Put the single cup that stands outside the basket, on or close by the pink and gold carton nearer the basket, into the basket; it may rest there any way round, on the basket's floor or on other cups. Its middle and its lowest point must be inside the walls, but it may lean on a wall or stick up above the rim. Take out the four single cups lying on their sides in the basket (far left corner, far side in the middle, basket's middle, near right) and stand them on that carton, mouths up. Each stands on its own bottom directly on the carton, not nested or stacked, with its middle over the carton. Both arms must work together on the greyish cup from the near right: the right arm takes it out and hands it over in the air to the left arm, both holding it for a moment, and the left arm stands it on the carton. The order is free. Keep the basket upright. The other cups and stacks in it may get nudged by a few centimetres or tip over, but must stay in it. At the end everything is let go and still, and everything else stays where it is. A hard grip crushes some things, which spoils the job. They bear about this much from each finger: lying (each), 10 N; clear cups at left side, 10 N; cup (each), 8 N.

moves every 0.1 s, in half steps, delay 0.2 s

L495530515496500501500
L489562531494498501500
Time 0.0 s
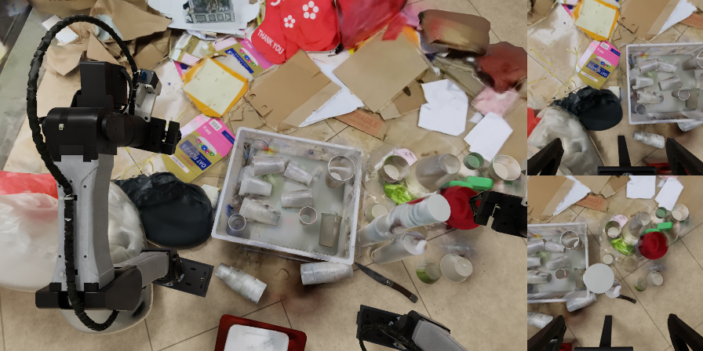C571 R614653284512588547597500476093 L443654325512589544597498477093

L482606555491498504500
L474630578491498504500
L472640594493498506500
L470642603497500507500
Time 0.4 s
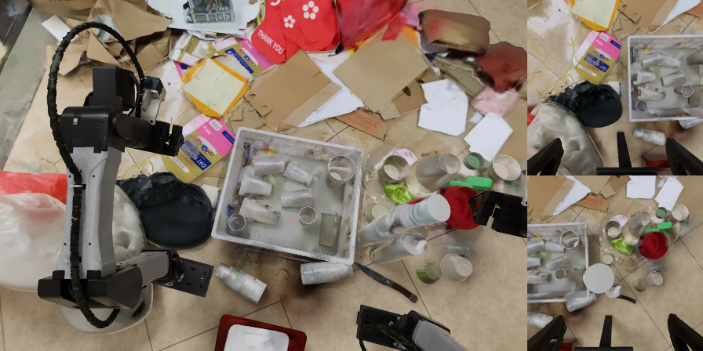C571 R614653284512588547597500476093 L442663326511592539598497478093

L469640606499500506500
L467638608501502506500
L467640608499500506500
L466642604497502507500
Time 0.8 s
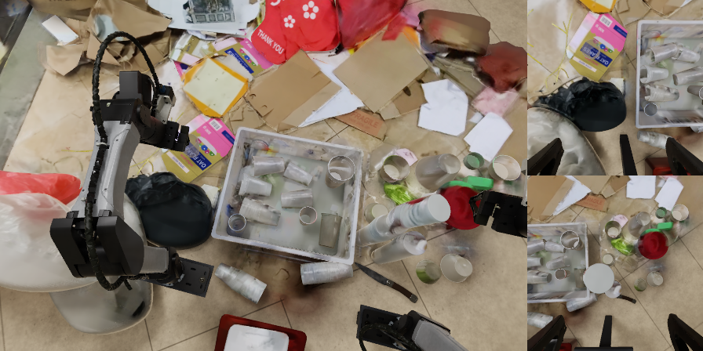C571 R614653284512588547597500476093 L438691339510596527598496480093

L467644600497502507500
L467644598497502507500
L466638602499500506500
L467636606500500508500
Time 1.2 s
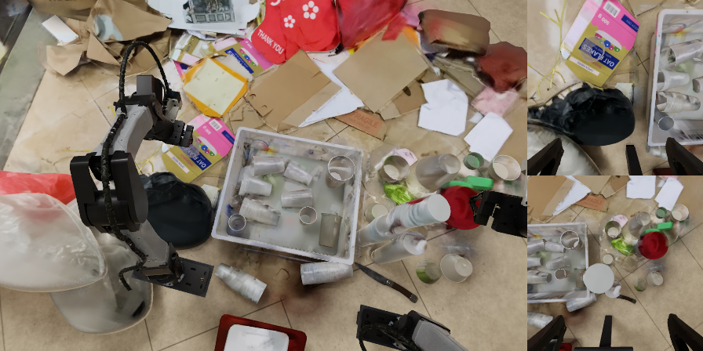C571 R614653284512588547597500476093 L434717351508598518598495481093

L467638600499500506500
L469646591495502507500
L474642574495502505500
L477638561495500505500
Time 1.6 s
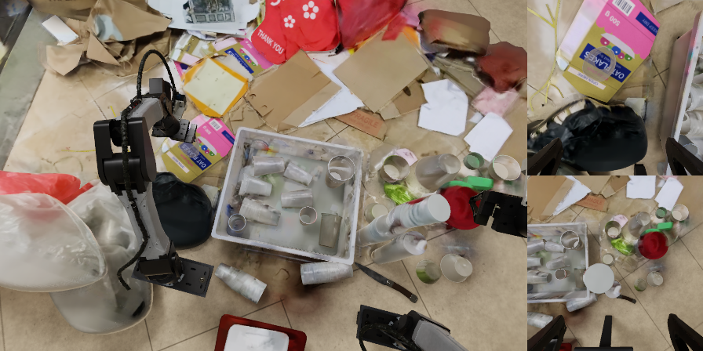C571 R614653284512588547597500476093 L430742365506599513598497481093

L483614541
L486594530
L490566519
L491548516
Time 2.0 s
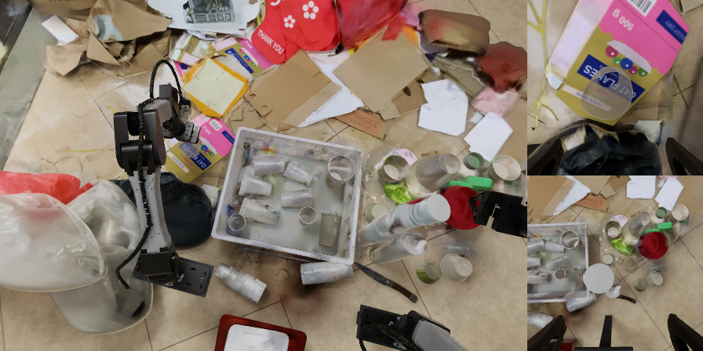C571 R614653284512588547597500476093 L428764374505600509598497481093

L491528512
L492516508
L493510506
L493510504
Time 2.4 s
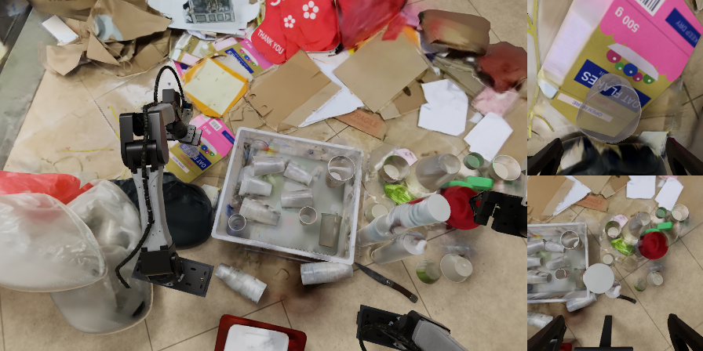C571 R614653284512588547597500476093 L428770375504599509598498481093

L492510502
L492510500
L493510497
L495508497
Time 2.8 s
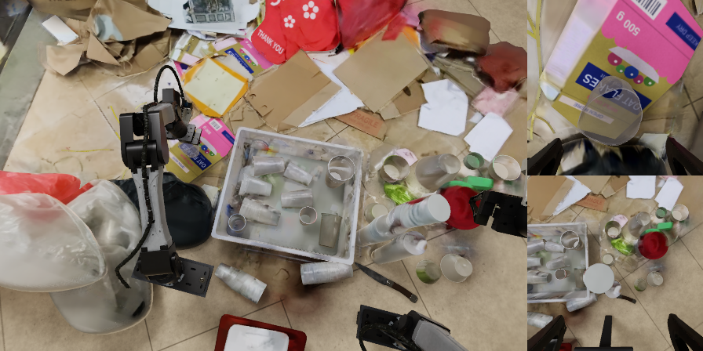C571 R614653284512588547597500476093 L427771376504599511598498481093

L500504498
hold
hold
hold
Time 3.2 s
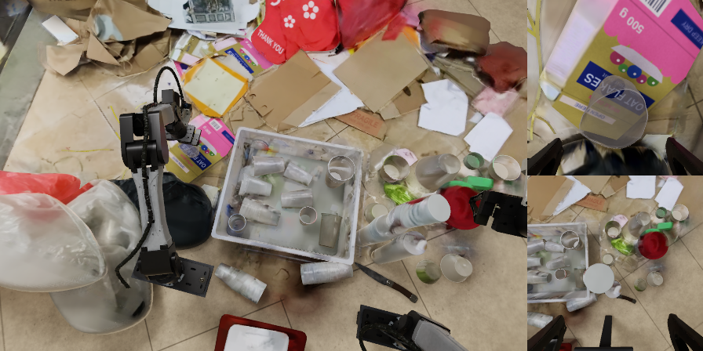C571 R614653284512588547597500476093 L427772376503599510598498481093

L503514503
L502532510
L505554511
L505570505
L505572503
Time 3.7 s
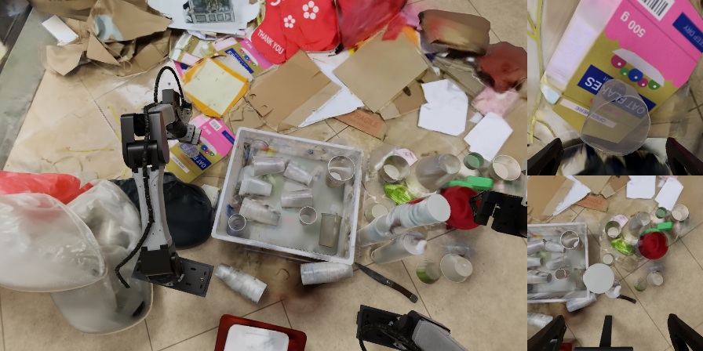C571 R614653284512588547597500476093 L426773377503599511598499481093

L503564505
L504546509
L503532512
L503516512502500502493
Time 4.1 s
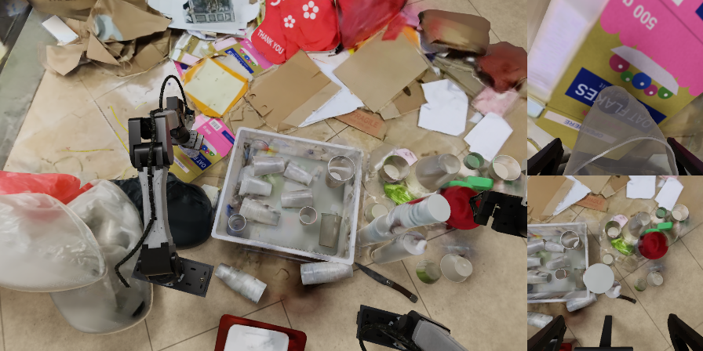C571 R614653284512588547597500476093 L427786377504600508598498481093

L502508510502500502493
L503502505
hold
L504502501
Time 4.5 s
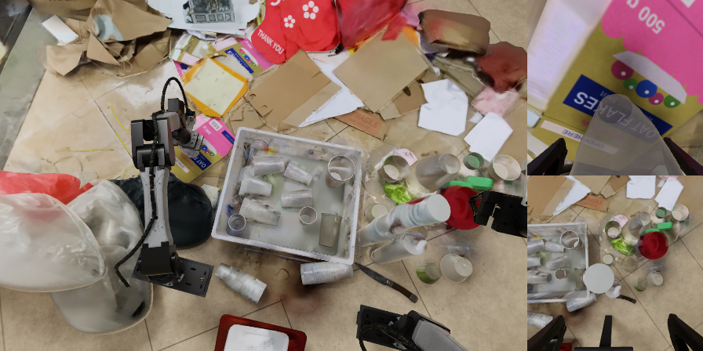C571 R614653284512588547597500476093 L426789378503600509598499481087

L504502501
L504502501500500500484
L504502499500500500484
L504502499500500498491
L504502499
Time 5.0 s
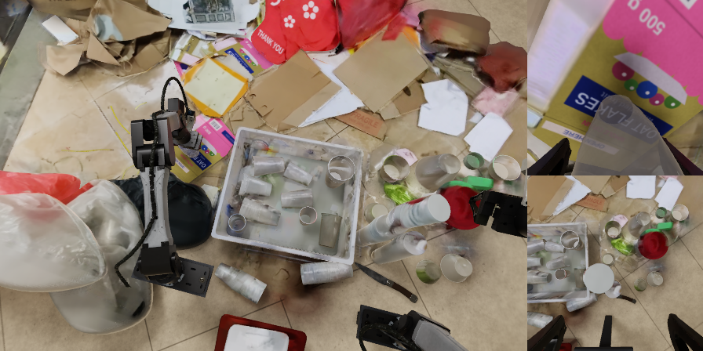C571 R614653284512588547597500476093 L426789379503600509598499481076

L504502499
hold
L502498500500500500492
L500498500500500500492
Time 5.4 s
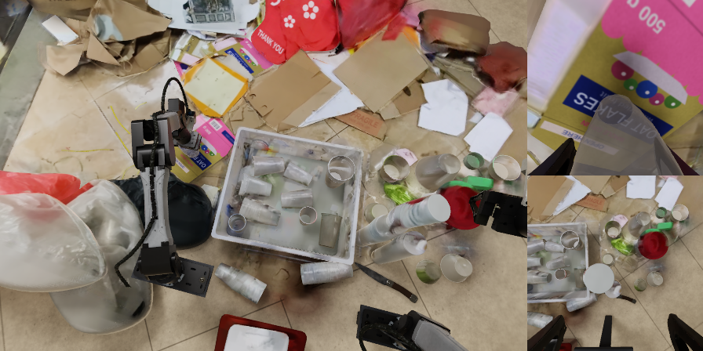C571 R614653284512588547597500476093 L426789378503600509598499481071

L500498500500500500495
hold
hold
hold
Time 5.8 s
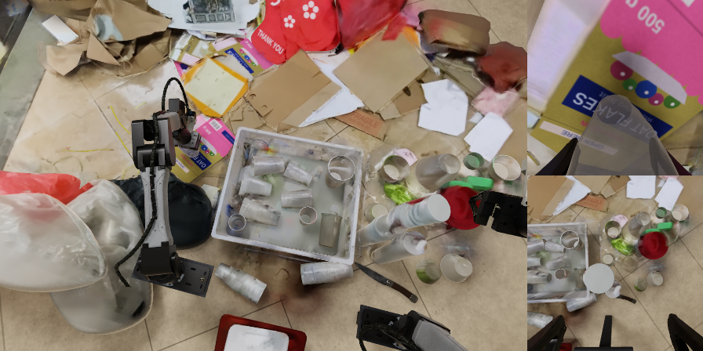C571 R614653284512588547597500476093 L426789378503600509598499481064

L500478500
L500458500
L500428500
L499398506
L498374519506500501500
L496370528509500502500
L498392519506500501500
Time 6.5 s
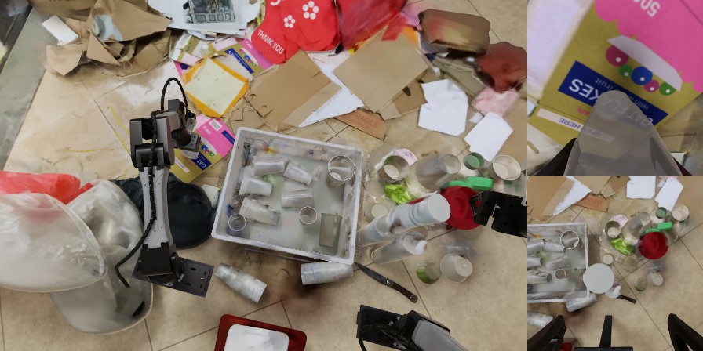C571 R614653284512588547597500476093 L427787375503600505598498481063

L499418506
L501450494
L500466490
L501470494
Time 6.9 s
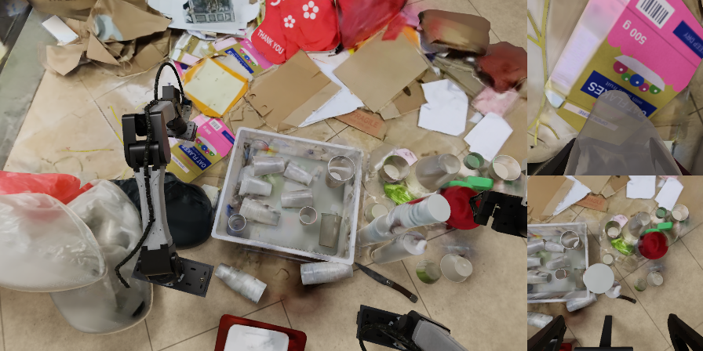C571 R614653284512588547597500476093 L426772380503599511598499481063

L500466500
L499466506
L499464506
L498466509
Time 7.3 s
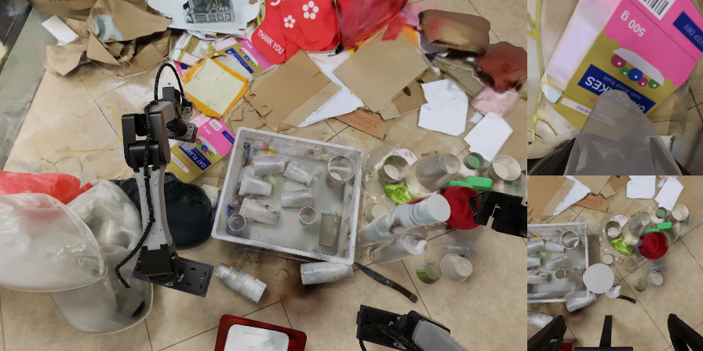C571 R614653284512588547597500476093 L427772378503600508598498481063

L498474509
L499488504
hold
L501508496
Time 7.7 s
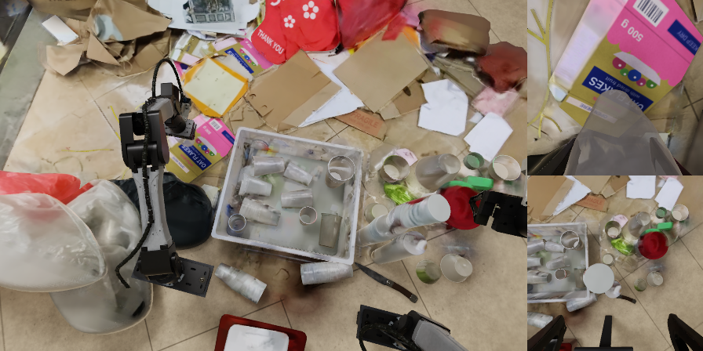C571 R614653284512588547597500476093 L426767379503599510598499481063

L499508496
L499508496
L499506496
L500506498
L499506496
L499506496
L500506498
L500506498
L513480485
L525454476500498500500
L560428449502494500500
L589400447508490500500
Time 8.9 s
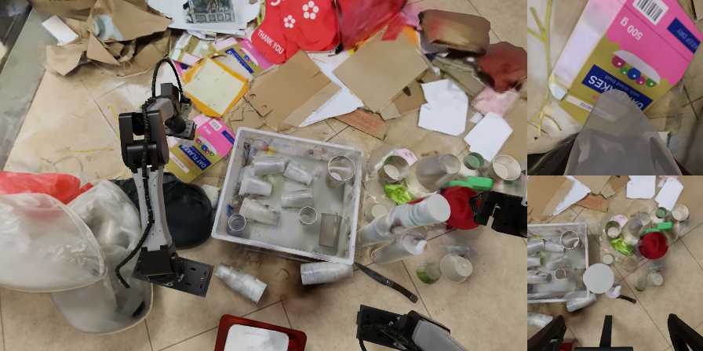C571 R614653284512588547597500476093 L426767379503600509598499481063

L612398442514490499500
L620412442516488498500
L620438432514486499500
L618456424512484497500
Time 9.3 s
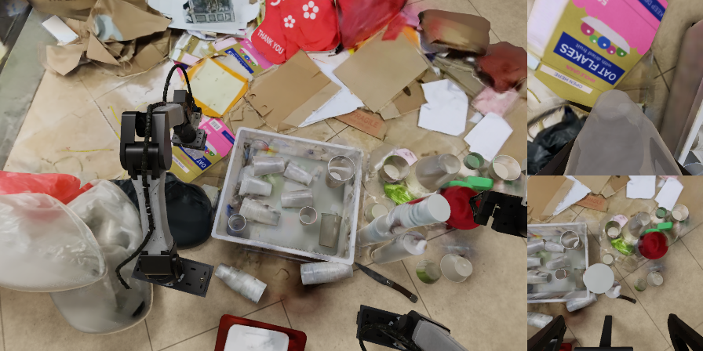C571 R614653284512588547597500476093 L439758363503600503598497482063

L618466422510484498500
L618468424512486497500
L621472426512488497500
L622476423512490497500
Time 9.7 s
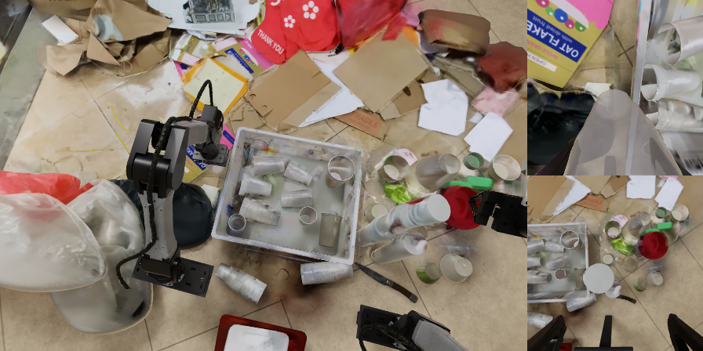C571 R614653284512588547597500476093 L459751346503600503598497483063

L623484419512492497500
L623492417510492498500
L620502415510492498500
L620510415510492498500
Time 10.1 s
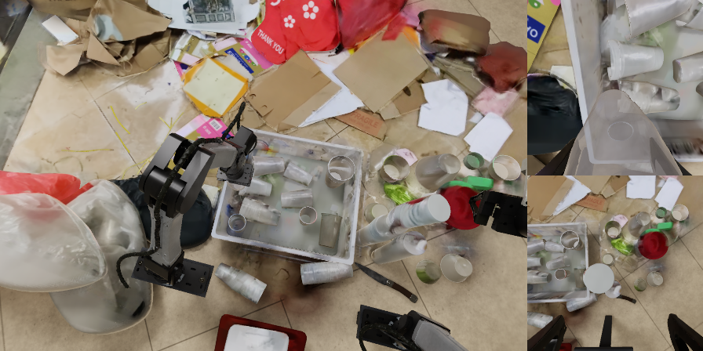C571 R614653284512588547597500476093 L481749327503600504598498480063

L618522416510492498500
L616536412508490500500
L608564416506488501500
L608582422506486501500
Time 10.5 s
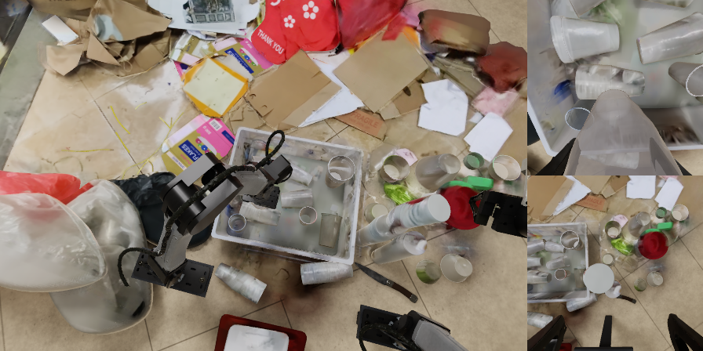C571 R614653284512588547597500476093 L501751310504600506597498475063

L592602442508486500500
L578612456510484498500
L551610480510484498500
L532602497508486498500
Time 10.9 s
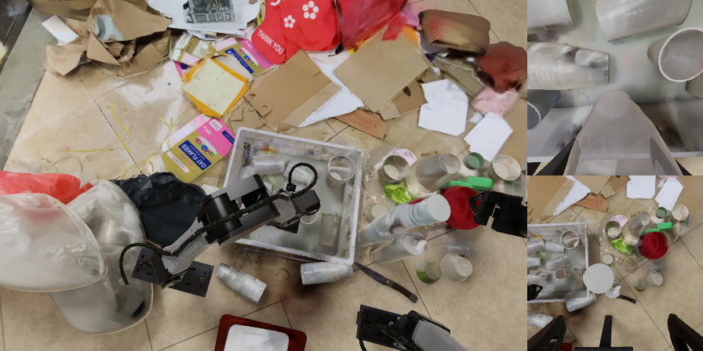C571 R614653284512588547597500476093 L517764295501600506597500475063

L521578512507490496500
L518562514507492494500
L512542516507494494500
L509534514507496496500
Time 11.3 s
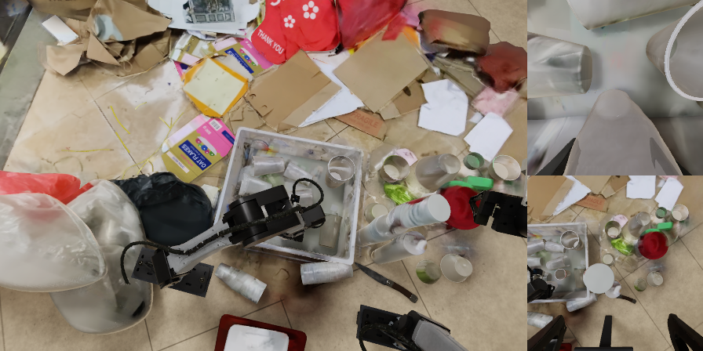C571 R614653284512588547597500476093 L521778291500600507598502478063

L507524513506496499500
L507518511506498499500
L502514510506496501500
L500512508
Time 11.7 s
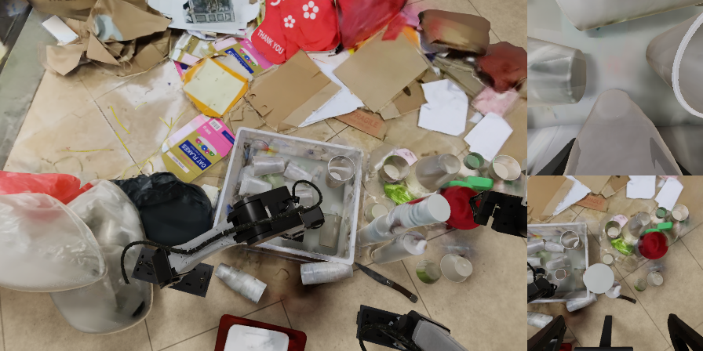C571 R614653284512588547597500476093 L522783292501600508598500479063

L498512509
L498512509
L497512507
L497508505
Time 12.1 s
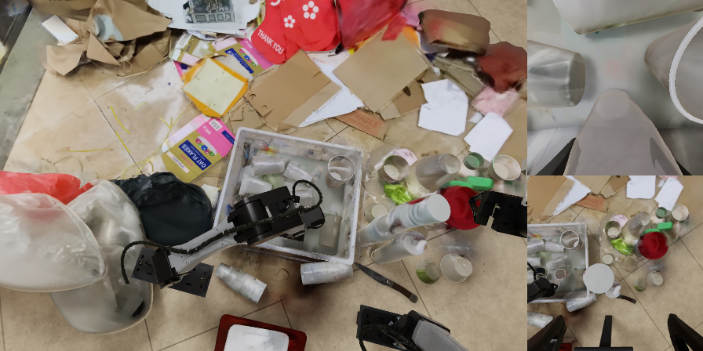C571 R614653284512588547597500476093 L522783293502600509598500480063

L498502502
hold
hold
hold
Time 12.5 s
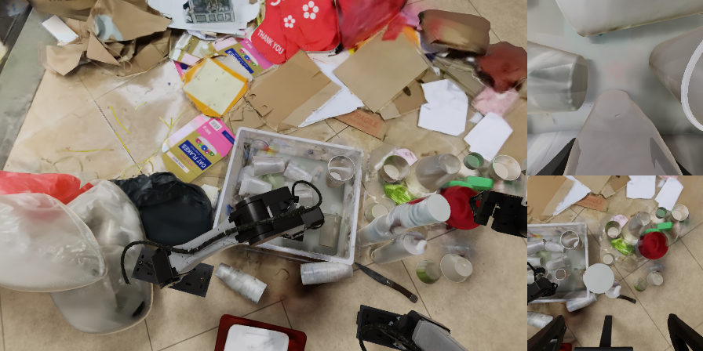C571 R614653284512588547597500476093 L522785293501599510598501481063

hold
L500508500
L500518500
L500522500
L498522498
L498514498498502500530
L502506498498502498530
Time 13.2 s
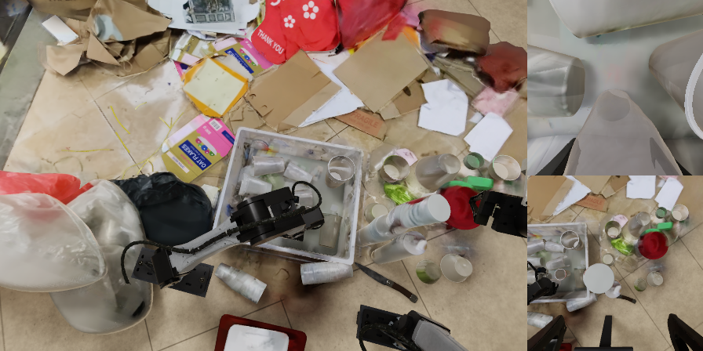C571 R614653284512588547597500476093 L522787294501599511598501481063

L502504500500502498517
L502504498
L499504496
L497504497
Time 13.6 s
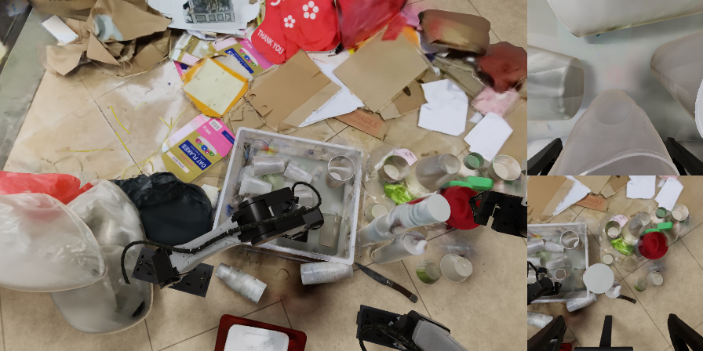C571 R614653284512588547597500476093 L522788294502599511598501481093

L496482493
L494460491
L495426489
L502392491
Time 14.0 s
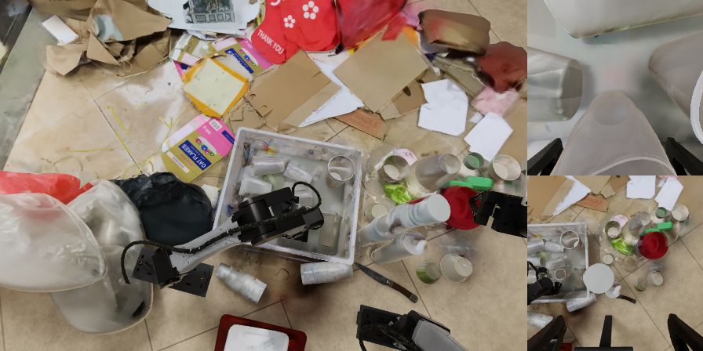C571 R614653284512588547597500476093 L522788294502599511598500481093

L517378502499508496500
L518384506497514497500
L504422526492536502500
L489452541485556507500
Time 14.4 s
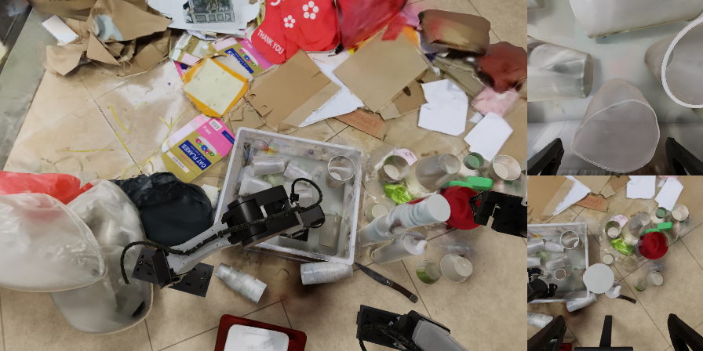C571 R614653284512588547597500476093 L522776293502599511598500480093

L489476568481578508500
L499486584480594504500
L500502580480604501495
L490518566476608503495
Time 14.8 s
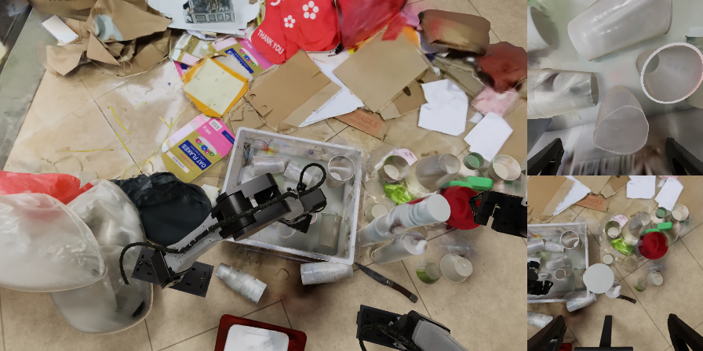C571 R614653284512588547597500476093 L523769303503600507591500459093

L484526555474610504495
L488526556475612499495
L494528555474608496495
L497530550474606496500
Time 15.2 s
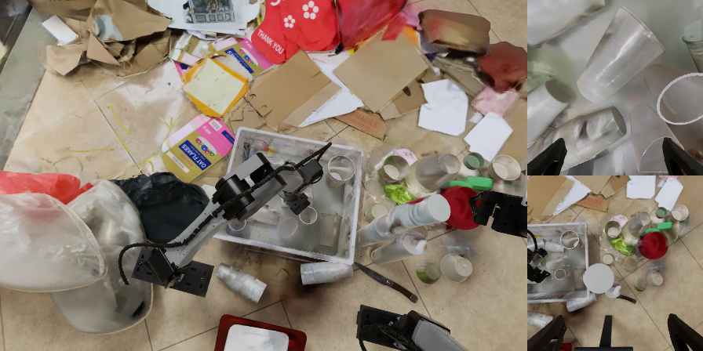C571 R614653284512588547597500476093 L523771316504600499568497427088

L500534529476588495500
L500534508479574497500
L496530484479552499500
L501526477484534500500
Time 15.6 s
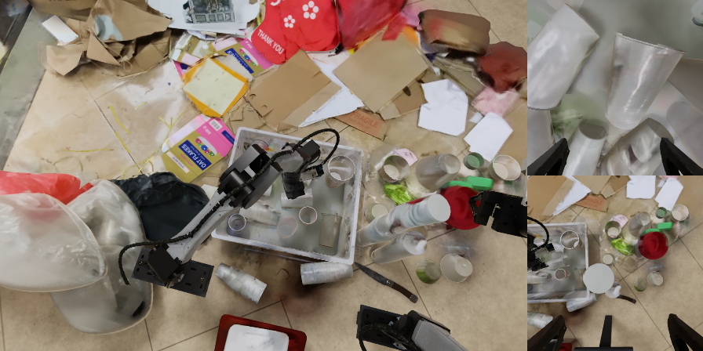C571 R614653284512588547597500476093 L523778331504599490524490403083

L501512477485520499500
L501502479489512498500
L504494483491508496500
L507492484491504496500
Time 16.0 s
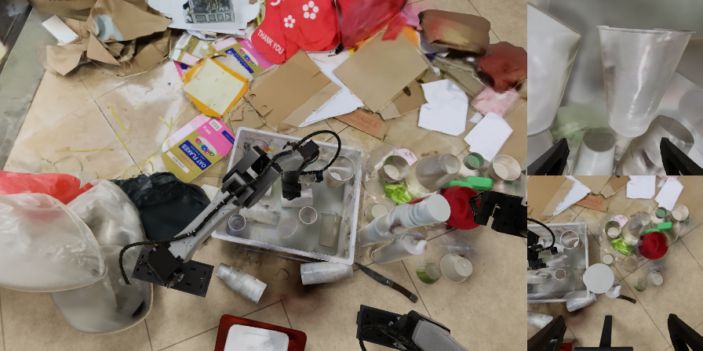C571 R614653284512588547597500476093 L522783331501599486508486401083

L507492484491504496500
L507492484491504496500
L508492488493502497500
L506494492
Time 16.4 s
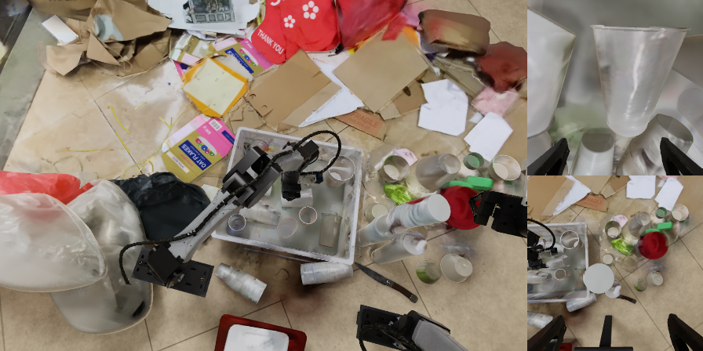C571 R614653284512588547597500476093 L522783330501599485506485401083

L505494497
L504496499
hold
hold
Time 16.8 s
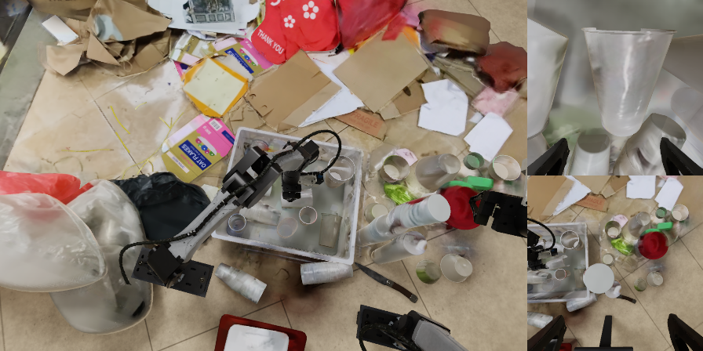C571 R614653284512588547597500476093 L522782329502598481506481402083

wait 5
L513514493502502500500
L525528484
L532554478
L531580473498502502500
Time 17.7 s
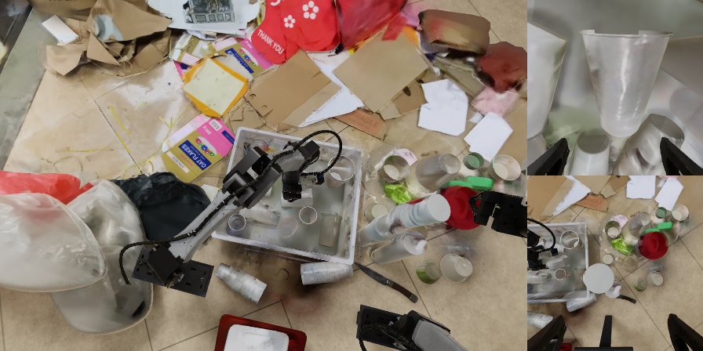C571 R614653284512588547597500476093 L523782329502598481505481402083

L517588474
L506580480495496505500
L496556484495494505500
L498538490497494503500
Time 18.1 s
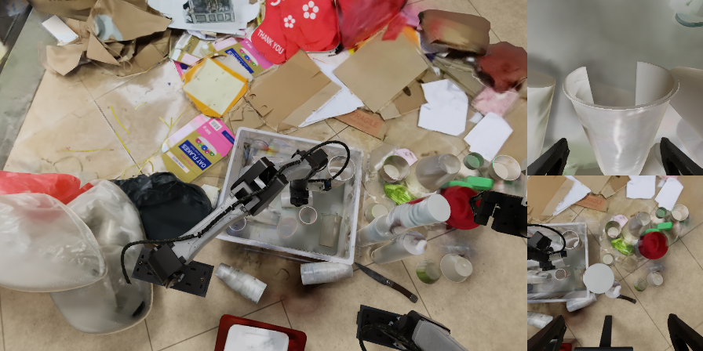C571 R614653284512588547597500476093 L531790326503599483500483401083

L496522491497494503495
L494516491497496503495
L492516490497496503495
L489516488497496505495
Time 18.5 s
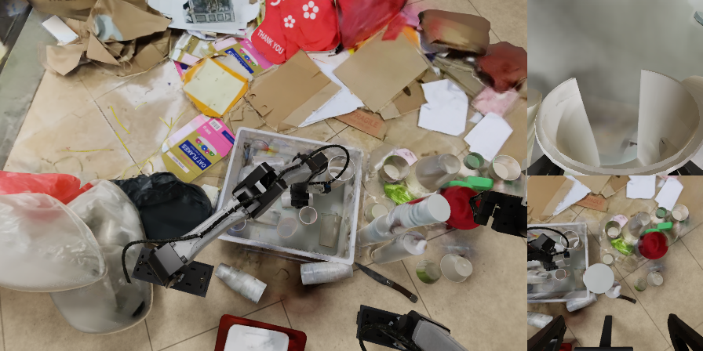C571 R614653284512588547597500476093 L532796326503599483501483401080

L489518488497496505495
L489518488497496505495
L490516490497496503495
L492508494498498502495
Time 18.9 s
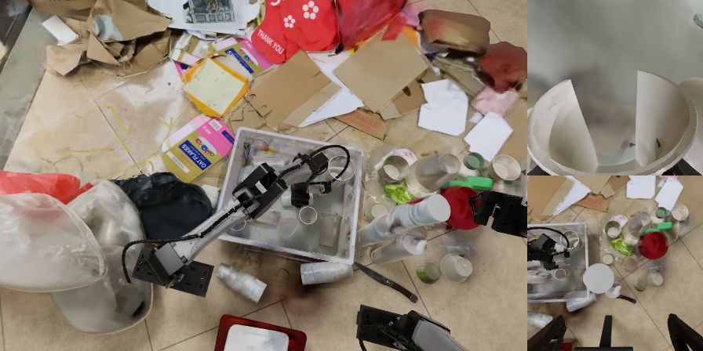C571 R614653284512588547597500476093 L532796325502598483502483402073

L495506497
L493506497
L493506497
L491486498498500500509
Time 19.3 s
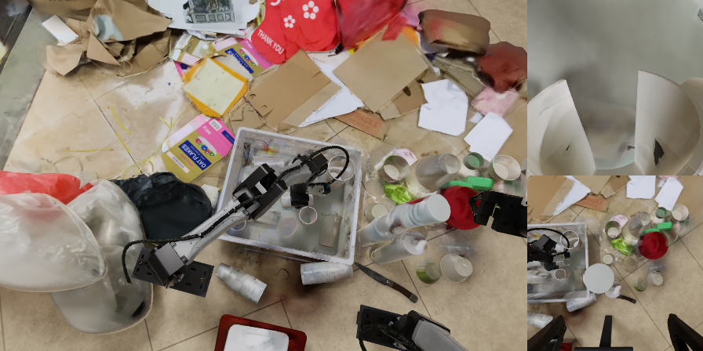C571 R614653284512588547597500476093 L531797325502598482503482402071

L489466498
L488436501
L494408512
L512386526507500494500
L527368539510500490500
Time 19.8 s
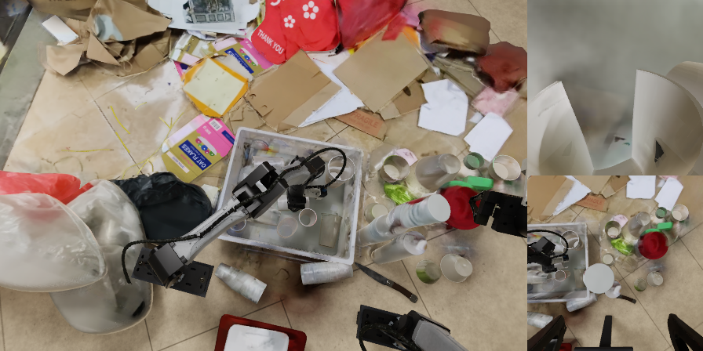C571 R614653284512588547597500476093 L526796321498597478504478403071

L531378544511500487500
L523396538510500490500
L513428530506500492500
L505448523505500495500
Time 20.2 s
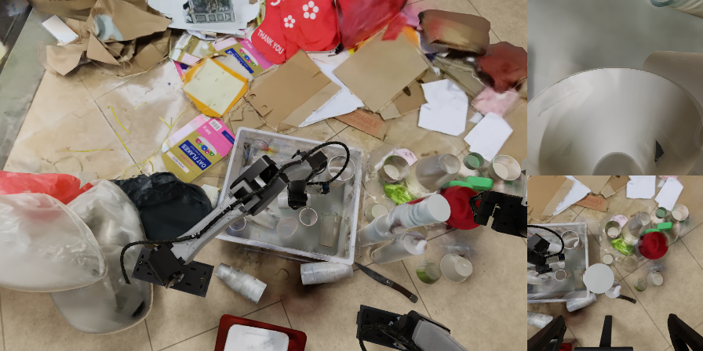C571 R614653284512588547597500476093 L527786321498598479504479402071

L507456523505502495500
L509456523505502495500
L516454527506502492500
L516454527506502492500
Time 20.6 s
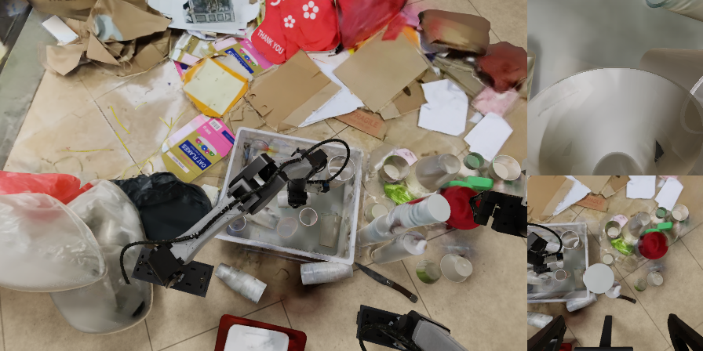C571 R614653284512588547597500476093 L527782321498598478504479402071

L516456527506502492500
L515464523507502494500
L509480512
hold
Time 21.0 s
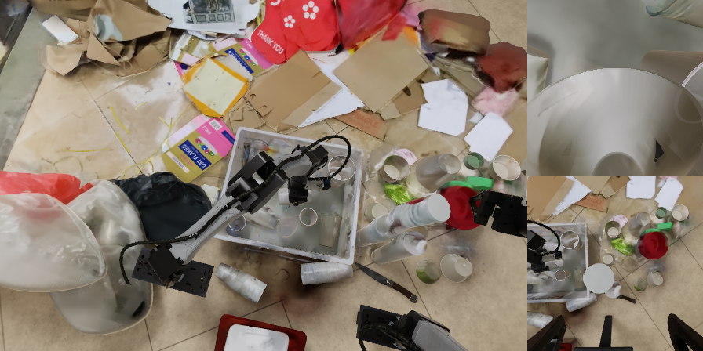C571 R614653284512588547597500476093 L528778324501598480504480402071

L498508498
L498508498
L500508498
L500508498
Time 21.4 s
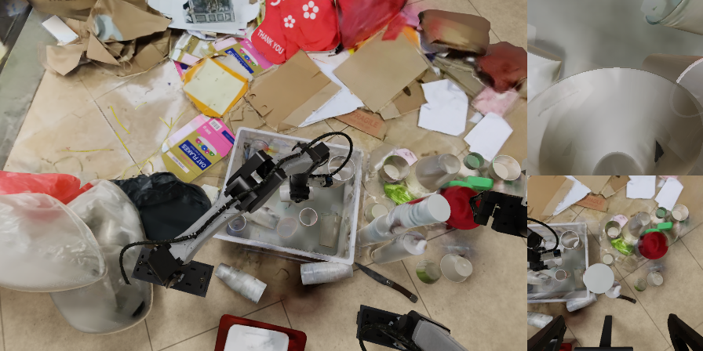C571 R614653284512588547597500476093 L529776325502598481503481402071

L500508498
L498508498
L498508498
L498508498
L497508497
L497508495
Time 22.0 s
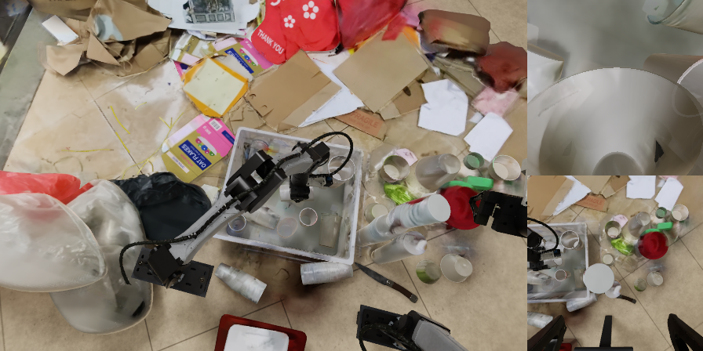C571 R614653284512588547597500476093 L529776326501598482503482402071

L495510495
L495508495
L484484504499496496500
L476460512500494492500
L450430534503484477500
L448390571511476457500
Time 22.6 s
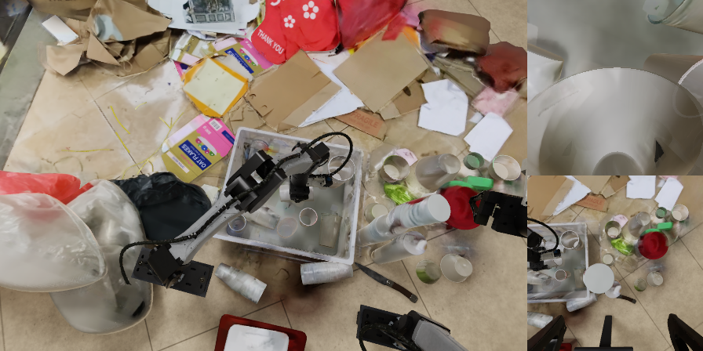C571 R614653284512588547597500476093 L527777324500598481503481402071

L445368609520468436500
L446370633530464424500
L440388633535464420500
L434404626537466420500
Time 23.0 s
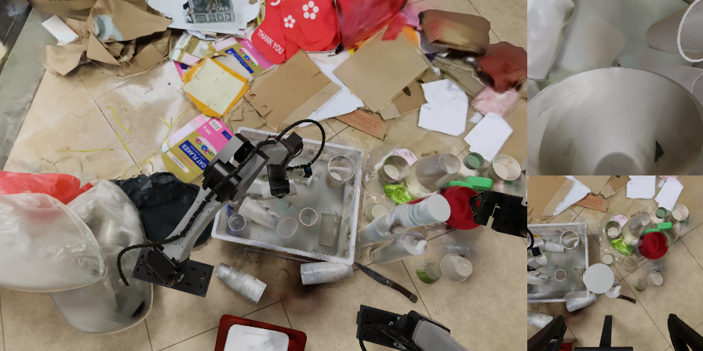C571 R614653284512588547597500476093 L510767330514597481517479404071

L434414626542470421500
L433412632548472422500
L429412641556476422500
L426410644562478420500
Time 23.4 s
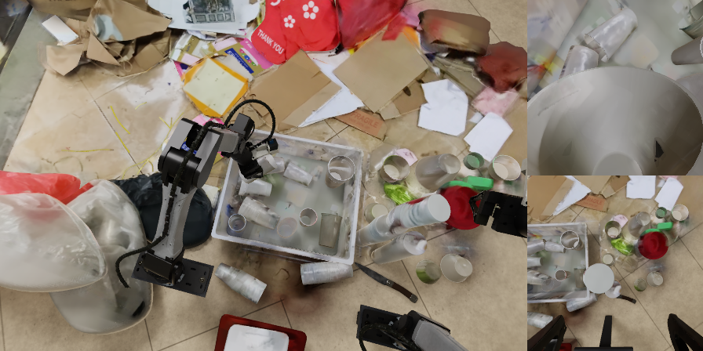C571 R614653284512588547597500476093 L494759343542591496533481408071

L422420645566484421500
L419438641567490425500
L422486624560502429500
L426512617557510434500
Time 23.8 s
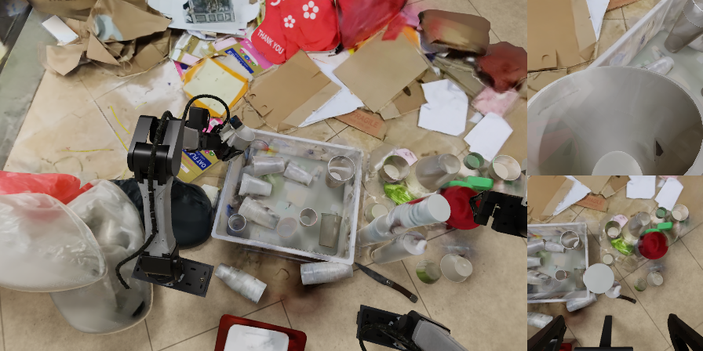C571 R614653284512588547597500476093 L476752363567570526547488413071

L444538599550518441500
L458554577544522449500
L482568547534522461500
L495578524524522472500
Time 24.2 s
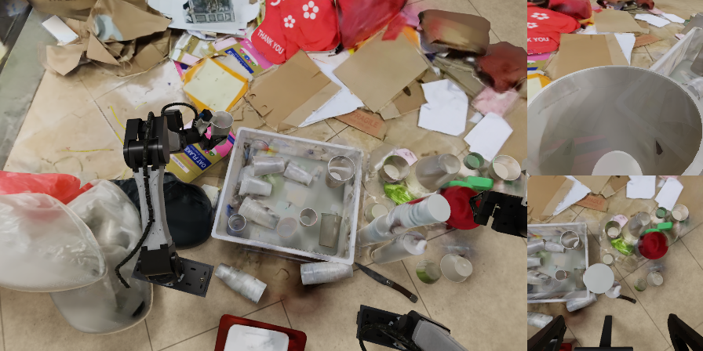C571 R614653284512588547597500476093 L460762383581540543550493414071

L507568505516518482500
L506558501513514487500
L507536496508510490500
L505524497506508492500
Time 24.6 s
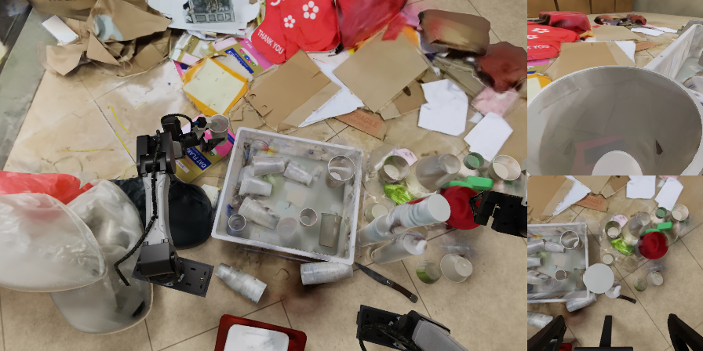C571 R614653284512588547597500476093 L456782390588522542543497410071

L505510497505506495500
L506502499505506495500
L505496497505506495500
L505494495503506495500
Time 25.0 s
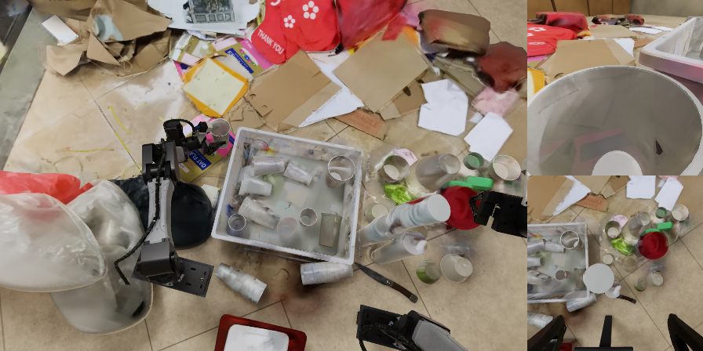C571 R614653284512588547597500476093 L457788390589520541542498409071

L505492495503506495500
L505490495503506495500
L505490495505506495500
L505490495505506495500
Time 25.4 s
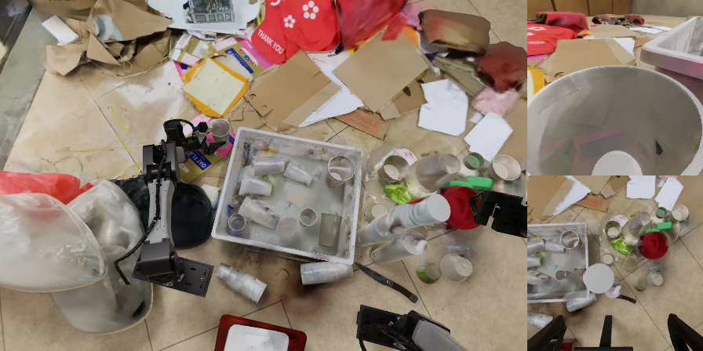C571 R614653284512588547597500476093 L457789390589520541542497409071

L503490497505504497500
L502492500504504499500
L500492502
L500494502
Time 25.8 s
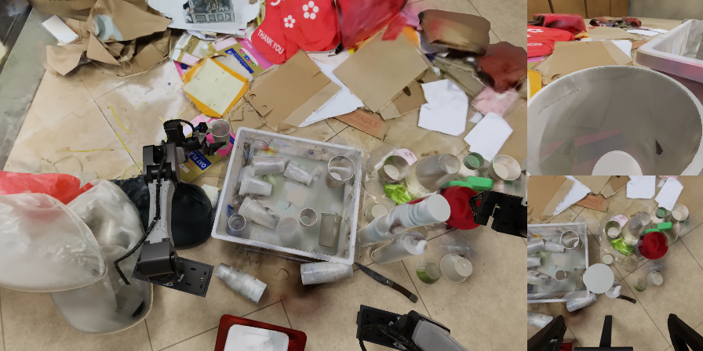C571 R614653284512588547597500476093 L457788389590519539540497409071

L498496502
L498496502
L498496502
L498496502
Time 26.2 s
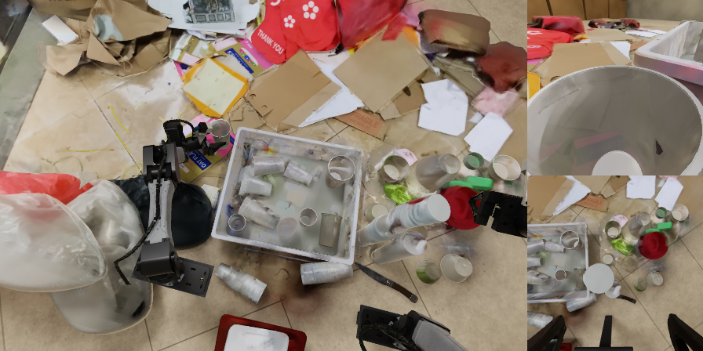C571 R614653284512588547597500476093 L457788389591518538539497408071

L499496504
L499496504
L499494504
L499494504
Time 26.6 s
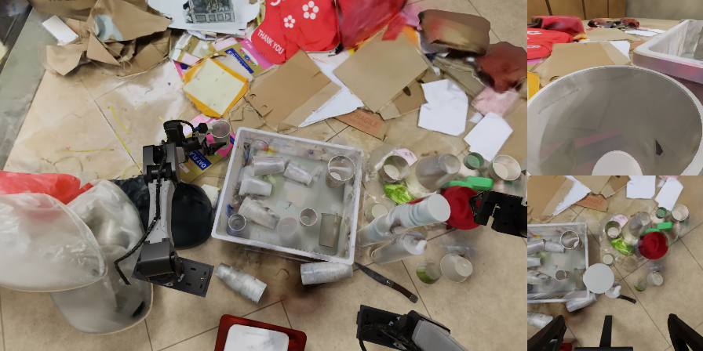C571 R614653284512588547597500476093 L457788389591518538539498408071

L499494504
L499504504
L497512505504500501500
L497516505
L499528496
L502540481494500501522
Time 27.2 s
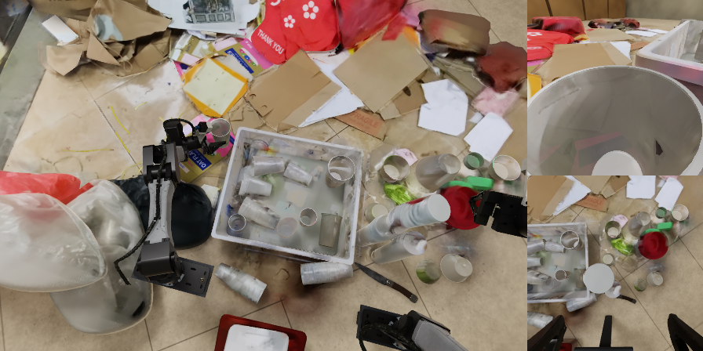C571 R614653284512588547597500476093 L457787391591518538539500408071

L502544473492498500522
L501538475492498500513
L501536479494498499500
L501534479494498499500
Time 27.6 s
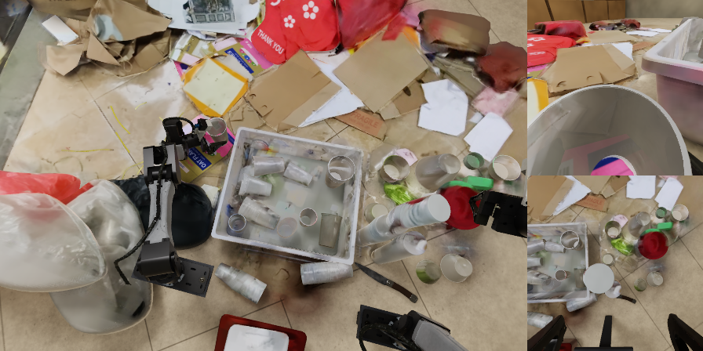C571 R614653284512588547597500476093 L457786392591517539539502408092

L501534479494498499500
L484522475494498499500
L465506473
L438484471
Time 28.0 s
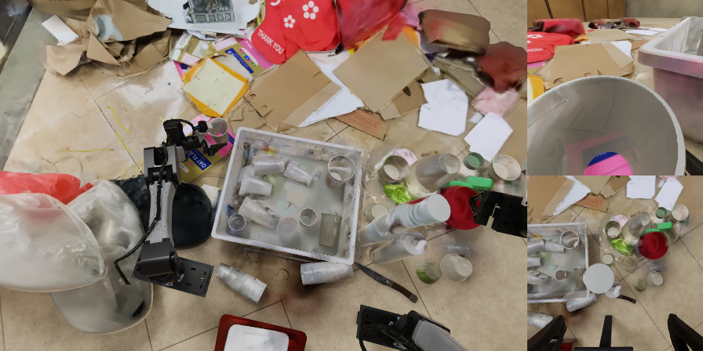C571 R614653284512588547597500476093 L457789390591518538539501408092

L419454479
L418414492511496504500
L426388498516492509500
L463376490516492517500
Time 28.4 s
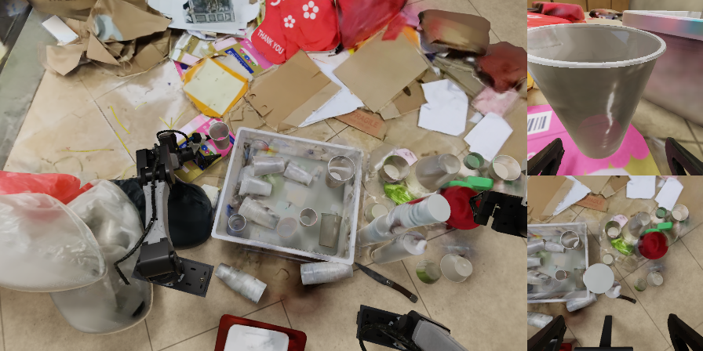C571 R614653284512588547597500476093 L449795380589521540542493410092

L491376488514494526500
L536384488510498537500
L568390493506504544500
L603408495499514549500
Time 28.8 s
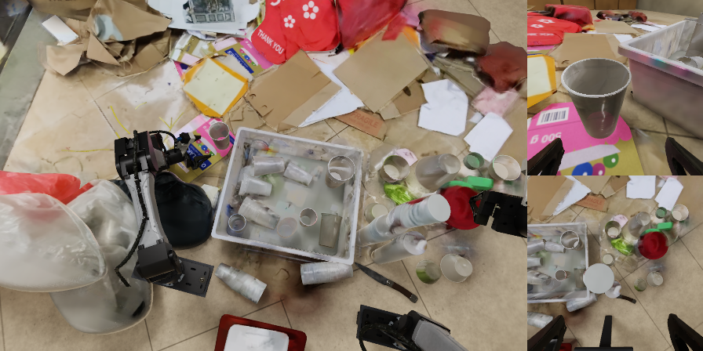C571 R614653284512588547597500476093 L443780373586526544547493412092

L624426495493520553500
L633456490483524553500
L635478480475524553500
L630504475471524552500
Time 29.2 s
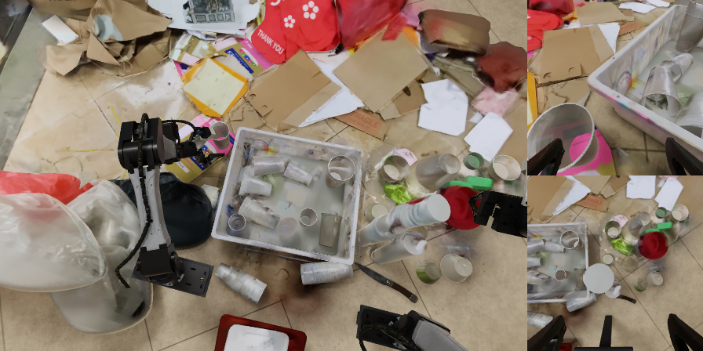C571 R614653284512588547597500476093 L461767370582545535539502408092

L626516476469526552500
L615528482472524549500
L609542482472524547500
L576570466470516542500
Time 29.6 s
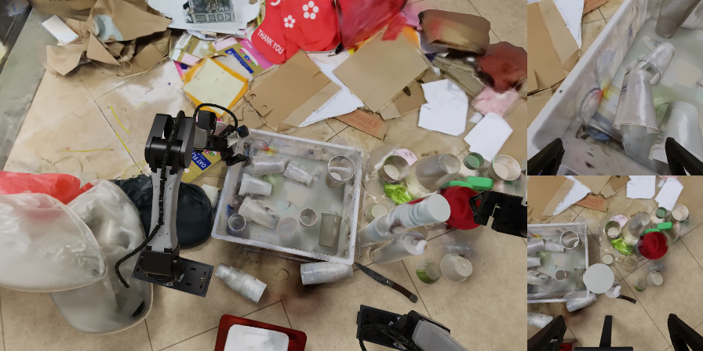C571 R614653284512588547597500476093 L482767366575564517524498403092

L546594451466510539500
L509586449470502529500
L492564465478498521500
L486532483487496513500
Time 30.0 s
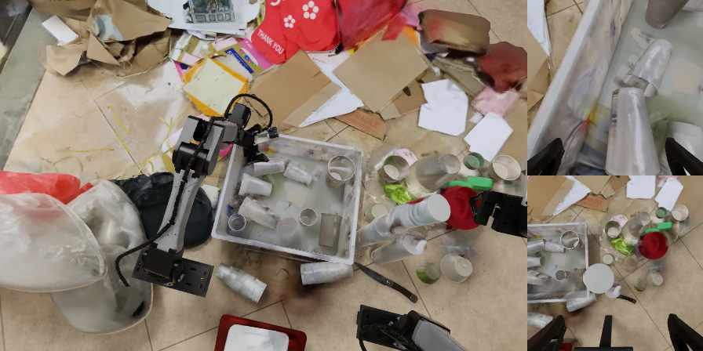C571 R614653284512588547597500476093 L501774366562578502510494401092

L493510495494496508500
L496498501497498505500
hold
hold
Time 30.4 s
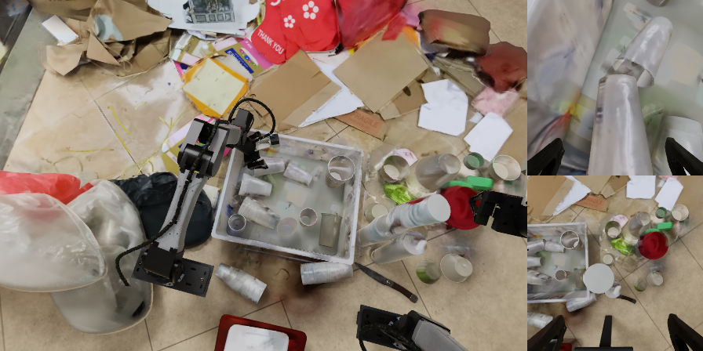C571 R614653284512588547597500476093 L500780362557582497511489401092

hold
hold
L500496502
hold
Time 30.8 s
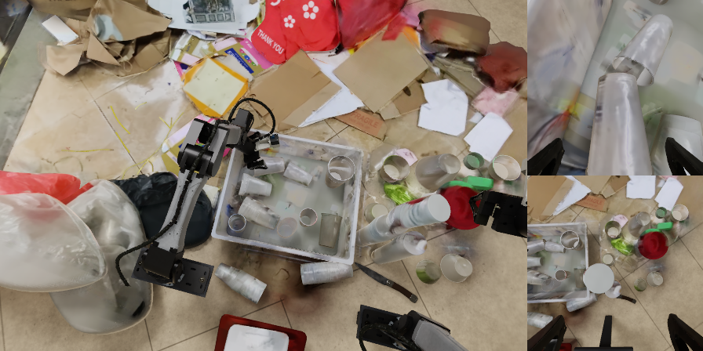C571 R614653284512588547597500476093 L500781362557582497511488401092

hold
hold
hold
hold
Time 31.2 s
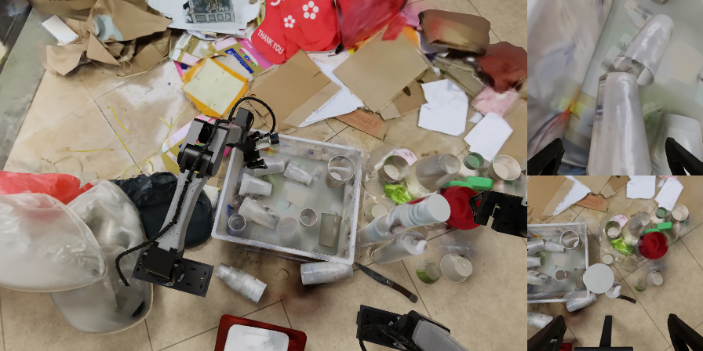C571 R614653284512588547597500476093 L500780362556583496512487402092

hold
L503516497
L506532492
L504556489
L501578485
L498582484
L499576488
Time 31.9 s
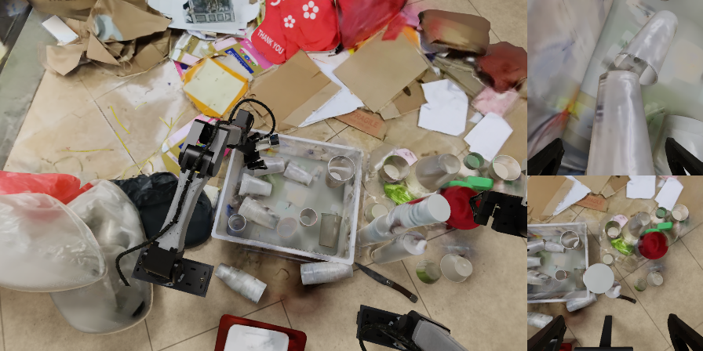C571 R614653284512588547597500476093 L500784362556583496513487402092

L501556496504500499495
L503542503506500499495
L503524503506500499495
L505514503503500497495
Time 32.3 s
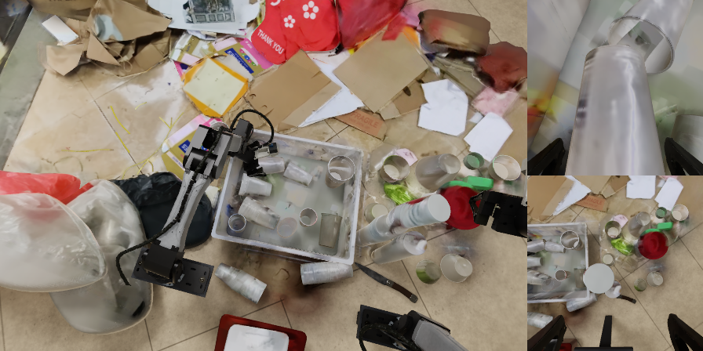C571 R614653284512588547597500476093 L498795359555583495513486402089

L504510501502500498495
L504510499502502498495
L502510498502502500495
L500512492500502500495
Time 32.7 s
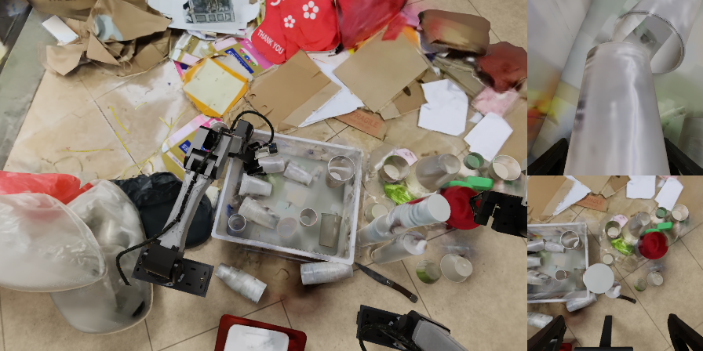C571 R614653284512588547597500476093 L499796360556583497513487402082

L500510492500502500495
L500510492
L500510492
L500510492
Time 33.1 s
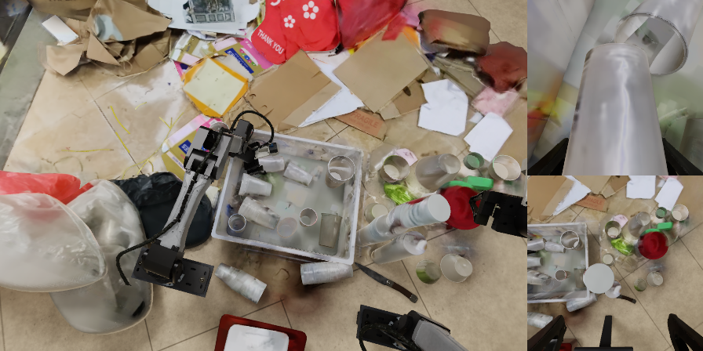C571 R614653284512588547597500476093 L499796361556583497513487402078

L500488492500500500509
L500468492
L501438494
L501410496
L504388509
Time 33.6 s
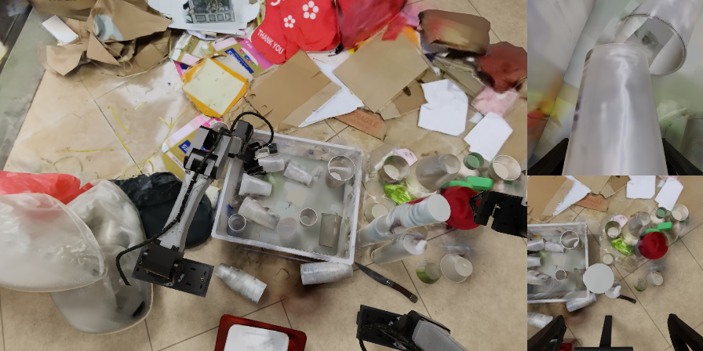C571 R614653284512588547597500476093 L499796360556583498513488402078

L510370526
L513374538509500496500
L511392532507500496500
L507422521
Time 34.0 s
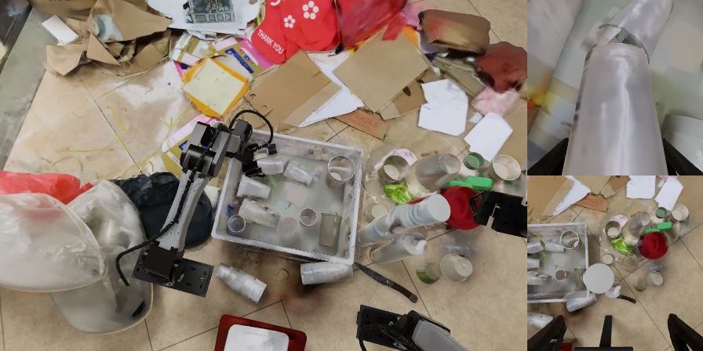C571 R614653284512588547597500476093 L498790356555583494513484402078

L505444511
L504452509
L505450513
L506450517
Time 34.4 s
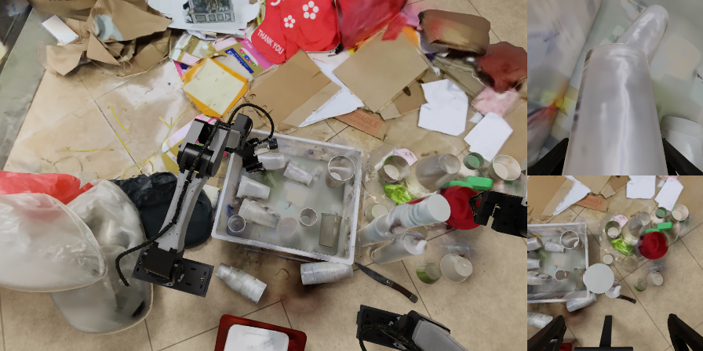C571 R614653284512588547597500476093 L498783358556583496513486402078

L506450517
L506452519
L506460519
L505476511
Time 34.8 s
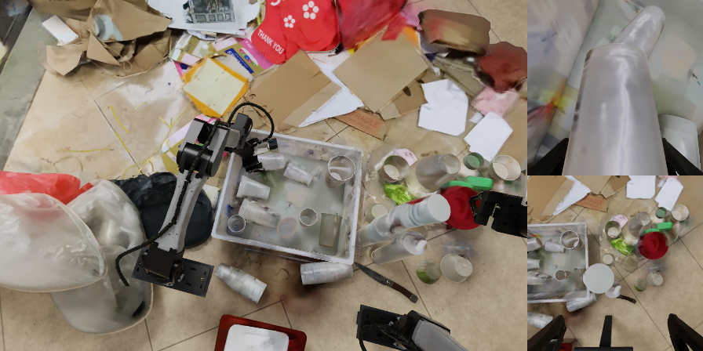C571 R614653284512588547597500476093 L498782357555583495513485402078

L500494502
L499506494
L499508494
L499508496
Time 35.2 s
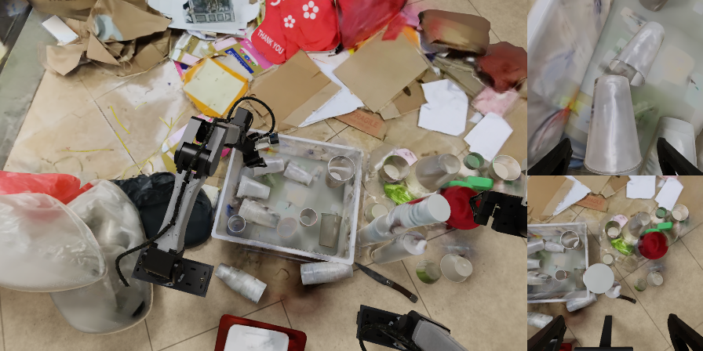C571 R614653284512588547597500476093 L499776360556583497513488402077

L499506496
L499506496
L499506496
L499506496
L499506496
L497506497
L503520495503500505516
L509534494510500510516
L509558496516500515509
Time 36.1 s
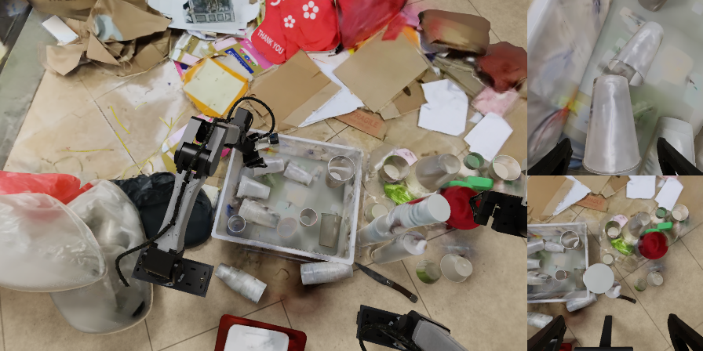C571 R614653284512588547597500476093 L499776360557582497513488402081

L506578499519498518500
L498594502514496515500
L486600503509494512500
L484590510508494508500
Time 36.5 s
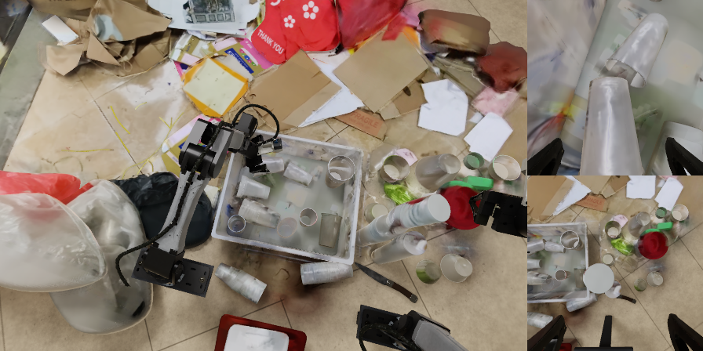C571 R614653284512588547597500476093 L501780359554584500511493401092

L488572519510494506500
L491552523509496504495
L493542524509496504495
L493530522507496505500
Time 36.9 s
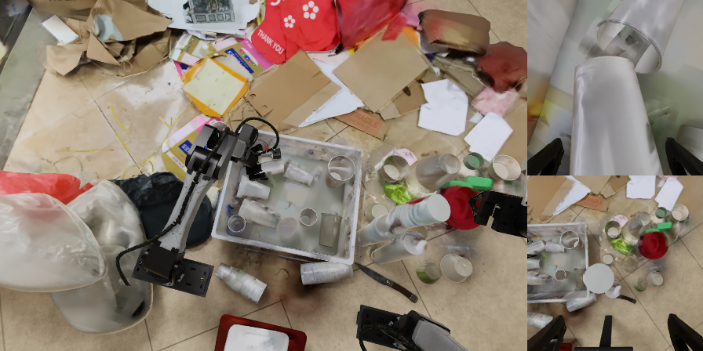C571 R614653284512588547597500476093 L500794356551586500511494401093

L492520518507496505500
L491516516505496505500
L491514514505496505500
L491514514505496505500
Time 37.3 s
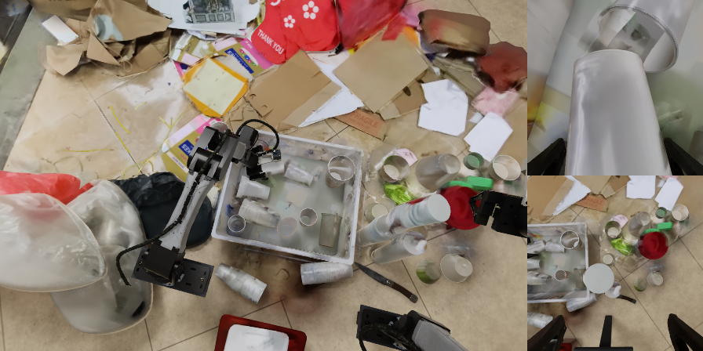C571 R614653284512588547597500476093 L500797357551586501511495401088

L491514512505496505500
L492512510505496505500
L494508508
L495506505
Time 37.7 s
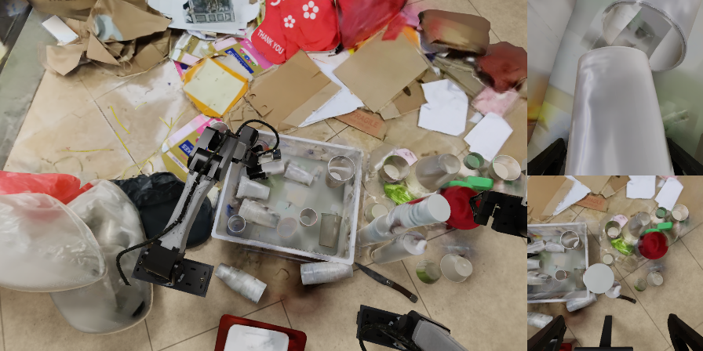C571 R614653284512588547597500476093 L500798358550586503512496401088

L497504503
hold
hold
hold
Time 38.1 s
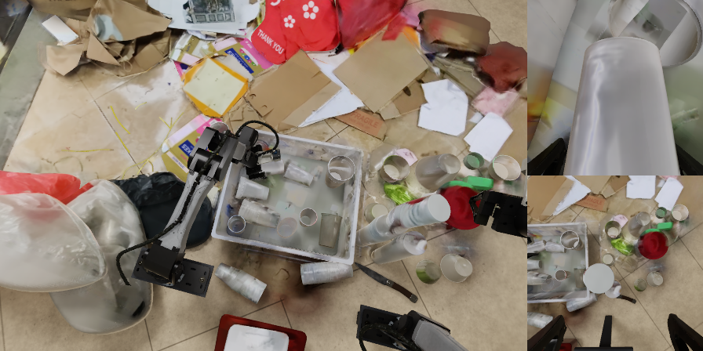C571 R614653284512588547597500476093 L499799359549587505513499401088

hold
L502498498498500498495
L502498498498500498495
L502498498498500498495
L502500498498500498495
L502500498498500498495
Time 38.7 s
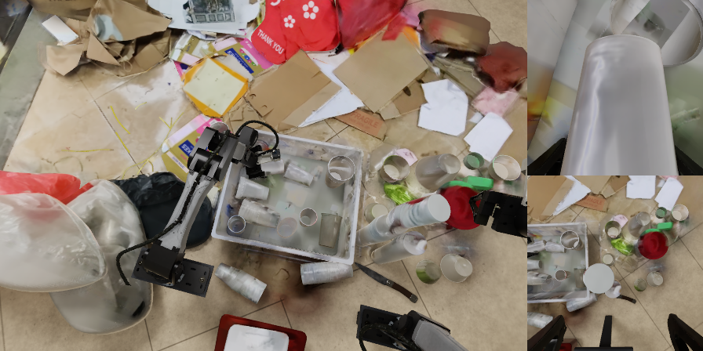C571 R614653284512588547597500476093 L499799359549587505513499401083

L501500496498502498495
L501500496498502498495
L501500496498502498495
L499478496500502498509
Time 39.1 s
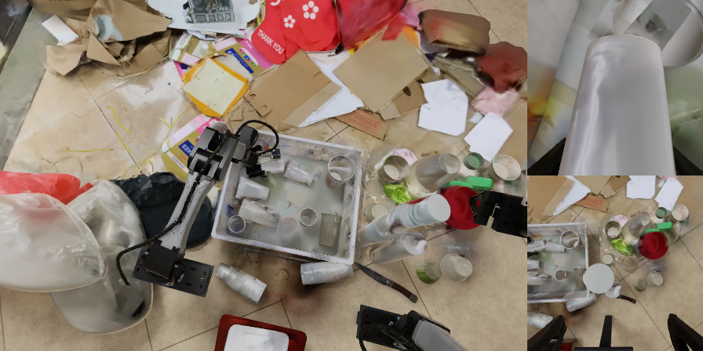C571 R614653284512588547597500476093 L499799359549587505513499401080

L497458497
L494430499
L494400508
L499380525506502499500
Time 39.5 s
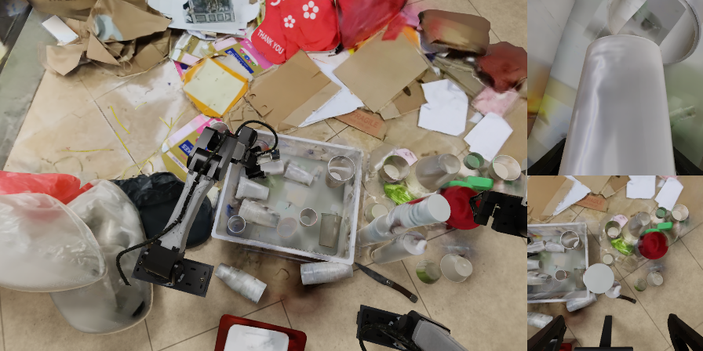C571 R614653284512588547597500476093 L498799357549587503514496401080

L506372538512502497500
L508390533511504495500
L504416518508504498500
L500446508
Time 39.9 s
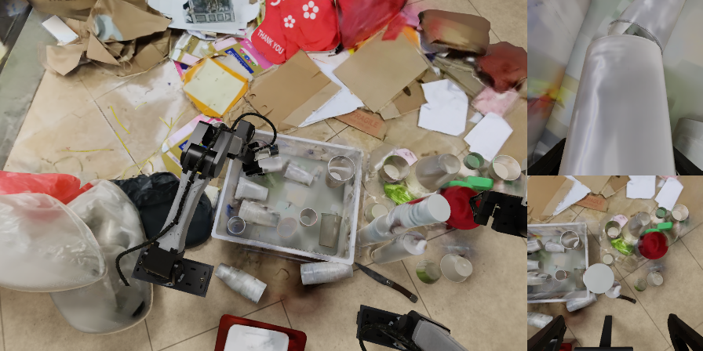C571 R614653284512588547597500476093 L497787358548587503515495401080

L500462502
L502466508
L505464511506504499500
L505462515508504498500
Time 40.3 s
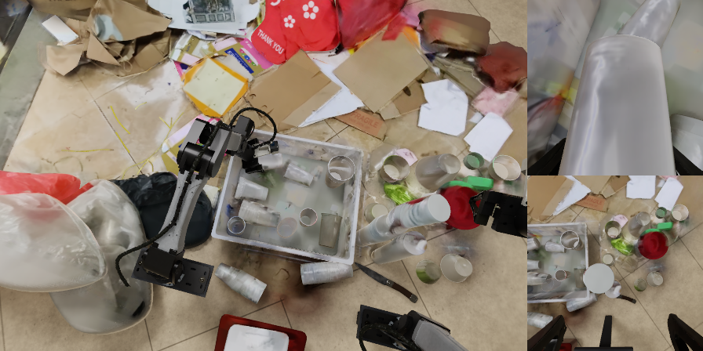C571 R614653284512588547597500476093 L497783358548587503514495401080

L506462517508502498500
L506464517510502498500
L505474515508502498500
L504488507
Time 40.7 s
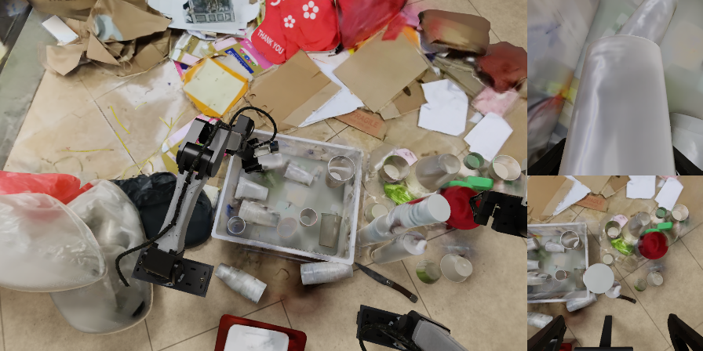C571 R614653284512588547597500476093 L497780358548587502514495401080

hold
L500506498
L500506498
L500506498
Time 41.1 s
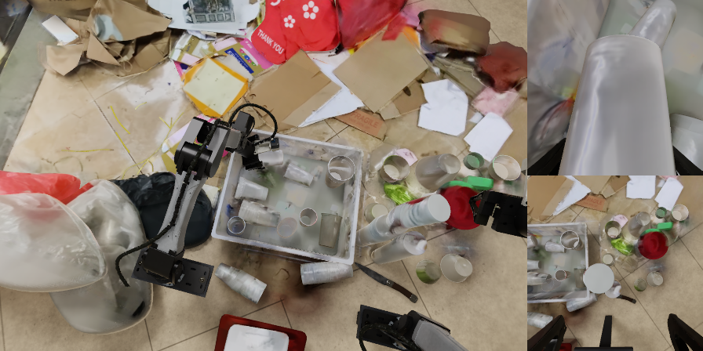C571 R614653284512588547597500476093 L497777360549587504513498401080

L500506500
L500506500
L500506498
L500506498
L500506498
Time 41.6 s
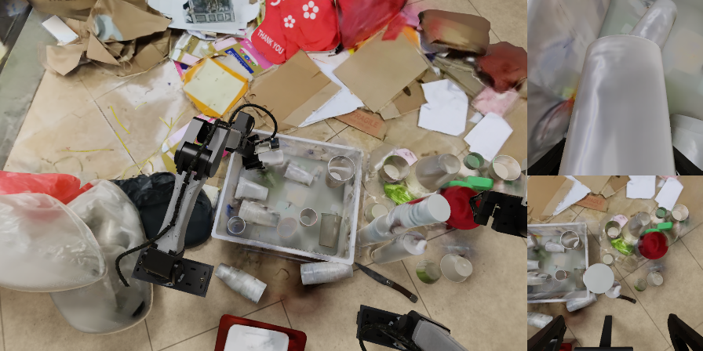C571 R614653284512588547597500476093 L497777360549587505513498401080

L499506496
L499506496
L491474496492490500500
L484442493485482499500
L465414491470460494500
L451388501459440491500
L442390507450422489500
L438406498442414487500
L438432481433412486500
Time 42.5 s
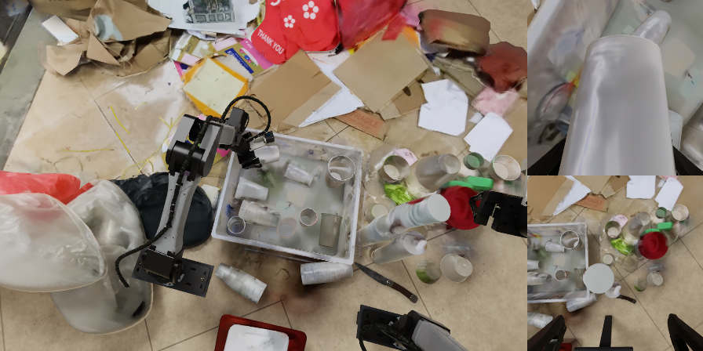C571 R614653284512588547597500476093 L492768359549587503530487406080

L441444474429410485500
L442448478429410483500
L443446484431410483500
L444446490432410482500
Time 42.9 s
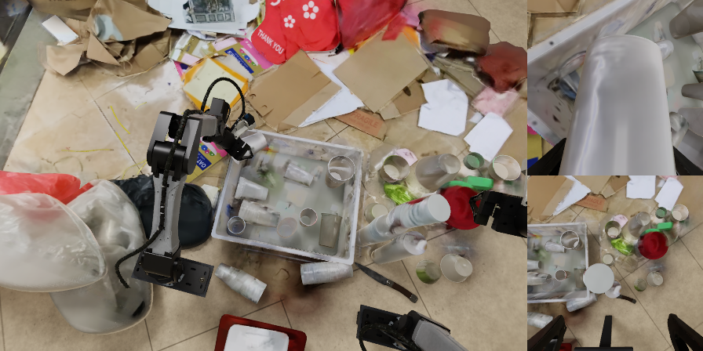C571 R614653284512588547597500476093 L483759360552585502561465429080

L445448492432408482500
L447454492432410481500
L447458493432410481500
L446462496430410479500
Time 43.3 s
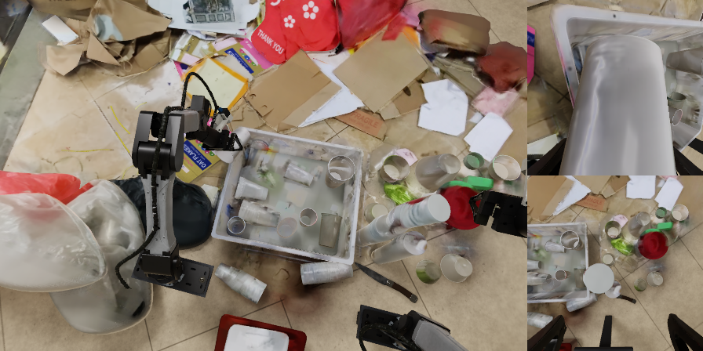C571 R614653284512588547597500476093 L472754361557582502581444482080

L447464500429410477500
L446470506431412477500
L447474512431412475500
L446486514430414473500
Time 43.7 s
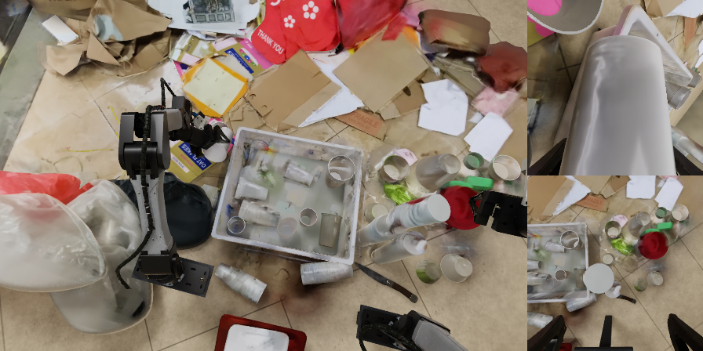C571 R614653284512588547597500476093 L461751362563578504572440535080

L447500512426414472500
L448520508421416469500
L449532503418418465500
L450546505417420461500
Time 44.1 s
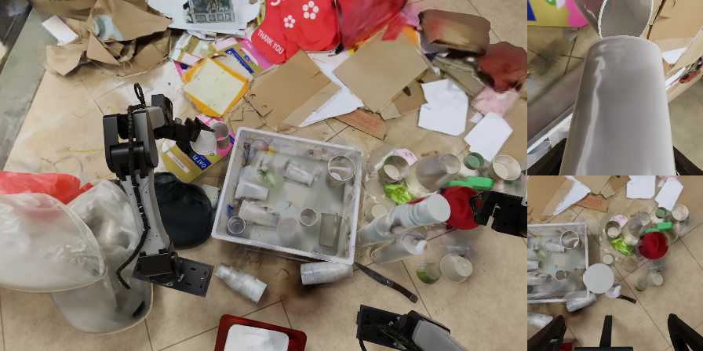C571 R614653284512588547597500476093 L450748367568572511542449575080

L449556510417420459500
L456582512421426460500
L461604511428432461500
L482610502443452468500
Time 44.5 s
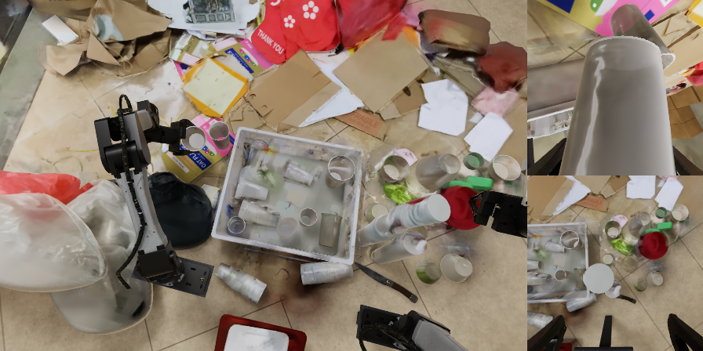C571 R614653284512588547597500476093 L439757372573566517501474597080

L495606497458468477500
L503578495474482483500
L503556497483488489500
L505536497490492490500
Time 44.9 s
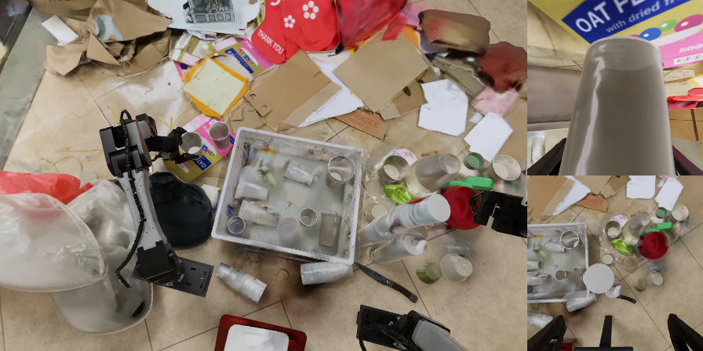C571 R614653284512588547597500476093 L434773373577561519478498597080

L507528494490494492500
L506520492490496492500
L508516490490496492500
L508510488490498492500
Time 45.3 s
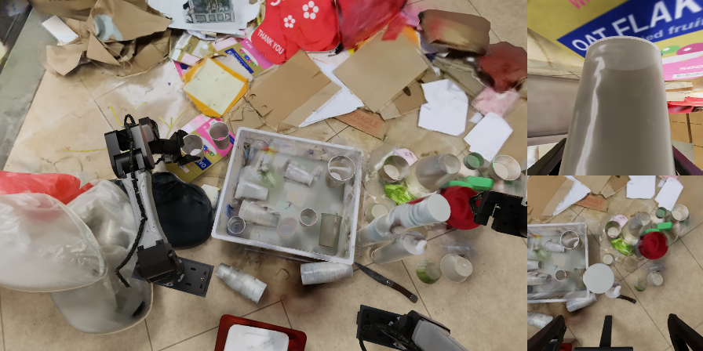C571 R614653284512588547597500476093 L434780374577560520474501597080

L509508486490498492500
L509510486490498492500
L508510482488498492500
L508510482488498494500
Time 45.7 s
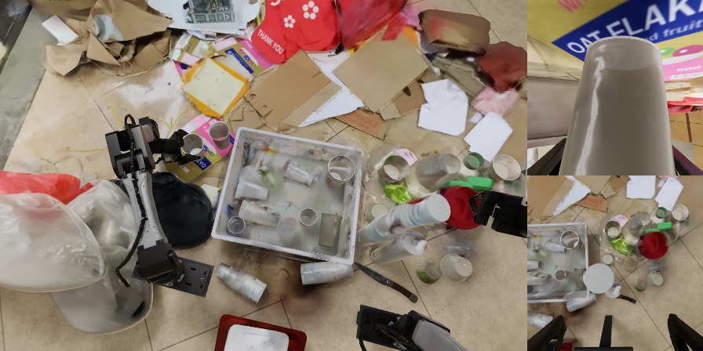C571 R614653284512588547597500476093 L434781375577560521474500597080

L507504486491498496500
L503500493493498497500
L501498496
hold
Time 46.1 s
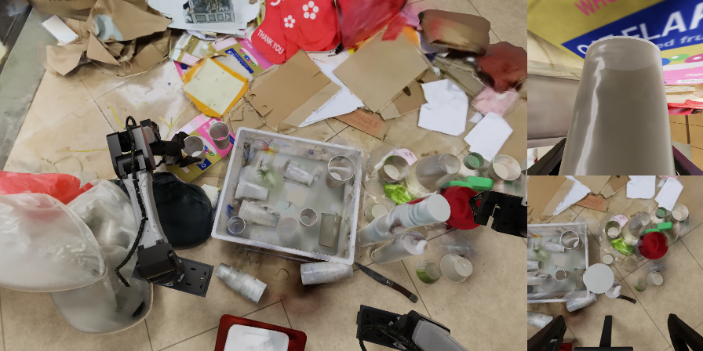C571 R614653284512588547597500476093 L435782373578559519474504596080

hold
hold
hold
L500510500498498502500
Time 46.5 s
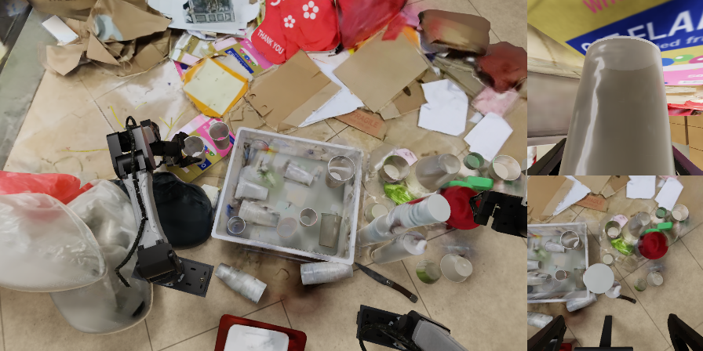C571 R614653284512588547597500476093 L435782373579559518473506596080

L500518500497498503500
L500522500
L498526500
L497520503501498504514
L495510507503500503514
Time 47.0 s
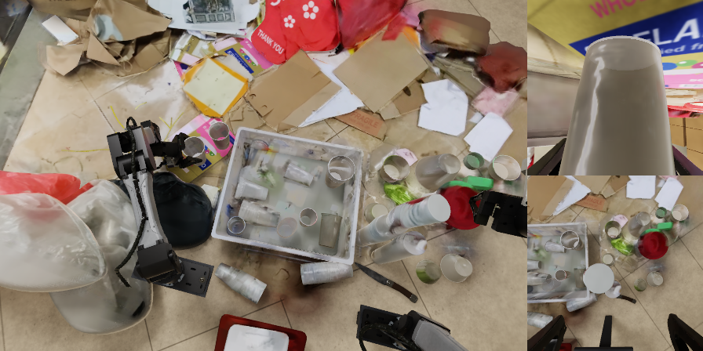C571 R614653284512588547597500476093 L435784372579559518472508596080

L496506509503500505508
L496504509503500505500
L496504509503500505500
L495506507505500505500
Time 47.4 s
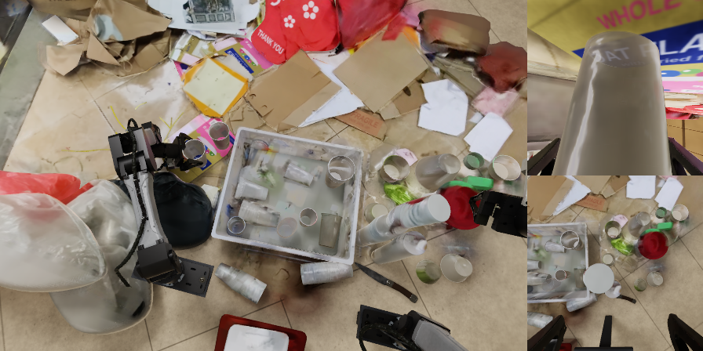C571 R614653284512588547597500476093 L435785372579559518472509595093

L476498503503500505500
L458490495
L438480487
L420474481
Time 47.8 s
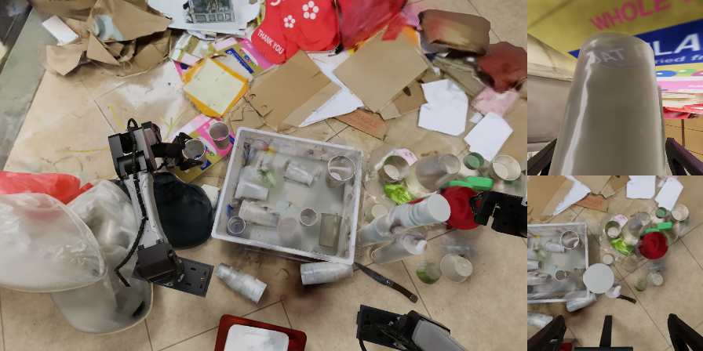C571 R614653284512588547597500476093 L435785373578559519471508595093

L425464478503502505500
L443460474504504509500
L482444473510514518500
L506414492519522531500
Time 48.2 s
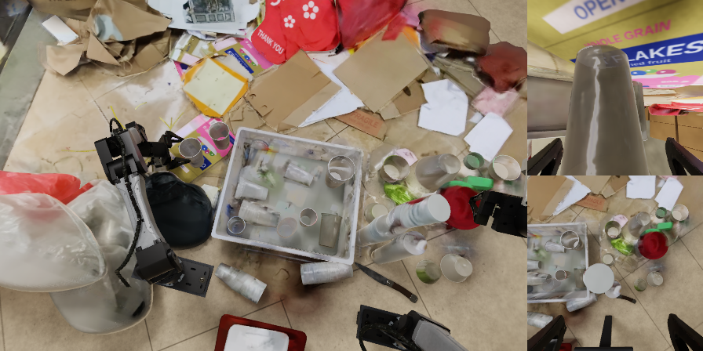C571 R614653284512588547597500476093 L422782372577560523468505595093

L545388517532534544500
L573382535541542552500
L611402530539548553500
L633428519534548552500
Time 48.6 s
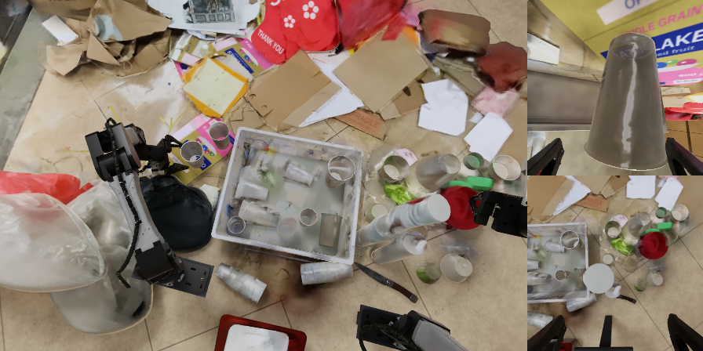C571 R614653284512588547597500476093 L426773364572567516476502597093

L643454507527542545495
L644468500521536540495
L642476503520528534495
L643478505519524531495
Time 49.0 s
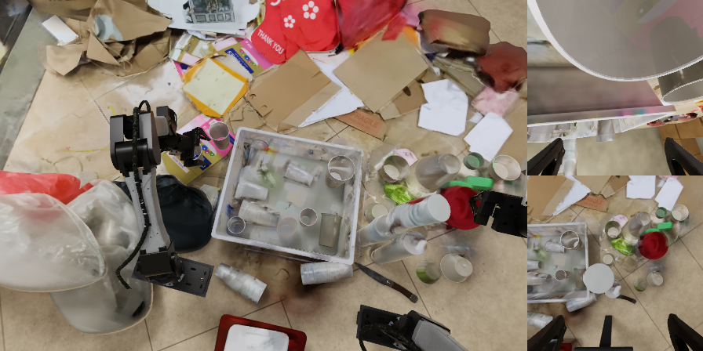C571 R614653284512588547597500476093 L449763363561579508502488599091

L646484502516520527495
L648488503516518525500
L650494503515516521500
L653502506515512519500
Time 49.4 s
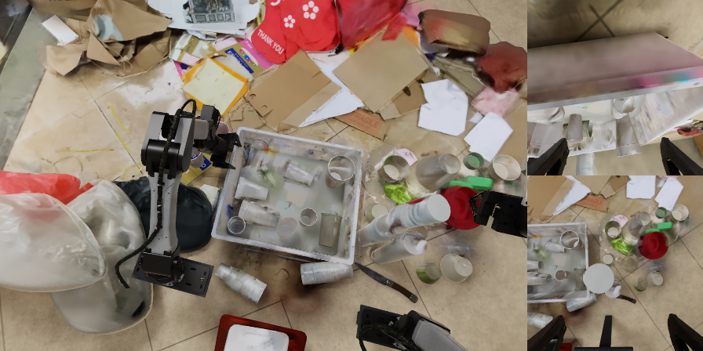C571 R614653284512588547597500476093 L479764357549587498526487596083

L652524502510508518500
L645550488504506520500
L627572482501502520500
L611576481500500518500
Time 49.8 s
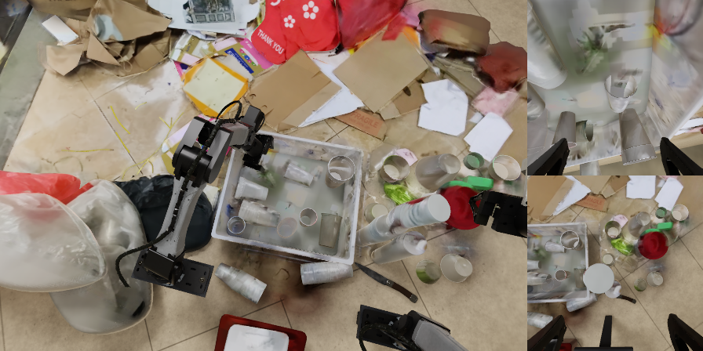C571 R614653284512588547597500476093 L507764356543590499538483591083

L578572491502498516500
L551566497501496512500
L523552503500496510500
L506542509502494508500
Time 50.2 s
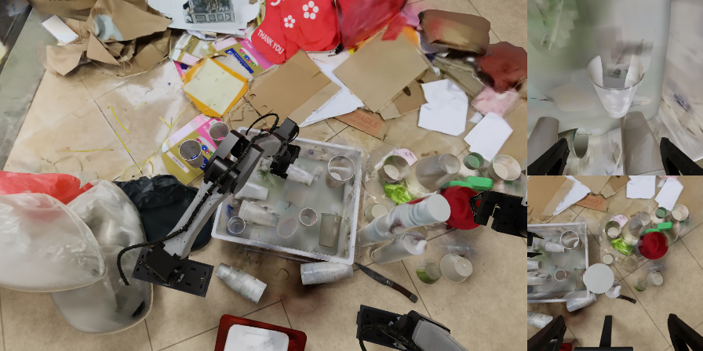C571 R614653284512588547597500476093 L526775353538593497543485589083

L497524507502496508500
L495510507503498505500
L496502509
L498500511
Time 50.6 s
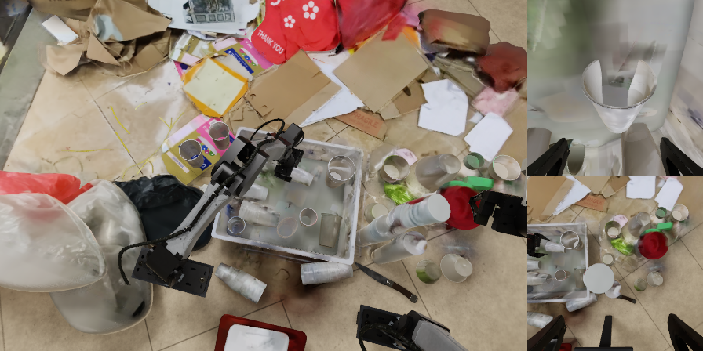C571 R614653284512588547597500476093 L529783352535594496542488590083

L498500509
L498500509
L497500507
L499500506
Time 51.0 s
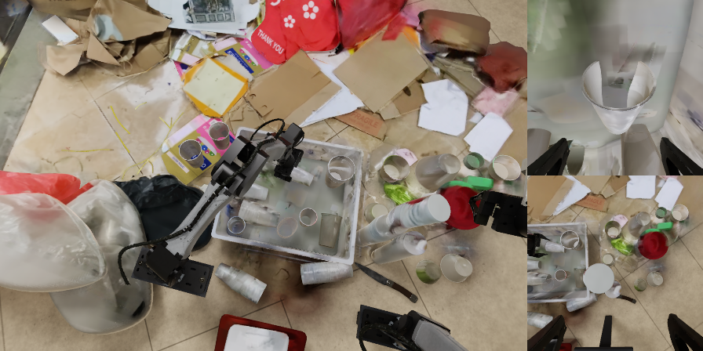C571 R614653284512588547597500476093 L529783352535594497542488590083

hold
hold
L499502496
L497504497
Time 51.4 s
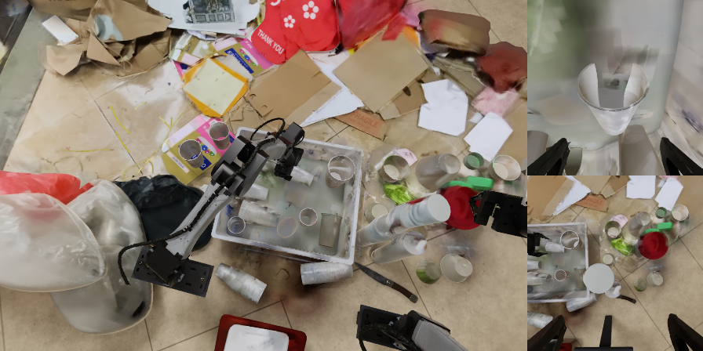C571 R614653284512588547597500476093 L529783354534594498541487590083

L497504497
L497502497
L499502496
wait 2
L507518496
L516534496
L520556499
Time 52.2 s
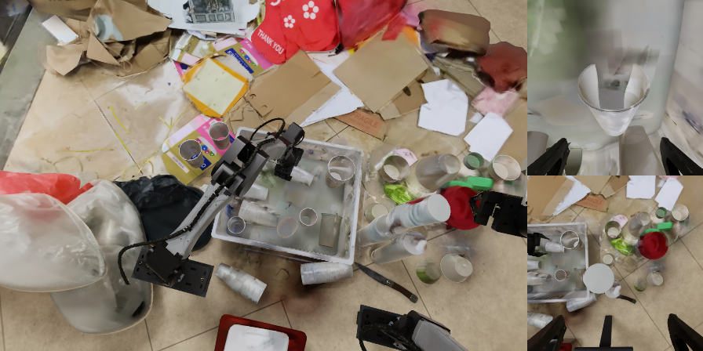C571 R614653284512588547597500476093 L529783353534594498541487590083

L523568501
L520560499
L516548500
L513530501500500500495
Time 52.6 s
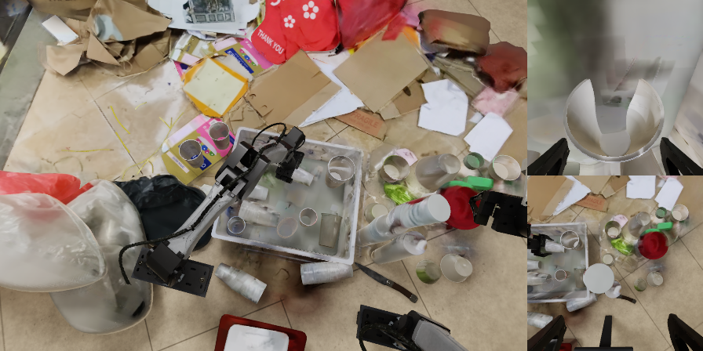C571 R614653284512588547597500476093 L531793354534594498542487590083

L514516507502500500495
L512504506502500500495
L509498502500500500495
L508496500500500500495
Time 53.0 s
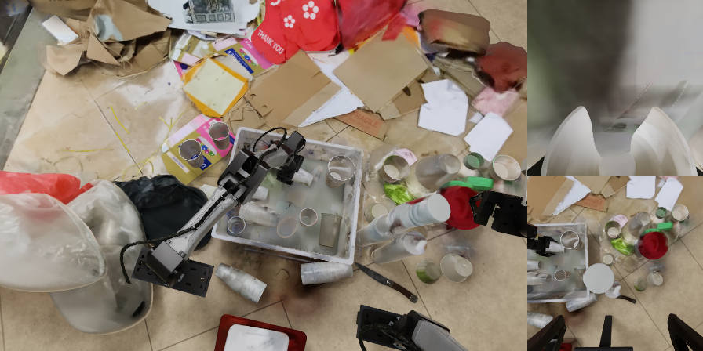C571 R614653284512588547597500476093 L532799354533594498542487590078

L508496500500500500495
L508496500500500500495
L506496499500500500495
L506496499502500500495
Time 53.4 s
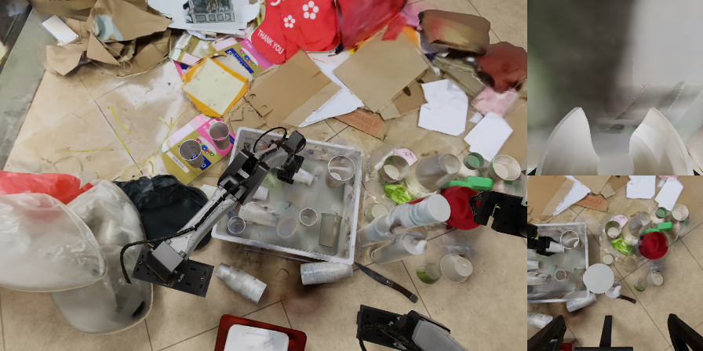C571 R614653284512588547597500476093 L532799354533594497542488590072

L506498499502500500495
L504498499502500500495
L502496502500498500495
hold
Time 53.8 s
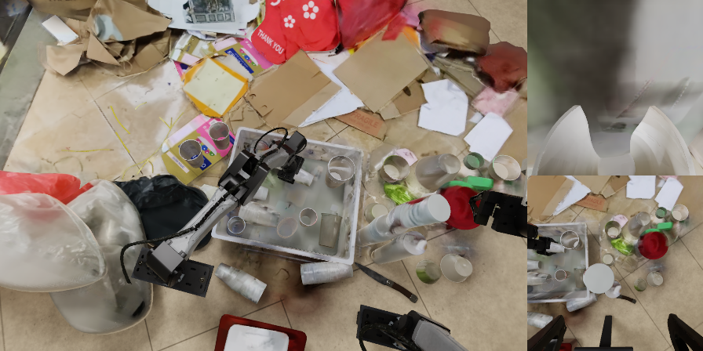C571 R614653284512588547597500476093 L533800354533594497542488590065

L502496502
L500476502502500500509
L500456502
L503426503
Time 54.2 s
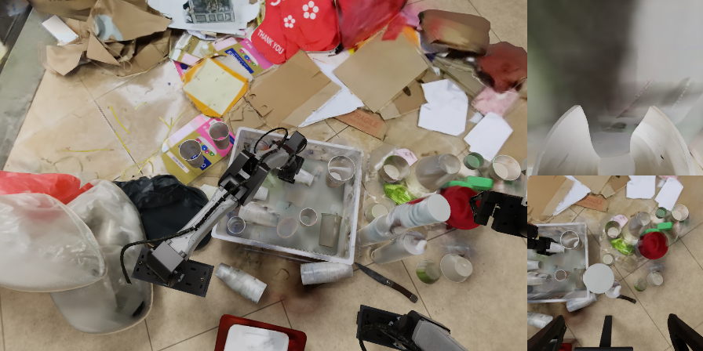C571 R614653284512588547597500476093 L533800354533594497542488590065

L512398516
L523376530506500492500
L529368537510500490500
L524388532508500492500
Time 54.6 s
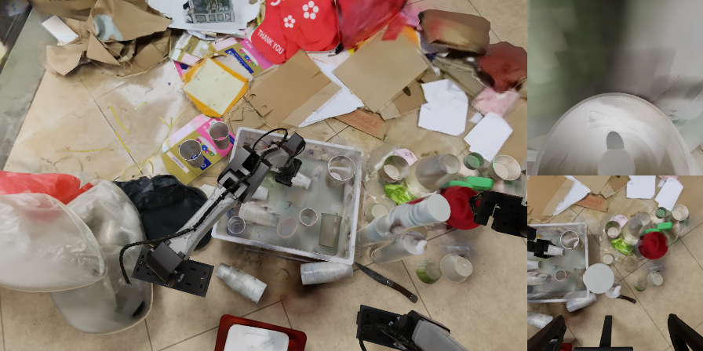C571 R614653284512588547597500476093 L530795350529595494542493590065

L513414520505500495500
L507446513
L504464507
L504470509
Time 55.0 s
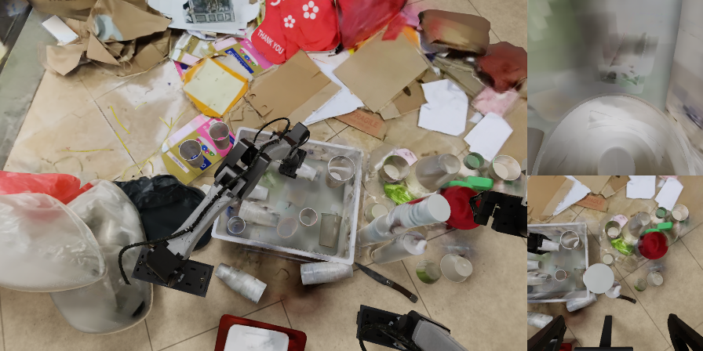C571 R614653284512588547597500476093 L533782353532595498542488590065

L507468513
L509466514
L509466514
L509468514
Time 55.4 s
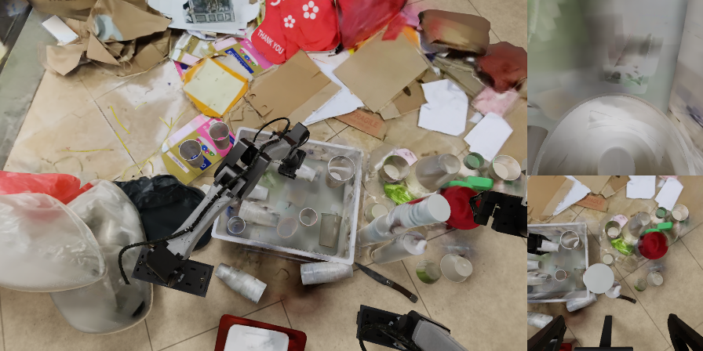C571 R614653284512588547597500476093 L532782352532595497542489590065

L509470514
L507480511
L501494506
L498504500
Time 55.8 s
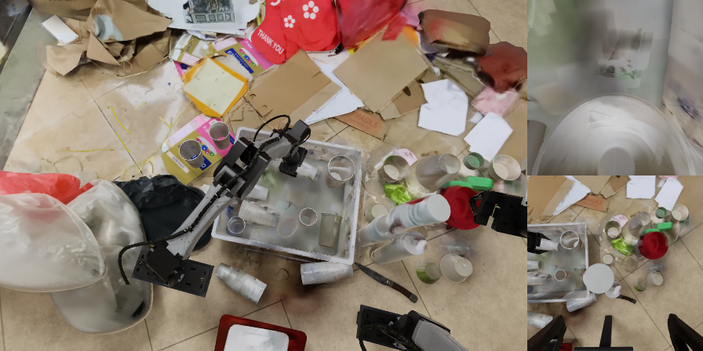C571 R614653284512588547597500476093 L533778354533594498542488590065

L498508498
L497508497
L498508498
L498508498
L498506498
L500508498
L499508496
L498506498
L498506498
L481478508505508497500
L465450516511514495500
R480526492497502503500 L421420538524530490500
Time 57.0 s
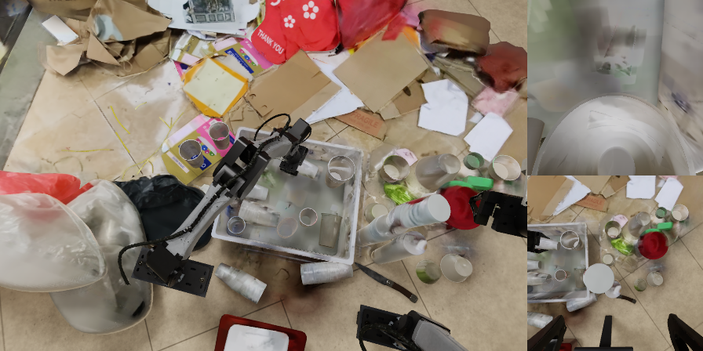C571 R614653284512588547597500476093 L533777354533594498542487590065

R458554485493506506500 L398386576543542480500
R429594475487508507500 L383374607560554474500
R413610470487512507500 L377384618571562472500
R412620475489512505500 L376406606577570476500
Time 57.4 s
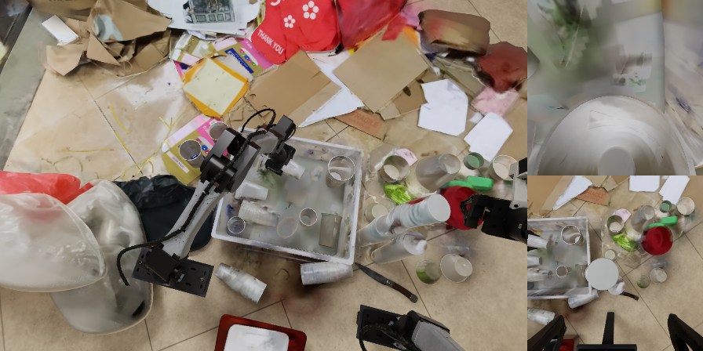C571 R611657283510589544597501476093 L521773353532595497550486585065

R418622482492514502500 L375422592580574484500
R426620492494512499500 L374432588584576489500
R430616499497512497500 L371430593591576494500
R430618510499510496495 L368430597598576498500
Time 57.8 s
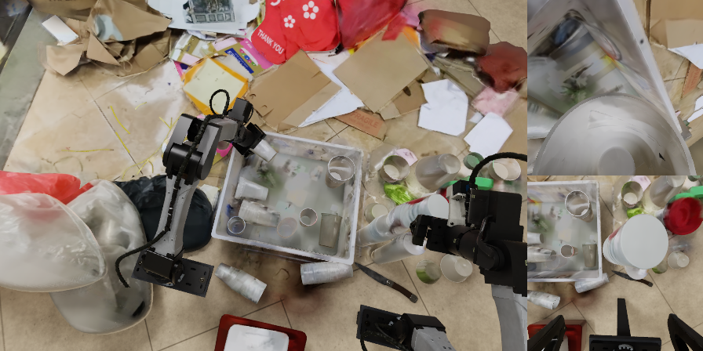C571 R592681275505594532598502479093 L493759369544588516567456559065

R427624514501508496495 L364432596602576506500
R430632524501508496495 L361442593607576513500
R429640530499508494495 L361450591611578518500
R431644538501508496495 L362472587612576524500
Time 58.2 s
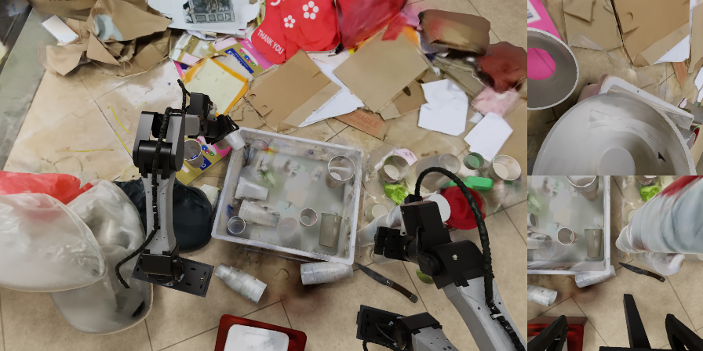C571 R579702273505597525598499483089 L467755380552579534579441518065

R430646545503508497495 L365496582611574528500
R436648551507508496495 L372534568608572533500
R439650555508510498495 L379558556604568536500
R445654557510510498500 L401586545595560532500
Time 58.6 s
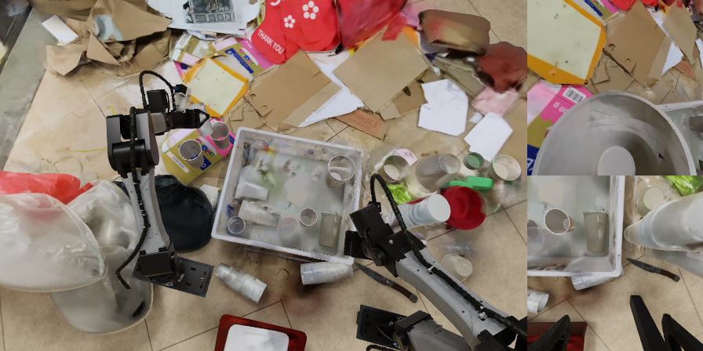C571 R568727274509598516599493484082 L441753393556564553583454468065

R452656558508510500500 L422604536586554528500
R460652560511510502500 L462604521564542520500
R464650568513510503500 L488598509546532512500
R476632559513510503500 L513568501530524506500
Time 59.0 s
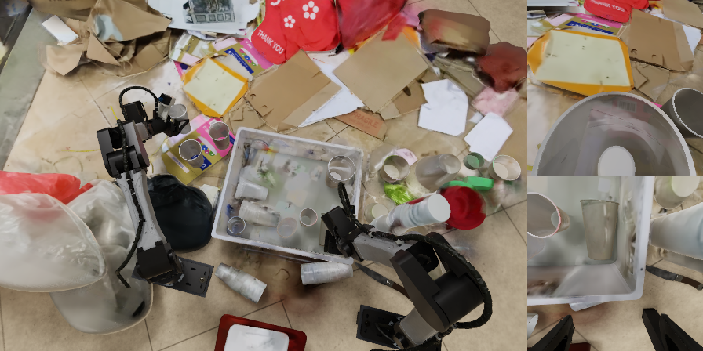C571 R561751277513599511598489483078 L422768399560551561577482439065

R486618546511508502500 L515548505523518501500
R497586533510508500500 L515528501516512498500
R503566524508506498500 L514520499512510497500
R507538513506506499500 L513512495507508496500
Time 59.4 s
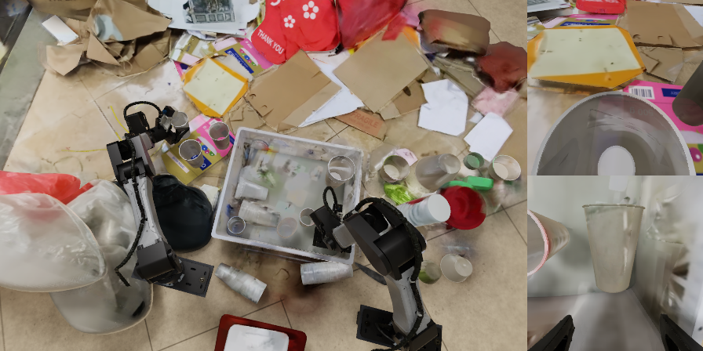C571 R557777284512598513597491479078 L418784401563546562571497430065

R512520506503504497500 L513508495507508496500
R514510499501504496500 L513504493507508496500
R515508495499504494500 L515504493505508497500
R516508490496504493500 L514504491505506497500
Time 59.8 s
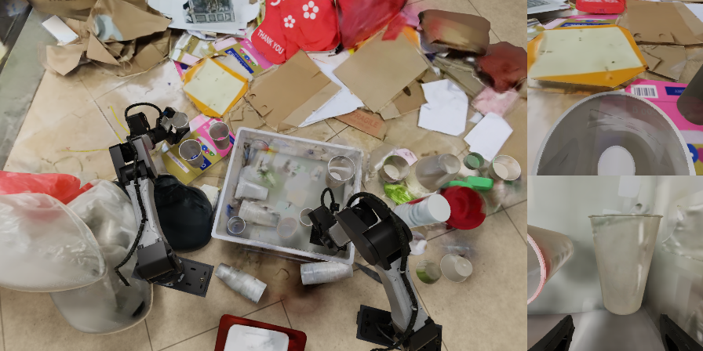C571 R555782287510598516597494478078 L418785401564545563571498429065

R518508490496504493500 L514504491505506497500
R516508490496502493500 L513506493505506497500
R516508488496502493500 L510508492503504497500
R510504492 L508508492
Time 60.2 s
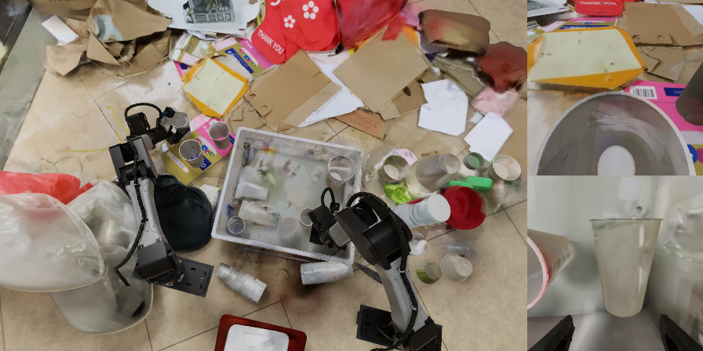C571 R555782288510598517597494477078 L419785401564544563570499429065

R505500495 L504502499
L501496504
L501496504
hold
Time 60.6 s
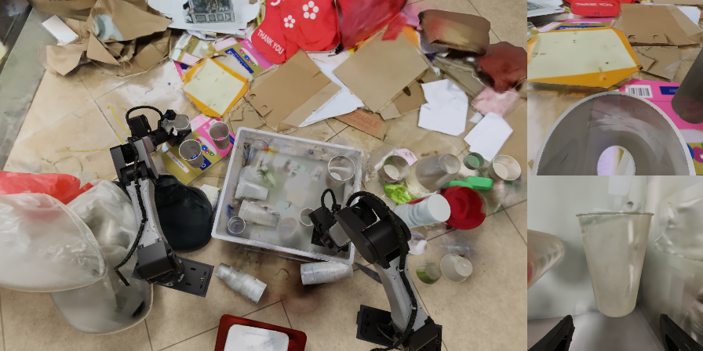C571 R557783286513598515597491476078 L420786400566542562569499427065

hold
hold
hold
R498516500 L499508504
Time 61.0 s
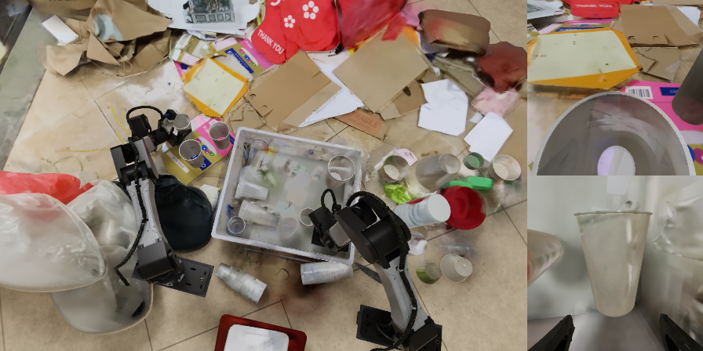C571 R558783286513598515597490476078 L420786400566542562569499427065

R498534498 L498516509500500498500
R500556500 L498520511
R502570502 L501522504
R502566510 L503518495493500495529
R502560516505498503500 L503510497493500495529
R500544518505498505495 L491498488495500497517
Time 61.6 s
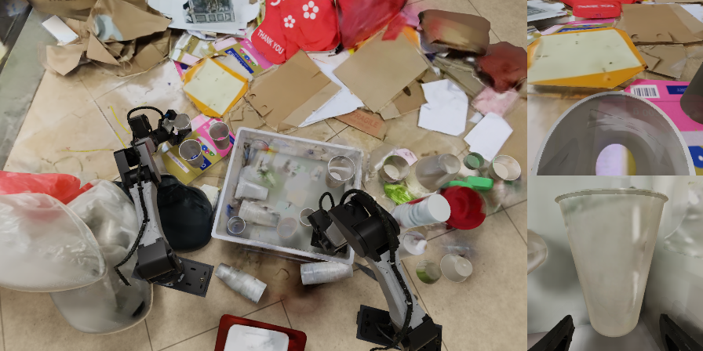C571 R558792285515598513596489476078 L420789402566541563569502427070

R502536516505498503495 L481490478
R500522510503498503495 L458480458
R499512506503496503495 L433448460
R498504502502496502495 L413406479507496503500
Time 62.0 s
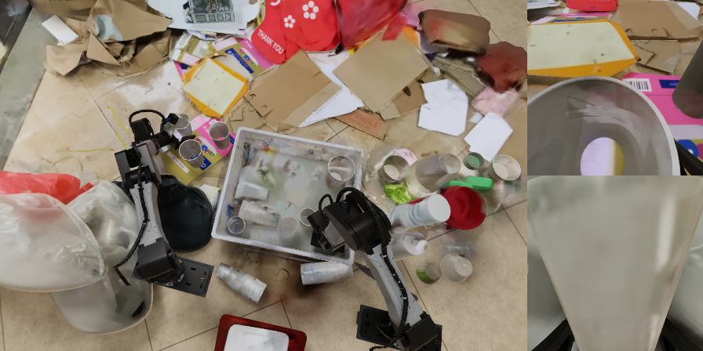C571 R559799287514598514596490474074 L421793397568543560568496427093

R500504500500496502495 L411382496507494505500
R500504498500496502495 L443366503498500502500
R500504498500496502495 L473366498485506499500
R501504496500496500495 L517366478470514494500
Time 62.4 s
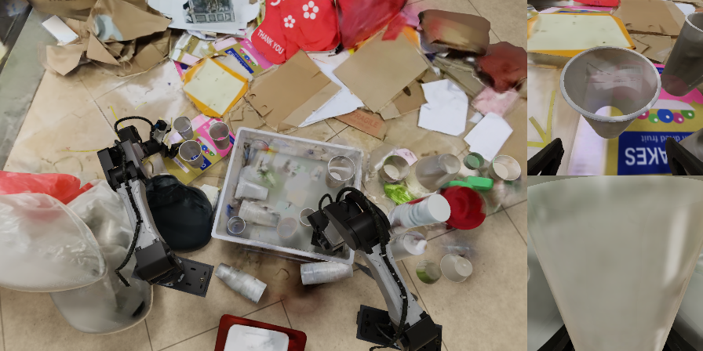C571 R558800288513598515596491474067 L411787389566544561570493429093

R503504493 L545368455459518491500
R503482493498498500495 L579376425449524491500
R503462495498500500495 L602384407445528492500
R502434498498500500509 L615398390441530493500
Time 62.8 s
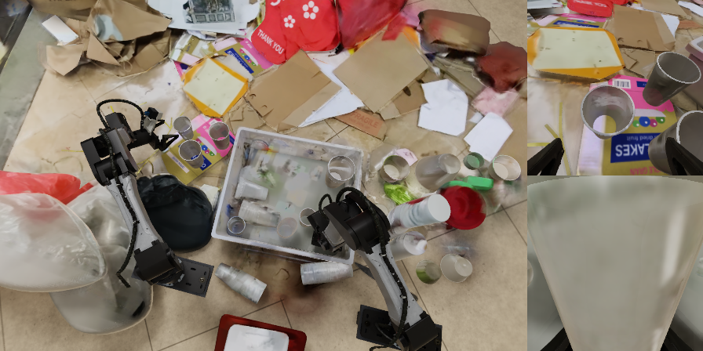C571 R558800288513598516597491476064 L412768387570548552566484427093

R494406508 L616406379441532495500
R484396522 L613414372442532497500
R483398526505500505500 L612416368442534499500
R489422515 L610416369445536500500
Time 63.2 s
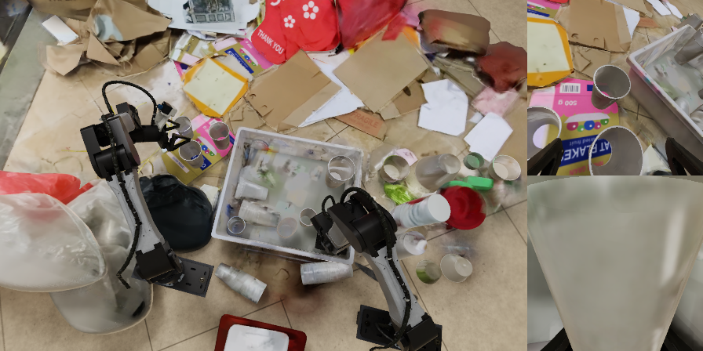C571 R560793285514598514597489477064 L430754374579555528552463423093

R496440501 L608416369447538500500
R498462498 L595420378451536501500
R498472500 L583426387455534502500
R495478505 L559436407462528503500
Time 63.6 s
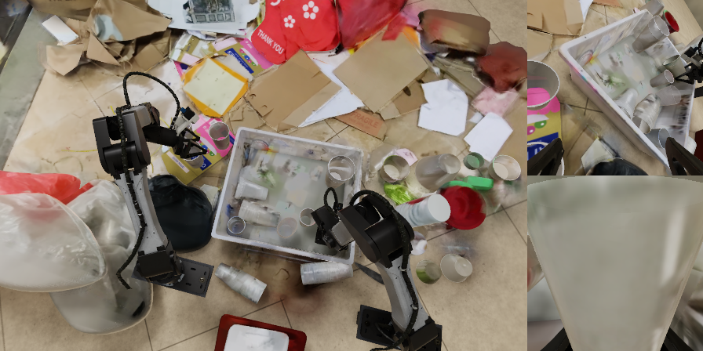C571 R559783288513598516597491477064 L447745359582557502539446426093

R494478508 L542442423468524503500
R492478510 L518452445478516503500
R491478512 L504458462484508504500
R491482512 L494460475489504505500
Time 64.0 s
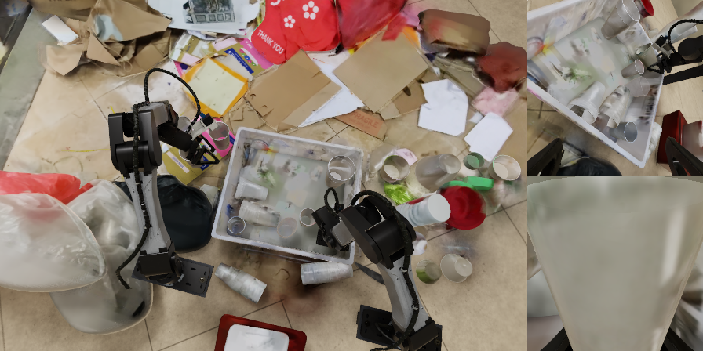C571 R560782286514598514597490477064 L459739347581555480527434430093

R494490508 L493464479491504504500
R498498500 L492464481491504504500
L494466483493504504500
L495468485493502504500
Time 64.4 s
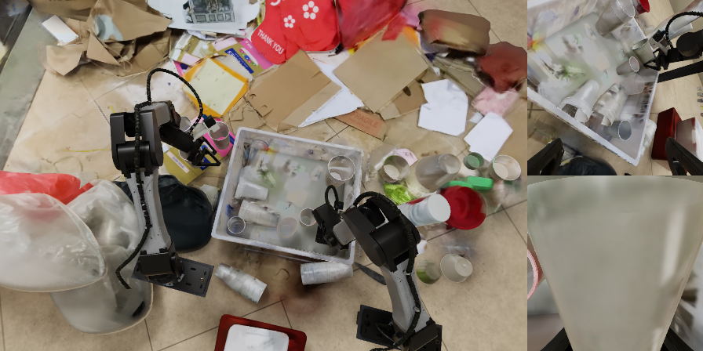C571 R559779288512598515597491477064 L461738344581554476526432432093

L495478489494502501500
L497490488494500499500
L500502490494500499500
L501504494
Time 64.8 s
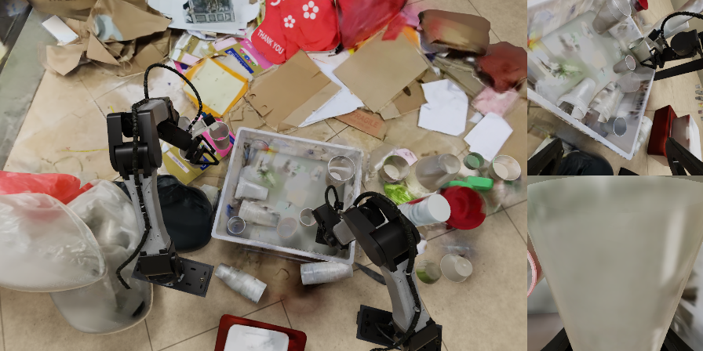C571 R559779287512598515597491477064 L460733343579555474526431432093

L502506498
L500506500
L500506500
L500506500
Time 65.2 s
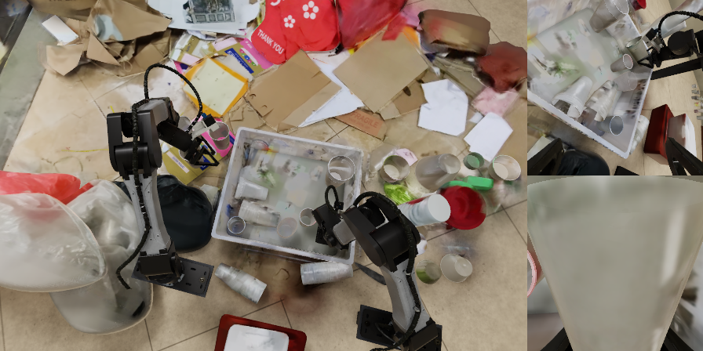C571 R559779287512598515597491477064 L460733342579555473526430433093

L500506500
L500506500
L500504500
L500504500
L500504500
L500504500
R486474509503496505500 L500504500
R471448517505492511500 L500504500
R433432538511478530500 L500504500
R399428554517468547500 L500504500
R372444562521456559500 L500504500
R357456565525450566500
R345458576528446571500
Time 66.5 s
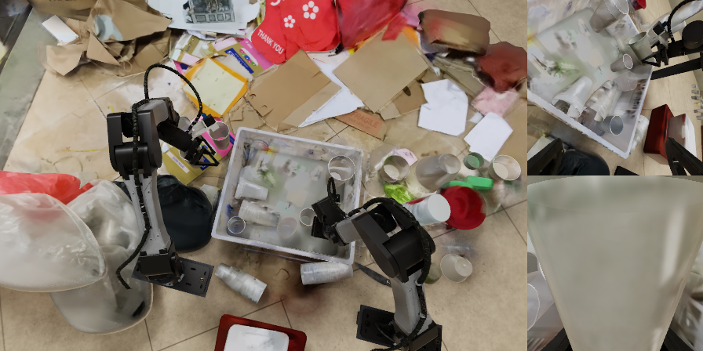C571 R550770294497598522598507484064 L460733342579555473526430434093

R335454588536446576500
R328458590538442579500
R329464580538438579500
R329462578540434579500
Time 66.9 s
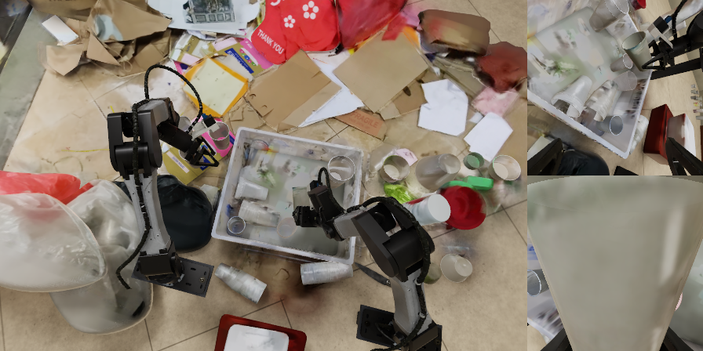C571 R532764304465589529593536504064 L460734342579554473526430434093

R329452580542432579500
R337446576544432576500
R347446565543432570500
R370454544538434561500
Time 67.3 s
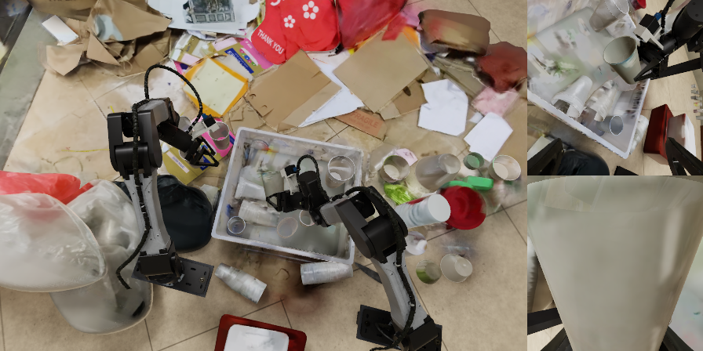C571 R504762320425560526566566537064 L460734342579554473526430434093

R390464529534438550500
R416476511527448539500
R434486497521454530500
R453500482513464520500
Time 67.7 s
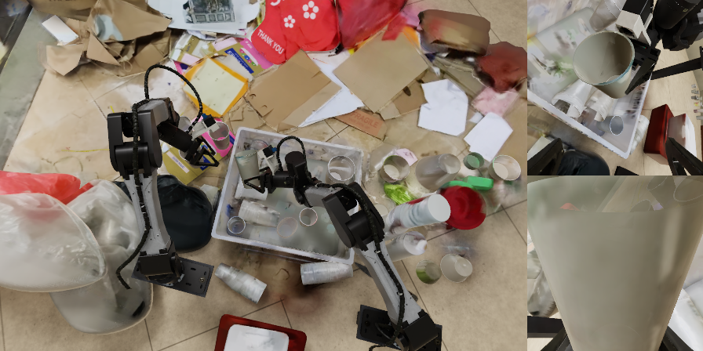C571 R484754335406531513532570564064 L460734342579554473525430434093

R464510477507470513500
R480516474503478505500
R488518474501484504500
R494520475500488502500
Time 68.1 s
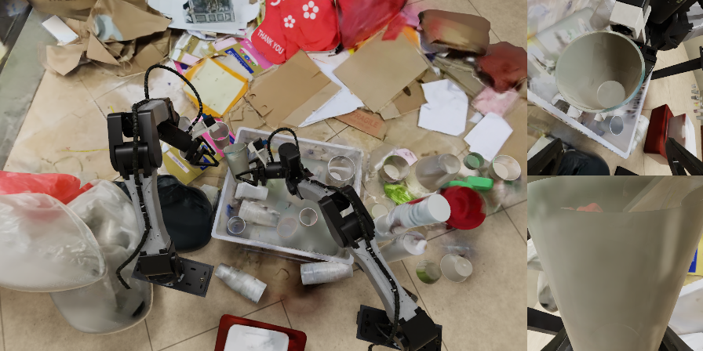C571 R477751338402519502515568572064 L460734342579554473525430434093

R493520477502490502500
R494520481502492502500
R494518481504492501500
R494516483502494502500
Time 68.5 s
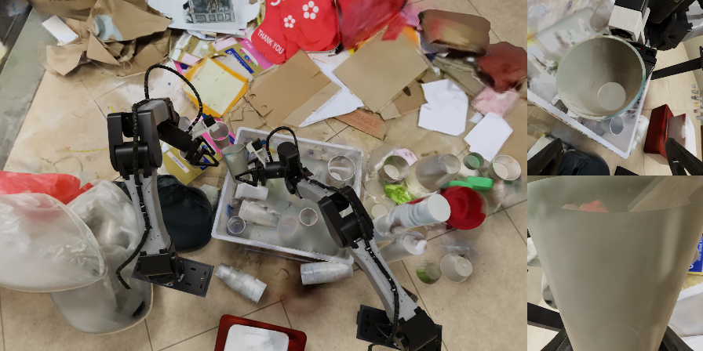C571 R476751337402519499512568572064 L460734342579554473525430434093

R495510489
R497500495
R498494502
R499490504
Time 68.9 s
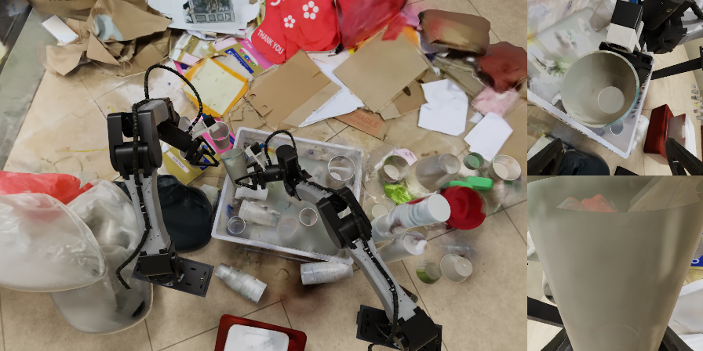C571 R476754334402519496510569572064 L460734342579554473525430434093

R499492504
R501494504
R501496504
R501496504
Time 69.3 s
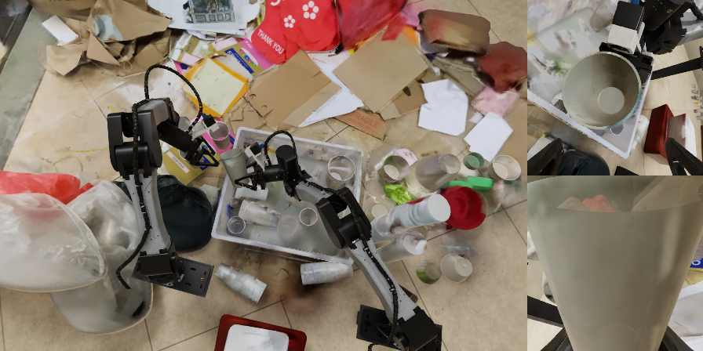C571 R476754334402519496510568573064 L460734342579554473525430434093

R501498504
R501498504
R500498502
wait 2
L513518503498500498500
L524536505495500497500
L544544504493498497500
L560542503493498497500
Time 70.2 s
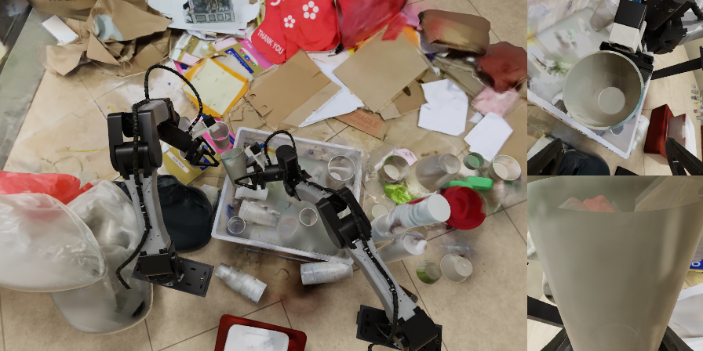C571 R475754334402518496509568573064 L460734342579554473525430434093

L572530502
L574524502
L559522499495494497495
L547518500496494499495
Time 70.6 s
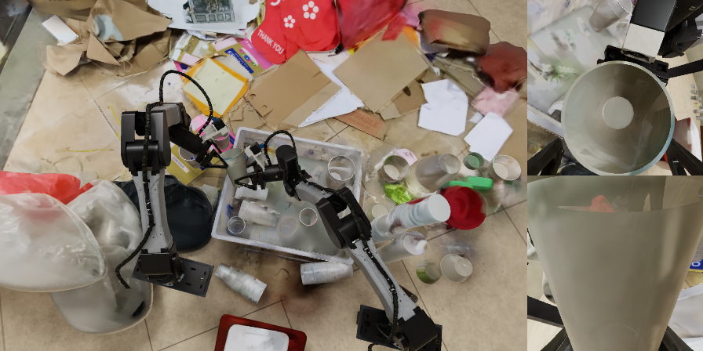C571 R475754334402518496509568573064 L468741342580553471524429434093

L527512500496494499495
L516508498496494499495
L510504498496496499495
L509502494496498499495
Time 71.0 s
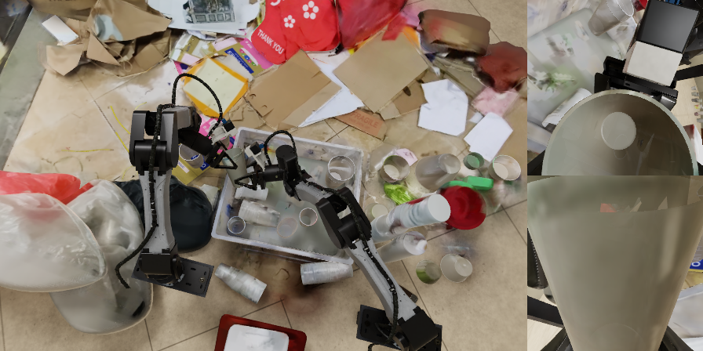C571 R475754334402518496509568573064 L474743343580553472524429434088

L509502494496498499495
L509502494496498499495
L507502494496498499495
L505502497498500500495
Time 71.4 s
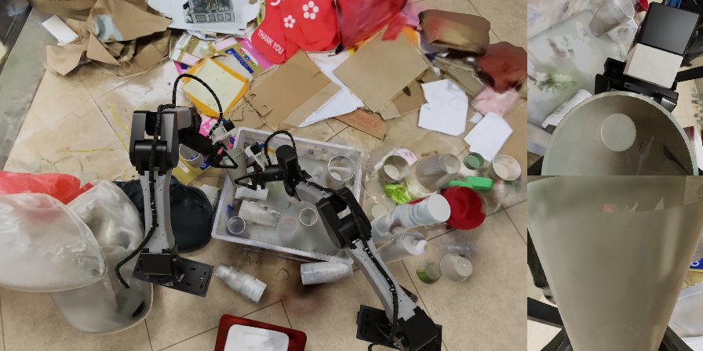C571 R476754334402519496510568573064 L474743343580553472525428435079

R500496500
R500496500
R500496500
R498496500
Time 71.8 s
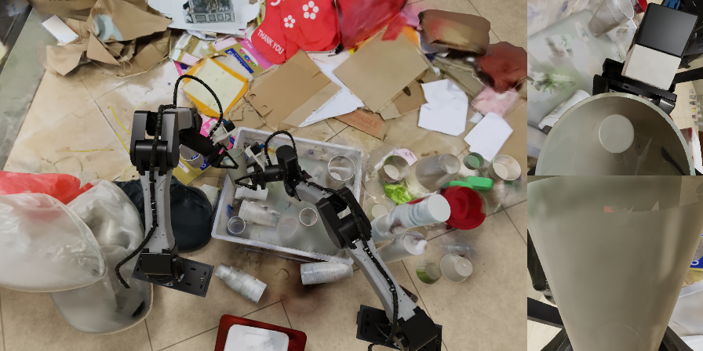C571 R476754334402519496510568572064 L475743342581552472525427436075

R498496500 L500500500500500500495
R498496500 L500500500500500500495
R498496500 L500500500500500500495
R498496500 L500500500500500500509
R498496500
R498496500
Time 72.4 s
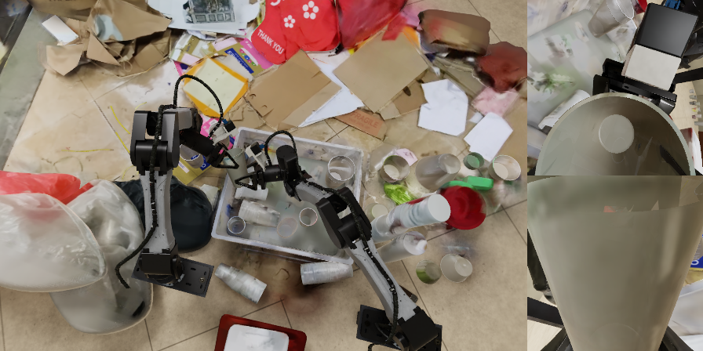C571 R476754334402519496510568572064 L475743342581552472525427436075

R498496500
R498496500
R498496500
R498496500
hold
R498496500
R500496500
hold
R498496500
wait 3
R498496500502500502530
R500496500502500502530
R500500500502500500517
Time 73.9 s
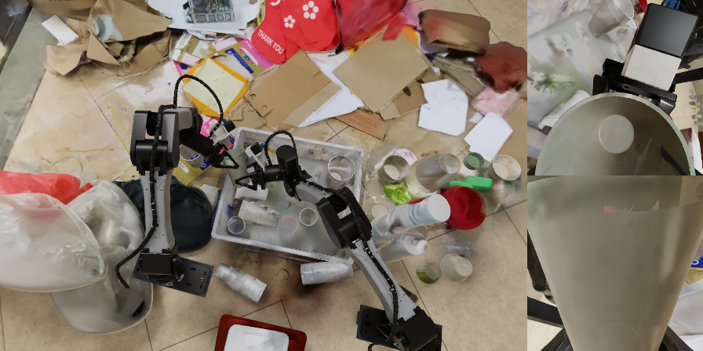C571 R476754334402519496510568572070 L475744342581552472525427436075

R502504500
R502506500
R502506500
R519502502
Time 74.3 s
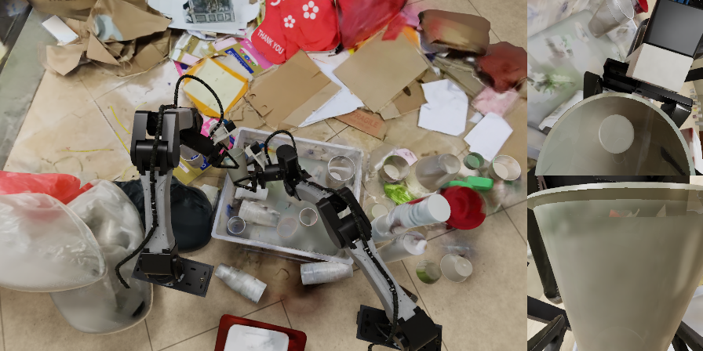C571 R475753334402518496509567574093 L475744342581552472525428436075

R537500502
R568492503
R590480508
R596470517 L466498514509496504500
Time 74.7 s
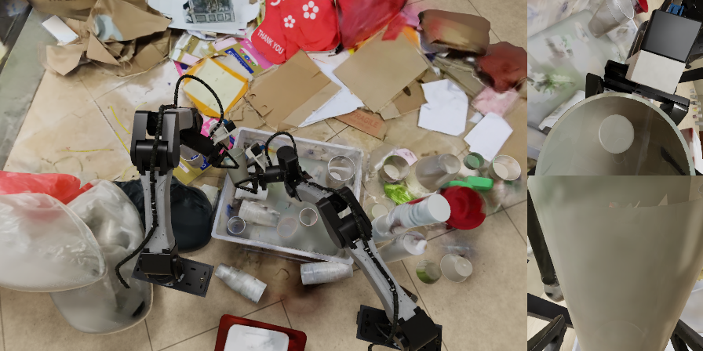C571 R476754333402519495509567573093 L475744342581552472525428436075

R588466517507500505500 L433494530518494508500
R563474508505498505500 L385490553532490515500
R547482498 L347484578546490522500
R525490492 L330476592556494528500
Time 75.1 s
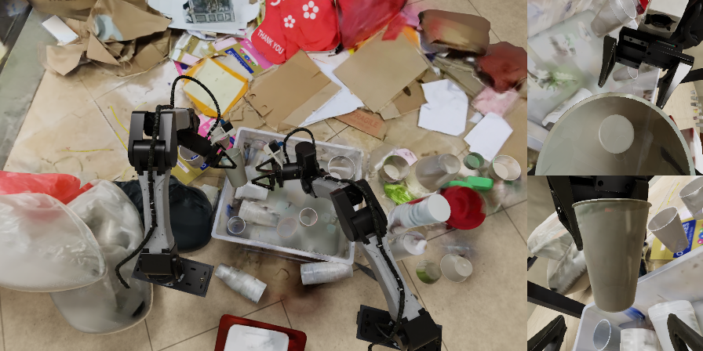C571 R492751336402519497511568572093 L471744343581553475527428436075

R512492491 L327466605563498533500
R507492496 L327464607564504537500
R506492499 L328466600560506540500
R506492499 L327480598556506541500
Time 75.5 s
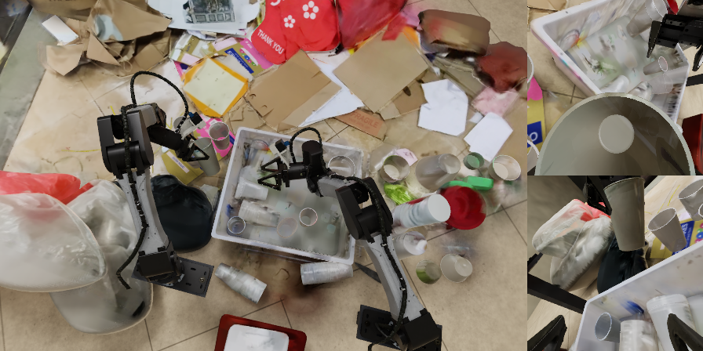C571 R495751335402518496510568573093 L446745354577564494540445427075

R506492499 L327500588550506540500
R504494499 L349546575542506533500
R502496500 L369584563539506528500
L412626545533506519500
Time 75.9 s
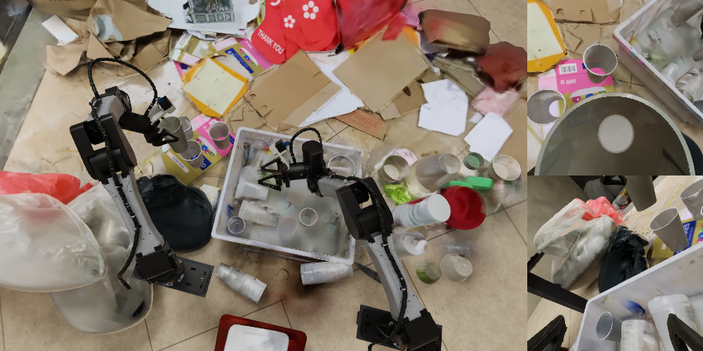C571 R495750334402518495509568573093 L419742371564575516549477416075

L441648540530506514500
L467638536525506511500
L477618536525506509500
L482576537522504507500
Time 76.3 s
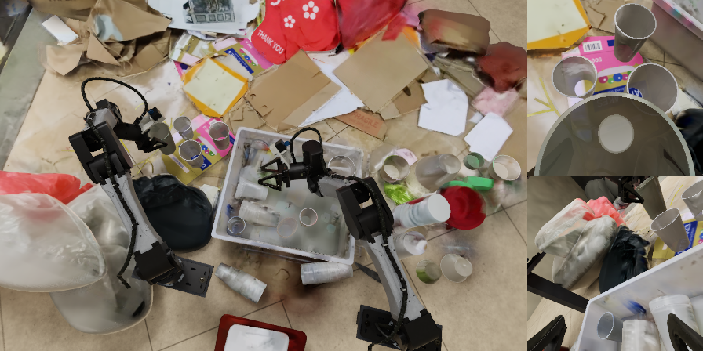C571 R495750334402518495509568573093 L406764374560576524549488414075

L480544539522502507500
L482520539520502506500
L485512534515502505500
L488504529513502505500
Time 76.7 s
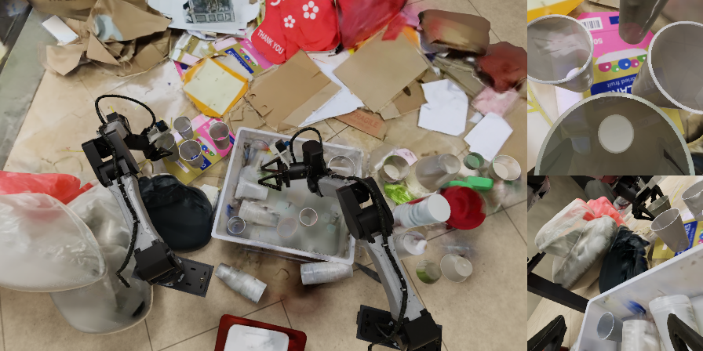C571 R495750334402518495508568573093 L406780374560576525548491413075

L493498522511502504500
L494492518509502502500
L492492518509500502500
L492492518509500502500
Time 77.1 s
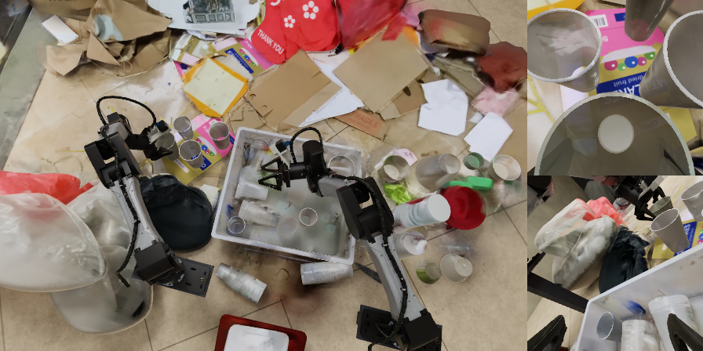C571 R496750334402518495509568573093 L405782376559576527548494413075

L494492518509500502500
L494492518509502502500
L495494513507500503500
L496496509
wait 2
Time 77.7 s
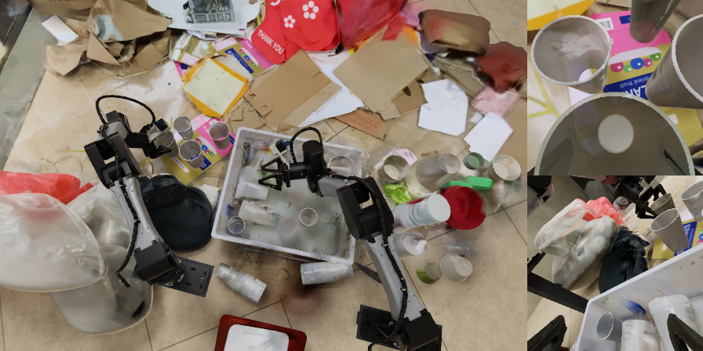C571 R496750334402518495509568573093 L404782378558576529548497412075

L503500495
L503500495
hold
L498494502
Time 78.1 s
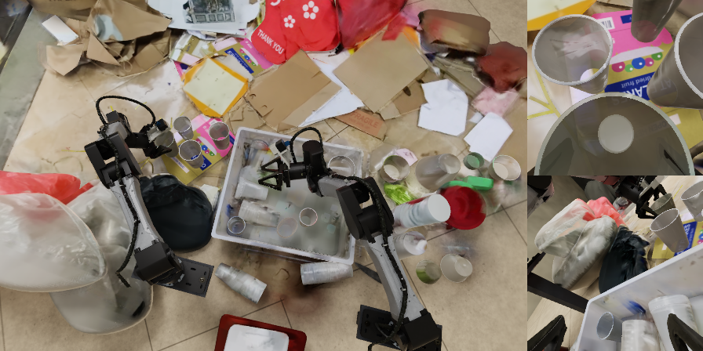C571 R496750334402518495509568573093 L404782378558576530548498412075

L497492503
L497494503
L497494503
L499492504
L499502504
L497512503502502502500
L497518503
L497522503
L502526498500502500518
L504530489498502498518
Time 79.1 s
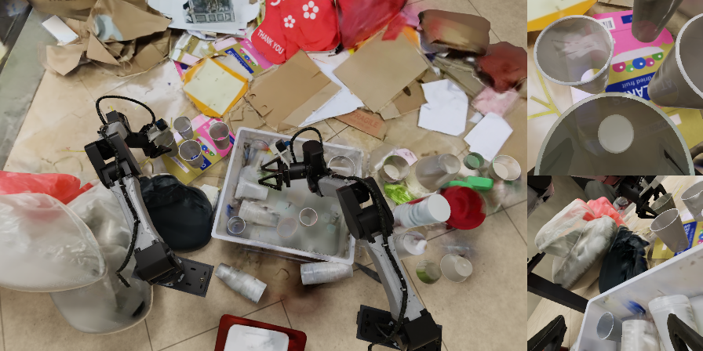C571 R496750334402518495509568573093 L404782378558576530548499412075

L507528486496502499511
L506524488
L506522490
L504522489
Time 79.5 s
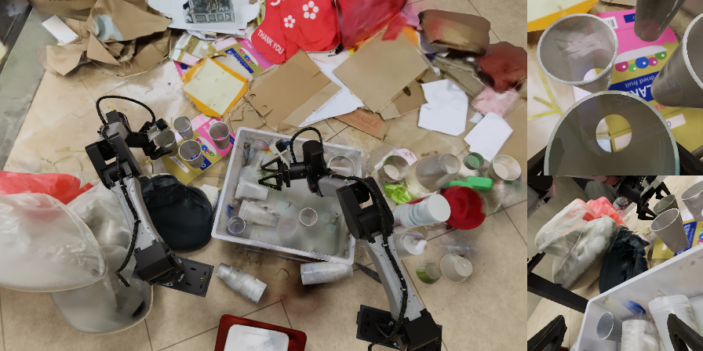C571 R496750334402518495509568573093 L403782379557576531548500412092

L491512479
L475494471
L447470465
L425452458500498500500
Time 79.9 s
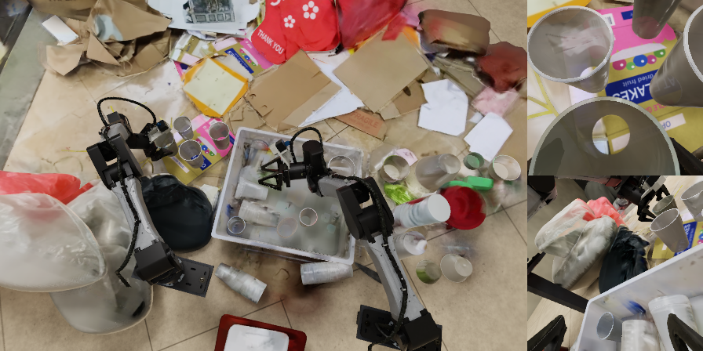C571 R496750334402518495509568573093 L403784378558576530547499412092

L421418460
L428386471
L448366489505504503500
L460362503507506505500
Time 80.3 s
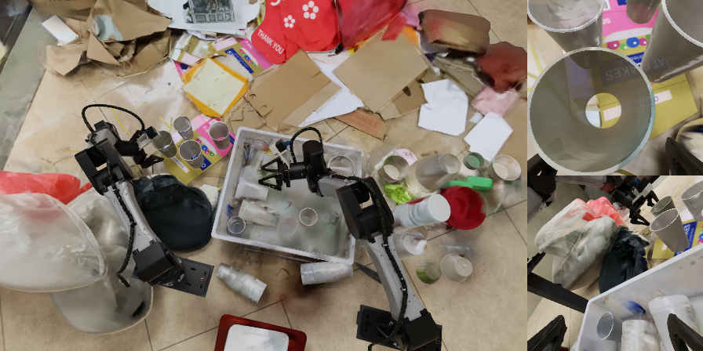C571 R496750334402518495509568573093 L394782370559575529549495413092

L478390503505506503500
L487418497
L493444495
L492454500
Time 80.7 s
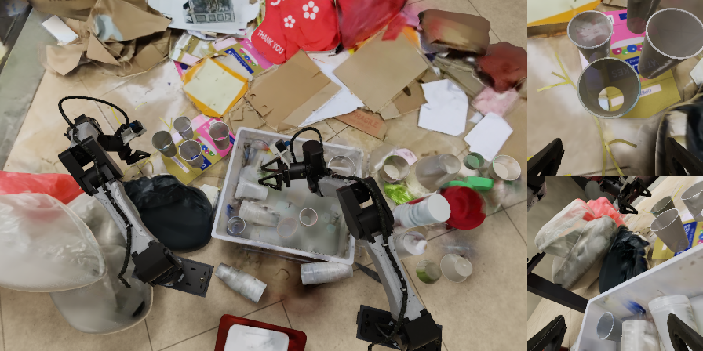C571 R496750334402518495509568573093 L388768369559575530548498412092

L487456505
L485456507503500505500
L484456510505500505500
L484456510505500505500
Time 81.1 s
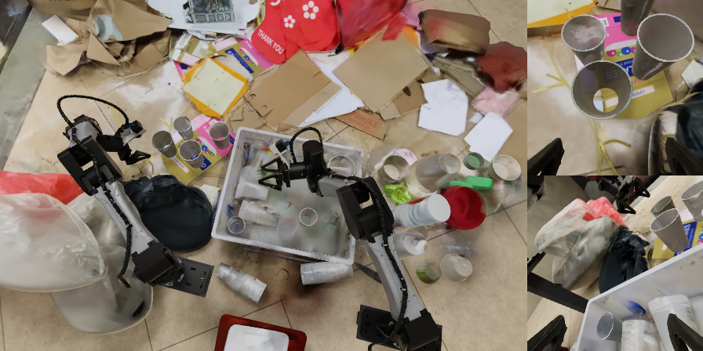C571 R496750334402518495509568573093 L389767368560575528547495412092

L486462509505500505500
L489472507
L497490503
L503506495
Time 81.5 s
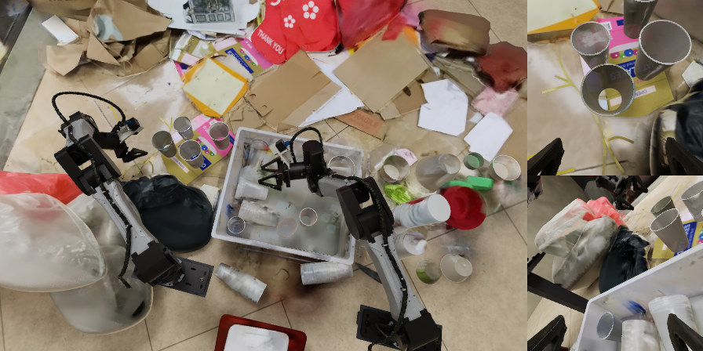C571 R496750334402518495509568573093 L387762369559575530547499412092

L505514493
L505514495
L505512495
L505512495
L503512495
L503512495
L503510495
L503510497
L503510497
L503510497
L502510498
L502510498
L502508498
L502506500
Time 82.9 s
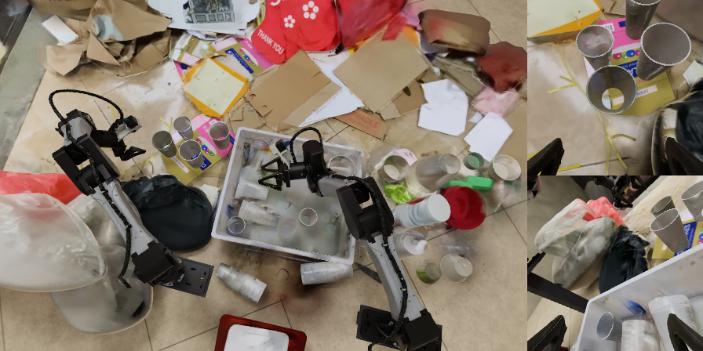C571 R496750334402518495509568573093 L387760369558575530547499412092

L498500500
hold
hold
hold
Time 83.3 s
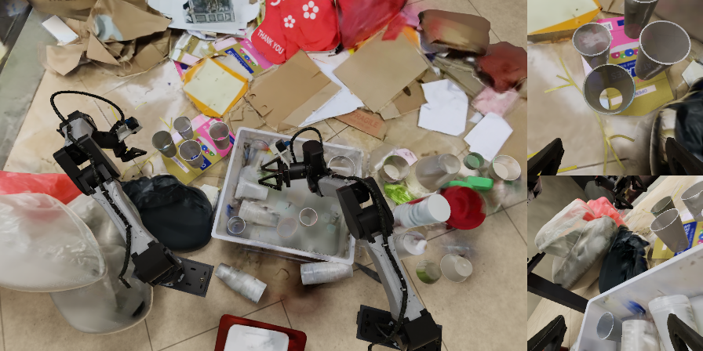C571 R496750334402518495509568573093 L387762369559575530547498412092

done
